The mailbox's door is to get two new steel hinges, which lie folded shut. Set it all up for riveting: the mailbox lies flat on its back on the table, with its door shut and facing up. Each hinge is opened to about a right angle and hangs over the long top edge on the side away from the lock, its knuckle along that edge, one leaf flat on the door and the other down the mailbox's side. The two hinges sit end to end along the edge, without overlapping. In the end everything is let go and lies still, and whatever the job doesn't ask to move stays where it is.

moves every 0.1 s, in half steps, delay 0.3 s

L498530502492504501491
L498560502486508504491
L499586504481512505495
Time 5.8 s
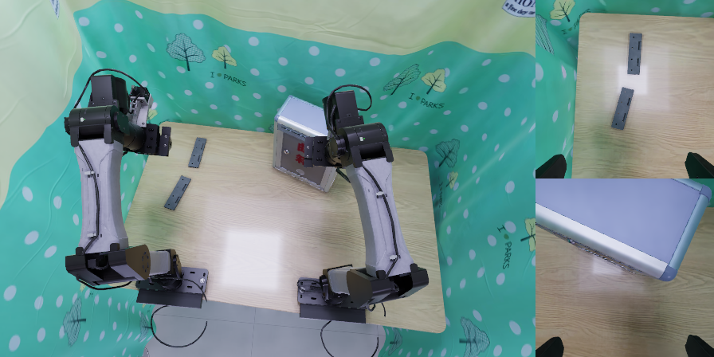C562 R542668351505590544600497495092 L435669360504588547600500491092

L497562509489510506500
L496556515491512505491
L494562517491514507491
L494582513485516508495
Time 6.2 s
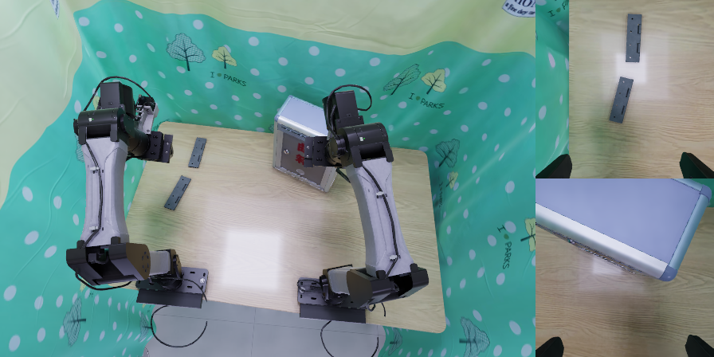C562 R542668351505590544600497495092 L435678358505592538599499488084

L496564511487512506500
L496562513489514508491
L496564515489514508491
L496584511483516509495
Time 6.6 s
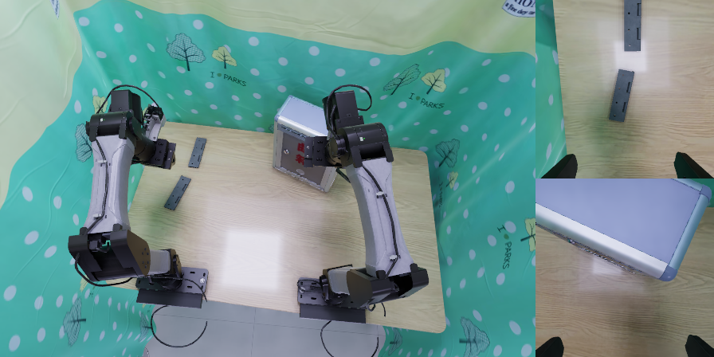C562 R542668351505590544600497495092 L434691359506596528599499483075

L495566509487514506500
L495564509487514508491
L495566509487516508491
L497580507483516509495
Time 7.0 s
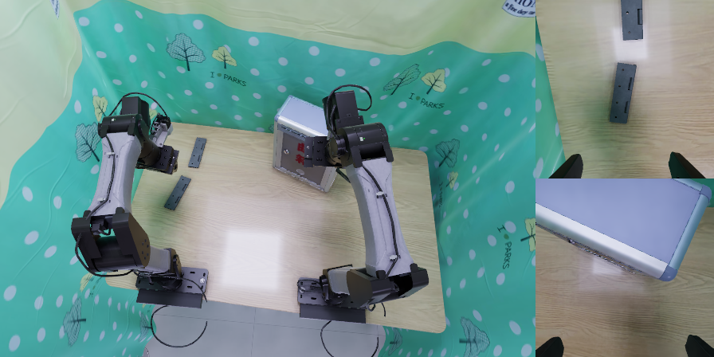C562 R542668351505590544600497495092 L434701360505598521598499479067

L497570505485514506500
L497558505489512506495
L497546505495510505495
L498544500493508505500
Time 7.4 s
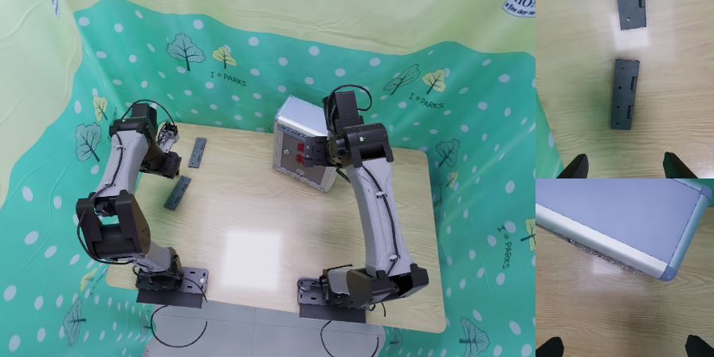C562 R542668351505590544600497495092 L433714360504599511596499473059

L500542498492508503500
L500536498492508503500
L499530496494506503500
L499526496494506503500
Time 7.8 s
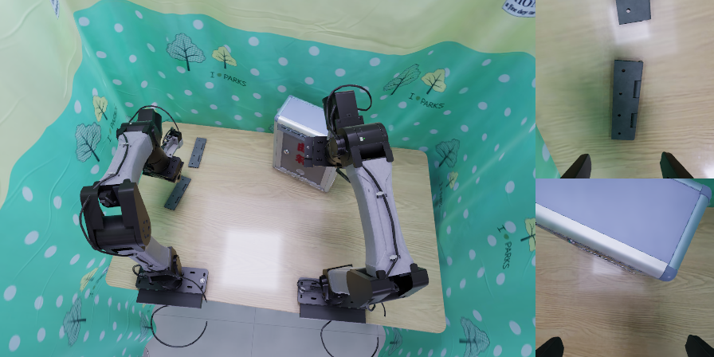C562 R542668351505590544600497495092 L433719361503599509595500470054

L499526494494506503500
L499526494492506503500
L501528492492506503500
L501520492492506503500
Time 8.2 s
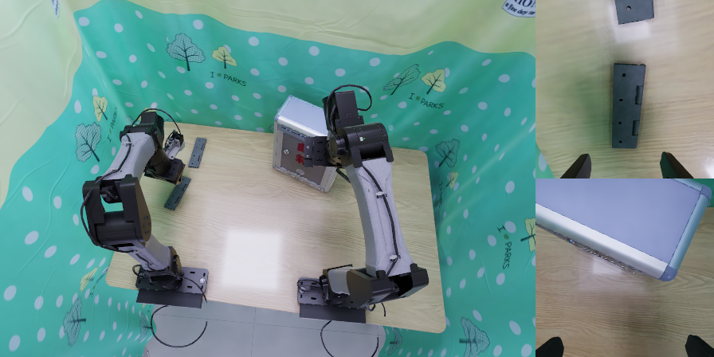C562 R542668351505590544600497495092 L433723362503600509595500469054

L500514490492506503500
L501510492494504503500
L500508490494504501500
L500508490494504501500
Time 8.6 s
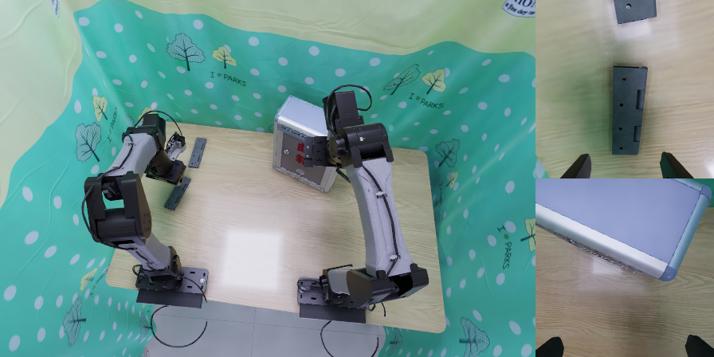C562 R542668351505590544600497495092 L433726362503600508595500468054

L500508488492504501500
L500508490494504501500
L501506492
L501502494
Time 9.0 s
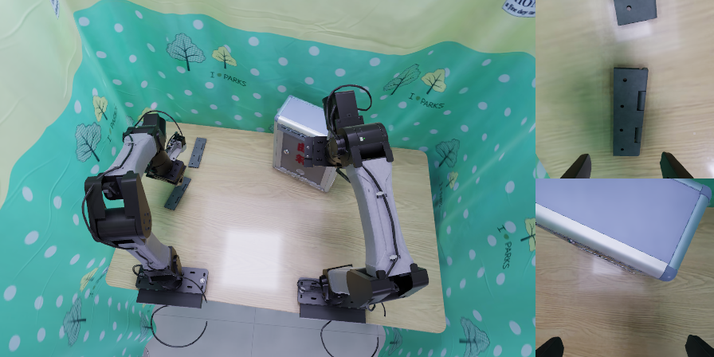C562 R542668351505590544600497495092 L433726362503600508595500467054

L499500496
hold
hold
hold
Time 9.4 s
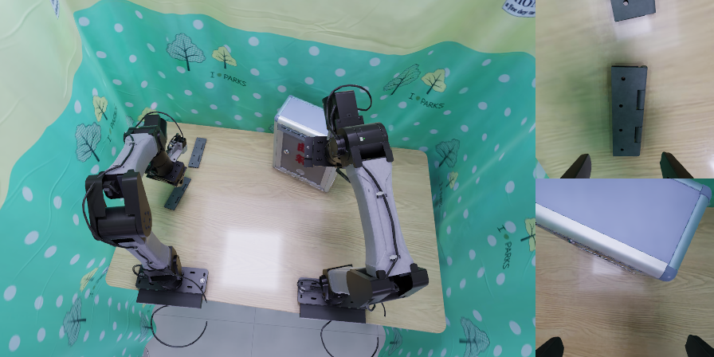C562 R542668351505590544600497495092 L433727362502600507594500466054

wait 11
L501524494
L501544492498502500500
L501556496
L500546514506504501500
L498536529510504502500
L499530533512502502500
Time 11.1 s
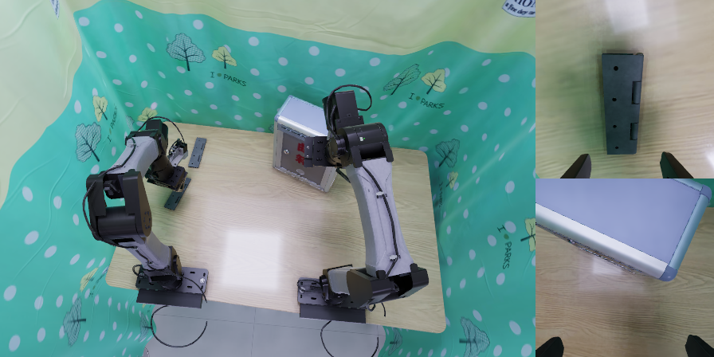C562 R542668351505590544600497495092 L433732357503600500594497466054

L499528531512502502500
L500524526512502500500
L500522526512502500500
L500520526510502500500
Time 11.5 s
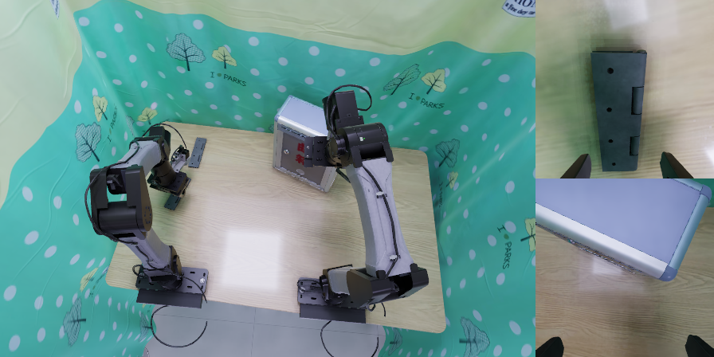C562 R542668351505590544600497495092 L433738357502600500594498465054

L500516526510502500500
L500512524510502500500
L502510524510502500500
L501510522510500500500
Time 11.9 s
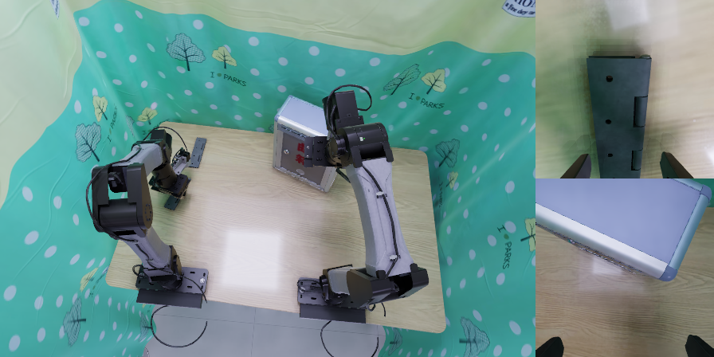C562 R542668351505590544600497495092 L433741357502600500594498465054

L501510522508500501500
L501508520508500501500
L501506520508500501500
L501504520508500501500
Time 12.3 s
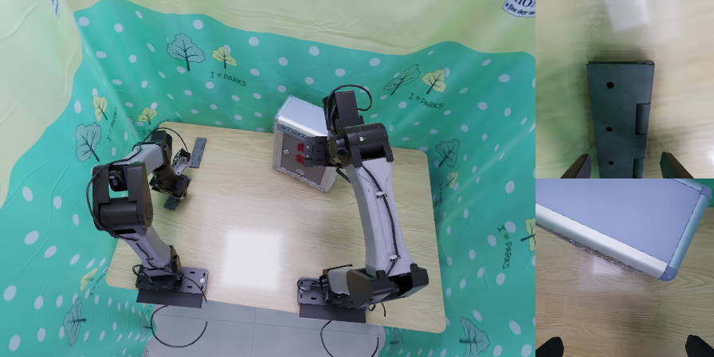C562 R542668351505590544600497495092 L433742357502600501594498465054

L501504520508500501500
L501504520508500501500
L501502518506500501500
L500502512
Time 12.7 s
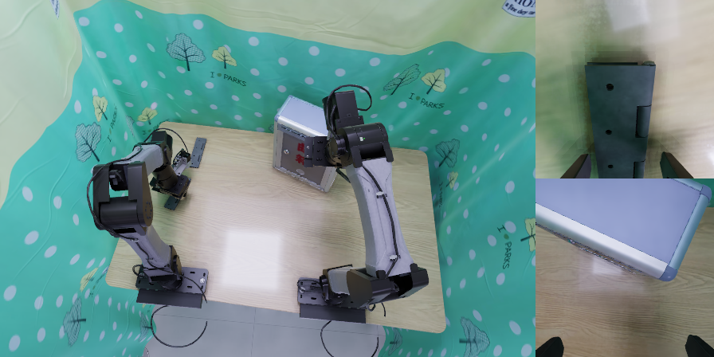C562 R542668351505590544600497495092 L433742358502600502594498465054

L499500506
L499498504
L500498502
hold
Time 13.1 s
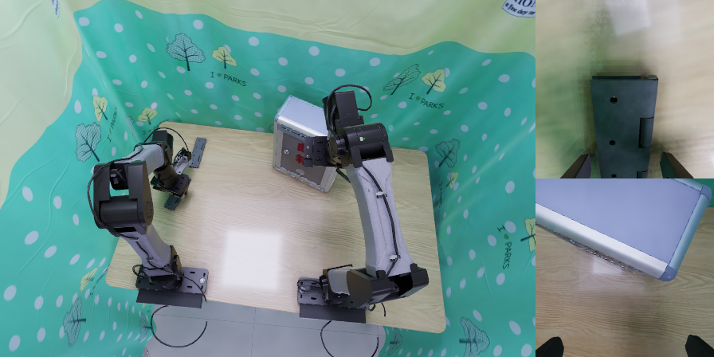C562 R542668351505590544600497495092 L433743360502600504593500464054

hold
L500498502502500500460
L500498502502500500460
L500498502502500500465
L502498500500500498471
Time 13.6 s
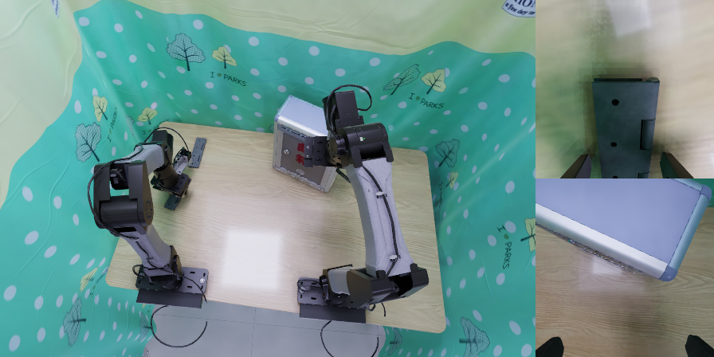C562 R542668351505590544600497495092 L433743360502600504593500464035

L502498500500500498471
L502498500500500498471
hold
hold
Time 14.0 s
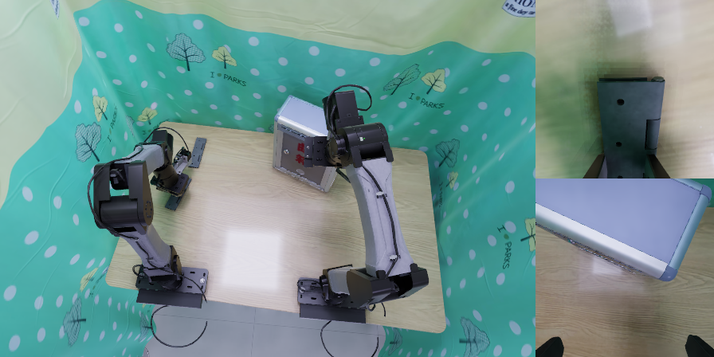C562 R542668351505590544600497495092 L432743360501600504593501464030

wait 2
L510470500
L520442499500498500490
L548440499500494500490
L573446499502488500490
L586460495502482500490
L559472491500482500490
L556474496502478500490
L563472501502478502490
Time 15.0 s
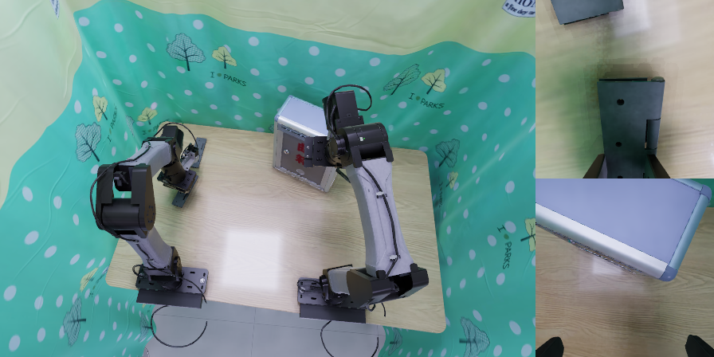C562 R542668351505590544600497495092 L443738360501600504593500464030

L577472503504476501490
L565474502504482501490
L561482499500478502490
L563486499498476502490
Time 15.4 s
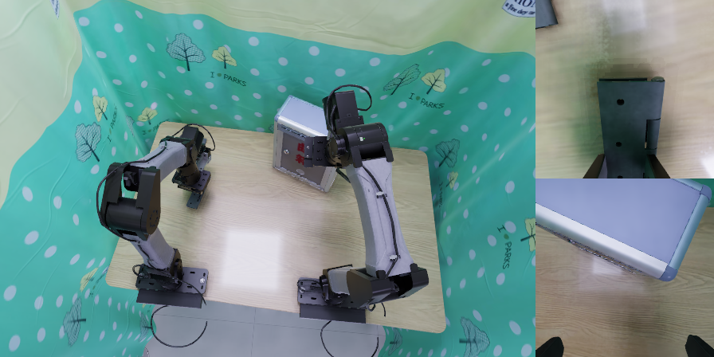C562 R542668351505590544600497495092 L455737359502600504595500469030

L575488501498476502490
L561492499498480502490
L558492497499478504490
L562492497499476504490
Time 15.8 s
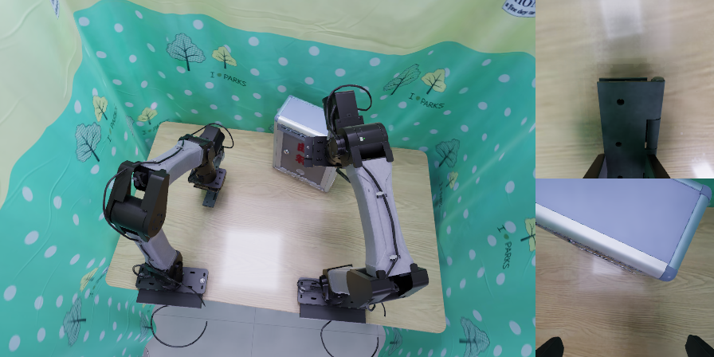C562 R542668351505590544600497495092 L467735359502600505597499475030

L573492499499476504490
L559492499499482504490
L544500499499482506490
L534506499499482506490
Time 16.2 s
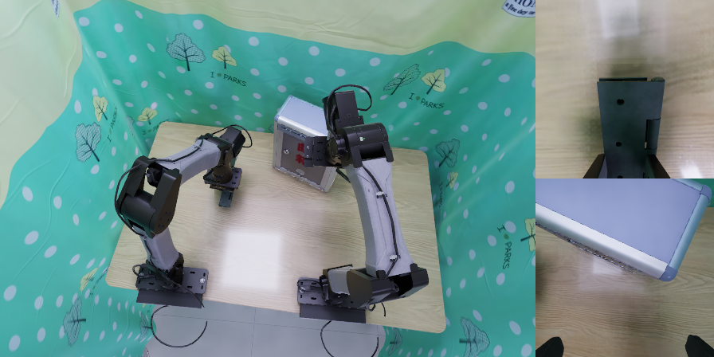C562 R542668351505590544600497495092 L479735359502600505598499482030

L532510499499484506490
L526506500499488506490
L519508505501492504490
L509510509503494504490
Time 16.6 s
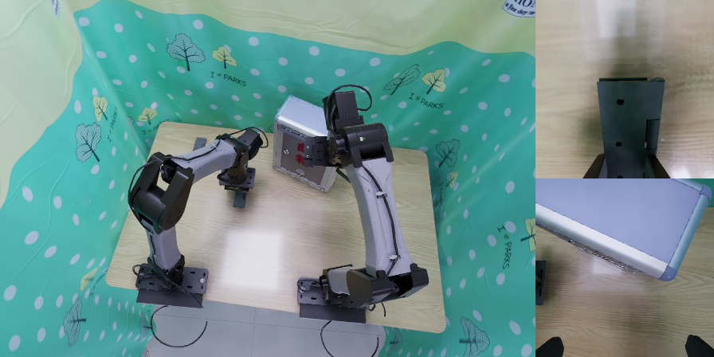C562 R542668351505590544600497495092 L487737358501600504599499488030

L507514509503496504490
L509516509
L510512511504498501490
L508510513506498501490
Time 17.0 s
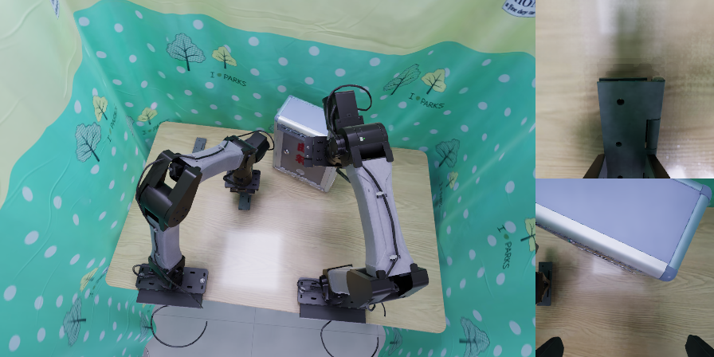C562 R542668351505590544600497495092 L489739357500600503600500490030

L508512511506498501490
L506516511506498501490
L503518508
L499516506
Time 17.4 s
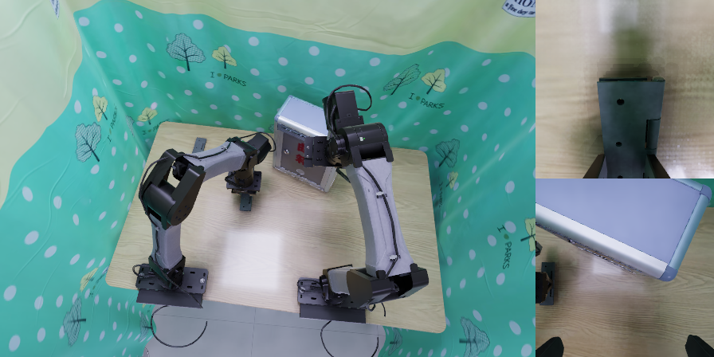C562 R542668351505590544600497495092 L490740358500600503600500490030

L497514505
L496512503
L496510503
L496510501
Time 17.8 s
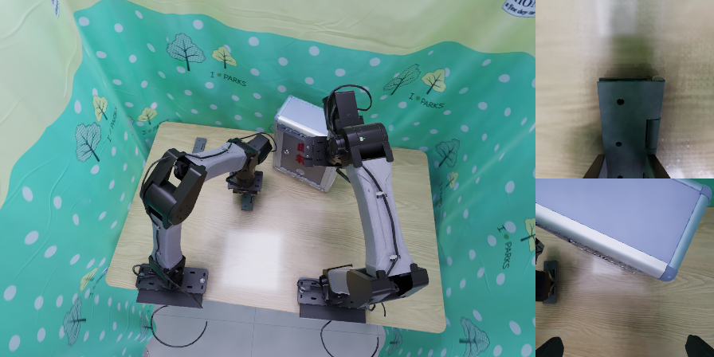C562 R542668351505590544600497495092 L491742358501600504600499490030

L494510501
L496508501
L496504503
hold
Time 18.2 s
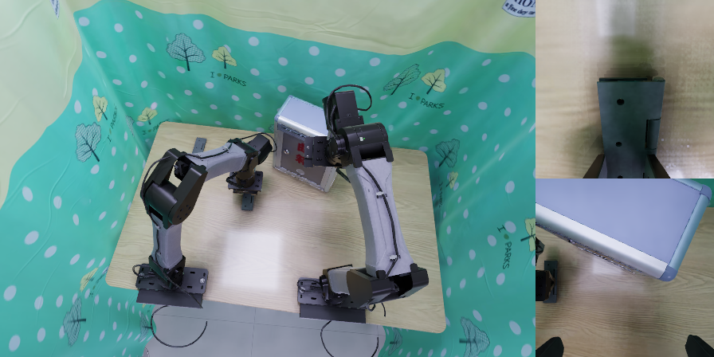C562 R542668351505590544600497495092 L491742358501600504600500491030

hold
hold
R505504503511506508500 L498500502500500502504
R509506507523514517500
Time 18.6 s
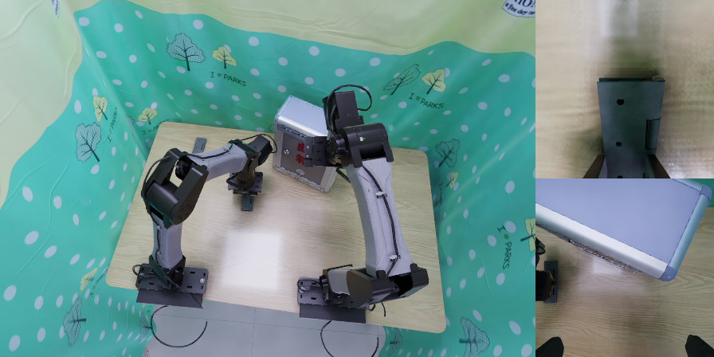C562 R542668351505590544600497495092 L491743359500600505600501491030

R512504510536520525500 L498500502500500502517
R511484519547522529500 L498500502500500502516
R508476527553524532500 L500488500498500500519
R505474536553524532500 L502474500498500498509
R503478536551522531500 L503444495498500498508
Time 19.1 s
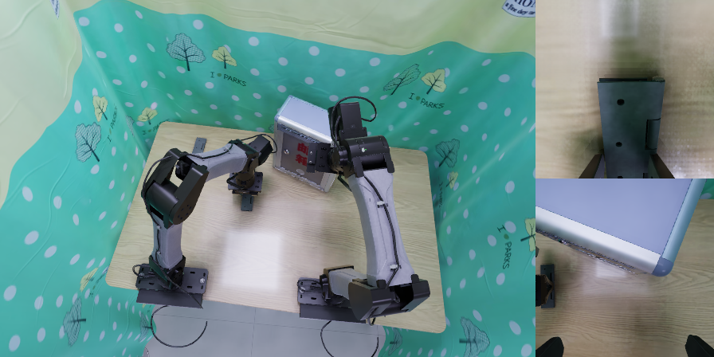C562 R545674349503587550599504487092 L490743359499600505600502491045

R503472536549520529500 L501416492
R503468534544516526500 L498406488
R505466534547518527500 L500402484508508489500
R507468531551520529500 L503404481519518479500
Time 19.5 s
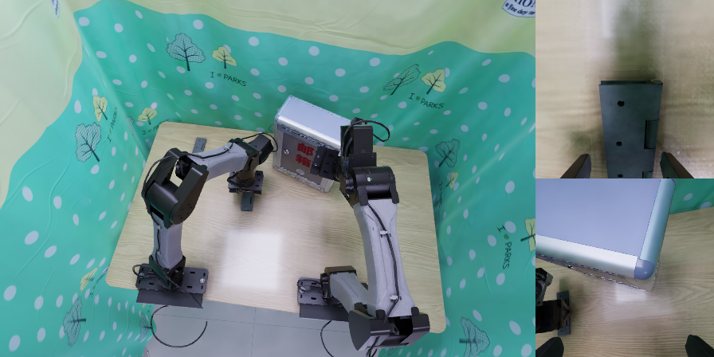C562 R547676351499576564595520477092 L491740360498600505600502491056

R508470529553522530500 L505412479526526472506
R509464531557524532500 L511426482527534468506
R511456533560524534500 L521436491531536463507
R513456532560524534500 L532438499534538458500
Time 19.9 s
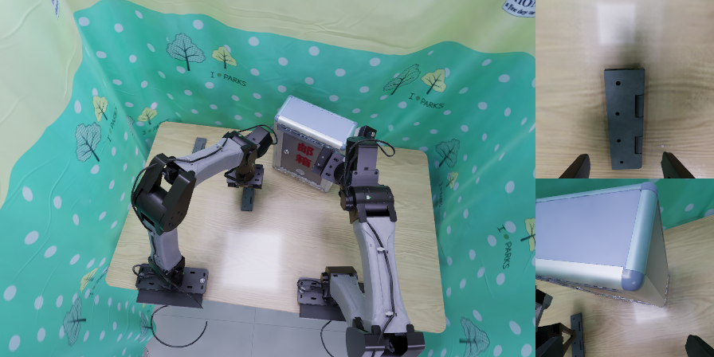C562 R549678353499565576590534472092 L490728358504599512599498488058

R518452538557522532500 L536434501536540454505
R521448543555520528500 L541428504537542452500
R529444560545514519500 L541424506539542452500
R535442572536508513500 L540422510539542452500
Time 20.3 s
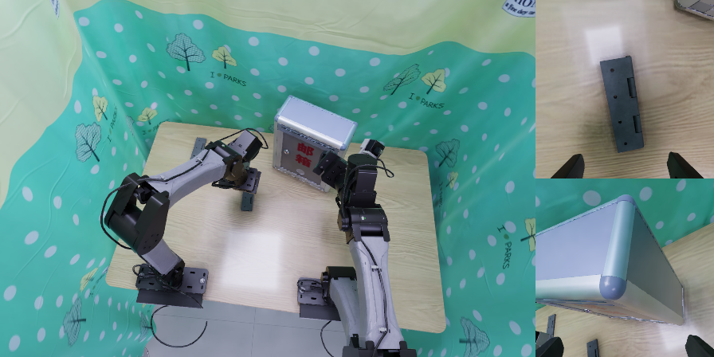C562 R551680355501550587580551470092 L490723356518595524595489472066

R525442559529504508500 L540420512541542451506
R508452539521498505500 L543418514543542449506
R497452519518496501500 L543414516543544449506
R499458508514498500500 L545410519545544449500
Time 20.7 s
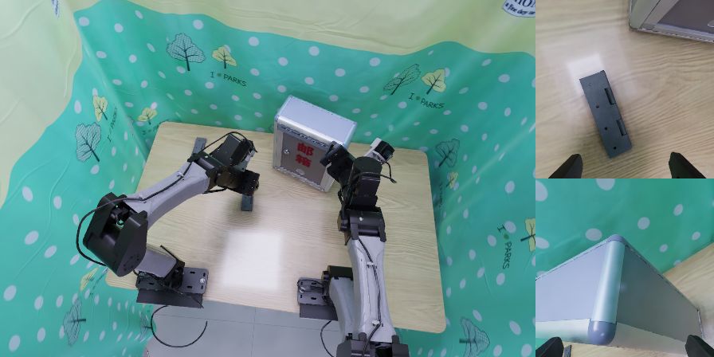C562 R557678363505539592573561471092 L492716356538587533587479456070

R499458508514498500500 L546404523547546448505
R501458508514500500500 L546404523549546450500
R501458508514500500500 L544400526551548450505
R501462508512500500500 L542396526553548448500
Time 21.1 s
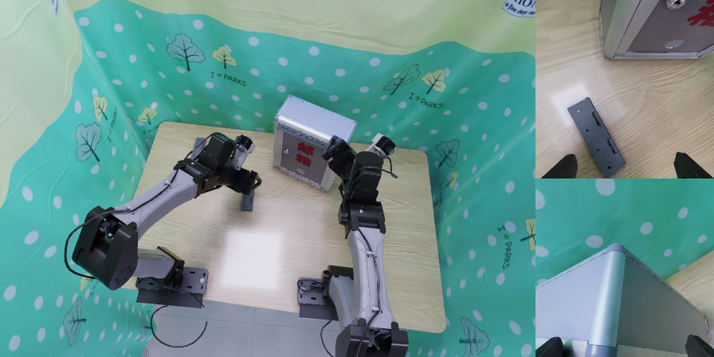C562 R557678364503538592573562472092 L495711358557574537576471441077

R501470506510500500500 L542394526553548448500
R500486502 L542400524553550450500
L540408522551550452506
L536410521552550454506
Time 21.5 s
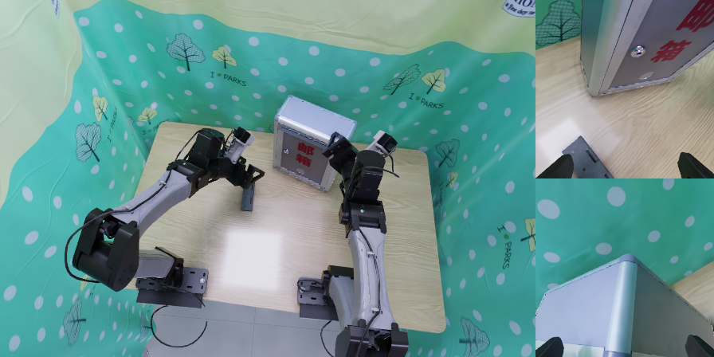C562 R557673366503533594573563475092 L498703364574554539561470426081

L533404517554550454506
R500504498 L531400516556550453500
L531396520558548455500
L530394522556542457500
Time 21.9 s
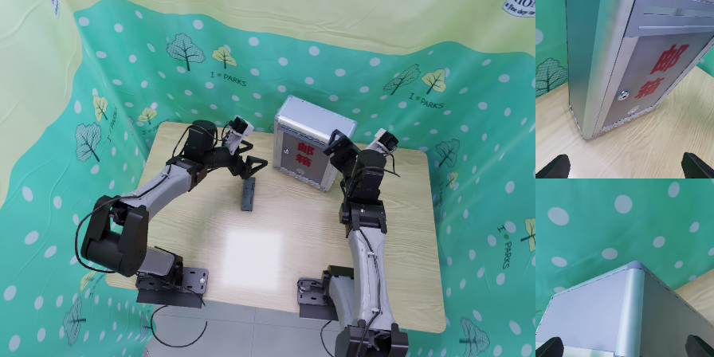C562 R557673366503532595573564476092 L502697370588534533543472414088

L524398513549536464500
L520410509541528474500
L515424506532520481500
L512438510525516488500
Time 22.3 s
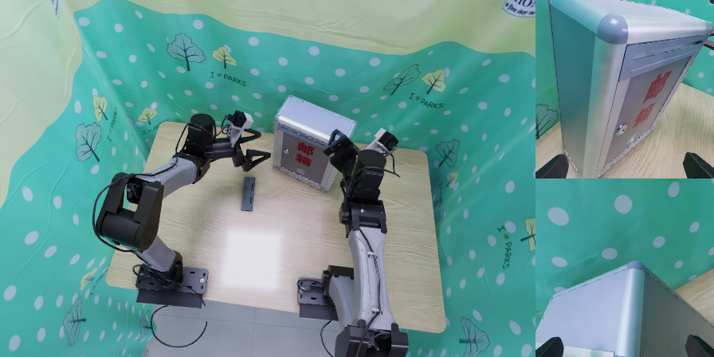C562 R557673366503532595573564476092 L506692376596515523526480406089

L509450507519514491500
L509458507517512491500
L509464505515512494500
L511466504513512494500
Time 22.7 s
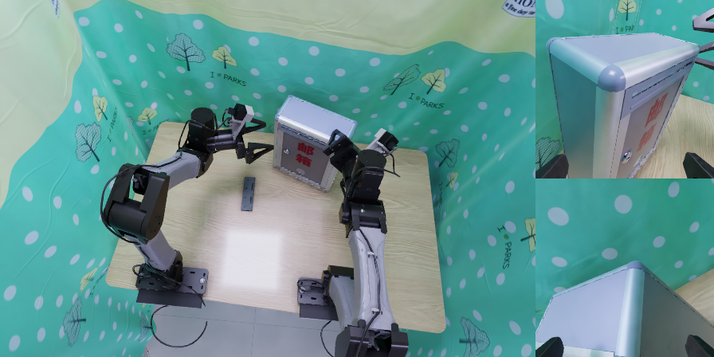C562 R557673366503532595573564476092 L508688378597509521522485404089

L511462504513512494500
L508462499513512494500
L505466493511512494500
R500504500 L502470490511512494500
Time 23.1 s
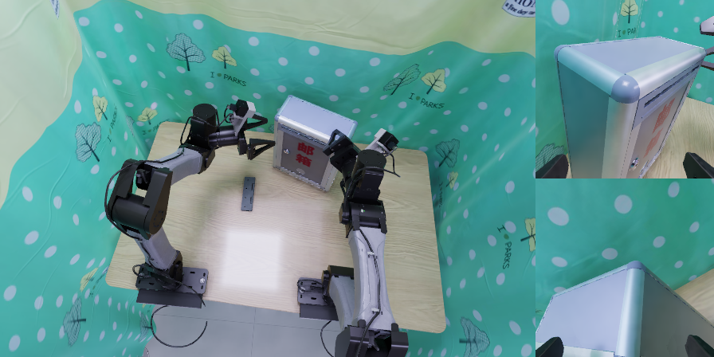C562 R557673366503532595573564476092 L509687381597508521522486403089

R500504500 L502470490511512494500
R500504500 L502470490511510494500
R500506500 L502468490511512494500
R500504500 L502470490511510494500
R500504500 L503474491510508497500
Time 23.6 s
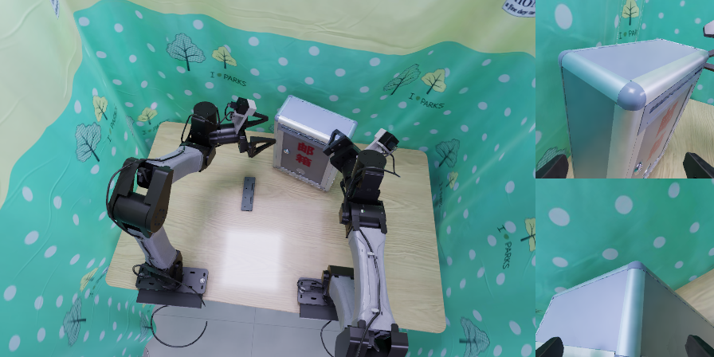C562 R557672366503531595573564476092 L510687382598508521521486403089

R500504500 L501486494506504497500
R500504500 L500494498
R500504500 L498496500
R500504500
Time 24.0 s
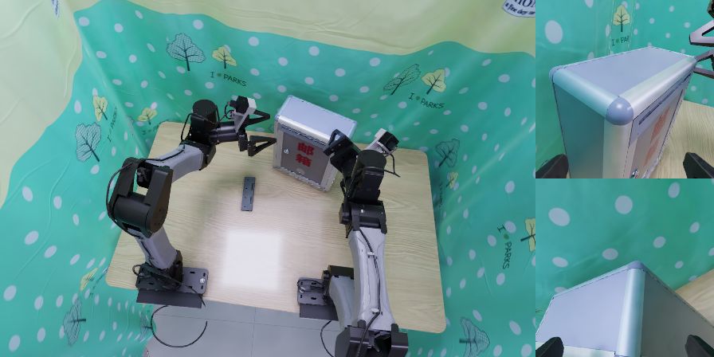C562 R557672366503531595573564476092 L510683381599505516516490402089

R500504500
R500504500
R500504500
R500504500
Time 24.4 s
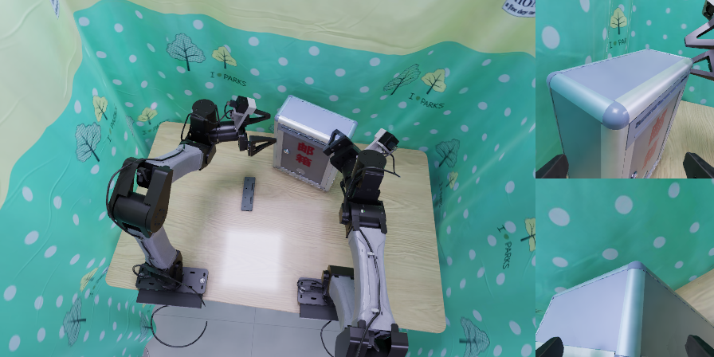C562 R557673366503532595573564476092 L510683381599504516516491402089

hold
hold
R500504500
R500504500
hold
hold
R500504500
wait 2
R498498514 L518496509
R499492531 L535490517
R491490534 L542490512
R482474529 L543502506
R473456524512498500500 L541518490492502503500
R472444518516496500500 L538522482492506503500
R472442518519492503500 L535520475492510503500
R472440518519490505500 L532520469492514503500
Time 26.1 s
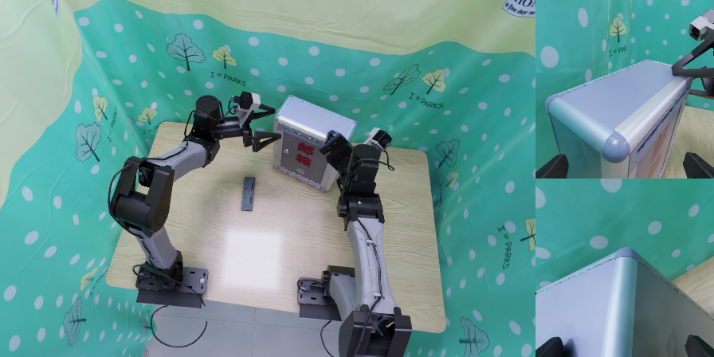C562 R554678369500538592573563474092 L515679381599502515515494401089

R464436518521486507500 L533520461492520503500
R454434517522480509500 L537518448492526503500
R442426517524474511500 L543514435494532503500
R430418519528468512500 L547510424494538501500
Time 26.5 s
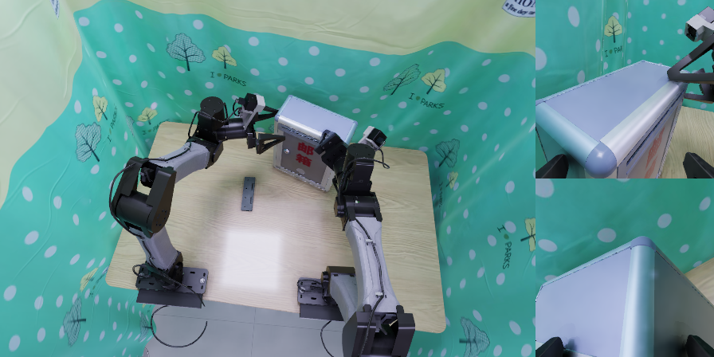C562 R552678369499538592573563474092 L517679380599502514514494401089

R432406518532468511500 L547502424500538500500
R432394518538468510500 L545492424506538497500
R436384520542470510500 L544486427508536497500
R438376519544470510500 L544480429512534496500
R443378500542468510500 L549478408512534496500
R449378481542466510500 L551478385510532497500
R457382458538462508500 L557476356508530497500
R452384463538462508500 L552476363508532497500
R451396455535456507500 L551474357505530495500
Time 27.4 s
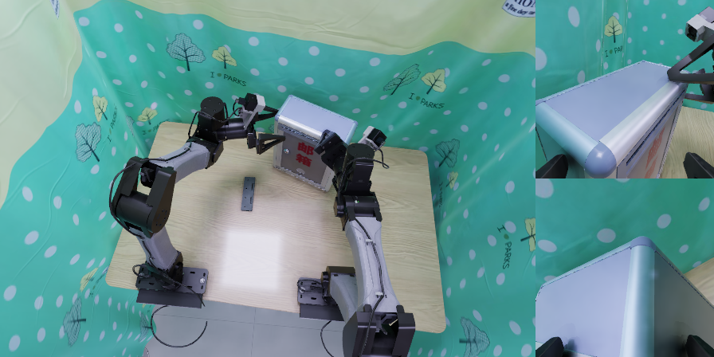C562 R552678369499538592573563474092 L517679380599502515515494401090

R439404469533452505500 L544474378507528495500
R441408454531446503500 L546470362505524495500
R445418442529442504500 L548466351505520493500
R438418453529444504500 L545468368505522493500
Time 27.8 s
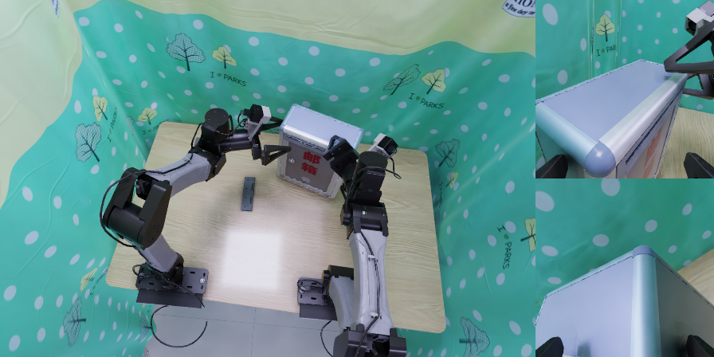C562 R557676362500538592571565473092 L520679370599503517517494402090

R431422458527444502500 L540466379505522493500
R424428453525438504500 L539464383505516491500
R430432438522434509500 L542460364505512491500
R433434433520436509500 L543458356502512490500
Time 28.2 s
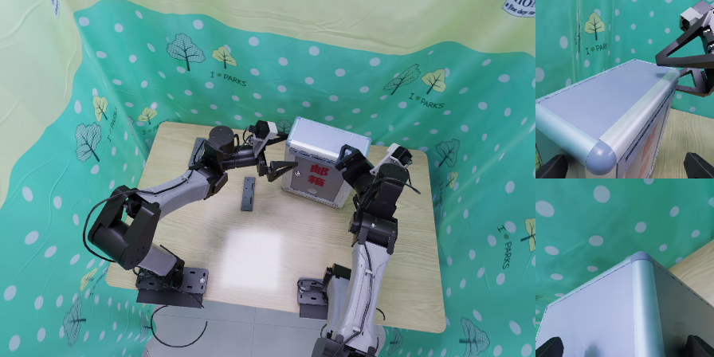C562 R561675355497538592570567475092 L523678359598504520520492402090

R429432432520434513500 L542454360502508488500
R423430431523432517500 L539454369500502486500
R419430443525434518500 L534452388502504486500
R420424451527438520500 L531452394502502486500
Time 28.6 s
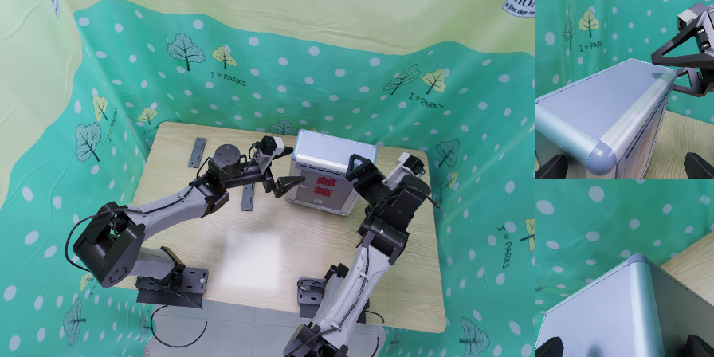C562 R567674346492539592570568477092 L527678345596505527527489404090

R422426455528444522500 L530452402500498486500
R418426482520448527500 L530454433496504488500
R412428509516452528500 L528458470491512493500
R404432537509454531500 L526462512485514496500
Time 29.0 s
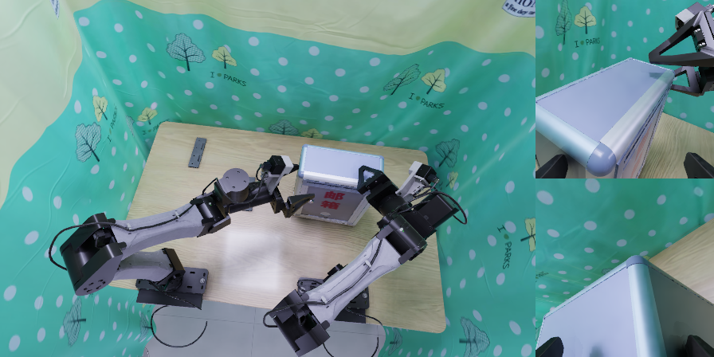C562 R571674339482542589571568481092 L531677333593507535536486408090

R414436549499460535500 L536470521478520501500
R430448559490468538500 L549482515474528504500
R441458565483474537500 L557496504469538507500
R446468569481478537500 L561500499467542507500
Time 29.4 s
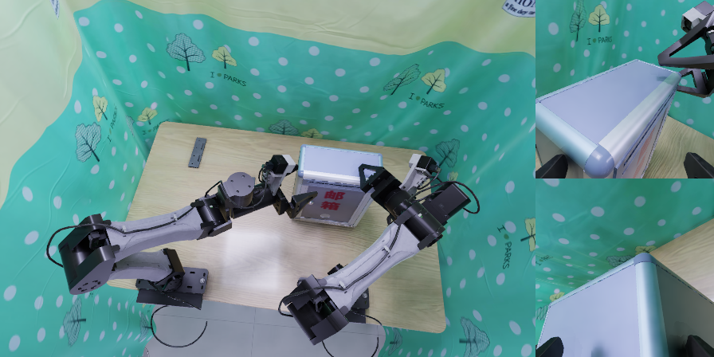C562 R568672344472547584573567487092 L530675341589511545546481413090

R446476571479478536500 L562506497466544505500
R444486571477478538500 L564514492466546505500
R444496571475480536500 L565518490464546503500
R442506569473480536500 L567524488464546503500
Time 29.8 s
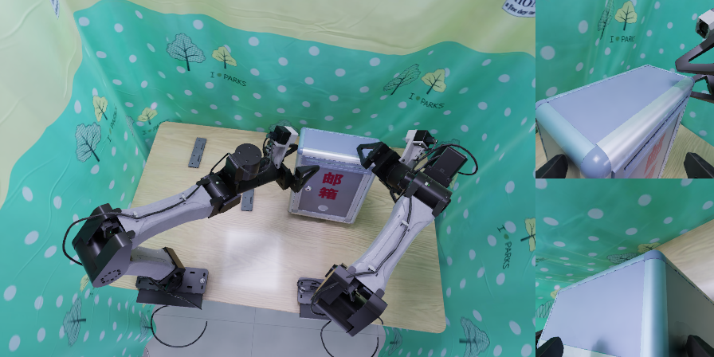C562 R569671355468554578571568482092 L532673353587518546549473417090

R439514568473480536500 L568528484464546501500
R436524560469482537500 L569534475464548501500
R435532552467482537500 L570540469462548502500
R431544528465484538500 L565544448462550500500
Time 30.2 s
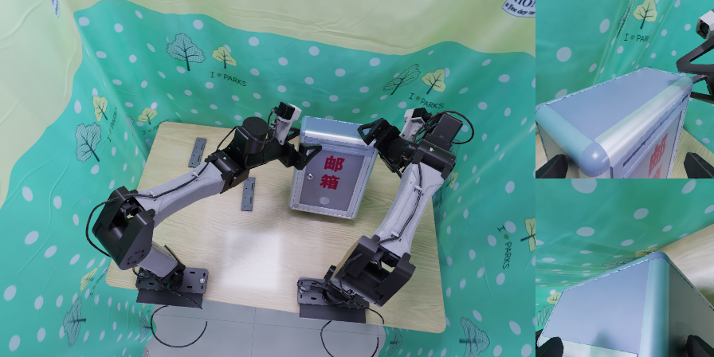C562 R572673371466562570570567475092 L535674368586525544551463422090

R428552507461484538500 L564546428461550498500
R428562489457486539500 L562552416461550498500
R427564485457488537500 L560550416461546498500
R426558489461486536500 L560542426467544493500
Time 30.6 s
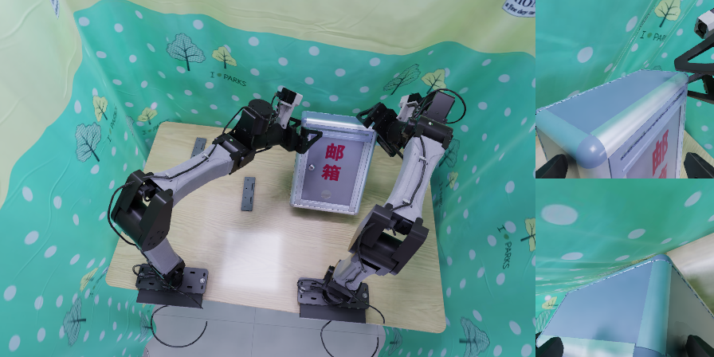C562 R574678381464567565569566471092 L536678377586530542551457426090

R424548495469486535500 L557526437472540488500
R425546499473486536500 L558520443478540485500
R425548501473488536500 L559518447479538483500
R425550501473488536500 L561516446479538483500
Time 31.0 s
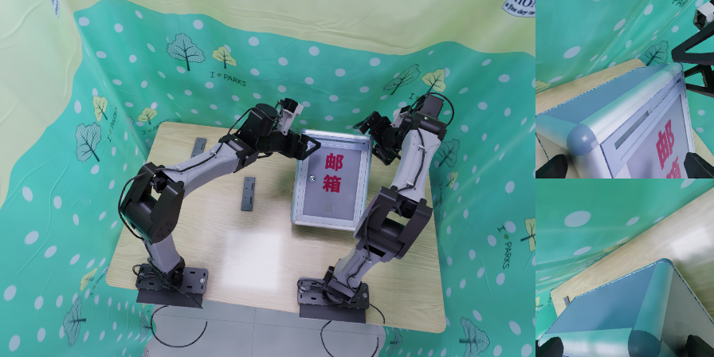C562 R575694380463578550566560454092 L537693375584544531552444436090

R425552501473490534500 L561516446481538483500
R425548501475490534500 L561512446483538480500
R425538499477490536500 L563502446485538478500
R425520499483492535500 L563484446491538477500
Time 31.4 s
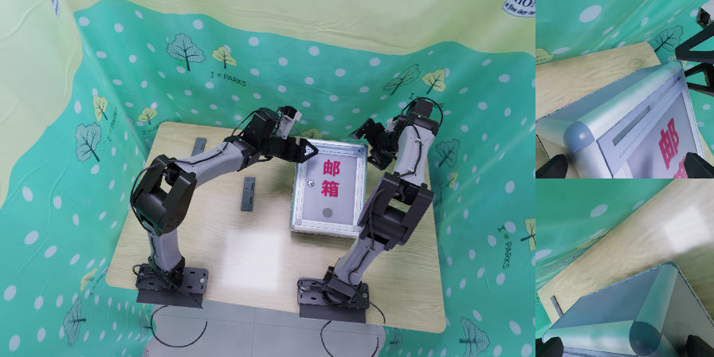C562 R575707381460583539564556447092 L537705376583550525555437445090

R425512499487492534500 L565476446494538475500
R423504499489492534500 L565468446496538474500
R423502499489492534500 L565468446496536474500
R423498501491492534500 L565464448498536474500
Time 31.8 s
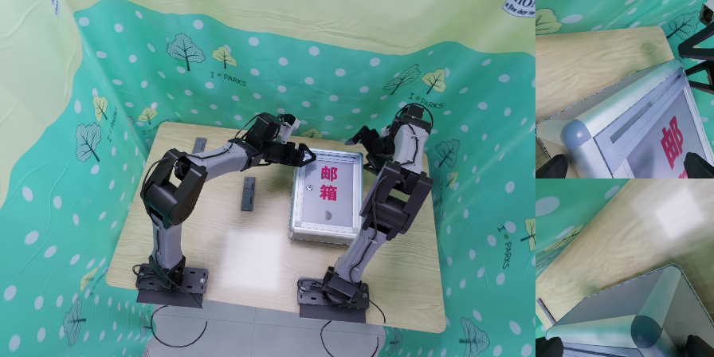C562 R574716381458585531563552442092 L536714376582554520556434451090

R421494502493492533500 L565460446500536474500
R421490502495492533500 L565458446502536473500
R421492500495492533500 L565462446502536473500
R421496500495492535500 L564468444500536474500
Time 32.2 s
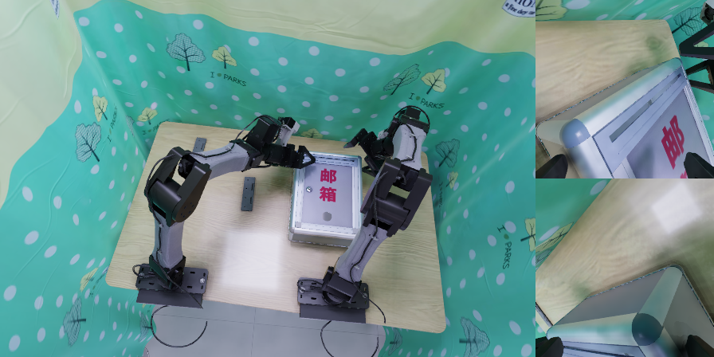C562 R574719381458586528563550440092 L536717376581556518557432453090

R421500500495492535500 L564474444500536474500
R419500500495492535500 L564476444500536474500
R419500500495492535500 L564474444500536476500
R419500498493492535500 L564474442500536476500
R419500498493492535500 L564474442500536476500
R419500498493492535500 L564476442500536476500
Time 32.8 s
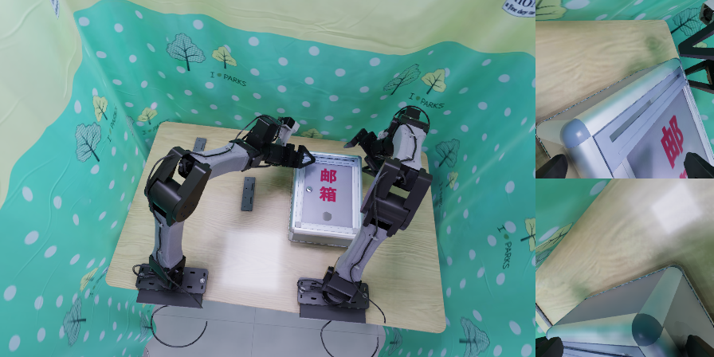C562 R574719381458586528563550440092 L536717376582555517556431454090

R419500498493492535500 L564476442500536476500
R419500498493492535500 L564476442500536476500
R419500498493492535500 L564476442500536476500
R419500498493492535500 L564476442500536476500
R449500500495496523500 L540484460502524484500
R480500499498498510500 L519492479501514492500
R508494497499498506500 L495494491499508496500
R534490495500500502500 L472496502500502500500
R534450487 L467460493
R527412476 L461426482
R477406465494490499500 L452404465499500492500
R431416456489480496500 L447398457498498486500
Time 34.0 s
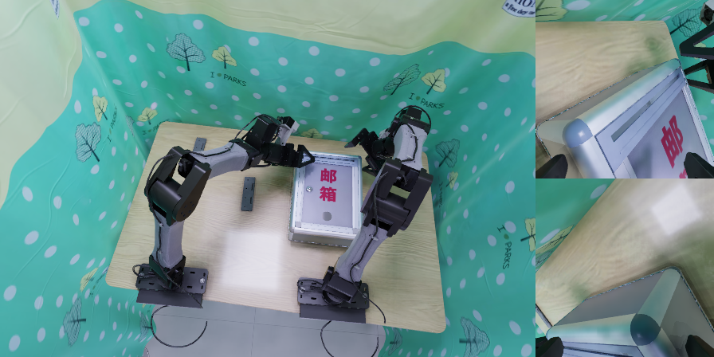C562 R578718381459586530563550441092 L534717377581555518557431455090

R401438450486476490490 L435436459491492481500
R390446456490474487490 L428480464483488480500
R398458457492478485495 L431504470481486479500
R431478458488488490500 L459496480489492479500
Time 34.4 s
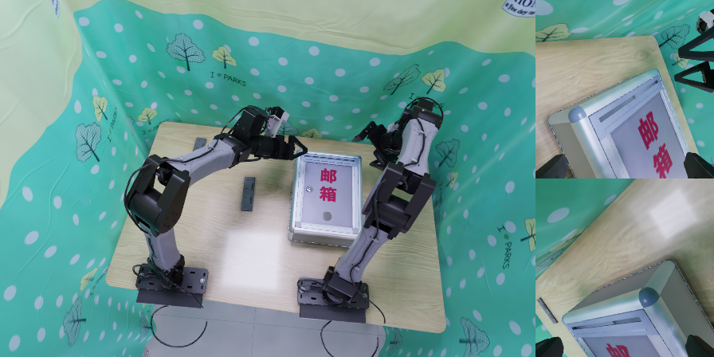C562 R574707379461588528567548443088 L526701375584550524555429455090

R437488457486490488494 L463474485498492474500
R433490459486490486494 L461460486501492469500
R421486457487488484500 L445462482501488467500
R434482463490490487500 L462464488502492473500
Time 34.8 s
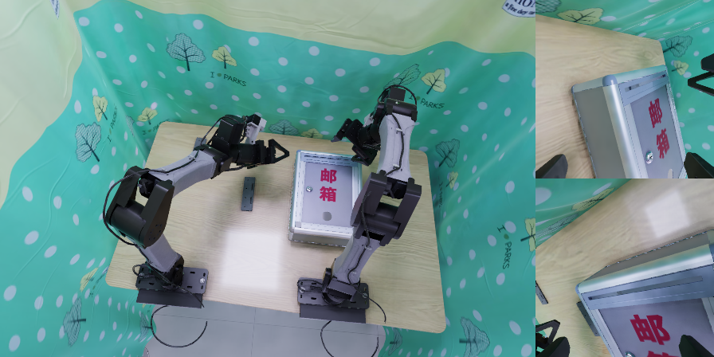C562 R560702378464590525576544452082 L515706373583549526555422470090

R438484463490490487494 L464464487502492473500
R437488461488490486494 L459464486502492471500
R427490456487488482500 L443470482499488470500
R439488461490490485500 L461470484502492475500
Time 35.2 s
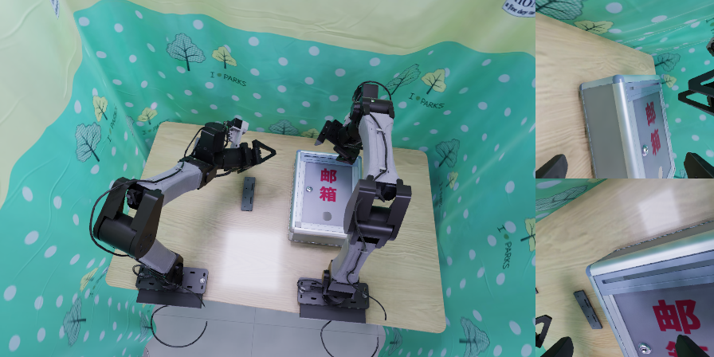C562 R547701375468593520583538459075 L506704372585540534549415478090

R446494462492492485495 L463468483502492475500
R448504461491494483495 L459468482502492473500
R436512461491490479500 L441472483499488470500
R451508467492492485500 L459474486503494477500
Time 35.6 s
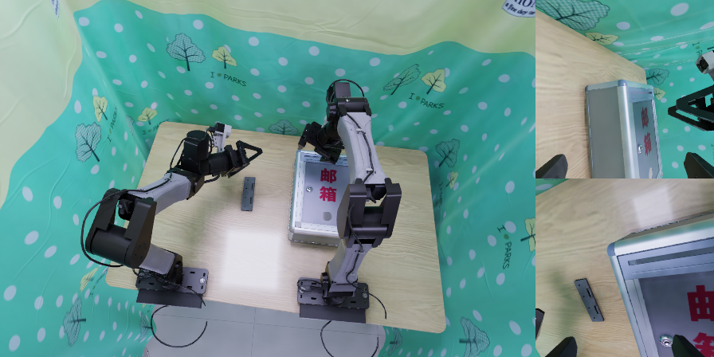C562 R534701373472595515589531466070 L497703371585533542542410486090

R454514475494494485495 L465470483505494477500
R458526478493494483495 L461468480504494475500
R446540476493492481500 L444474478502488473500
R450536479494492485500 L459476482503494479500
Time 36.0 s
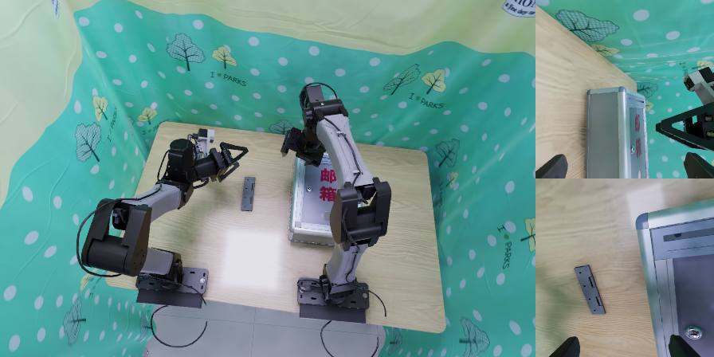C562 R524703369477597511593525472065 L487702371583526549533406494090

R452542487493492483494 L463474481503494479500
R450548491495492481494 L459472480505494477500
R440556491495490479500 L444476478502488475500
R450544491495492482500 L461478480503494481500
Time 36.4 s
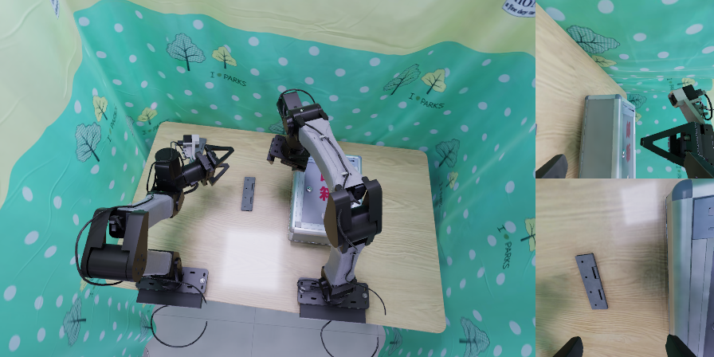C562 R515706365482598508595519477062 L479702370580519557524403499090

R452542493495492482495 L463474479503494481500
R451542495497492482495 L460474478503494479500
R447540498499492480500 L452480477501492480500
R447530500500492484500 L463484479501494482500
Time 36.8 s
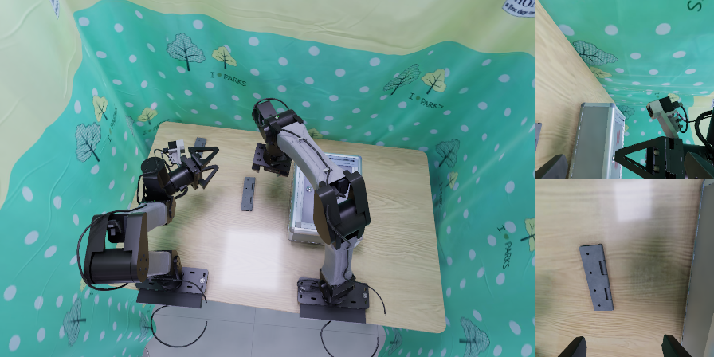C562 R504713362489599504598512485055 L469700369575512565512401504090

R460526506502494488500 L487482482506502489500
R475524510502498490500 L504486483507506495500
R483526509502500490500 L510494484506508497500
R485526508502500490500 L508500487502506500500
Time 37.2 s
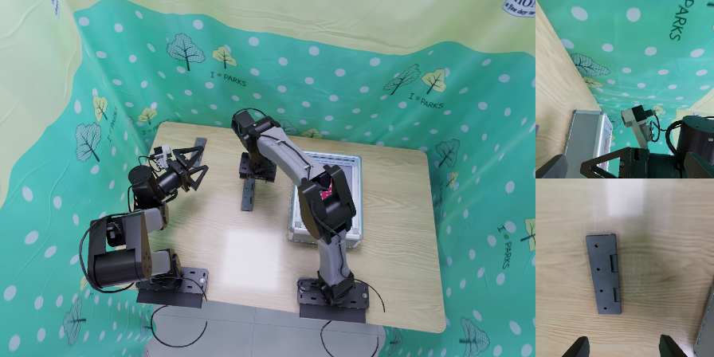C562 R495720360495600502599505491053 L460698368570506571502400507090

R485522506503498491500 L508504487502506500500
R487520506501498492500 L508506489
R491520505501498492500 L506506489
R490522503501498492500 L503504493
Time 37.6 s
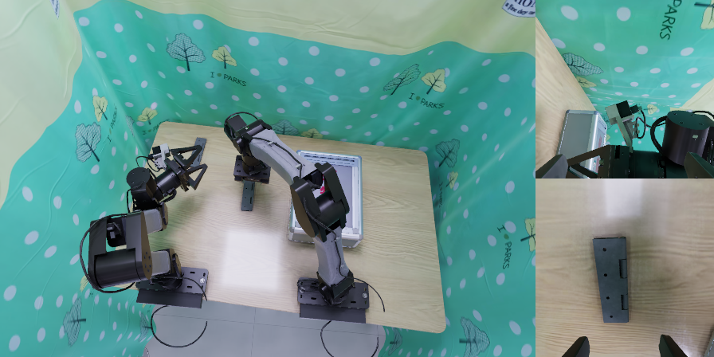C562 R493723360497600502600503492053 L460697368571504570501400505090

R490520503501498492500 L502502498
R492518503501498492500
R498516502499500492500
R500512502499500492500
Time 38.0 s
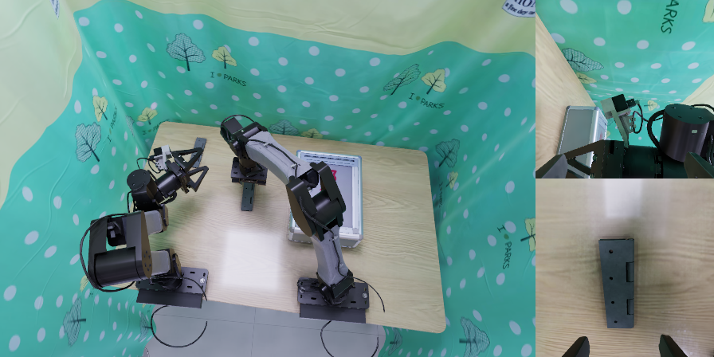C562 R490725361497600503600503493053 L461697366573504569501400504090

R502510502499500492500
R502508502499500492500
R502508502499500492500
R500506502499500494500
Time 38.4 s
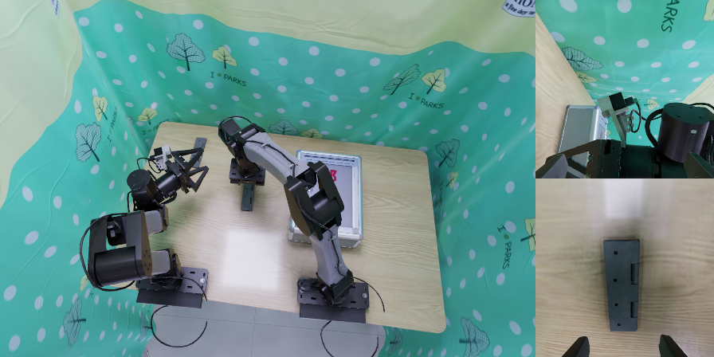C562 R490726361498600503600502494053 L461697366573504569501400504090

hold
R504496499
R506498497
R505500493
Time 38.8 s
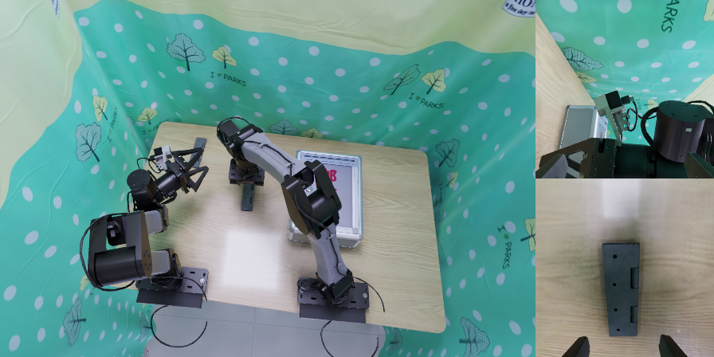C562 R489728361500600503600500494053 L461697366573504569501400504090

R505500493
R505500493
R503500495
hold
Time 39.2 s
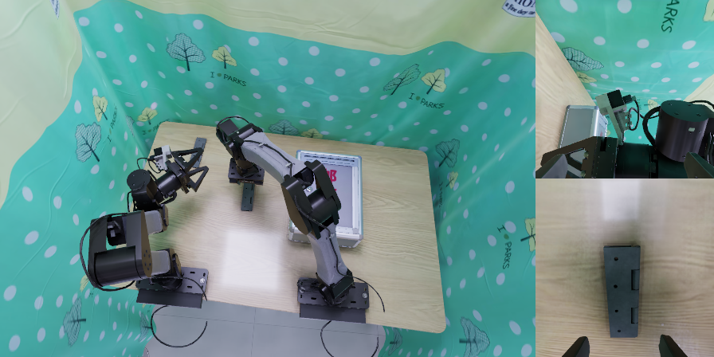C562 R490727362500600503600500494053 L461697366573504569501400504090

hold
hold
hold
R496526501
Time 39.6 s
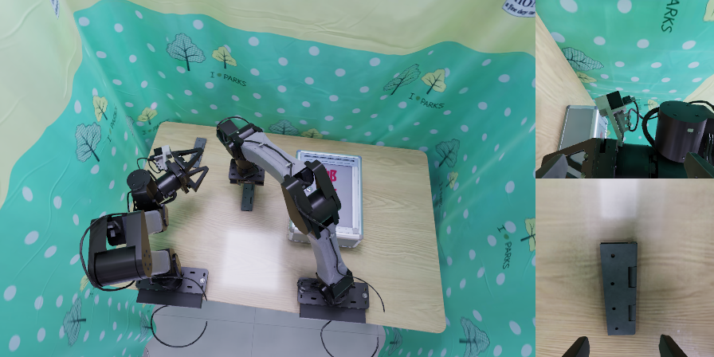C562 R490727361501600503600499494053 L461697366573504569501400504090

R492546499
R488560500500498500500
R488560500
R488554502
R491546505
R493542505
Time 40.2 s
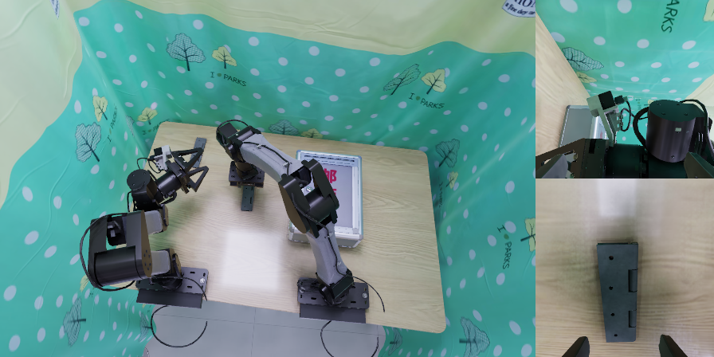C562 R490732360502600501600498494053 L461697366573504569501400504090

R493540505
R494538503
R494536503
R496530501
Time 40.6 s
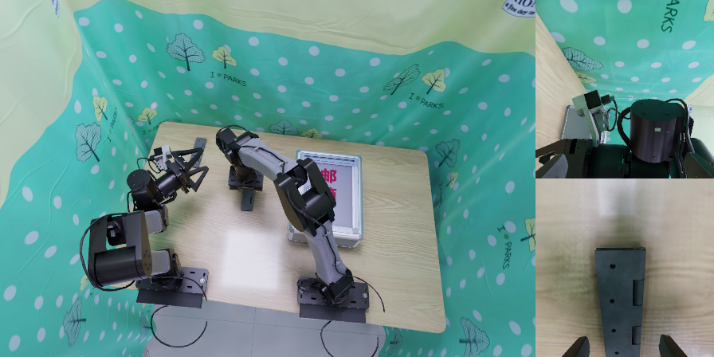C562 R489737360502600501600498494053 L461697366573504569501400504090

R496526501
R496524501
R496526501
R498528498
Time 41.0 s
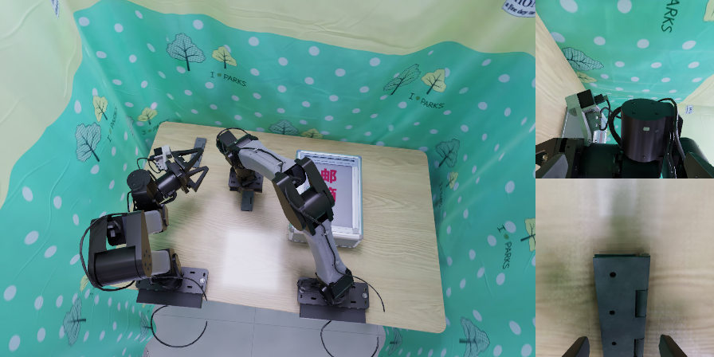C562 R489740361502600501600498494053 L461697366573504569501400504090

R498526498
R498522498
R498518498
R498518498
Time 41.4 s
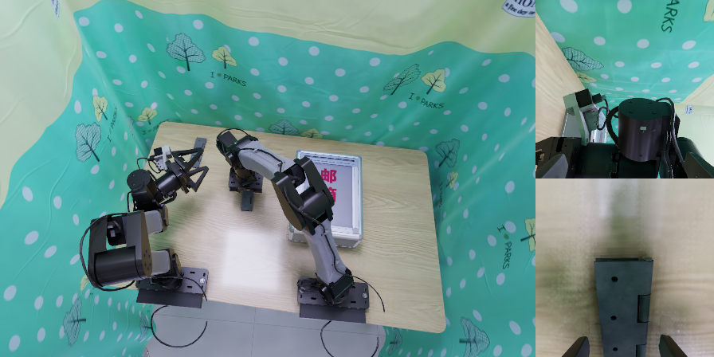C562 R489741361502600502600498494053 L461697366573504569501400504090

R498518498
R498514498
R498508500
R498504502
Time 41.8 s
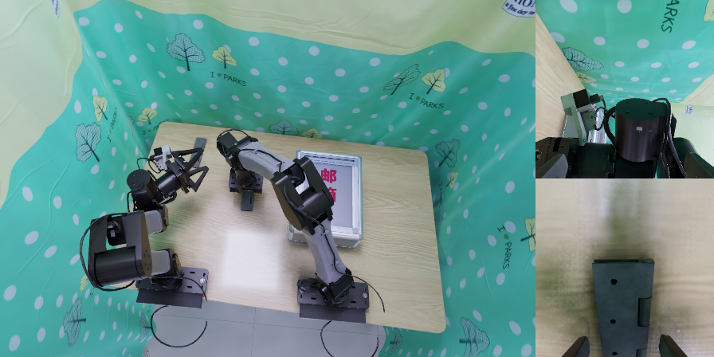C562 R489742361502600502600498494053 L461697366573504569501400504090

hold
hold
hold
hold
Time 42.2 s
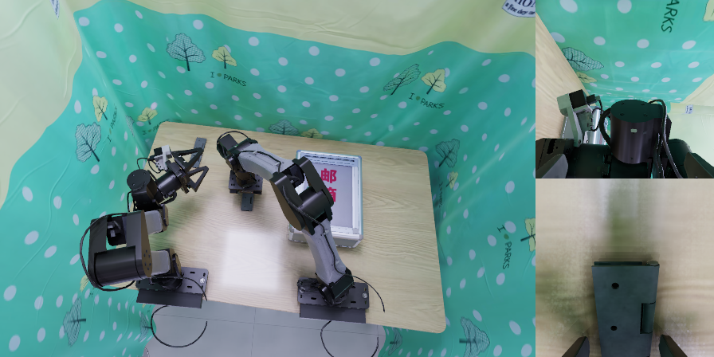C562 R488743361501600503600499494053 L461697366573504569501400504090

R502500498500500498460
R502500498500500498460
R502500500500500498466
R504500499500500498470
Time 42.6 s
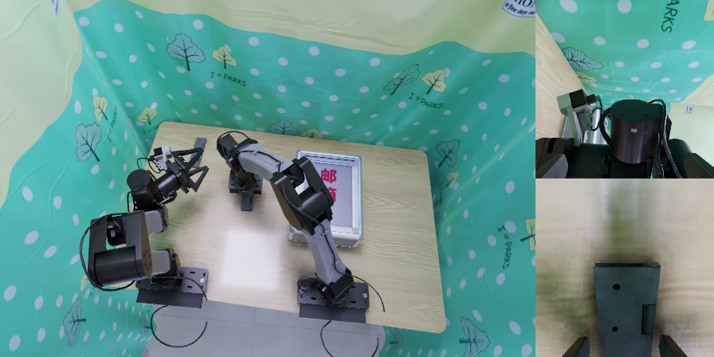C562 R488743361501600503600499494034 L461697366573504569501400504090

R502500498500500498470
R502500498500500498470
hold
hold
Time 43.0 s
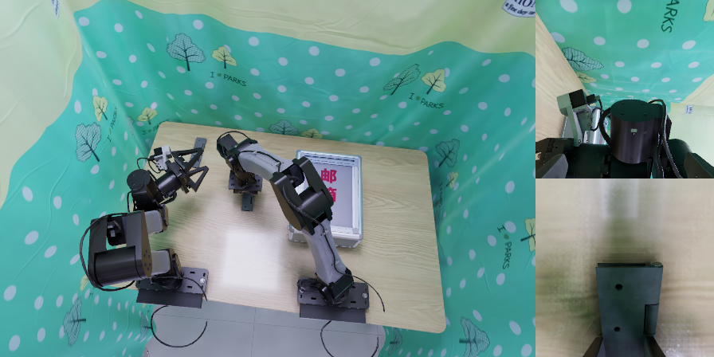C562 R488743361501600503600499494030 L461697366573504569501400504090

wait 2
R506470499500500500490
R508440501498500502490
R510424502499498504490
R520408509501496518490 L531506493498512500500
R527400516505492532490 L561510487498524500500
R531396520506492538490 L575514485500528500500
R537396515505488544490 L582512482502532500500
R530404510503484546490 L582504484508532501500
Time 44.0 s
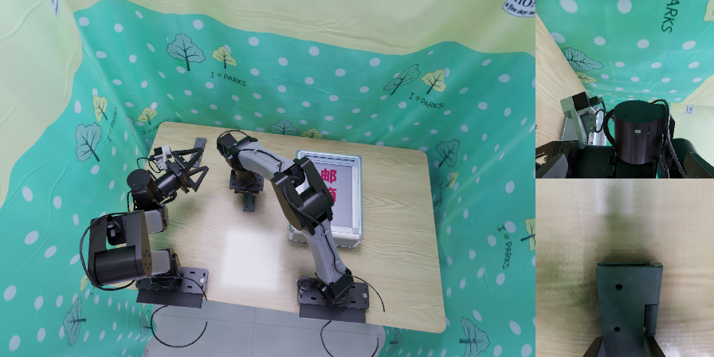C562 R491739360501600500600499495030 L464698366575504566501400505090

R523416503501482544490 L579492484512530500500
R521414503503482546490 L582490484514532500500
R520410501503480550490 L584492481514532498500
R520410497503480548490 L578494482514530498500
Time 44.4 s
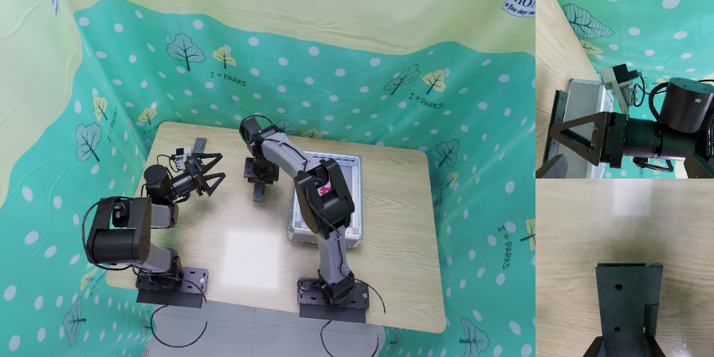C562 R500730364486599501599514495030 L477703364586508551503401510090

R522404499505480550490 L580494480514532496500
R520400499506480552490 L582492480514532496500
R514400500508480551490 L580494478512532496500
R515390504510480553490 L576494479510528497500
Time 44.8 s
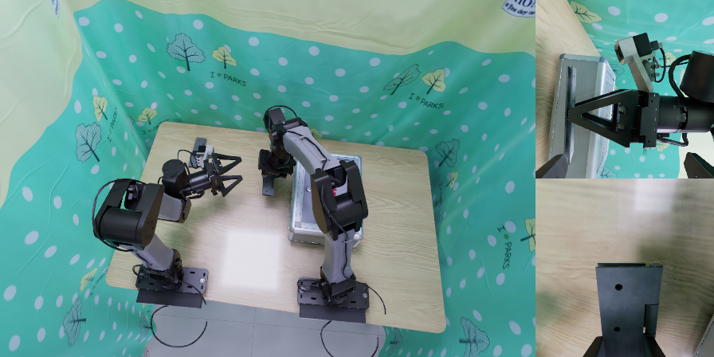C562 R506724366471596498596529498030 L490705362593507536504401509090

R512382510514482554490 L568496480510524497500
R510382511516482554490 L562498481510522497500
R499402504515484544490 L542498484508514497500
R494412499512486541490 L531496489508508497500
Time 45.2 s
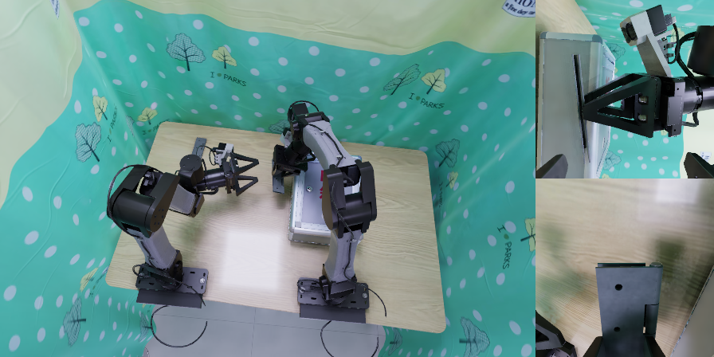C562 R513718367456590493590544500030 L502706360597506522505400507090

R491420497510486537490 L525494492508504497500
R494420503510488537490 L526494496507504495500
R499428506509492535490 L524494496507502495500
R499436504509494533490 L520496499508500497500
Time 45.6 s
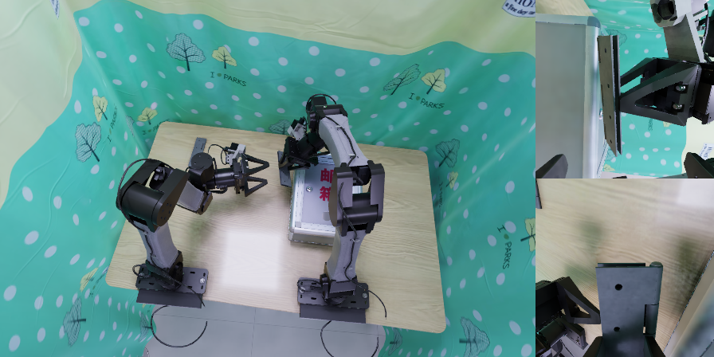C562 R516712367447585493585553504030 L507707359598507517506400507090

R494442501507492531490 L518494497508498497500
R492440503507492531490 L518492499508498497500
R493438507509494531490 L518496499506498497500
R493442505508496529490 L516496500506498497500
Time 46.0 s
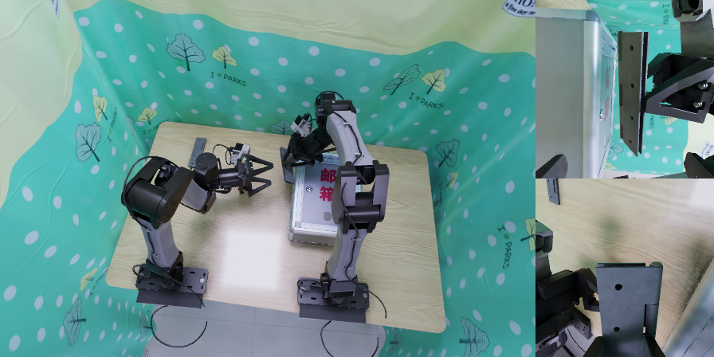C562 R519707368441580492580560506030 L510708359599506515505400506090

R490446503508498525490 L512494498506500497500
R486448502508498523490 L508494499505500495500
R484450504508498523490 L508494497505500495500
R484452504508498523490 L508494497506500497500
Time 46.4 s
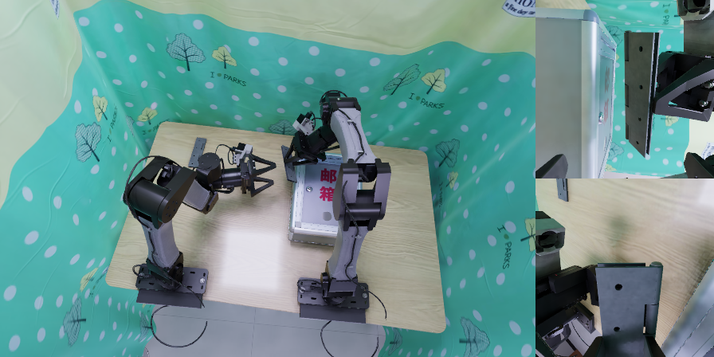C562 R520705368438578491577563508030 L512708359599506515506400506090

R485452506509498521490 L505490495506500497500
R486458504507500519490 L505490495506500497500
R488468502504500516490 L504492497
R490476500504500512490 L502494498
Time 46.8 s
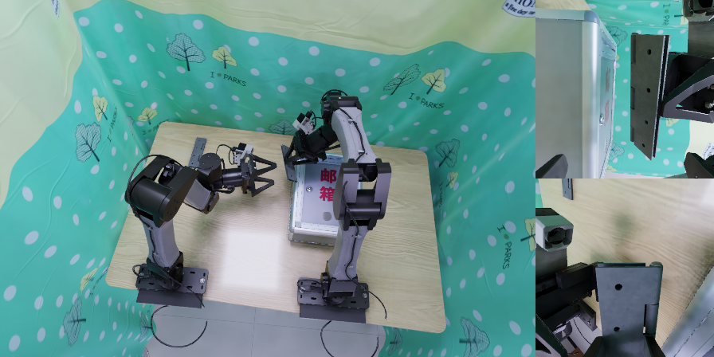C562 R520703368436576491576565509030 L512708359599506515505400505090

R492484499503500508490
R494488501
R498492500
R500494500
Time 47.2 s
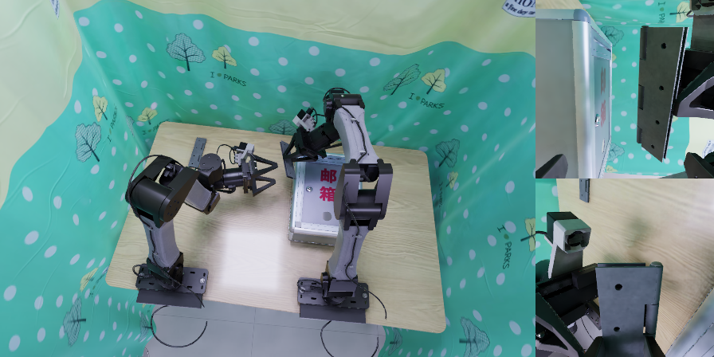C562 R518700369431572492571569510030 L513707359599504515504400502090

R500494500
R500496500
R500496500
R500496500
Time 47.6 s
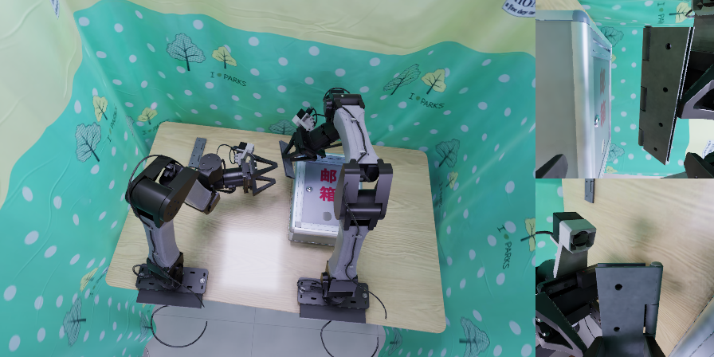C562 R518700369430571492571570510030 L513707359599504516504400502090

R500496500
R502496500
hold
hold
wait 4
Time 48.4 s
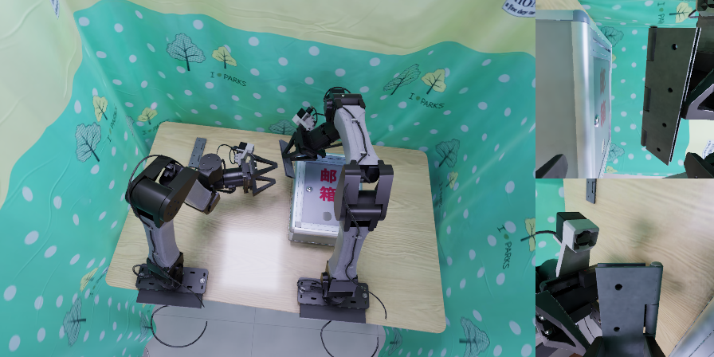C562 R518699368430571493571570511030 L513707359599504516504400503090

hold
R491502497500498500490
R483502494500496500490
R483502494
R481502493500494500490
R479502493500494500490
R479504493500494500490
R479504493500494500490
R479502493500494500490
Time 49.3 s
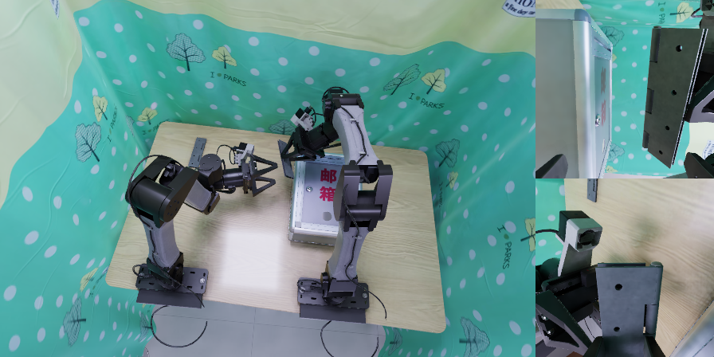C562 R516699368431571492570570512030 L513707359599504516504400503090

R481504493
R481504495500494500490
R487504496
R490502498
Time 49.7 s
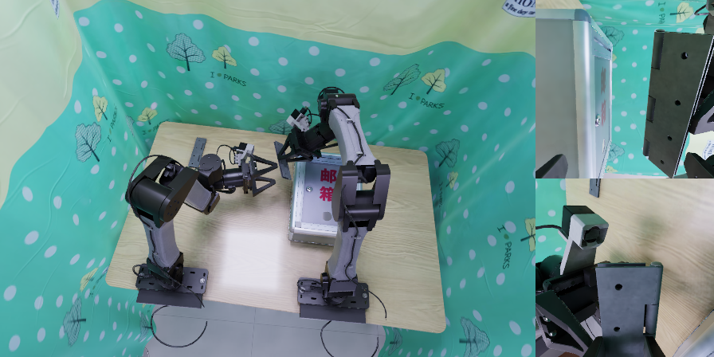C562 R514699367431571490570570514030 L513707359599504516504400503090

R492504499
R494504499
R492504499
R492504499
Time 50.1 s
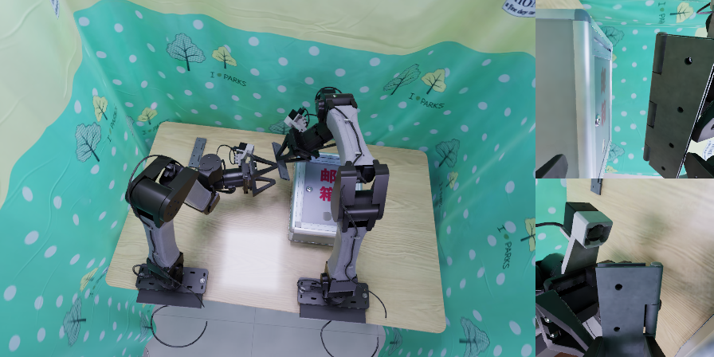C562 R513699367431571489570570515030 L513707359599505516504400503090

R494504499
R496502501
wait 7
L500500500500500500490
L500500500500500500490
L500502500500500500494
L500506500
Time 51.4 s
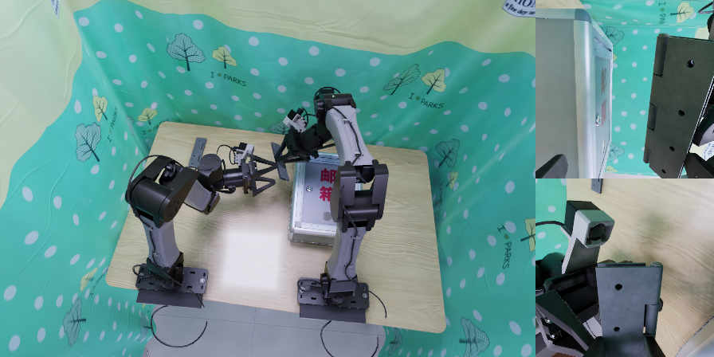C562 R513699366431572489570569516030 L513707359599504516504400503086

L500506502
L500506500
L500506500498500500490
L500506500498500500490
L500506500498500500494
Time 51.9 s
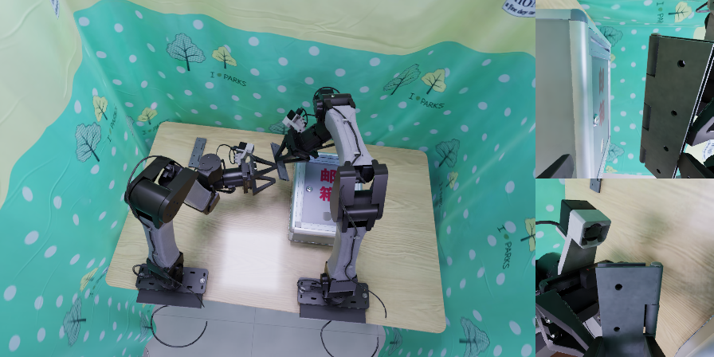C562 R512699366432572489570569516030 L513706359599504516504400502081

L500508500
L500508500
L500506500
L500506500498500500493
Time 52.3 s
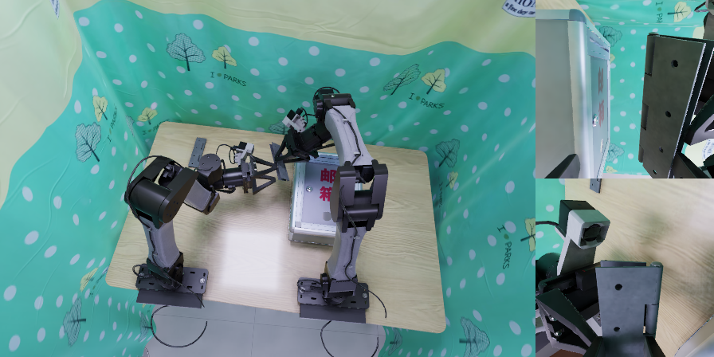C562 R512699366432572489570569516030 L513706359599504516504400502071

L500504500498500500493
hold
hold
hold
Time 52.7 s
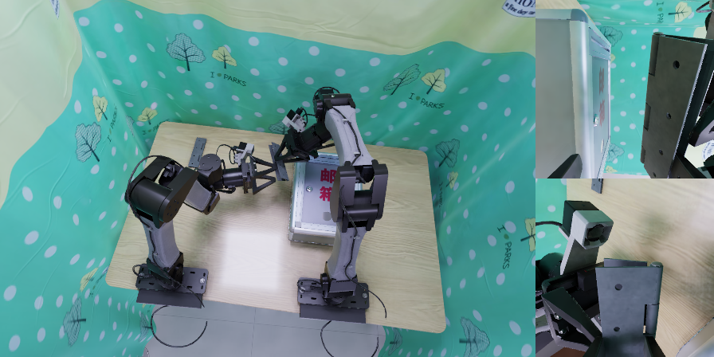C562 R512699366431572489570570516030 L513707359599504516504400503065

hold
R504504499
R504504501
R506504501498502498490
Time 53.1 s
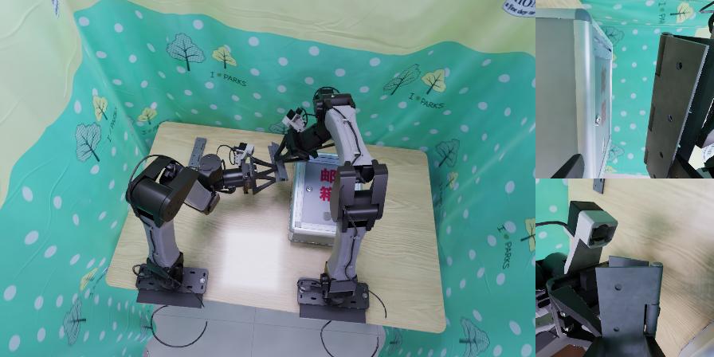C562 R512699366431571489569570516030 L513707359599504516504400503065

R506504501
R506504501
R506504501
R506504501
R506504501
R506504499
R506504499
R506504499
R506504499
R504502497
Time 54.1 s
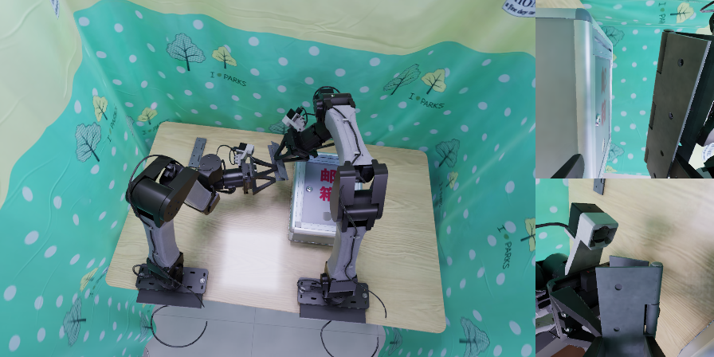C562 R512699367431571489569570516030 L513707359599504516504400503065

R503502495
R501500496
R501502496
hold
hold
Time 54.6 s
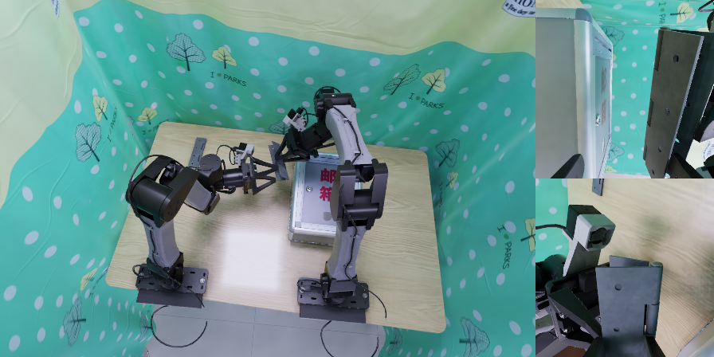C562 R512699367431571489570570515030 L513707359599504516504400503065

hold
hold
L500500500
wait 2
L500502500502500500473
L500502500502500500473
R498500498 L500504502500500500479
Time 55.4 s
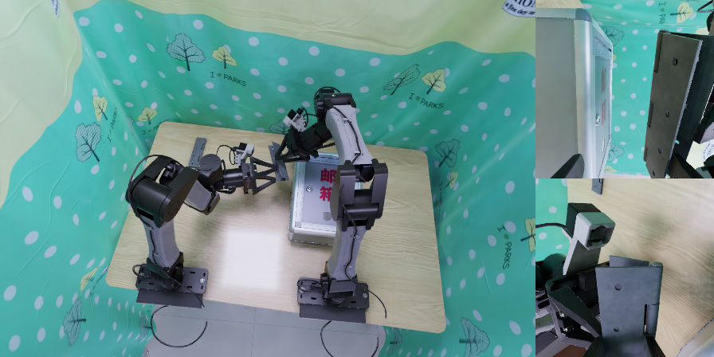C562 R512699367431571489570570515030 L513707359599504516504400503065

R495498497 L498506502498500500492
R495498497 L498508502498500500489
R493498497 L498508502498500500493
R491498495 L498506502498500500491
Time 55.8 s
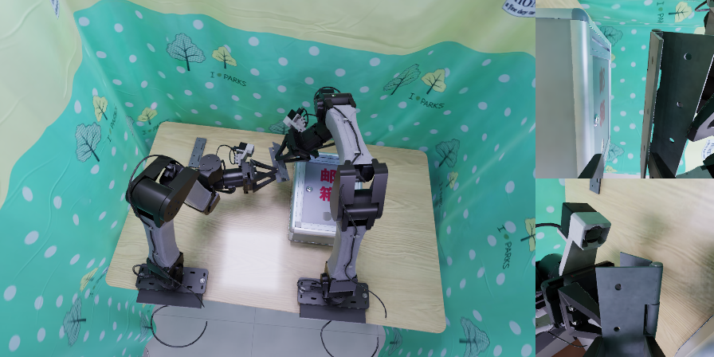C562 R513699367431572488570569515030 L513707359599504515503400502032

R489498496 L500504500500500500494
R489498494500498502490 L500502500500500500492
R489498494 L500500500500500500495
R487498494 L500498500500500500495
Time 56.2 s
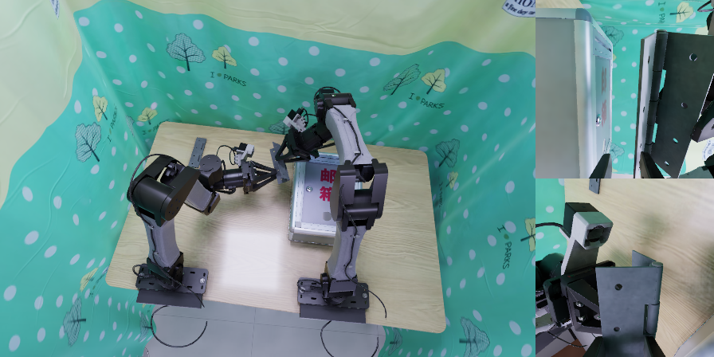C562 R513699367432572488570569515030 L513708359599504515504400503020

R487498494
R487498494
R487498494
R487498494
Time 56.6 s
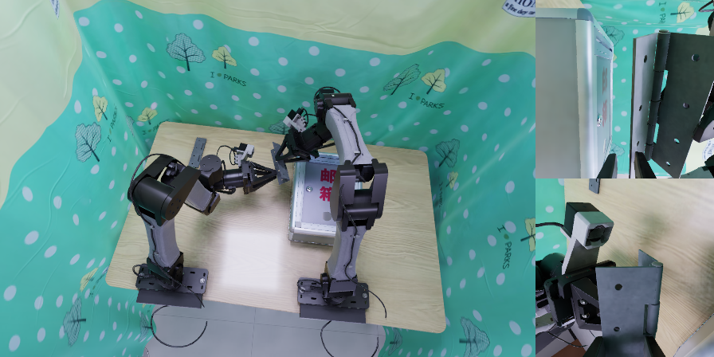C562 R513699367432572488570569515030 L513708359599504515504400503014

R489498496
R491496497
R496494501
R498492502
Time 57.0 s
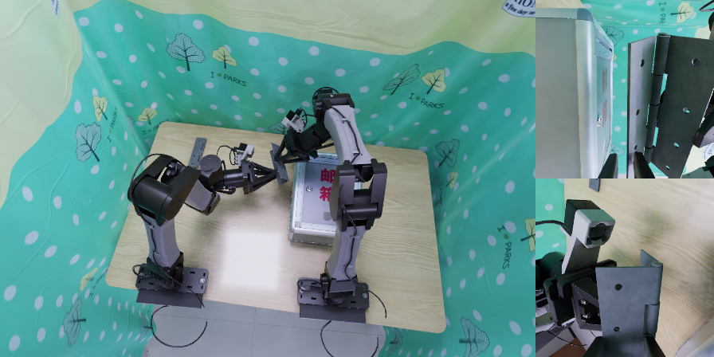C562 R512700366432572487570569516030 L513708359599504515504400503014

R499492504
R499490504
R501492504
R501492504
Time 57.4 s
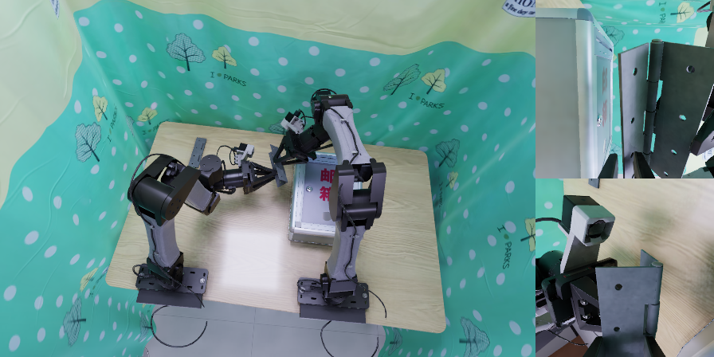C562 R511700365432572486570570515030 L513708359599504515504400503014

R500492502
R500494502
R500496502
hold
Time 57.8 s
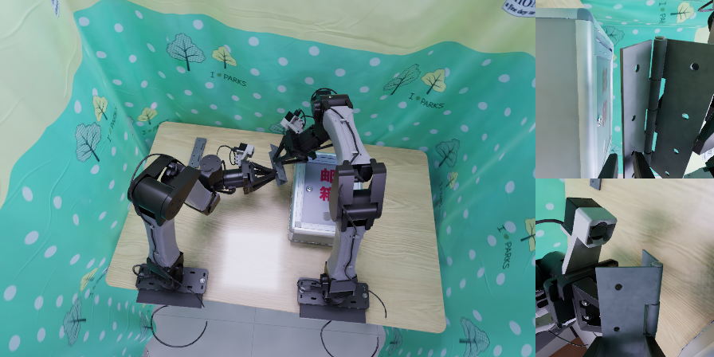C562 R511700366431572487570570515030 L513708359599504515504400503014

hold
hold
R519500507500504500490 L498500500500500500513
R538500512500510500490 L498500500500500500513
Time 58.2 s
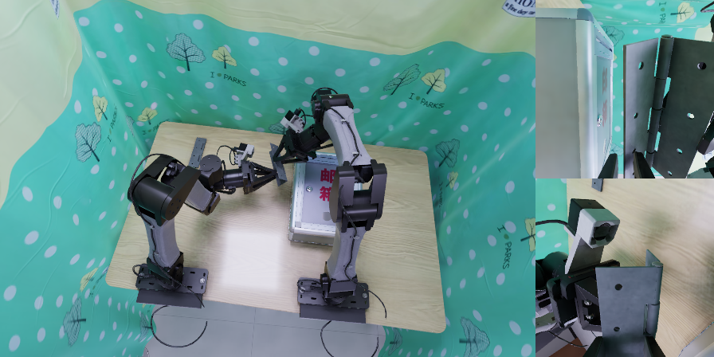C562 R511699366431572488570570516030 L513708359599504515504400503014

R563496505500514490490 L500498500500500500508
R586494493501518480490
R569496486499512480490
R570500469496508470490 L476496500502500502519
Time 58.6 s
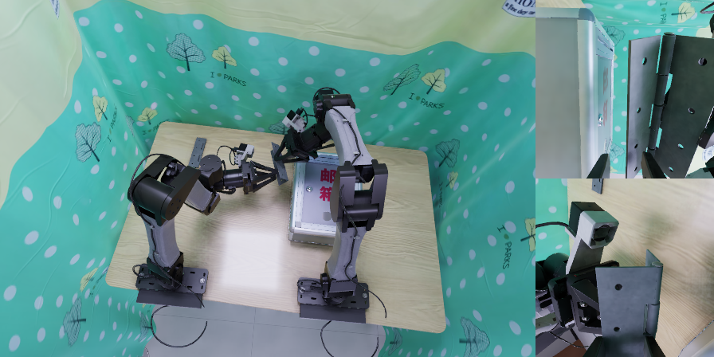C562 R514699367430571491570570513030 L513708359599505515504400504026

R577508458489508465490 L453498497503500504519
R588514450486508462490 L438498493503500506510
R601512446486510458490 L438504503506504515500
R605512446485510456490 L447510510506508527500
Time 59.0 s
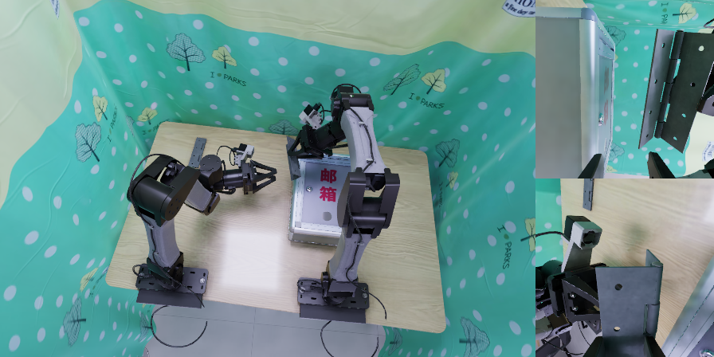C562 R524695367436577500576564512030 L510708359598505517505400505044

R599514445485508456490 L455516513507510533500
R602520452485508456490 L456520519504510538500
R607528462485508454490 L454532519500512540500
R604532468483506456490 L455538513496510539500
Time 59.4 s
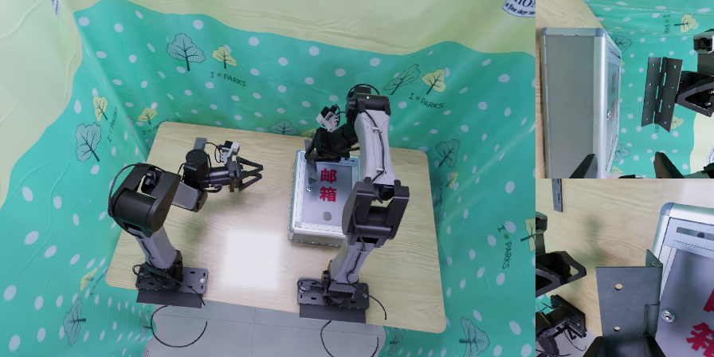C562 R537693363449586505586551505030 L501706362597514520514401501045

R606538480483506454490 L455538507496512539500
R607540488485506454490 L452532503496512539500
R609542496485508454490 L449526510500510538500
R614546505487508453490 L447528514500506540500
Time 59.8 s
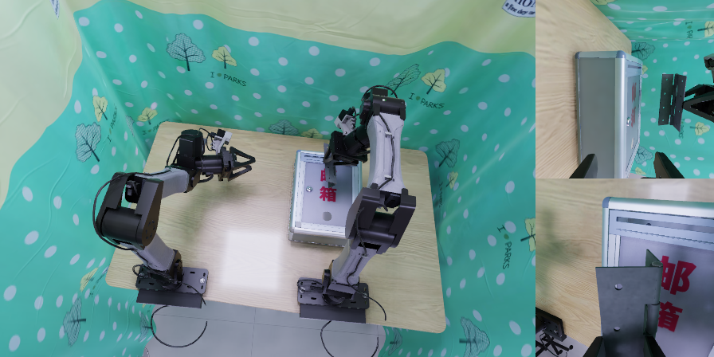C562 R549695361462592507592538499030 L495708368594529519530405499045

R620550516489508453490 L447538514496506541500
R623554524491508453490 L447544514494506541500
R617562527491508455490 L437546524493506548500
R609566526491506455490 L429544529494504554500
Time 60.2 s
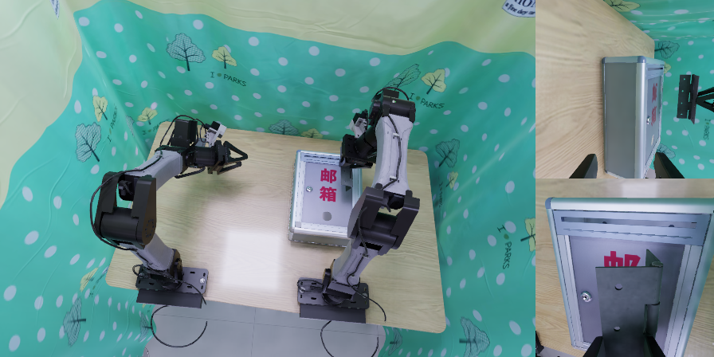C562 R562698360479598506597521492030 L488709372586547518548413494045

R584556518491502465490 L422542534496504557505
R562550507488500473490 L418544533495506559505
R547540503487500480490 L415548529493506560500
R540536500485500484490 L414548531493506562500
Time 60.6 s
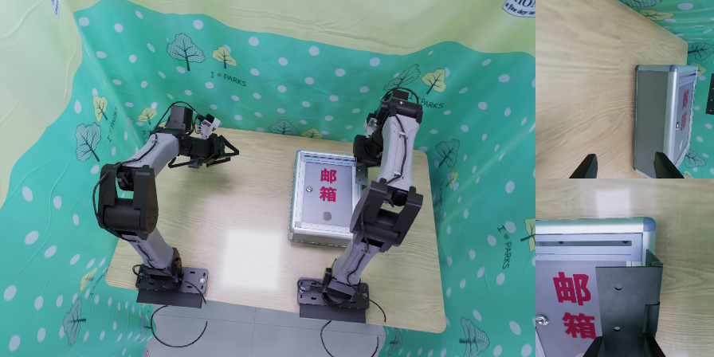C562 R573702364493599508599508487030 L479711379573565520567426492047

R536536499485500484490 L413546529493504562500
R536536497485500484490 L412544531493504562500
R532528497488500486490 L410542534493504562500
R526516496492500489490 L408544534493504562500
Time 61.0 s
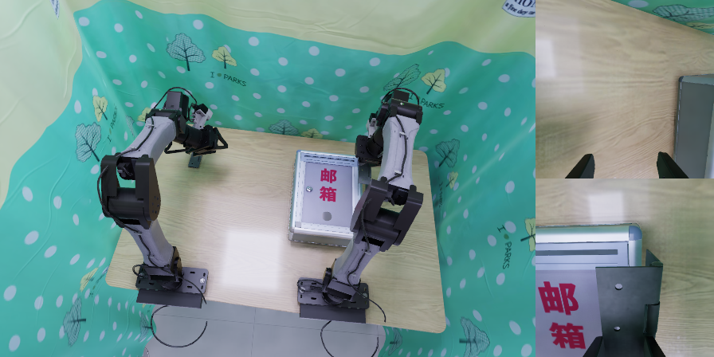C562 R575704364495600507599506487030 L468714387553582522585448490049

R516508496495500493490 L410542534493502560500
R507502495 L417538529494502554500
L427534523493502548500
L442538517491502536500
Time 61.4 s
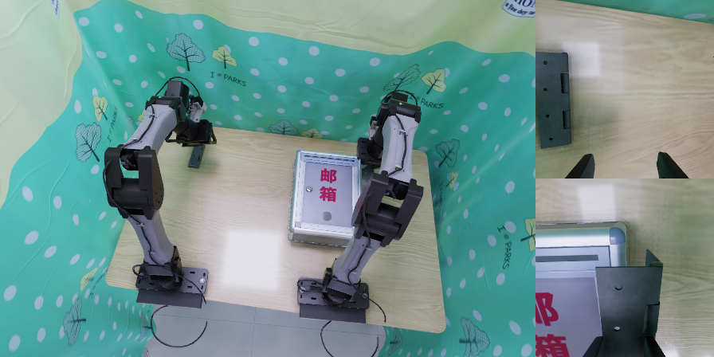C562 R579708364500600503599500487030 L457717394528593524596474488049

L456542515490502528500
L466544513491502520500
L472542512490502516500
L476536514494502513500
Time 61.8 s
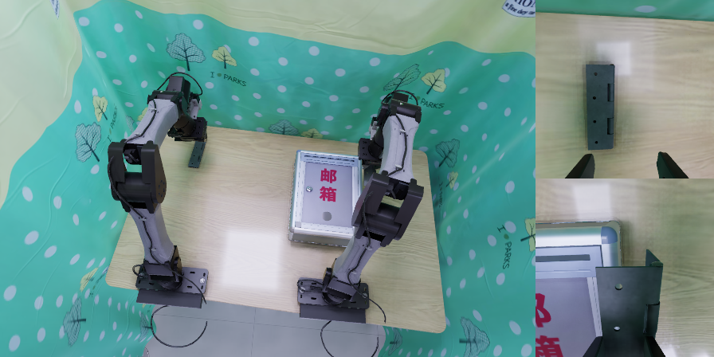C562 R580708364502600502599499487030 L450720398512596525599491488049

L478532515494500513500
L478532515496500511500
L480532517496500511500
L482530517495502509500
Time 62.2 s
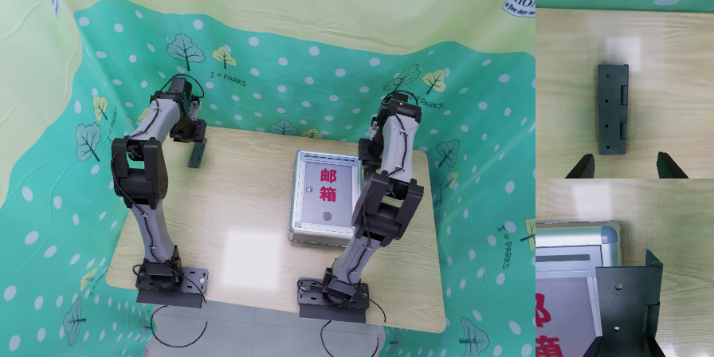C562 R580708364502600502599499487030 L448723398508597522599495487049

L484526517497502509500
L488520514499502506500
L488518514
L490518514
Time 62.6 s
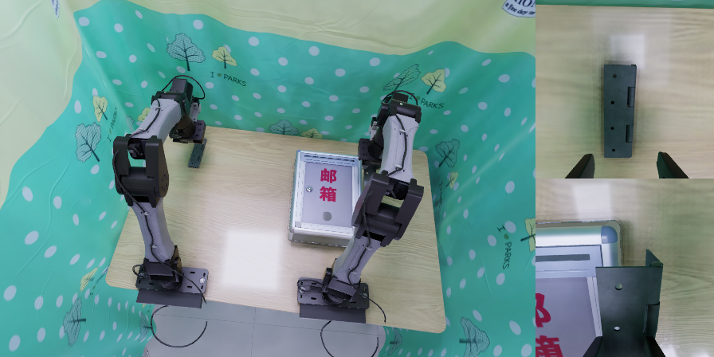C562 R580708364502600502599499487030 L447725399505598521599498487049

L490518514
L490516512
L491510509
L495502505
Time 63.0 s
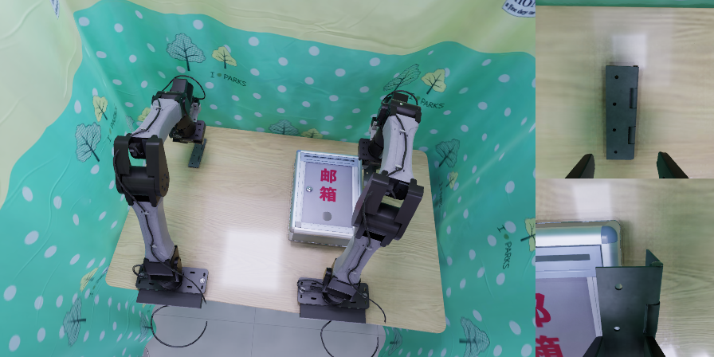C562 R580708364502600502599499487030 L447726399504598521599499487049

L499498504
hold
hold
hold
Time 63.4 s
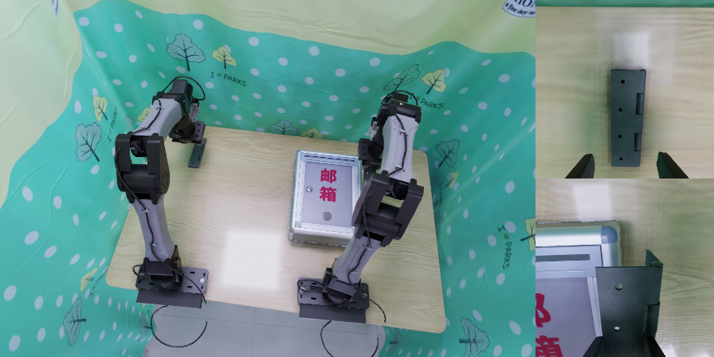C562 R580708364502600502599499487030 L445728400502598521599500487049

hold
R496508503502496512490 L502532498498502500500
R490516503502494524490 L503558495498504500500
R489520506502494528490 L503568491
R489532506502496528490 L502574486494504499500
R486538504502496524490 L502564490
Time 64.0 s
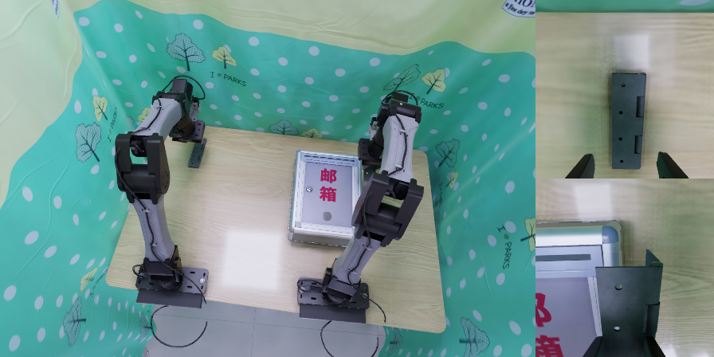C562 R579708364499600502599502488030 L446729402502597523599501486049

R486530504503496518490 L503542493
R489528508504496514490 L503534491
R491526509506498511490 L504530489
R493520507505498509490 L504528485
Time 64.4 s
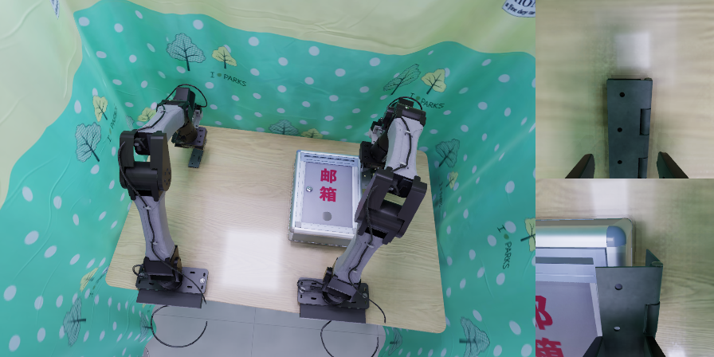C562 R578714364488599501599512489030 L445738401502598521599501485049

R495518507503498510490 L503528481494500499500
R497516509503498508490 L503526481494500499500
R497514507503500506490 L503526481494500499500
R494512503503500506490 L503528479494500499500
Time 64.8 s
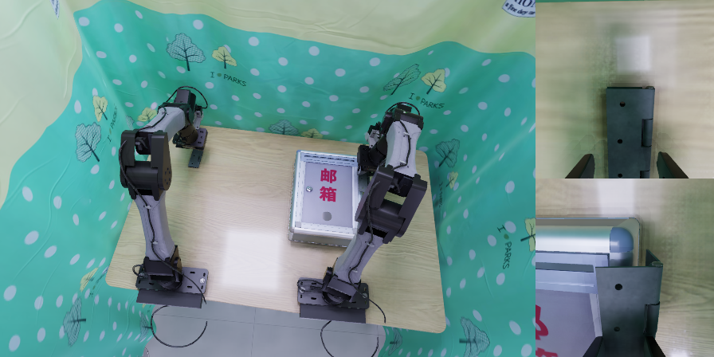C562 R577717364486599502598514490030 L445739402503597523599501485049

R490506503503500506490 L503526479492500499500
R489502506503500506490 L503524479492500499500
R484498504 L503520481494500499500
R480498503 L503518481494500499500
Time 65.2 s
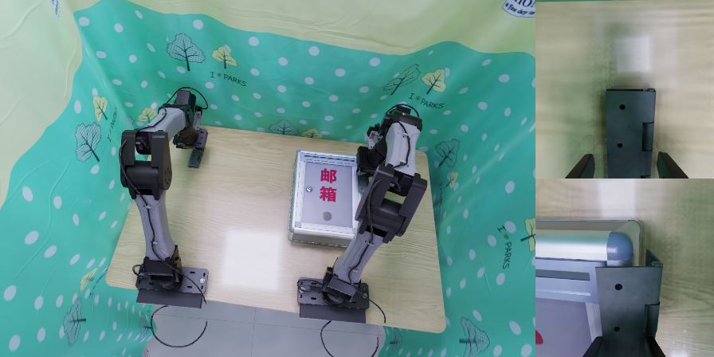C562 R577719364485599502598515490030 L445740402503597523599501485049

R480498503500500502490 L503516481
R478498501500500498490 L504514483
R480498501499500492490 L502508490
R481498497498500486490 L503504493
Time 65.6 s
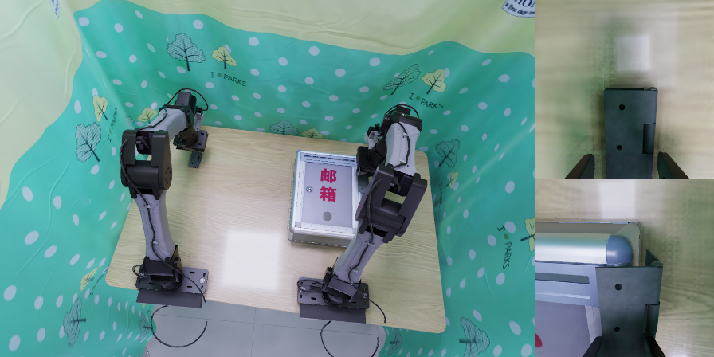C562 R578719365485599503598515490030 L445741402503598522599501485049

R485496494498502484490 L503502495
R487496494498502484490 L503502495
R489496494497502490490
R491496493
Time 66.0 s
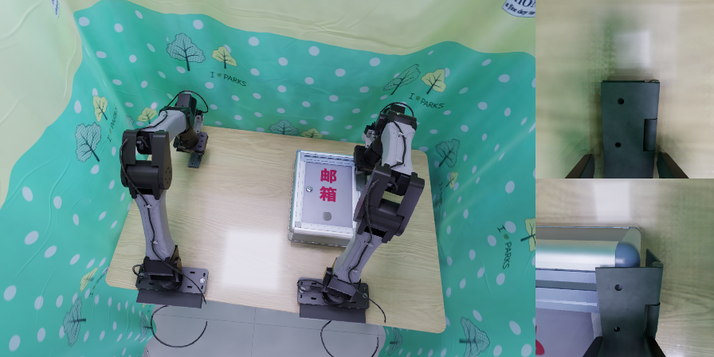C562 R576719366492600503599508491030 L445743400502598520599501485049

R491496491
R493496491
R491496491
R493496493
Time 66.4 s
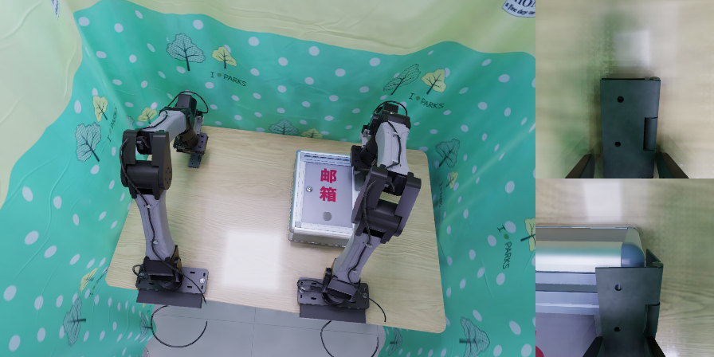C562 R576719366496600502599505490030 L445743400502598520599501485049

R493496493
R495496493
R497496492
R497496494
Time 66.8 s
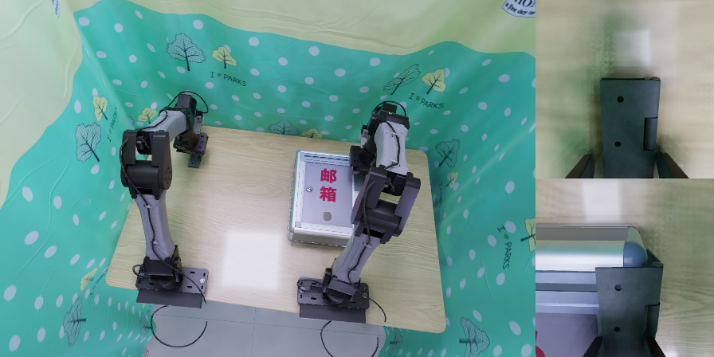C562 R575719366496600502599504490030 L445743400502598520599501485049

R497496496
R497496496
R497496496
R497496496
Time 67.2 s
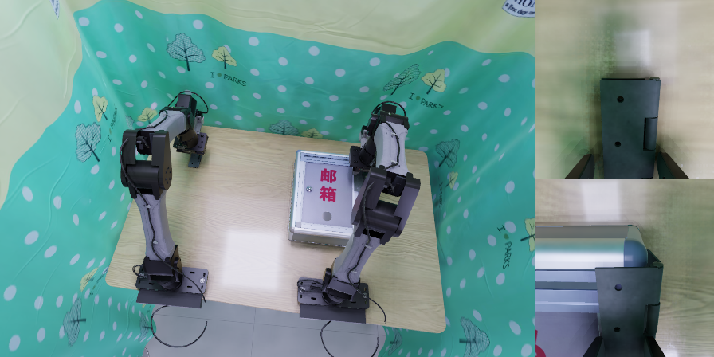C562 R575719365497600502599504490030 L445743400502598520599501485049

R497496496
R497496496
R497496496
R497496496
R498496498
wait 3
R499498504
hold
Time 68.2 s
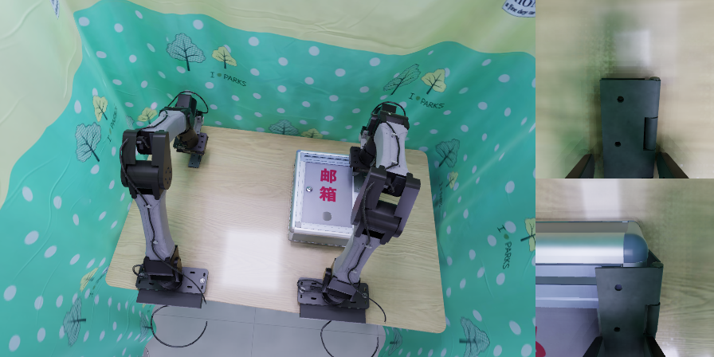C562 R575719365496600501599504490030 L445743400502598520599501485049

hold
R499498504502500502521 L500500500500500500460
R499498504502500502521 L500500500500500500460
R499498504502500502519 L500498500500500500470
R507498507 L500500500500500500471
R509498509505500495500 L500500500500500500471
R511498508505500495500 L500500500500500500471
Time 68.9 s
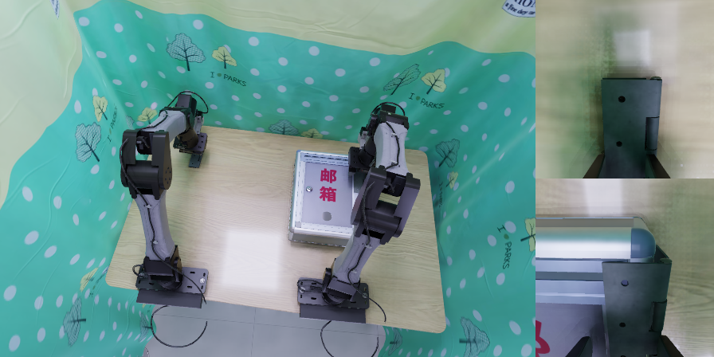C562 R574719364494600500599506490049 L445743400502598520599501485030

R509480509503502495500 L500486500
R509464509 L500474500
R505436507 L502464500
R498422498 L504454499
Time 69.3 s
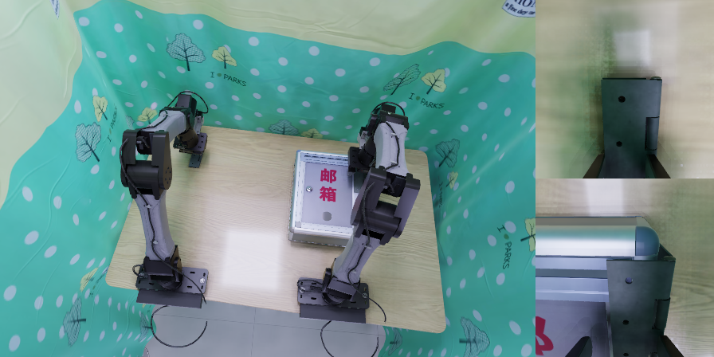C562 R574719364494600500599506490049 L445743400502598520599501485030

R494436489 L504452499
R462458477492500499500 L518448487
R437478469490500500500 L535444475
R435488471491502497500 L540442472506498499490
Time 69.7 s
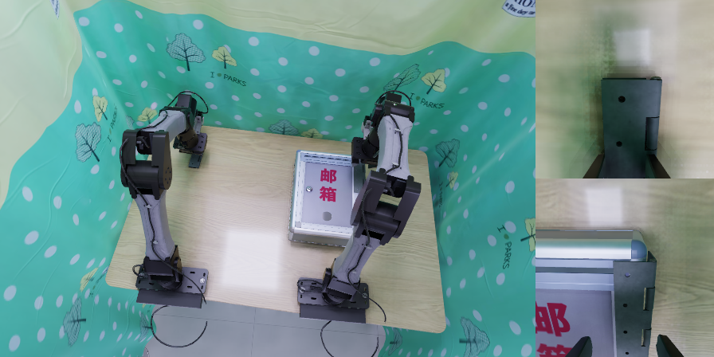C562 R574707368496600506599505491049 L445743399502598518599501485030

R435496473493504497500 L551446460506496499490
R437508471491508495500 L556454453506494499490
R433516472489508496500 L561462446506492501490
R452518477489508496500 L543464465508494501490
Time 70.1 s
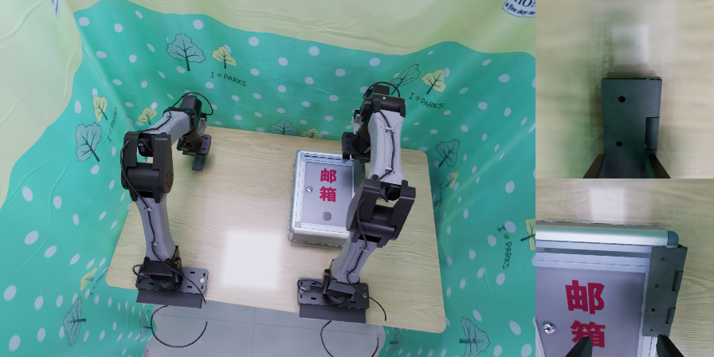C562 R563701366495600507600505495049 L451740394503598518599500484030

R456516478491510493500 L542462471512492500490
R454514479493510493500 L544462471512490500490
R444514476493510491500 L553462462512490502490
R455512481495508493500 L547462479514492502490
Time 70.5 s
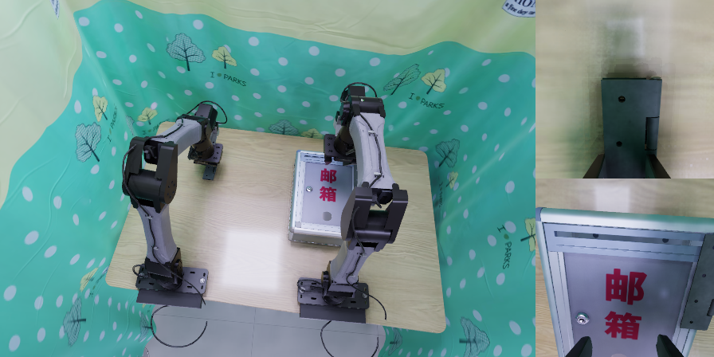C562 R552701364495600505600506496049 L460740385503599514599499484030

R457512482495508493500 L549462478516492500490
R457514480495510491500 L547464475516490500490
R446514480495510491500 L553464466514490500490
R459516482495508491500 L545464479516492500490
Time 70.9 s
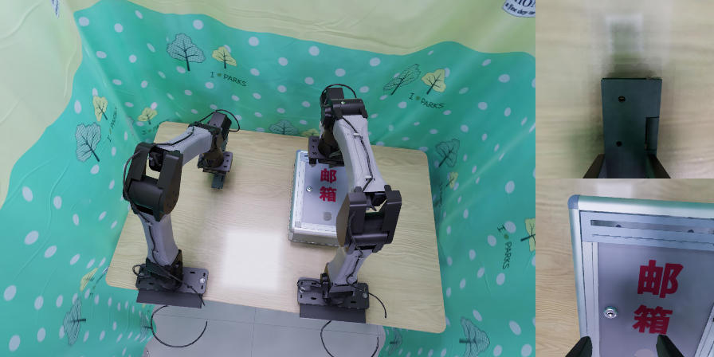C562 R542701362495600505600505496049 L468739376502599513599500485030

R459514484495510491500 L549466478516490498490
R455514484494510489500 L548468472514488498490
R447512484496510488500 L552470468514488498490
R460512488497508490500 L544468481514492498490
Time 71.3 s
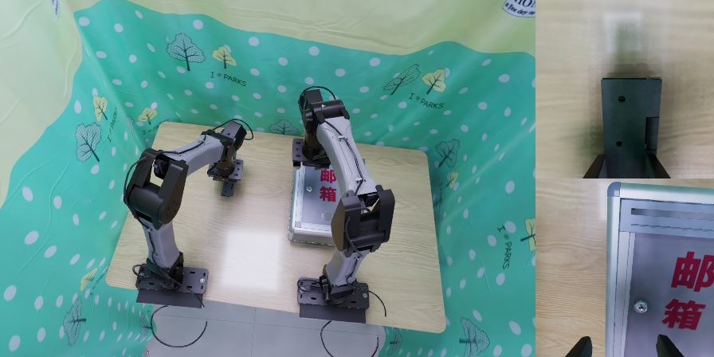C562 R531701360495600504600505496049 L478738368501599514599501486030

R490512498497510490500 L536478484514492498490
R511512504497512490500 L529484492514490498490
R517512508497510490500 L525488490514490498490
R515512508497508490500 L522484501514492498490
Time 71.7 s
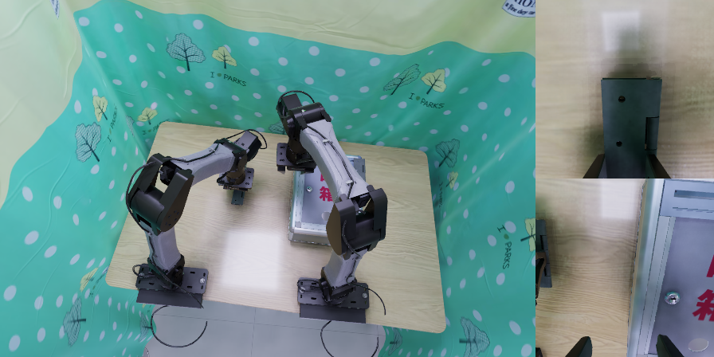C562 R522701357496600504600504498049 L485738361501599514599501487030

R515512508497506490500 L519486507516494498490
R513512508497506490500 L512490514516494498490
R511514506497504492500 L510496515514496498490
R507510503 L510498515514498498490
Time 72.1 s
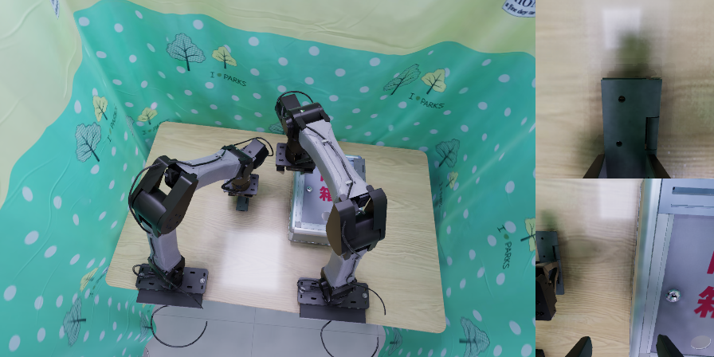C562 R522701357497600504600503495049 L488740357499599514599502490030

R504506501 L511494517512498498490
L509496517512498498490
L508500515510498499490
L506504515510498499490
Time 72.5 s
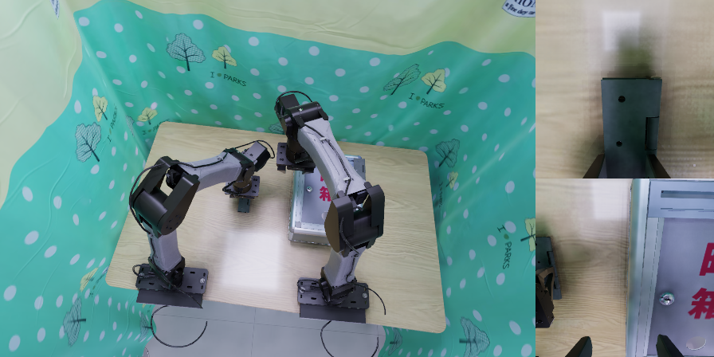C562 R523702358501600503600499493049 L488741357500599515600502491030

L504506514510500500490
L504502514508500501490
L504500514508500501490
L504498514508500501490
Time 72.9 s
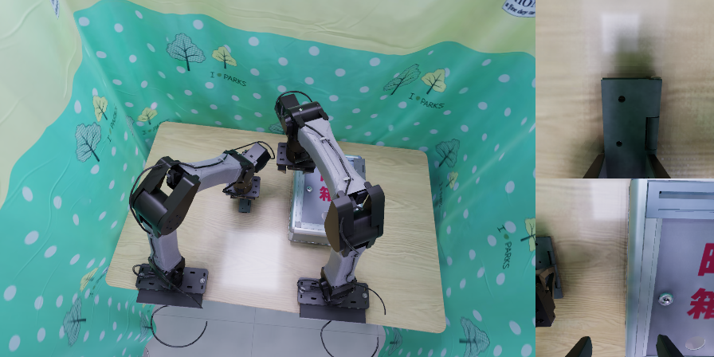C562 R524702358501600503600499493049 L489743357501599517600501492030

L504498514508500501490
L504498512507500503490
L504498512507500503490
L501498510506498501490
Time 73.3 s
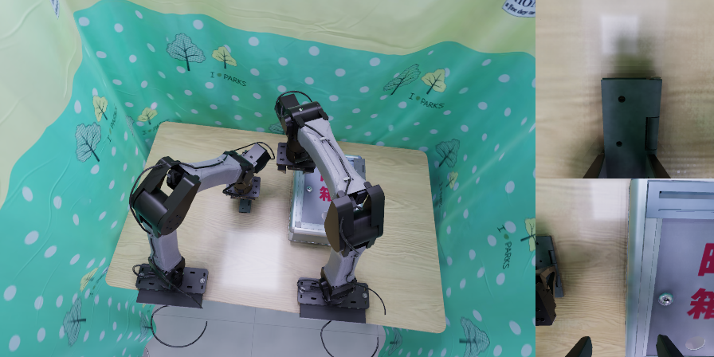C562 R524702358501600503600499493049 L489743357501598517600500492030

L501498510
L501498510
L501498506
hold
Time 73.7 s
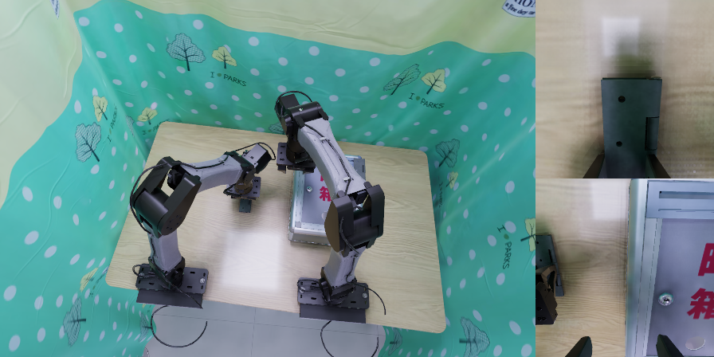C562 R524702358501600503600499493049 L489743358500598519600501491030

hold
hold
L502502500
L502502502
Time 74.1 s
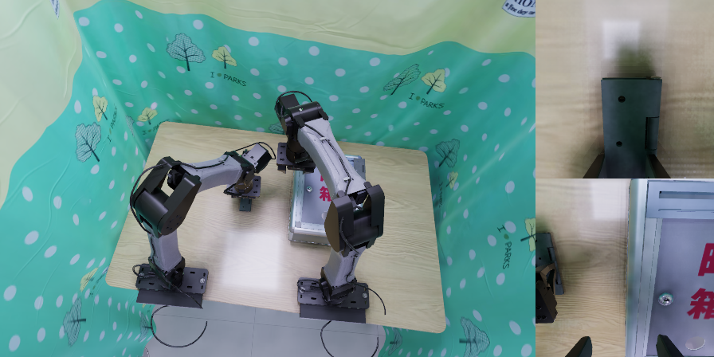C562 R524702358501600503600499493049 L489743359500598520600502492030

L502502502500500500524
L500502500500502500524
L500500500500502500521
hold
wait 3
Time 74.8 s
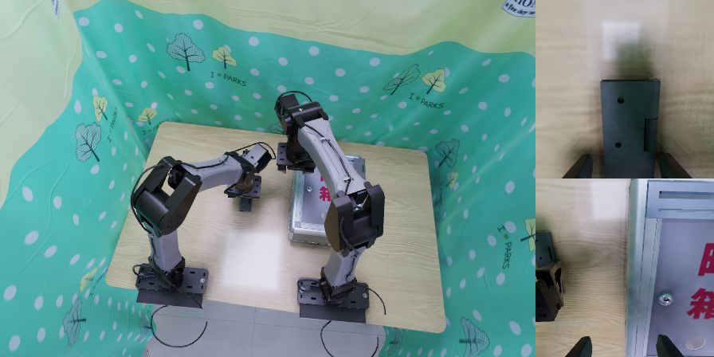C562 R524702358501600503600499493049 L490743359500598521600501492052

L498472498
L494444499
L488416500501498492506
L479396497502498484506
L470404490503494469506
L468424487502492457500
L468450474499494452506
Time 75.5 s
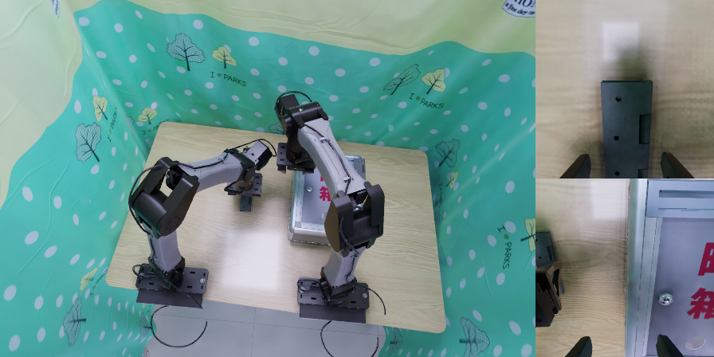C562 R524702358501600503600499493049 L489736360502597523600499493058

L473464472498496448500
L489460481503498441505
L497450492509498438500
L501446496513500435505
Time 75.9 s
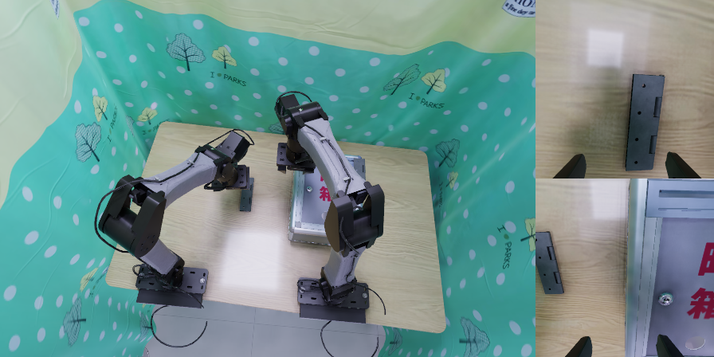C562 R524702358501600503600499493049 L480727359516595525598483502064

L503444495515500435500
L503442493517500435505
L503438493517502435500
L503436495518502435506
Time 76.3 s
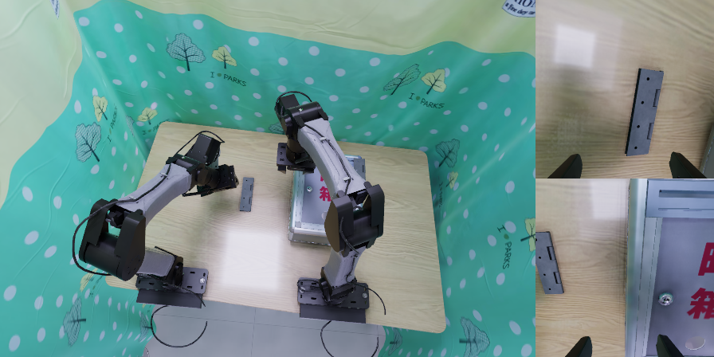C562 R524702358501600503600499493049 L475723358535589529592462509069

L501434496518502435500
R472514502 L505438493519504438505
R446528504 L509438493520506444500
R424540507 L511438492518506447500
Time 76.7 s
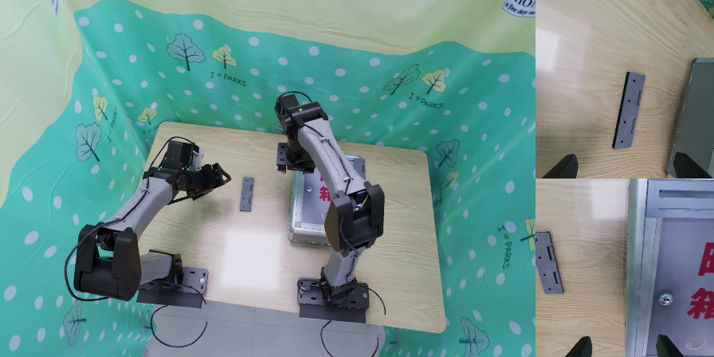C562 R524702358501600503600499493049 L471719357553576537578439514076

R435530510 L513444494516508459500
R436528516507504503500 L509446495516506459500
R432526518507506503500 L507446493516504459500
R420534520507506503500 L499446490516502455500
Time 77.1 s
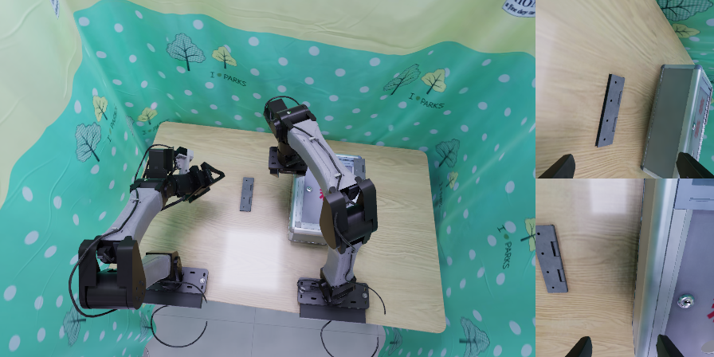C562 R515708357503600500600497496049 L468714357567561543561422515079

R432524518507504503500 L505448491517504463500
R429518523511504504500 L505446491517506463507
R424512530513506506500 L502444490518506461507
R412516531513506508500 L494444489518502459500
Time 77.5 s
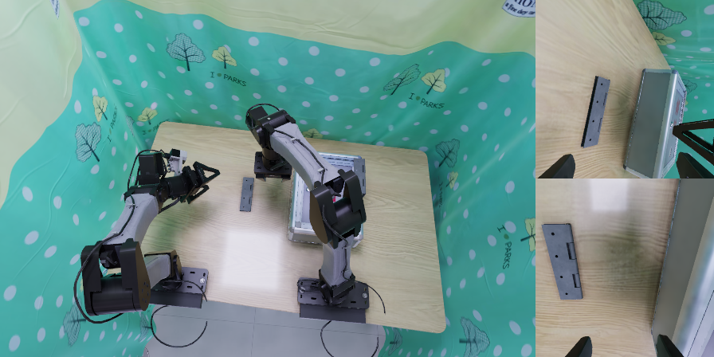C562 R506715356504600497600496496049 L466711357573549547548414515079

R425512527513504506500 L500448488517506465500
R439516523511504506500 L502446488519508467500
R451516526511506506500 L502446490520508469500
R452520528511506506500 L500450486518506469500
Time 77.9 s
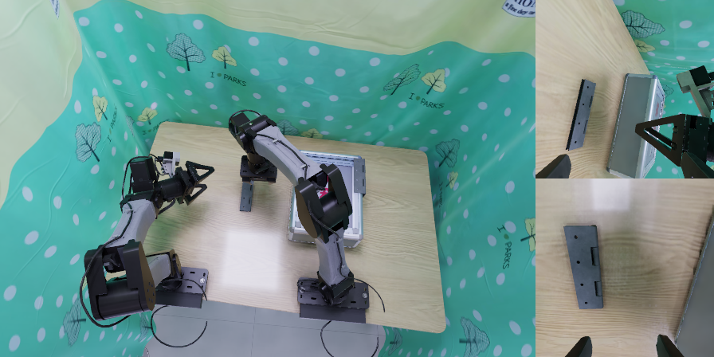C562 R497721357504600498600496496049 L463709357577538552535408515085

R451520526511504506500 L502452486516506473500
R455514523511502506500 L502450488519508477500
R461506522511502506500 L504454487517510481500
R469496521511502506500 L502456486517508479507
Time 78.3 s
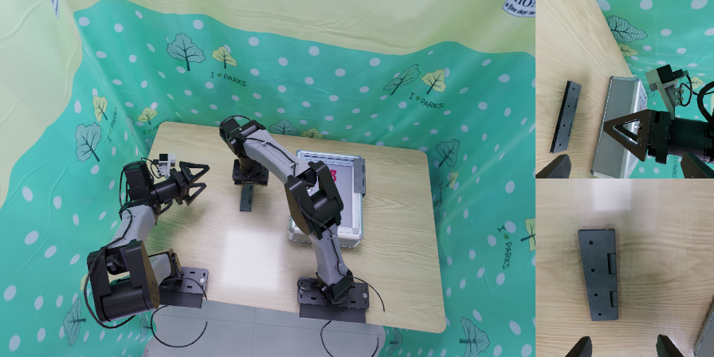C562 R492726358504600498600496495049 L462706357579527555524404514085

R475492520511502506500 L500458484517508477507
R478488517509502505500 L495460482515506476500
R480488515509502505500 L496458484517508475500
R482488515509502505500 L496456484517508477500
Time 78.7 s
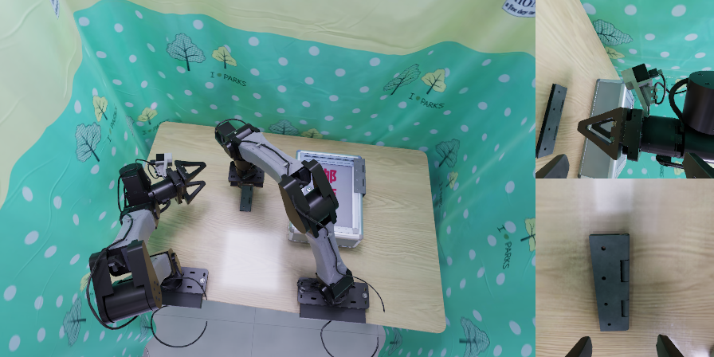C562 R490728359504600499600496494049 L461703357579520557516402512090

R482488515509502505500 L502460484518510483500
R484488513507502503500 L505458481519510493500
R488490512507502503500 L507460481520512499500
R495494507 L507472481514512502500
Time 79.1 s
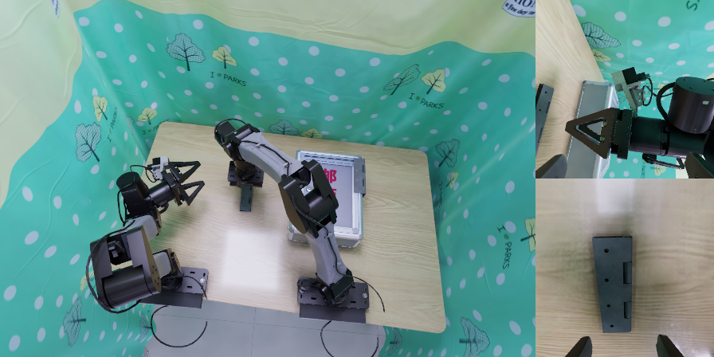C562 R489728359503600500600497494049 L458702358579509560501401512091

L507480481512510502500
L507484481510510502500
L506486483509508503500
L504492487506506501500
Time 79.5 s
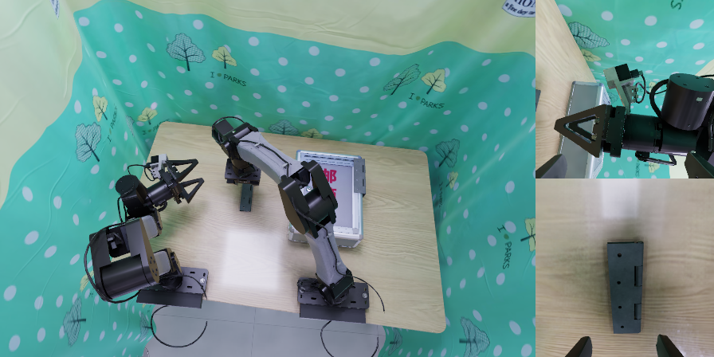C562 R487727361501600503600500493049 L458699357580505559500400508091

L503498493
L502504498
L500506502
L498506502
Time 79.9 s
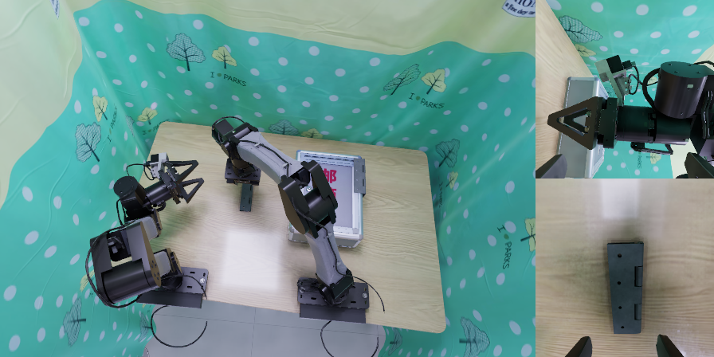C562 R487727361501600503600500493049 L459696355582503557502400503091

L498506502
L498504502
L498504502
hold
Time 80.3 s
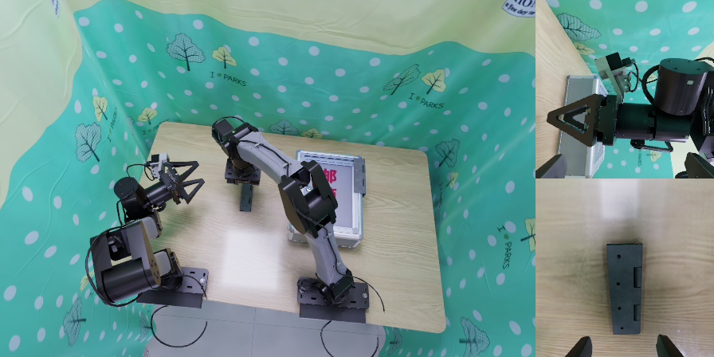C562 R487727361501600503600499493049 L459696355583503556502400503091

hold
hold
hold
hold
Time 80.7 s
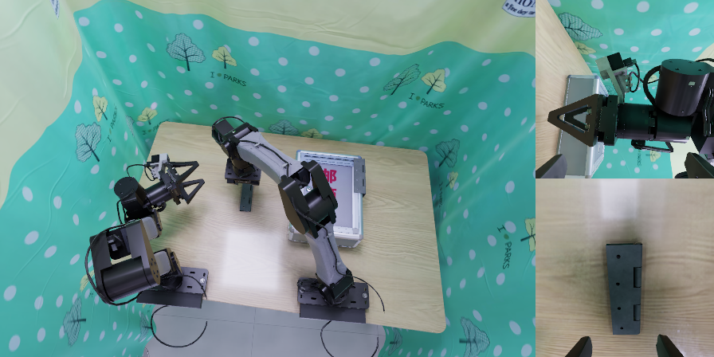C562 R487727361501600503600499493049 L459697355583503556501400504091

hold
R498524498500498500500
R498546498500496500500
R495556497
R492548501500494500500
R489542506
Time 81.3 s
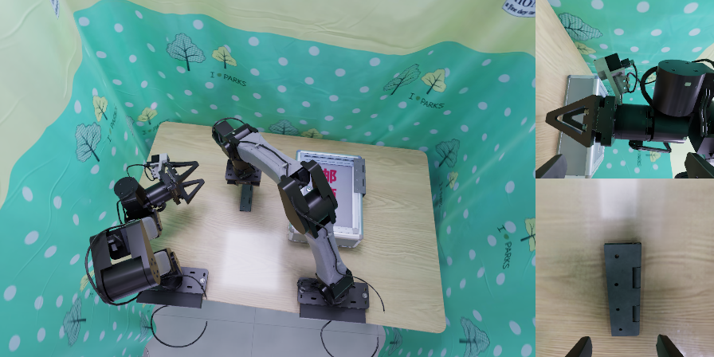C562 R488730360502600502600498493049 L459697355583503556501400504091

R491542505
R494544503
R496540501
R496532501
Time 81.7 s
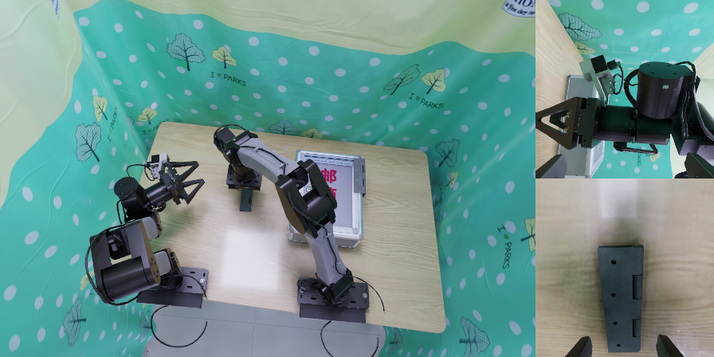C562 R488735360501600503600499493049 L459697355583503556501400504091

R496528501
R496530499
R498530498
R499528496
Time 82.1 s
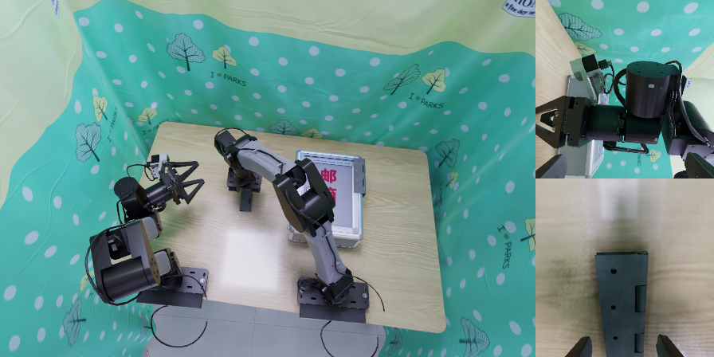C562 R487738360501600503600499493049 L459697355583503556501400504091

R500526498
R500524498
R500526498
R499524496
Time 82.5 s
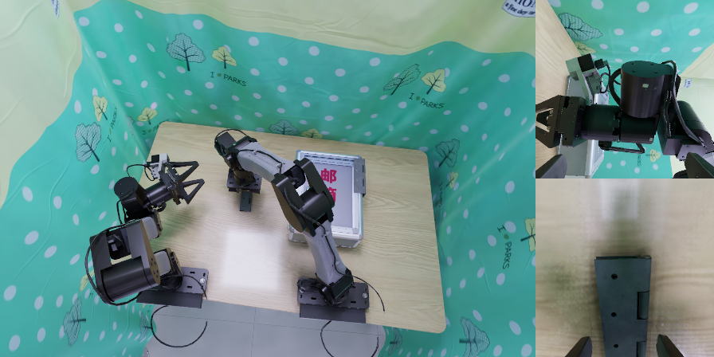C562 R487740360501600503600499493049 L459697355583503556501400504091

R499522496
R499520496
R499518496
R501518496496496499500
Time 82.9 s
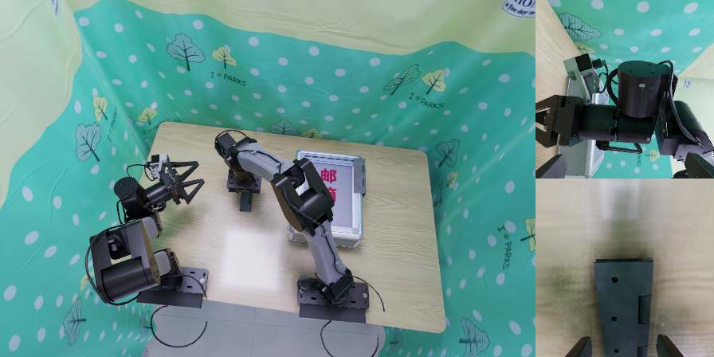C562 R487741361501600504600500493049 L459697355583503556501400504091

R501516496
R500508498
hold
hold
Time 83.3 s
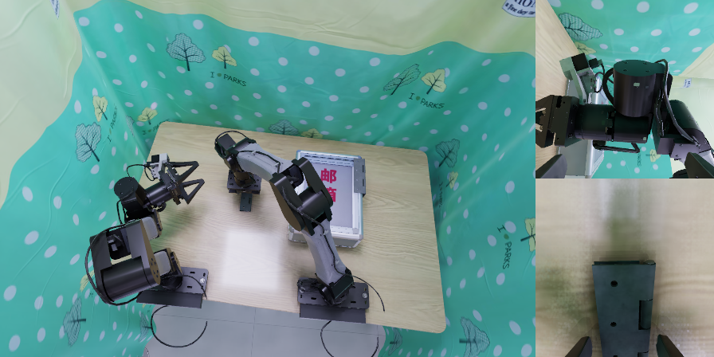C562 R488743360502600502600498494049 L459697355583503556501400504091

hold
hold
R498498500500500500460
R498498500500500500460
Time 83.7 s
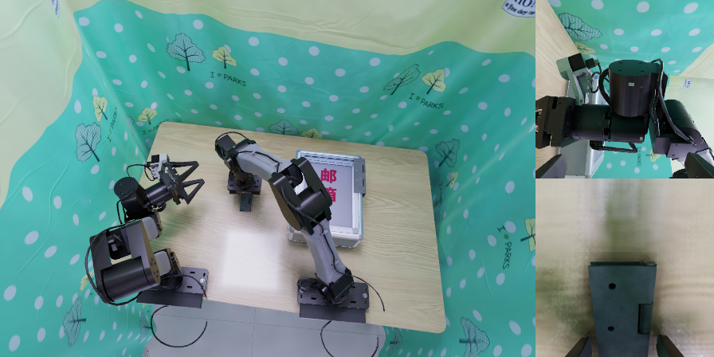C562 R488743360502600502600498495049 L459697355583503556501400504091

R498498500500500500468
R498498500500500500471
R498498500500500500470
R498498500500500500470
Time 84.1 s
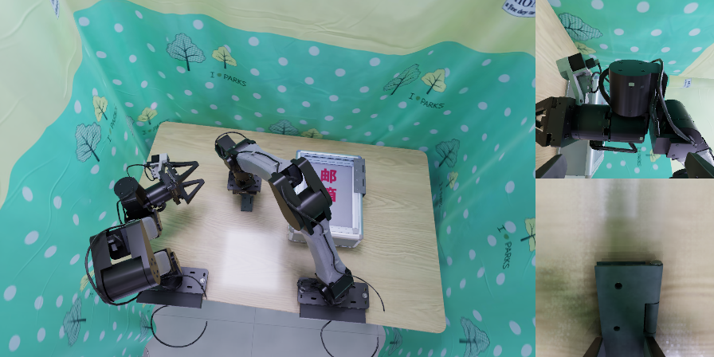C562 R487743360502600502600498495030 L459697355583503556501400504091

R498498500
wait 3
R502468500500500502490
R504440499499498506490
R506422499499498506490
R518406497499492522490
R530394496499486535490
R540392496498486543490 L529506494500506500500
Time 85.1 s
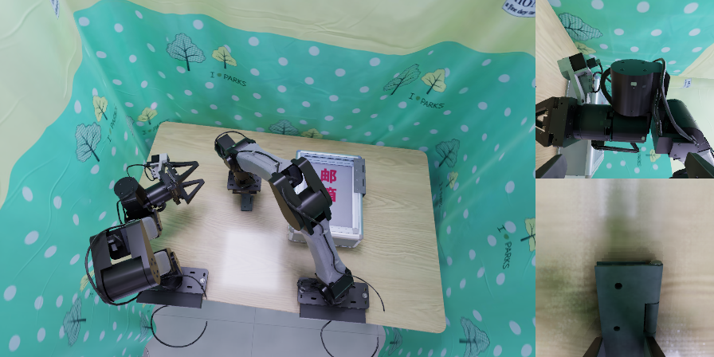C562 R487742360502600501600498496030 L459697355583503556501400504091

R543400491498484543490 L559512487500512500500
R534420485496482539490 L580516482500518500500
R526432474493480537490 L582512484504516501500
R522432474494480539490 L579504490510514502500
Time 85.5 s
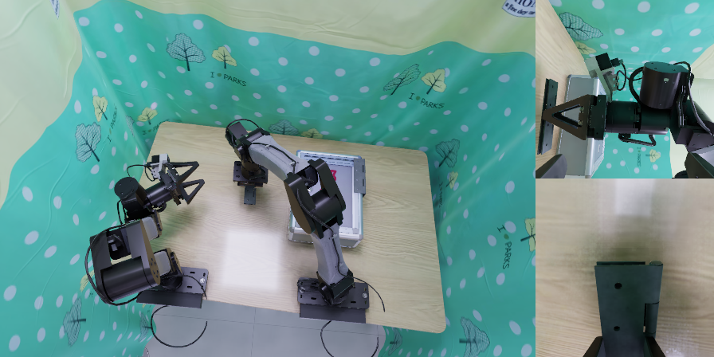C562 R492729363486599502599514500030 L463698354585504553501400506091

R525426476496480541490 L576500493512512502500
R525420478498480543490 L578498492514510502500
R525416476498480543490 L578496492516510500500
R520418473498480543490 L576494493516510498500
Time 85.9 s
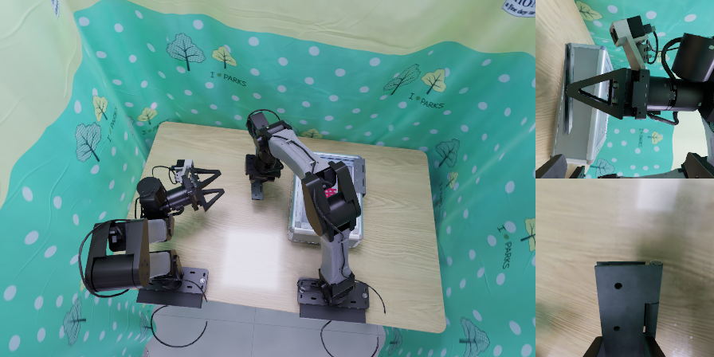C562 R496724362474596497596527505030 L476703350591506542502401510091

R518416473499480545490 L571492499518506497500
R515412476501482544490 L562482507519504495500
R511408480503484544490 L555474514523502494500
R506410485506486538490 L542466522523498492500
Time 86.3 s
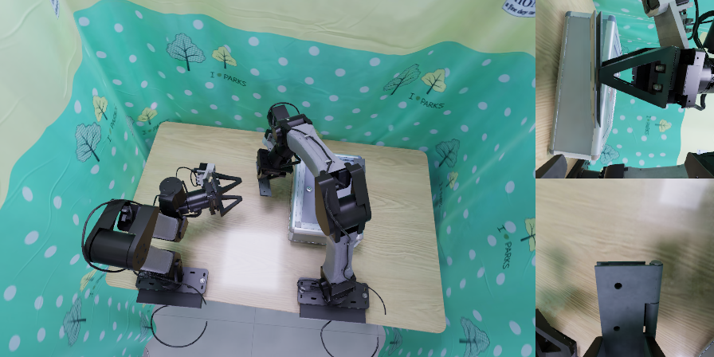C562 R502718361458590490590543511030 L490708345595510530506401513091

R502412486507486535490 L536462523523496491500
R502420484505488534490 L530462524523496491500
R504426483505490532490 L528466522521496491500
R504432483502492530490 L526464522521498491500
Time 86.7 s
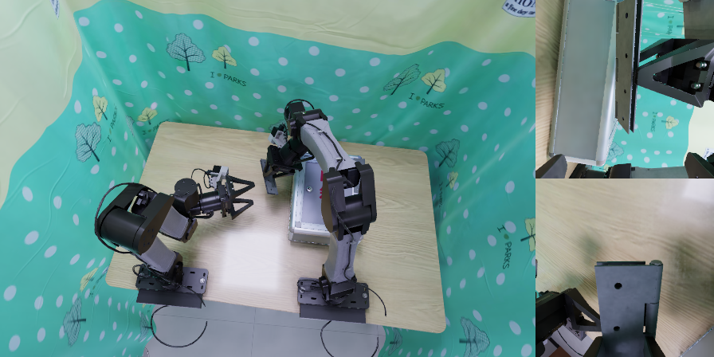C562 R505712361447584486583554515030 L497710345595510528507401512091

R502436486502494528490 L525464518519498491500
R500438486502494528490 L525464517519498491500
R500440488500494526490 L525466517519498491500
R500446488500496524490 L520466515517498491500
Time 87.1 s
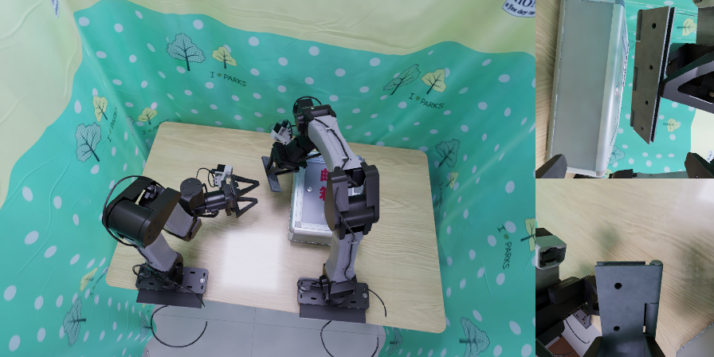C562 R506708360442580484578560518030 L499711346595510529507401511091

R498454488499498520490 L517464516517498491500
R494466487497500519490 L514462514517498491500
R494468487496500517490 L514462512517500491500
R492470489498502514490 L512464510517500491500
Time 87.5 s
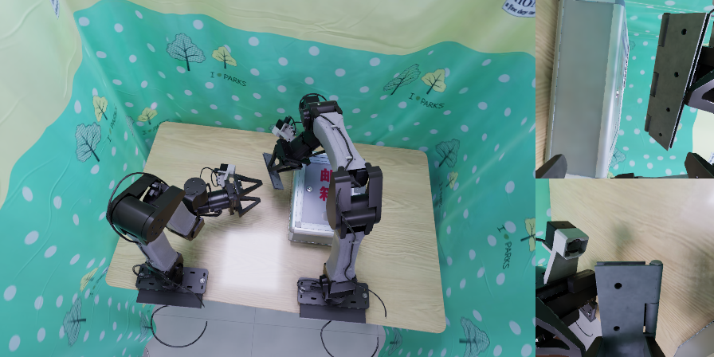C562 R508703360438577484573564521030 L501712347595510529508401511091

R495470491498502514490 L512464510517500491500
R495474493498502512490 L509468507515500492500
R495476495500502510490 L507478505511500494500
R495480497501500506490 L502488502506500497500
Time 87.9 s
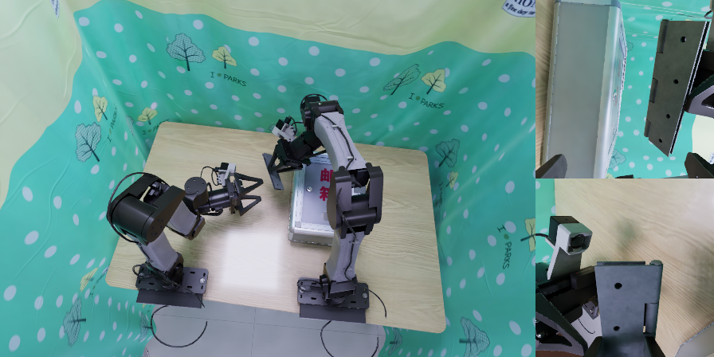C562 R507702359435574483571567521030 L502710348595508530506401508091

R496484499 L500496502
R498488500
R500494500
R502496498
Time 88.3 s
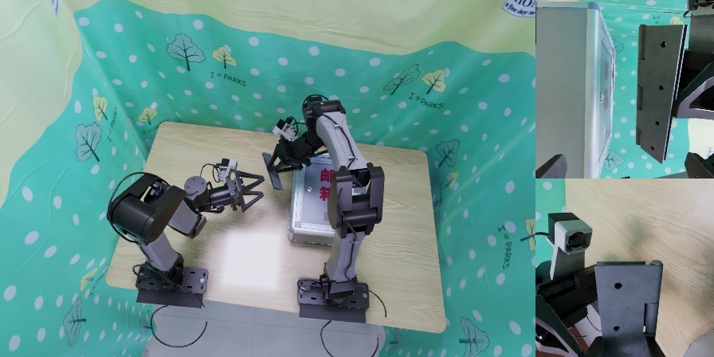C562 R507700359432571482569570519030 L503707348595504530504400503091

hold
hold
hold
hold
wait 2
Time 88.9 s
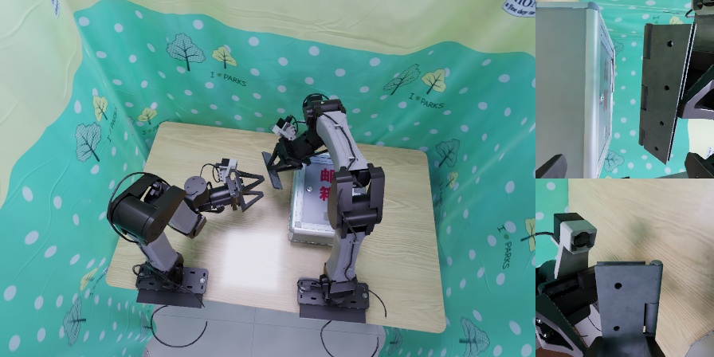C562 R507699359432571482568570520030 L503707348595504530504400503091

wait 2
R491504495500498500490 L500502500500500500493
R485502492500494500490 L500502500500500500493
R485504492 L500502500500500500495
R482504491500494500490
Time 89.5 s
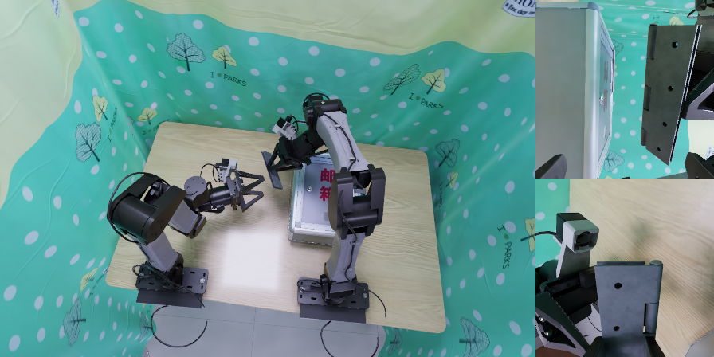C562 R507699359432571483568570520030 L503707348595504530504400503089

R480504489500494500490
R480504489500494500490
R480504489500494500490
R480504489500494500490
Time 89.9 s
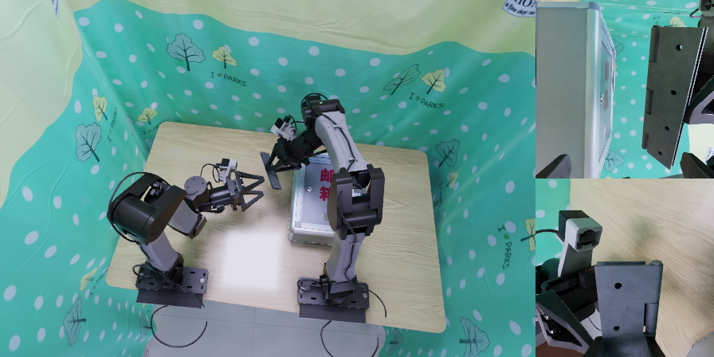C562 R505699358432571482568570522030 L503707348595505530504400503085

R482504491500494500490
R485504492
R489504494
R491504495
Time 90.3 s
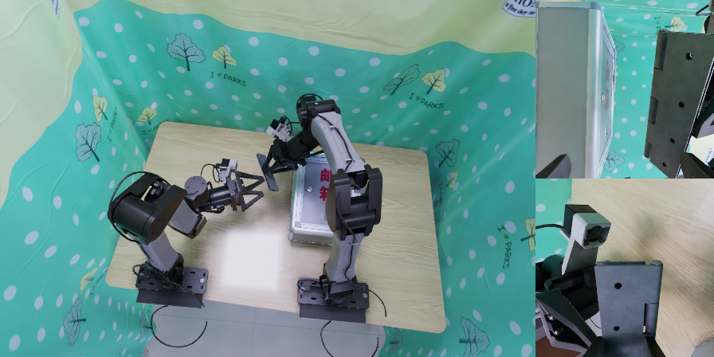C562 R503699357433571480567570524030 L503707348595505530504400504085

R491504495
R491506495
R491506495
R491506495
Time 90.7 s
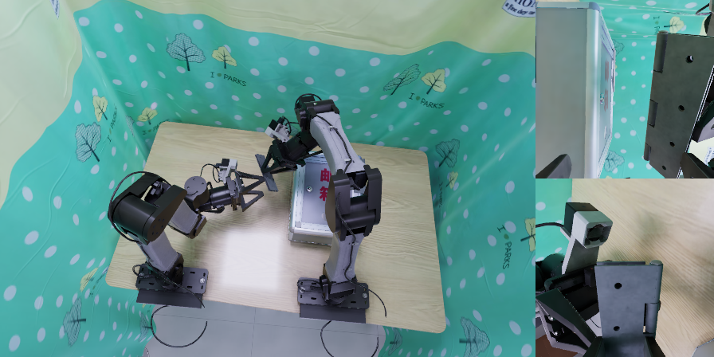C562 R503698356433571480567570524030 L503707348595504530504400503085

R491506495
R491504497
R491504497
R491504497
R493504497
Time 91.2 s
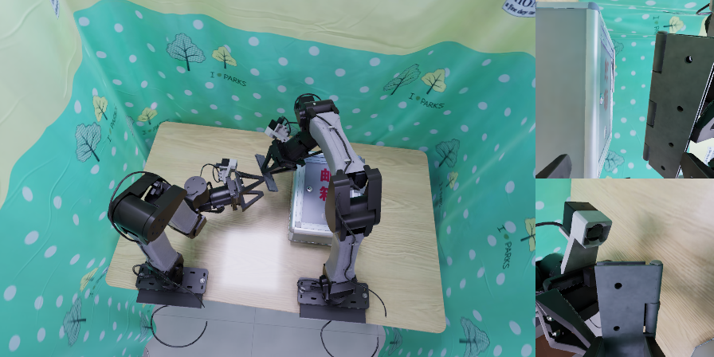C562 R503699356433572480567569525030 L503707348595504530504400503084

R493504497 L500500498500500500490
R493504497 L500500498500500500490
R493502497 L500502500498500500495
R493498497
R493498497
R493498497
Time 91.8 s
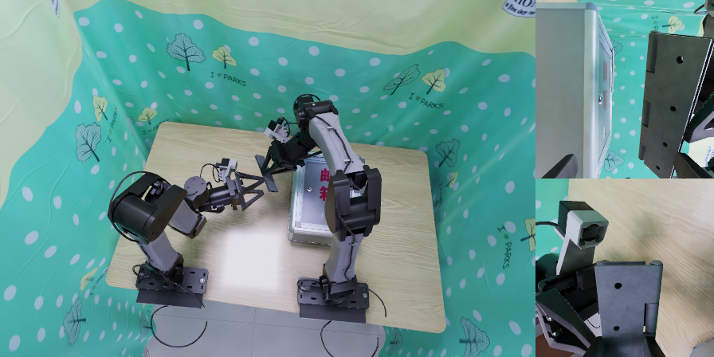C562 R503699356434573480568569526030 L503706348595504530503400502075

R493498497 L500504500498500500489
R493498497 L500502500498500500489
R493498497 L500506500496500503494
R493496497 L500510500494500503500
R493496497 L500510500494500503500
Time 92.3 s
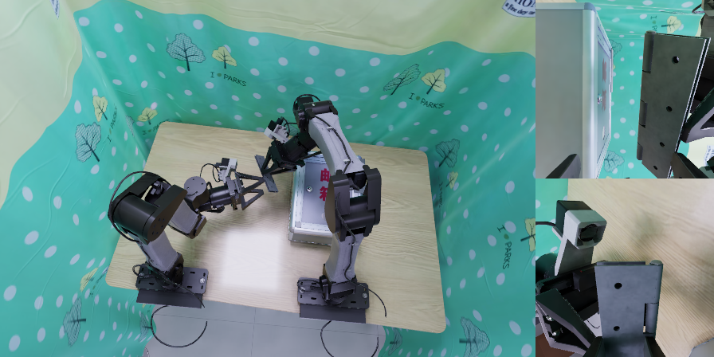C562 R502700356435573480568568526030 L503706348595503530503400501068

R494496499 L500510500494500503500
R494496499 L500510500494500503494
R494496499 L500510500494500503494
R494494499 L500510500494500503500
R496494499 L500512500492500503500
R496494499 L500512500492500503500
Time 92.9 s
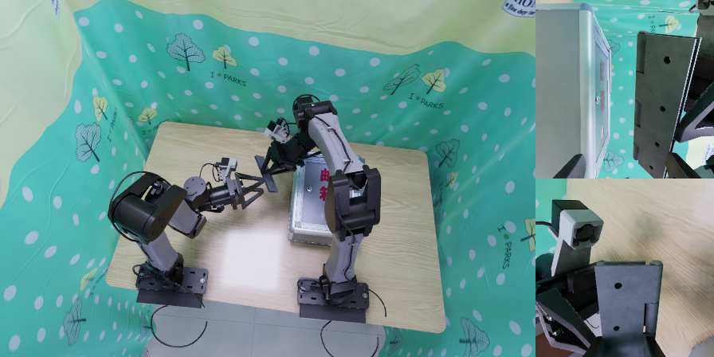C562 R502700356435573480568568527030 L503705348595502530502400500060

R496494499 L500512500492500503500
R496494499 L500512500492500503500
R496494499 L500512500492500503500
R498494500 L500512500492500503500
R498494500 L500512500492500503500
R500494500 L500512500492500503500
R500494502 L500512500492500503500
R502494502 L500512500492500503500
R502494502497504505490 L500512500492500503500
R505494503 L500512500492500503500
R505494503497504505490 L500512500492500503500
R505494503497504505490 L500512500492500503500
R505494503497504505490 L500512500492500503500
R505494503497504505490 L500512500492500503500
R505496503 L500514498492500503500
R504498501 L500514498492500503500
L500514498492500503500
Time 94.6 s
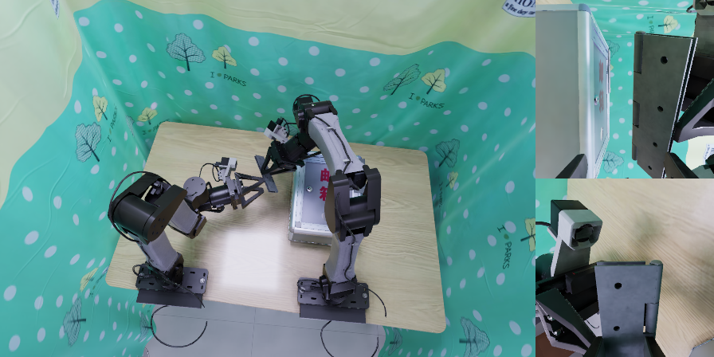C562 R502700356434572480568569526030 L503705349595502530502400500060

L500514498493500505500
L500514498493500505500
L500512498492500503500
L500512498494500503500
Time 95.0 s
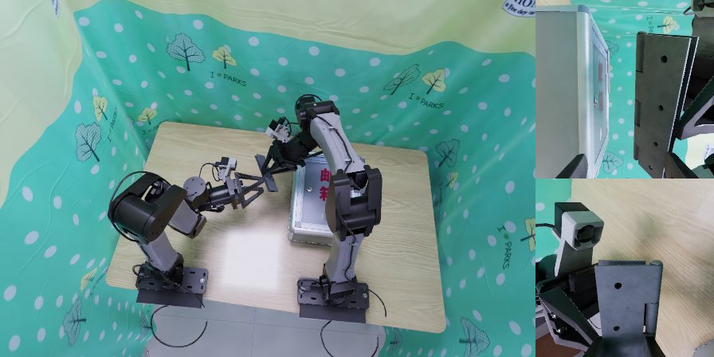C562 R503699356433571480567570525030 L503705349595502530502400500060

L500512498494500503500
R500500500 L500512498494500503500
R502500502 L500512498
L500510498
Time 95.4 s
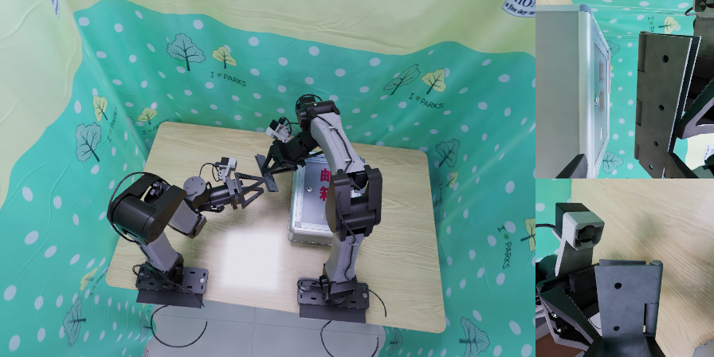C562 R503699356433571480567570524030 L503705349595502530502400501060

R504500501 L500510498
L500510498
L500508498
L500508498
L500506498
L500504498
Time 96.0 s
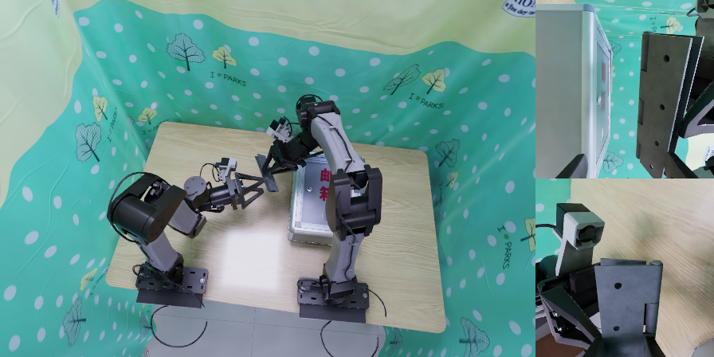C562 R503699357433571480567570524030 L503706349595503530503400502060

L500504498
L500504498
L500504498
L500504498
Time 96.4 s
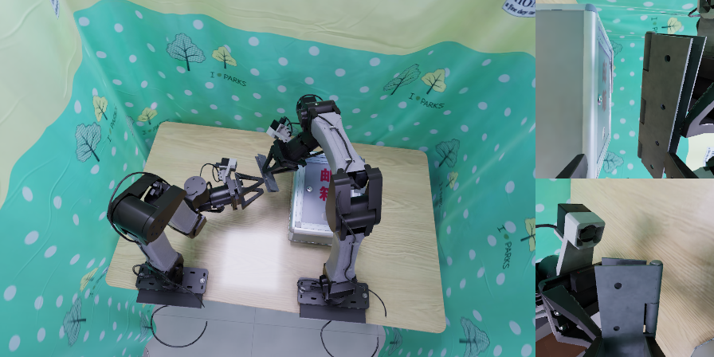C562 R504699357433571480567570523030 L503706349595504530503400502060

R500500502 L500504498
R502500502502500498490 L500504498
L500504498
R503500504 L500504498
R503500504 L500504498
R503500504 L500504498
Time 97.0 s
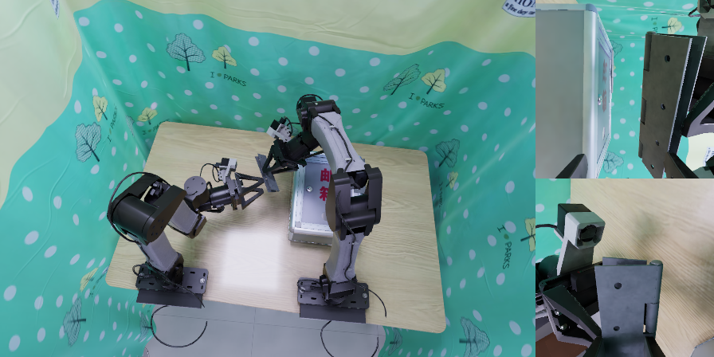C562 R504699357433571480567570523030 L503706349595504530503400502060

R503502504
L500504498
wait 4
R503502504
R503502504502502500490
R505502503
R505502505
R505502503
R505502503
R505502503
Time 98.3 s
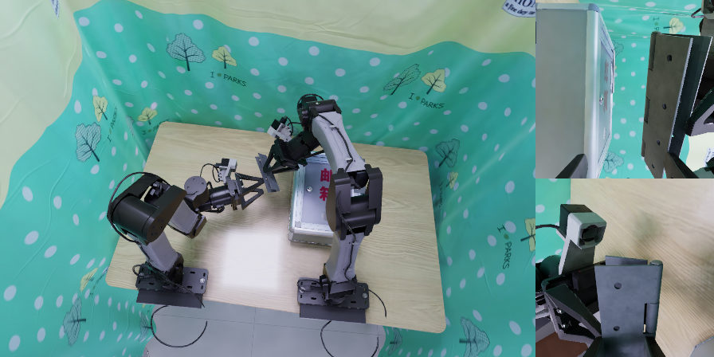C562 R504699357433571480567570523030 L503707349595505530504400504060

R503502504
R503504504
R503504504
R503504504
R503504504 L500494498
R503504504 L502492500
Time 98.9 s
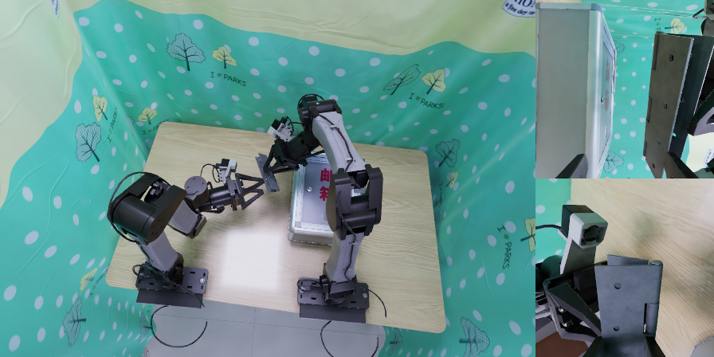C562 R504699357432571480567570522030 L503707349595505530504400504060

R502504502 L502492500
R502504502 L502492500
R502504502 L502492500
R502504502 L502492500
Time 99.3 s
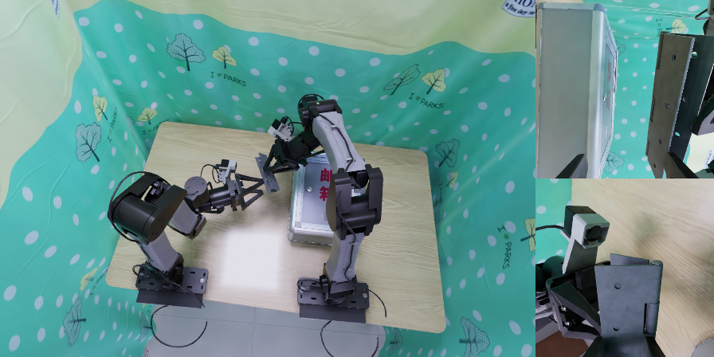C562 R504699357432571480567571522030 L503708348595505530504400505059

R502504502 L502492500
R502504502 L502492500
R502504502 L502492500
R502502502 L500492500
L500492500
L500494500
L500494500
L500496502
hold
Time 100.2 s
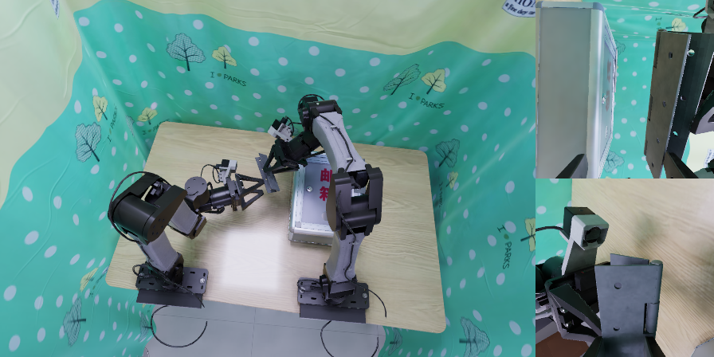C562 R504699357432570480567571522030 L503707348595505530504400504059

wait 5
R500502498
R495502497502498498490 L498502502
R491500493502496498490
R489498494502494498490 L500504500
R491498493 L500504500500500500477
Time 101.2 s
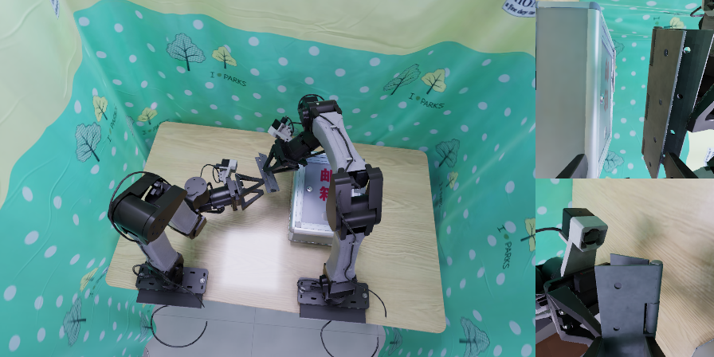C562 R504699357432570480567571522030 L503707348595504530503400503059

R495498497 L500504500500500500477
R498498498 L498508500498500502481
R495496497 L498512500496500503493
R493496497 L498512500496500503491
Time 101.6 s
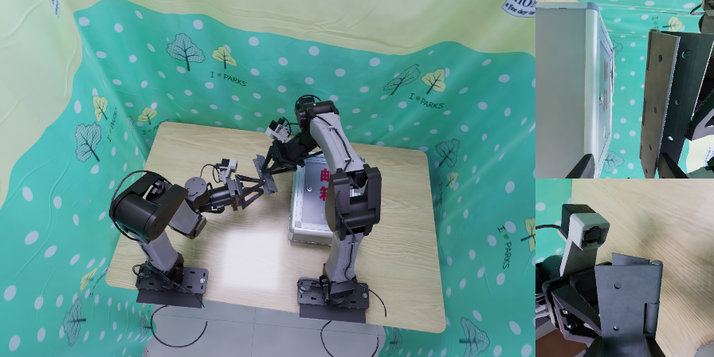C562 R503700356432571479567571524030 L503707348595503530503400502043

R493496495502498498490 L500512500496500503494
R493496495500496500490 L500512500496500503491
R493496495 L500512500496500503494
R493494493 L498510500496500503492
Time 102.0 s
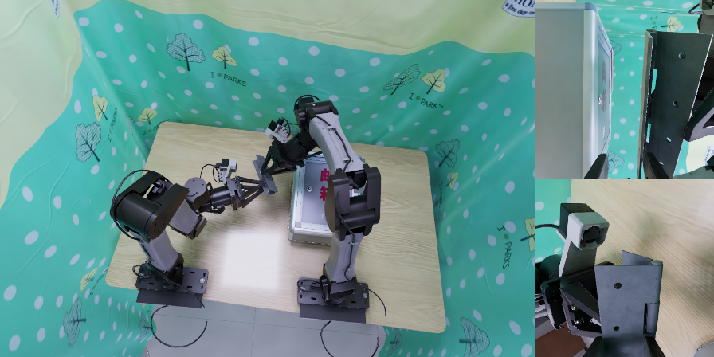C562 R502700356433571479567570524030 L503707348595503530503400502027

R491494493 L500508500498500502494
R491494493500496500490 L500506500498500502495
R493494493 L500506500
R493494495 L500506500
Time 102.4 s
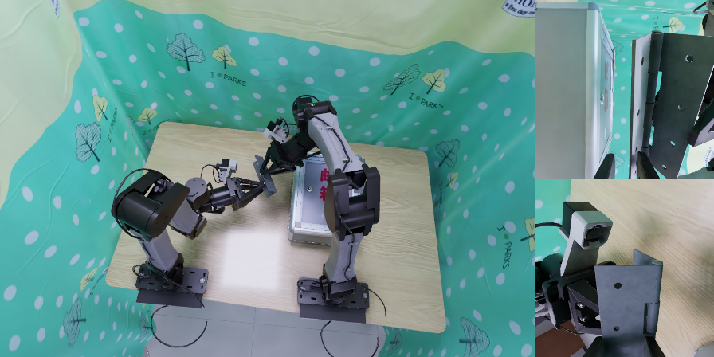C562 R501700356433571479567570525030 L503707348595503530503400502016

R495494497 L500504500
R495494497 L500504500
R497494496
R497494496
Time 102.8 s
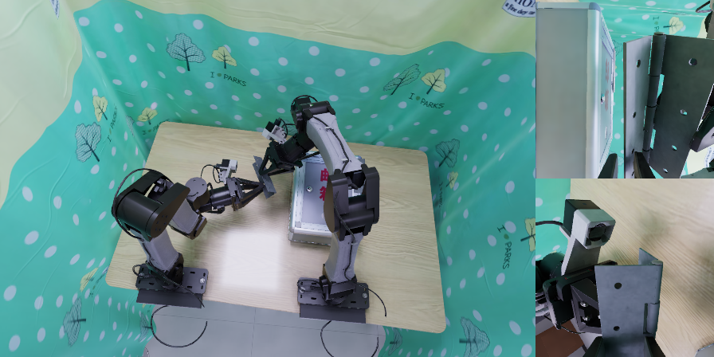C562 R501700355434572478567570526030 L503708348595504530503400503014

R498494498
R500494498
R500494498
R500494498
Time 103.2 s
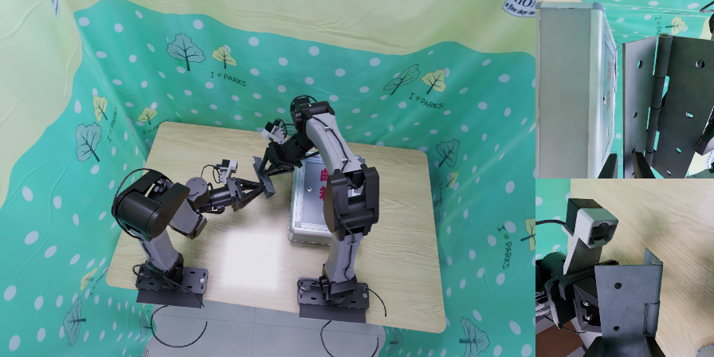C562 R501700355434572478567570526030 L503708348595505530504400503014

R500494500 L500496500
R500494500 L500496500
R500496500 L500496500
L500496500
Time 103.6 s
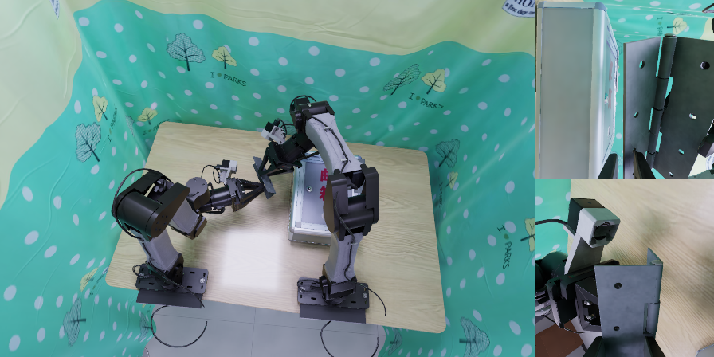C562 R500700355434572478567570526030 L503709348595505530504400504014

L500496500
L500496500
L500496500
L500496500
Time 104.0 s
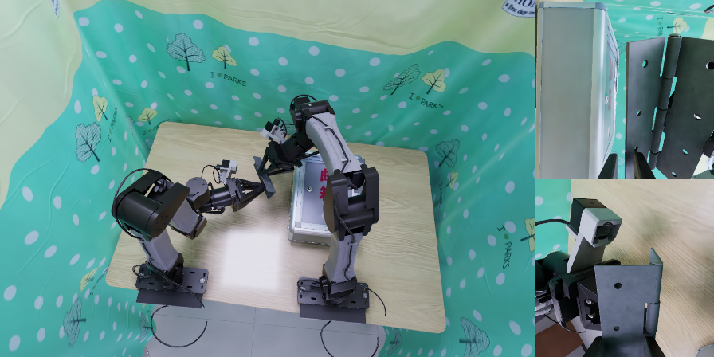C562 R501699355434572478567570526030 L503709348595505530504400504014

L500496498
L500496498
L500496498
L500496498
L500496500
L500496500
L500496498
L500496500
L500496500
L500496500
R517500508500506500490 L500496498502500498513
R537500517500514500490 L500496498502500498513
R564498509501518492490 L500496500502500498508
R587496499503520481490
R579496486503516477490
R582504469499512470490 L480504491498500500522
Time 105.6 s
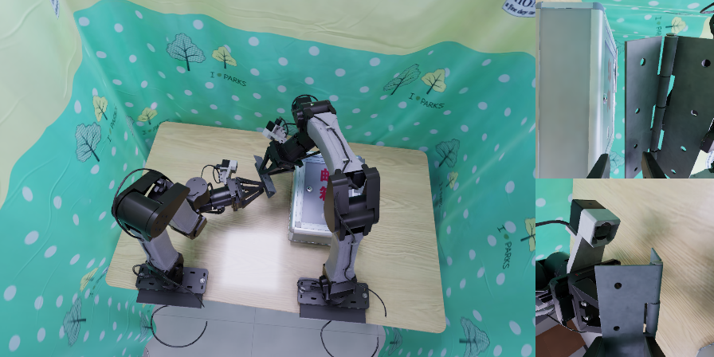C562 R502699356433571479567571524030 L503708348595504530504400503026

R589514460497512464490 L463506485496500501522
R601520457494514458490 L446506478496500501512
R586522465495512464490 L456500478
R585522463495510464490 L466490477502504498522
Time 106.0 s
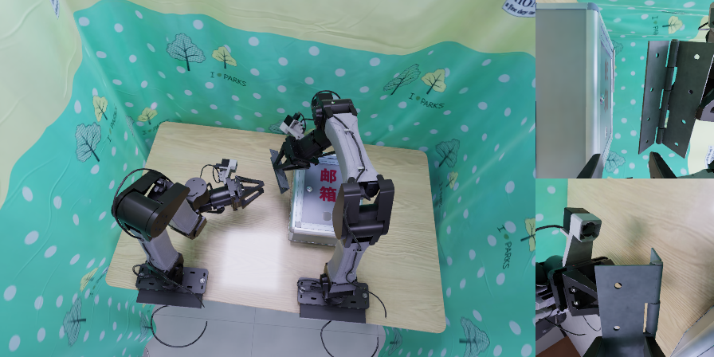C562 R514694356436576489573565520030 L501708348595504531504400503048

R591524460494512462490 L472488474504506497522
R605524456494514458490 L466490475504506497512
R586522465495510464490 L474492478504504499500
R587526463494510462490 L475492480504504499522
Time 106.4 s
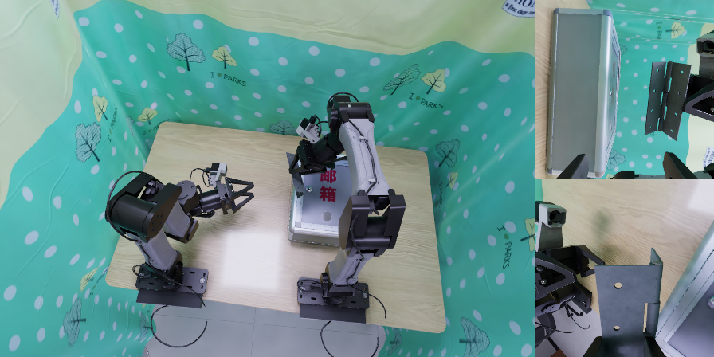C562 R525692351445583494582555515030 L495709346595505532504400505069

R591536462492510461490 L474494476504506499522
R607540456491514457490 L466498477502504500512
R588534465492510463490 L475500480
R588538465494510462490 L487498482
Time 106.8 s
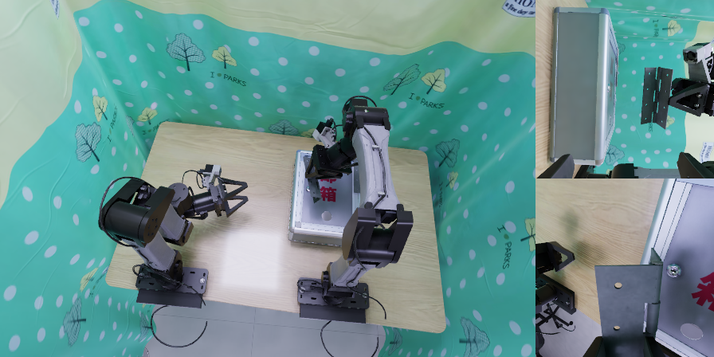C562 R536692347455589498589545510030 L490708345595504532503400504091

R592544464494510460490 L498496484504506499500
R607550460494514458490 L498496488
R593542474496510462490 L497496490
R594542480500508460490 L497496492
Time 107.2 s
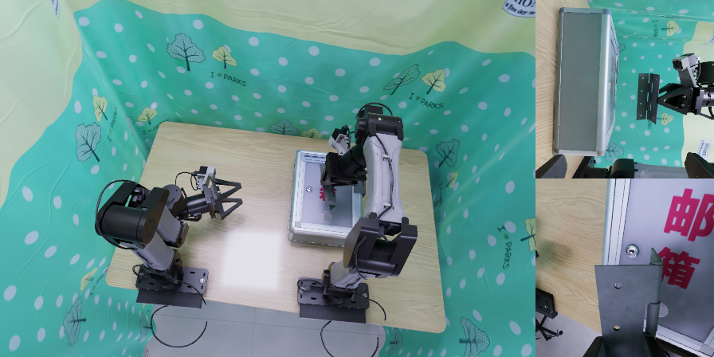C562 R546694342466594500594534504030 L487708343595504531503400505091

R595542486502508459490 L497496494
R599542483502510459490 L499496496
R593538486502510461490 L500496498
R578534492501506465490 L498496500
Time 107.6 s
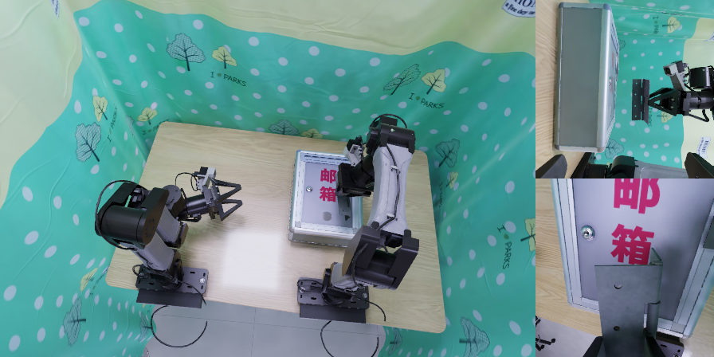C562 R556698337477597500597523498030 L487708342595504529503400505091

R568534496499504468490 L498496500
R564534498499504470490 L500496500
R560536497500504472490 L500496500
R558532495500506474490 L500496500
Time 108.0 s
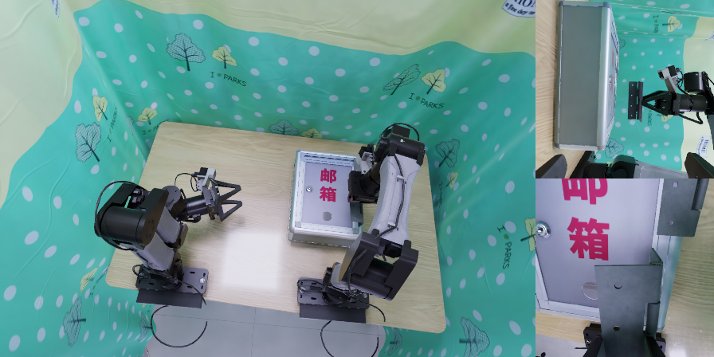C562 R564700334485599502599515494030 L487708342595504530503400505091

R554530498500506474490 L502496500
R554528498498506474490 L500496500
R552530498498504476490 L500496500
R552528498498504476490 L500496500
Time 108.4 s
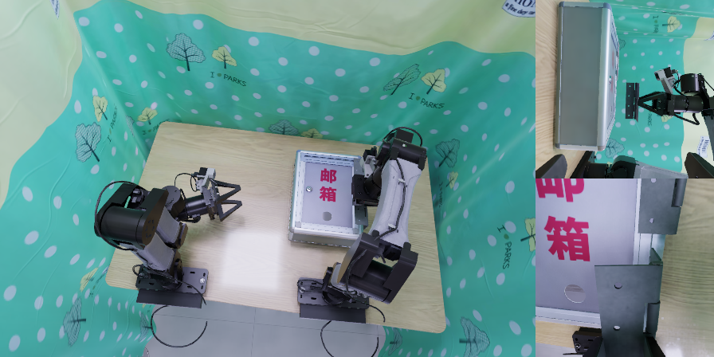C562 R567702333489599502599511493030 L487708342595504530503400505091

R546526499499504478490 L500496500
R542522500499504478490 L502496500
R538520500499504480490 L500496500
R538520500497504480490 L500496500
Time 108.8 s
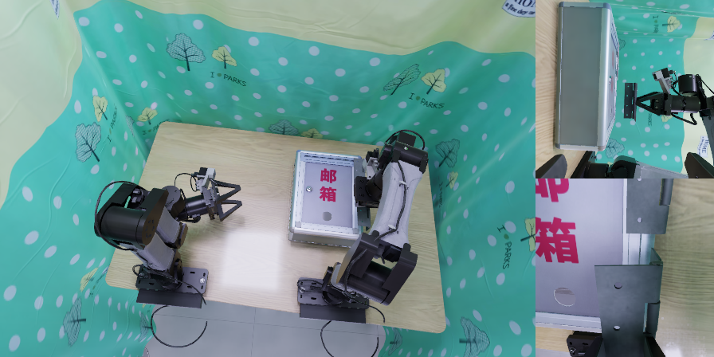C562 R569704333491600503599509492030 L487708342595504530503400505091

R538520500497504480490 L500496500
R538520500497504480490 L500496500
R535516501497504482490 L500496500
R527508502500502486490 L500496500
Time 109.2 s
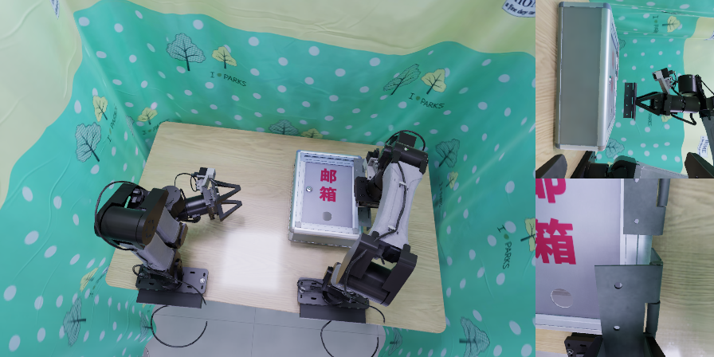C562 R570704333492600503599508492030 L487708342595504530503400505091

R518504501500502490490 L500496500
R510502500499502494490 L500496500
R504500499 L500496500
L500496500
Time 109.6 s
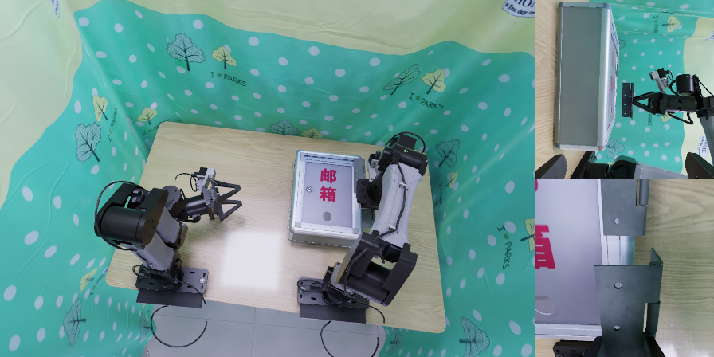C562 R573706333499600502600502491030 L487708342595504530503400505091

L500496500
L500496500
L500496500
L500496500
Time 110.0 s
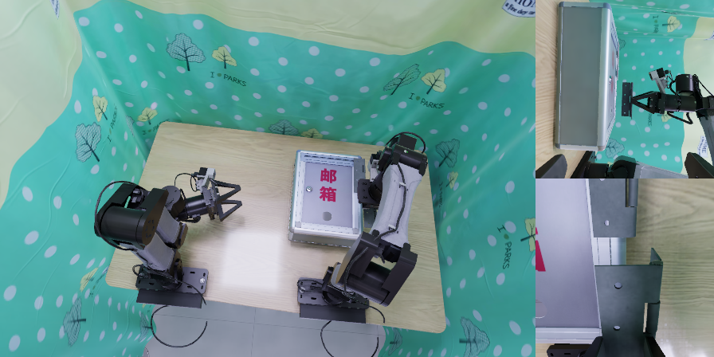C562 R574707332500600502600500491030 L487708342595505530503400505091

L500496500
L500496500
L500496500
L500496500
L500496500
L500496500
L500496500
L500496500
L502496500
R500518498504500514490 L500496500
R497536494506502527490 L500496500
R493552493507500531490 L500496500
R486558498504496528490 L500496500
R483542507505492519490 L500496500
R485538510504492516490 L500496500
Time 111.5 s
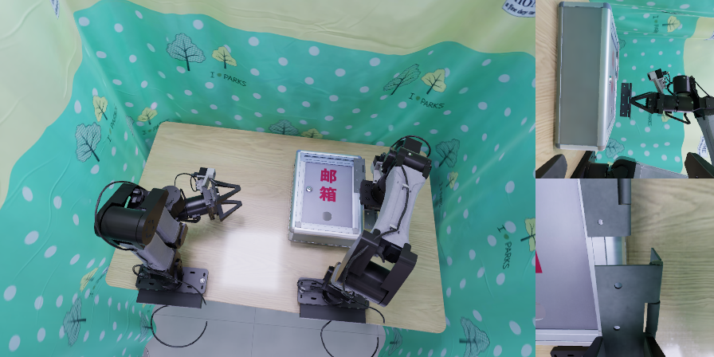C562 R576710331494600504599507486030 L487708342595505530503400505091

R489536508504494514490 L500496500
R488532504502494512490 L500494500
R488530502500494510490 L500494500
R490528501499494508490 L500496500
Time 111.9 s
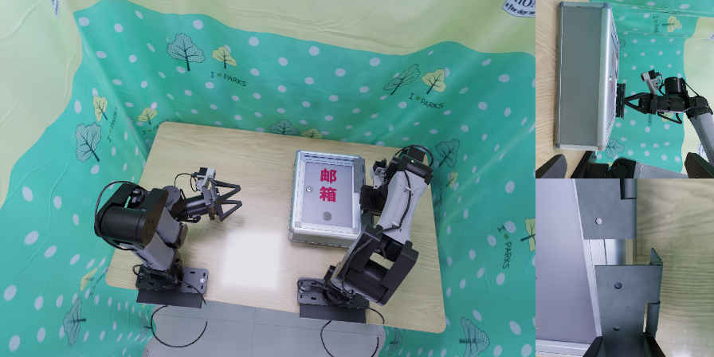C562 R574714332489599506598512487030 L487708342595505530503400505091

R488528500499496508490 L500496500
R488526498497496509490 L500496500
R484520498497496509490 L500496500
R482516501497496509490 L500496500
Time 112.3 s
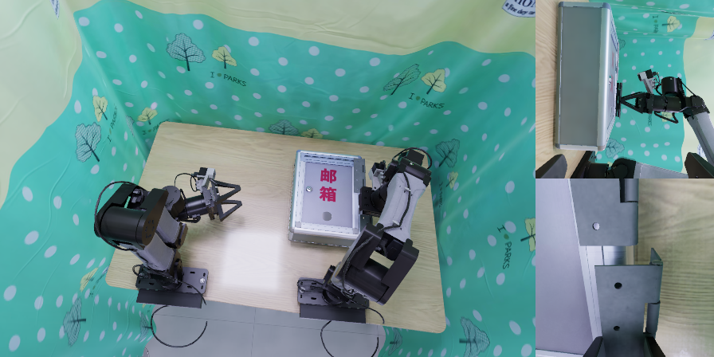C562 R574716332488599507598513488030 L487708342595504530503400504091

R478516499497496509490 L500496500
R473514498498496510490 L500496500
R473514498497496507490 L500496500
R475512498496498503490 L500496502
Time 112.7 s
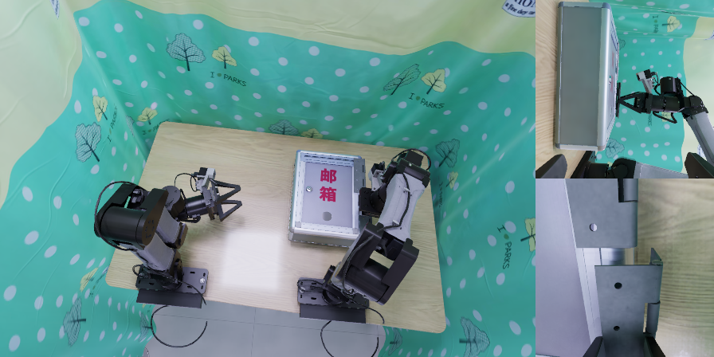C562 R574717332488599507598513488030 L487708342595504530503400505091

R479512497495498495490 L500496500
R485510496496500488490 L500496502
R491508493496502484490 L500496502
R495506493498502484490 L500496500
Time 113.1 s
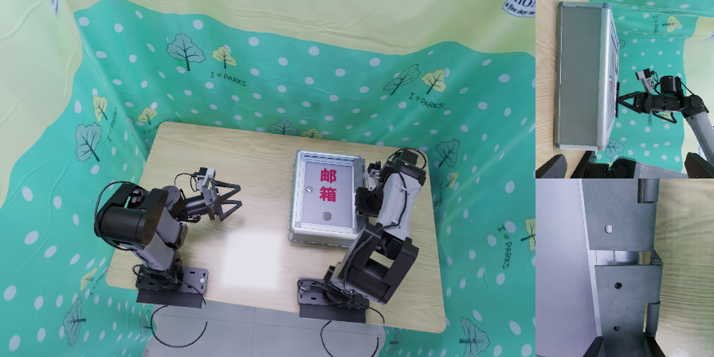C562 R571718333488599506599513490030 L487708342595504530503400505091

R495504493497502490490 L500496500
R497506492497500494490 L500496500
R497506492 L500496500
R495506493 L500496500
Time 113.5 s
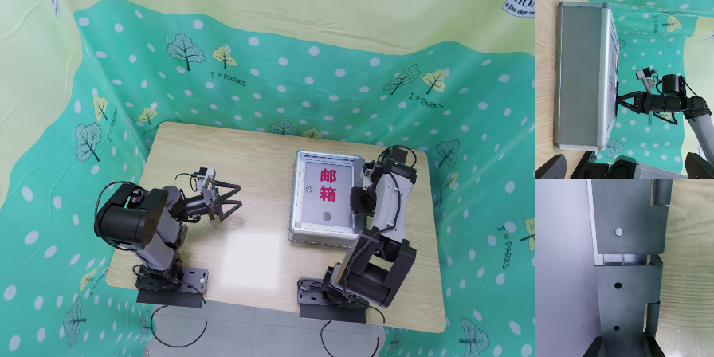C562 R571718333495600505599505490030 L487708342595504530503400505091

R495506491 L500496500
R493506491 L500496502
R495506493 L500496502
R495506493 L500496500
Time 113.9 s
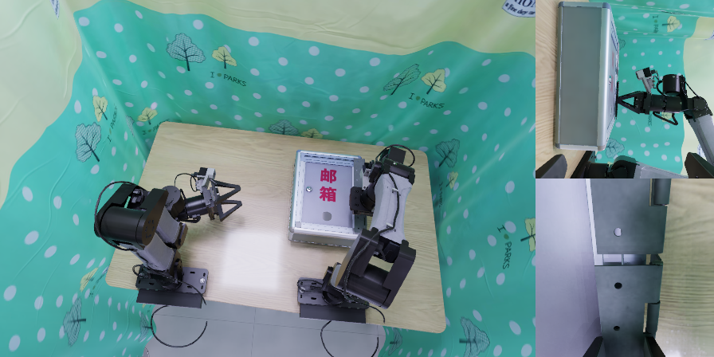C562 R571718333497600505599504489030 L487708342595504530503400505091

R497506494 L500496500
R497506494 L500496500
R497506494 L500496500
R497506494 L500496500
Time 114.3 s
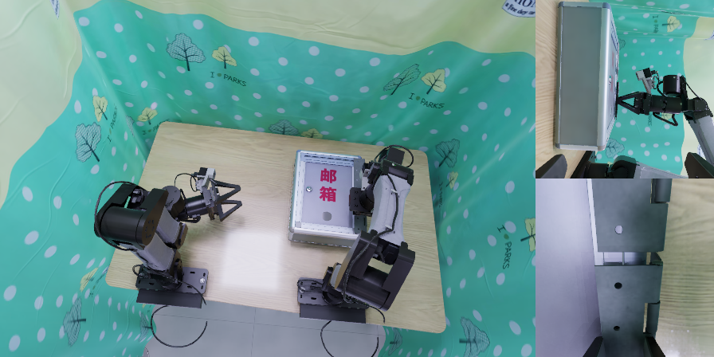C562 R571719333498600505599503490030 L487708342595504530503400505091

R497506494 L500496500
R497506494 L500496500
R497504494 L500496502
R497504494 L502496500
R497504494 L500496500
R497504494 L500496500
R497504494 L500496500
R497504494 L500496500
R497504494 L500496500
R497504496 L500496500
R497504494 L500496500
R497504496 L500496500
R497504496 L500496500
R497504496496500503521 L500496500
R497504496496500503521 L500496500
R497504496498500502518 L500496500
L500496500
R500496502 L500496500
R501496504 L500496502
R501482504 L500496500
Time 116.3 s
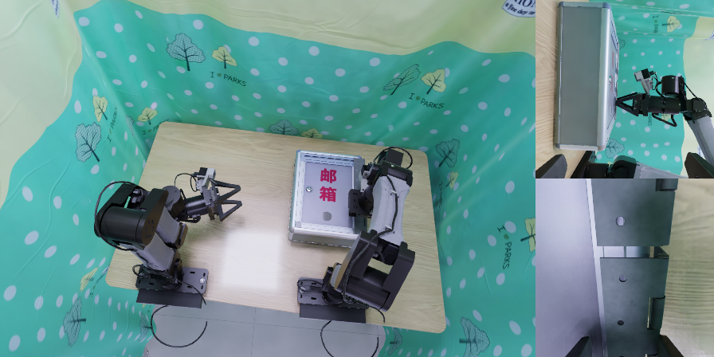C562 R570720332497600504599503490049 L487708342595504530503400505091

R501466504 L500496500
R501432504 L500496500
R501404508 L500496500
R501386504 L500496500
R495382495 L500496500
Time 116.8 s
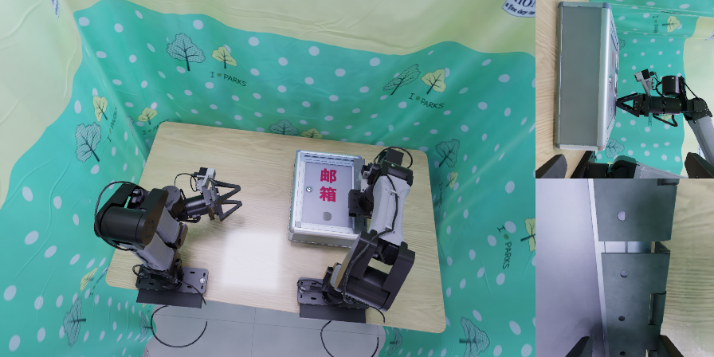C562 R570717331497600503599503490049 L487708342595504530503400505091

R492420487494500503500 L500496500
R489458483493500505500 L500496500
R489488481491500505500 L500496502
R493492491494500503500 L500496502
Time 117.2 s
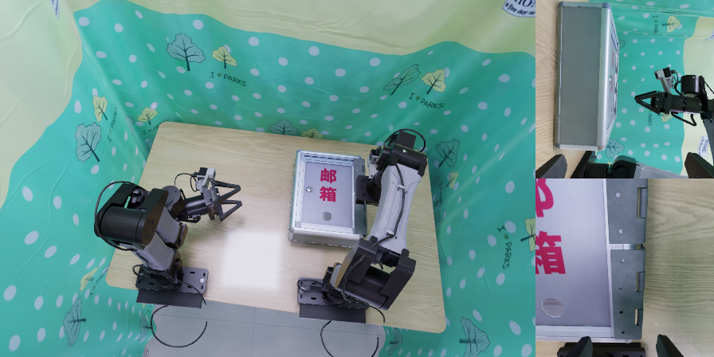C562 R572701334499600508599502490049 L487708342595504530503400505091

R496490499 L500496500
R498488502 L500496500
R501488504 L500496500
R501492504 L500496500
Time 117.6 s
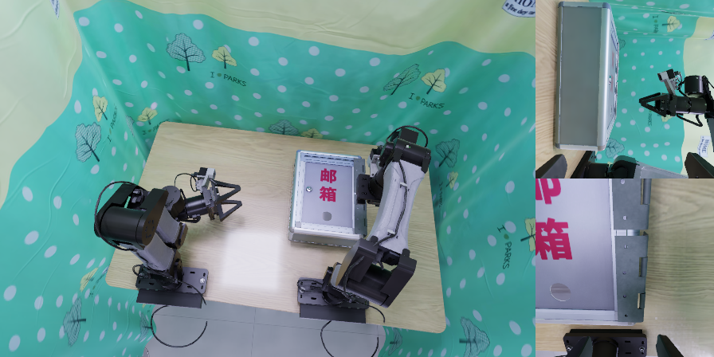C562 R571699332497600503599504490049 L487708342595504530503400505091

R500496502 L500496500
L500496500
L500496500
L500496500
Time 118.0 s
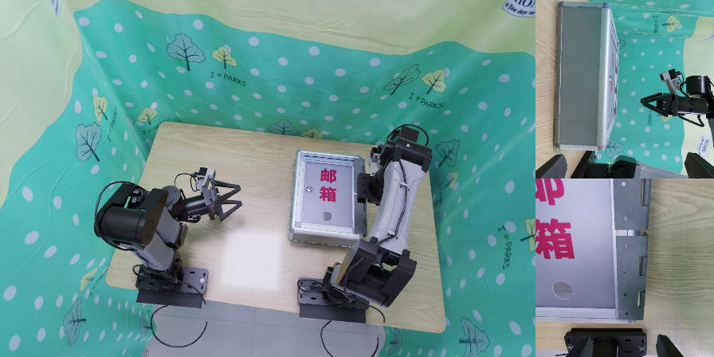C562 R571698332497600504599503490049 L487708342595504530503400505091

L500496500
L500496500
L500496500
L500496500
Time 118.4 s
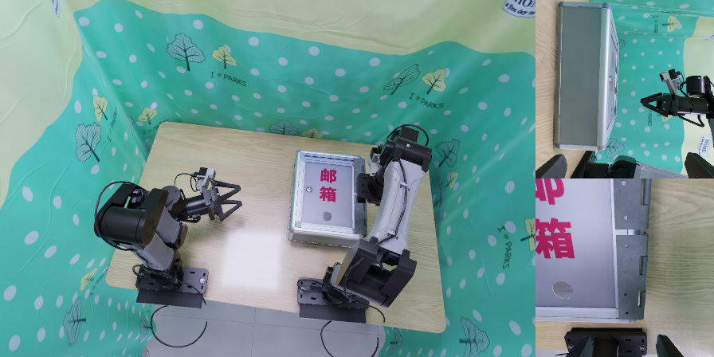C562 R571698332497600504599503490049 L487708342595504530503400504091

L502496500
L500496500
L500496500
L500496500
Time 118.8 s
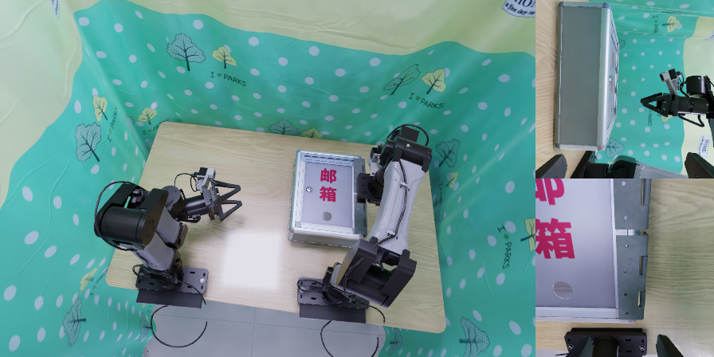C562 R571698332497600504599503490049 L487708342595504530503400504091

L500496502
L500496500
L500496500
L500496500
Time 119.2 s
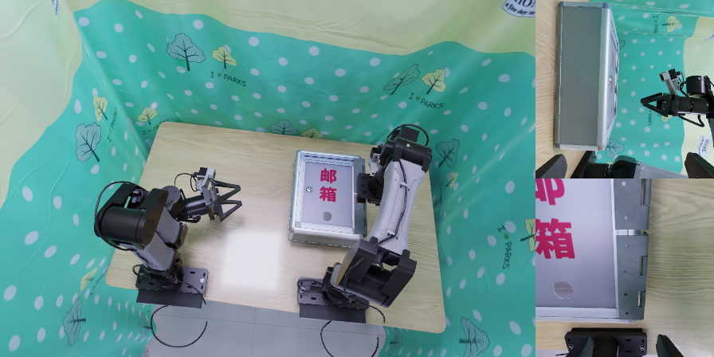C562 R571698332497600504599503490049 L487708342595504530503400504091

L500496500
L500496500
L500496500
L500496500
L500496500
L500496500
L500496500
L500496500
L500496500
L500496500
L500496500
done
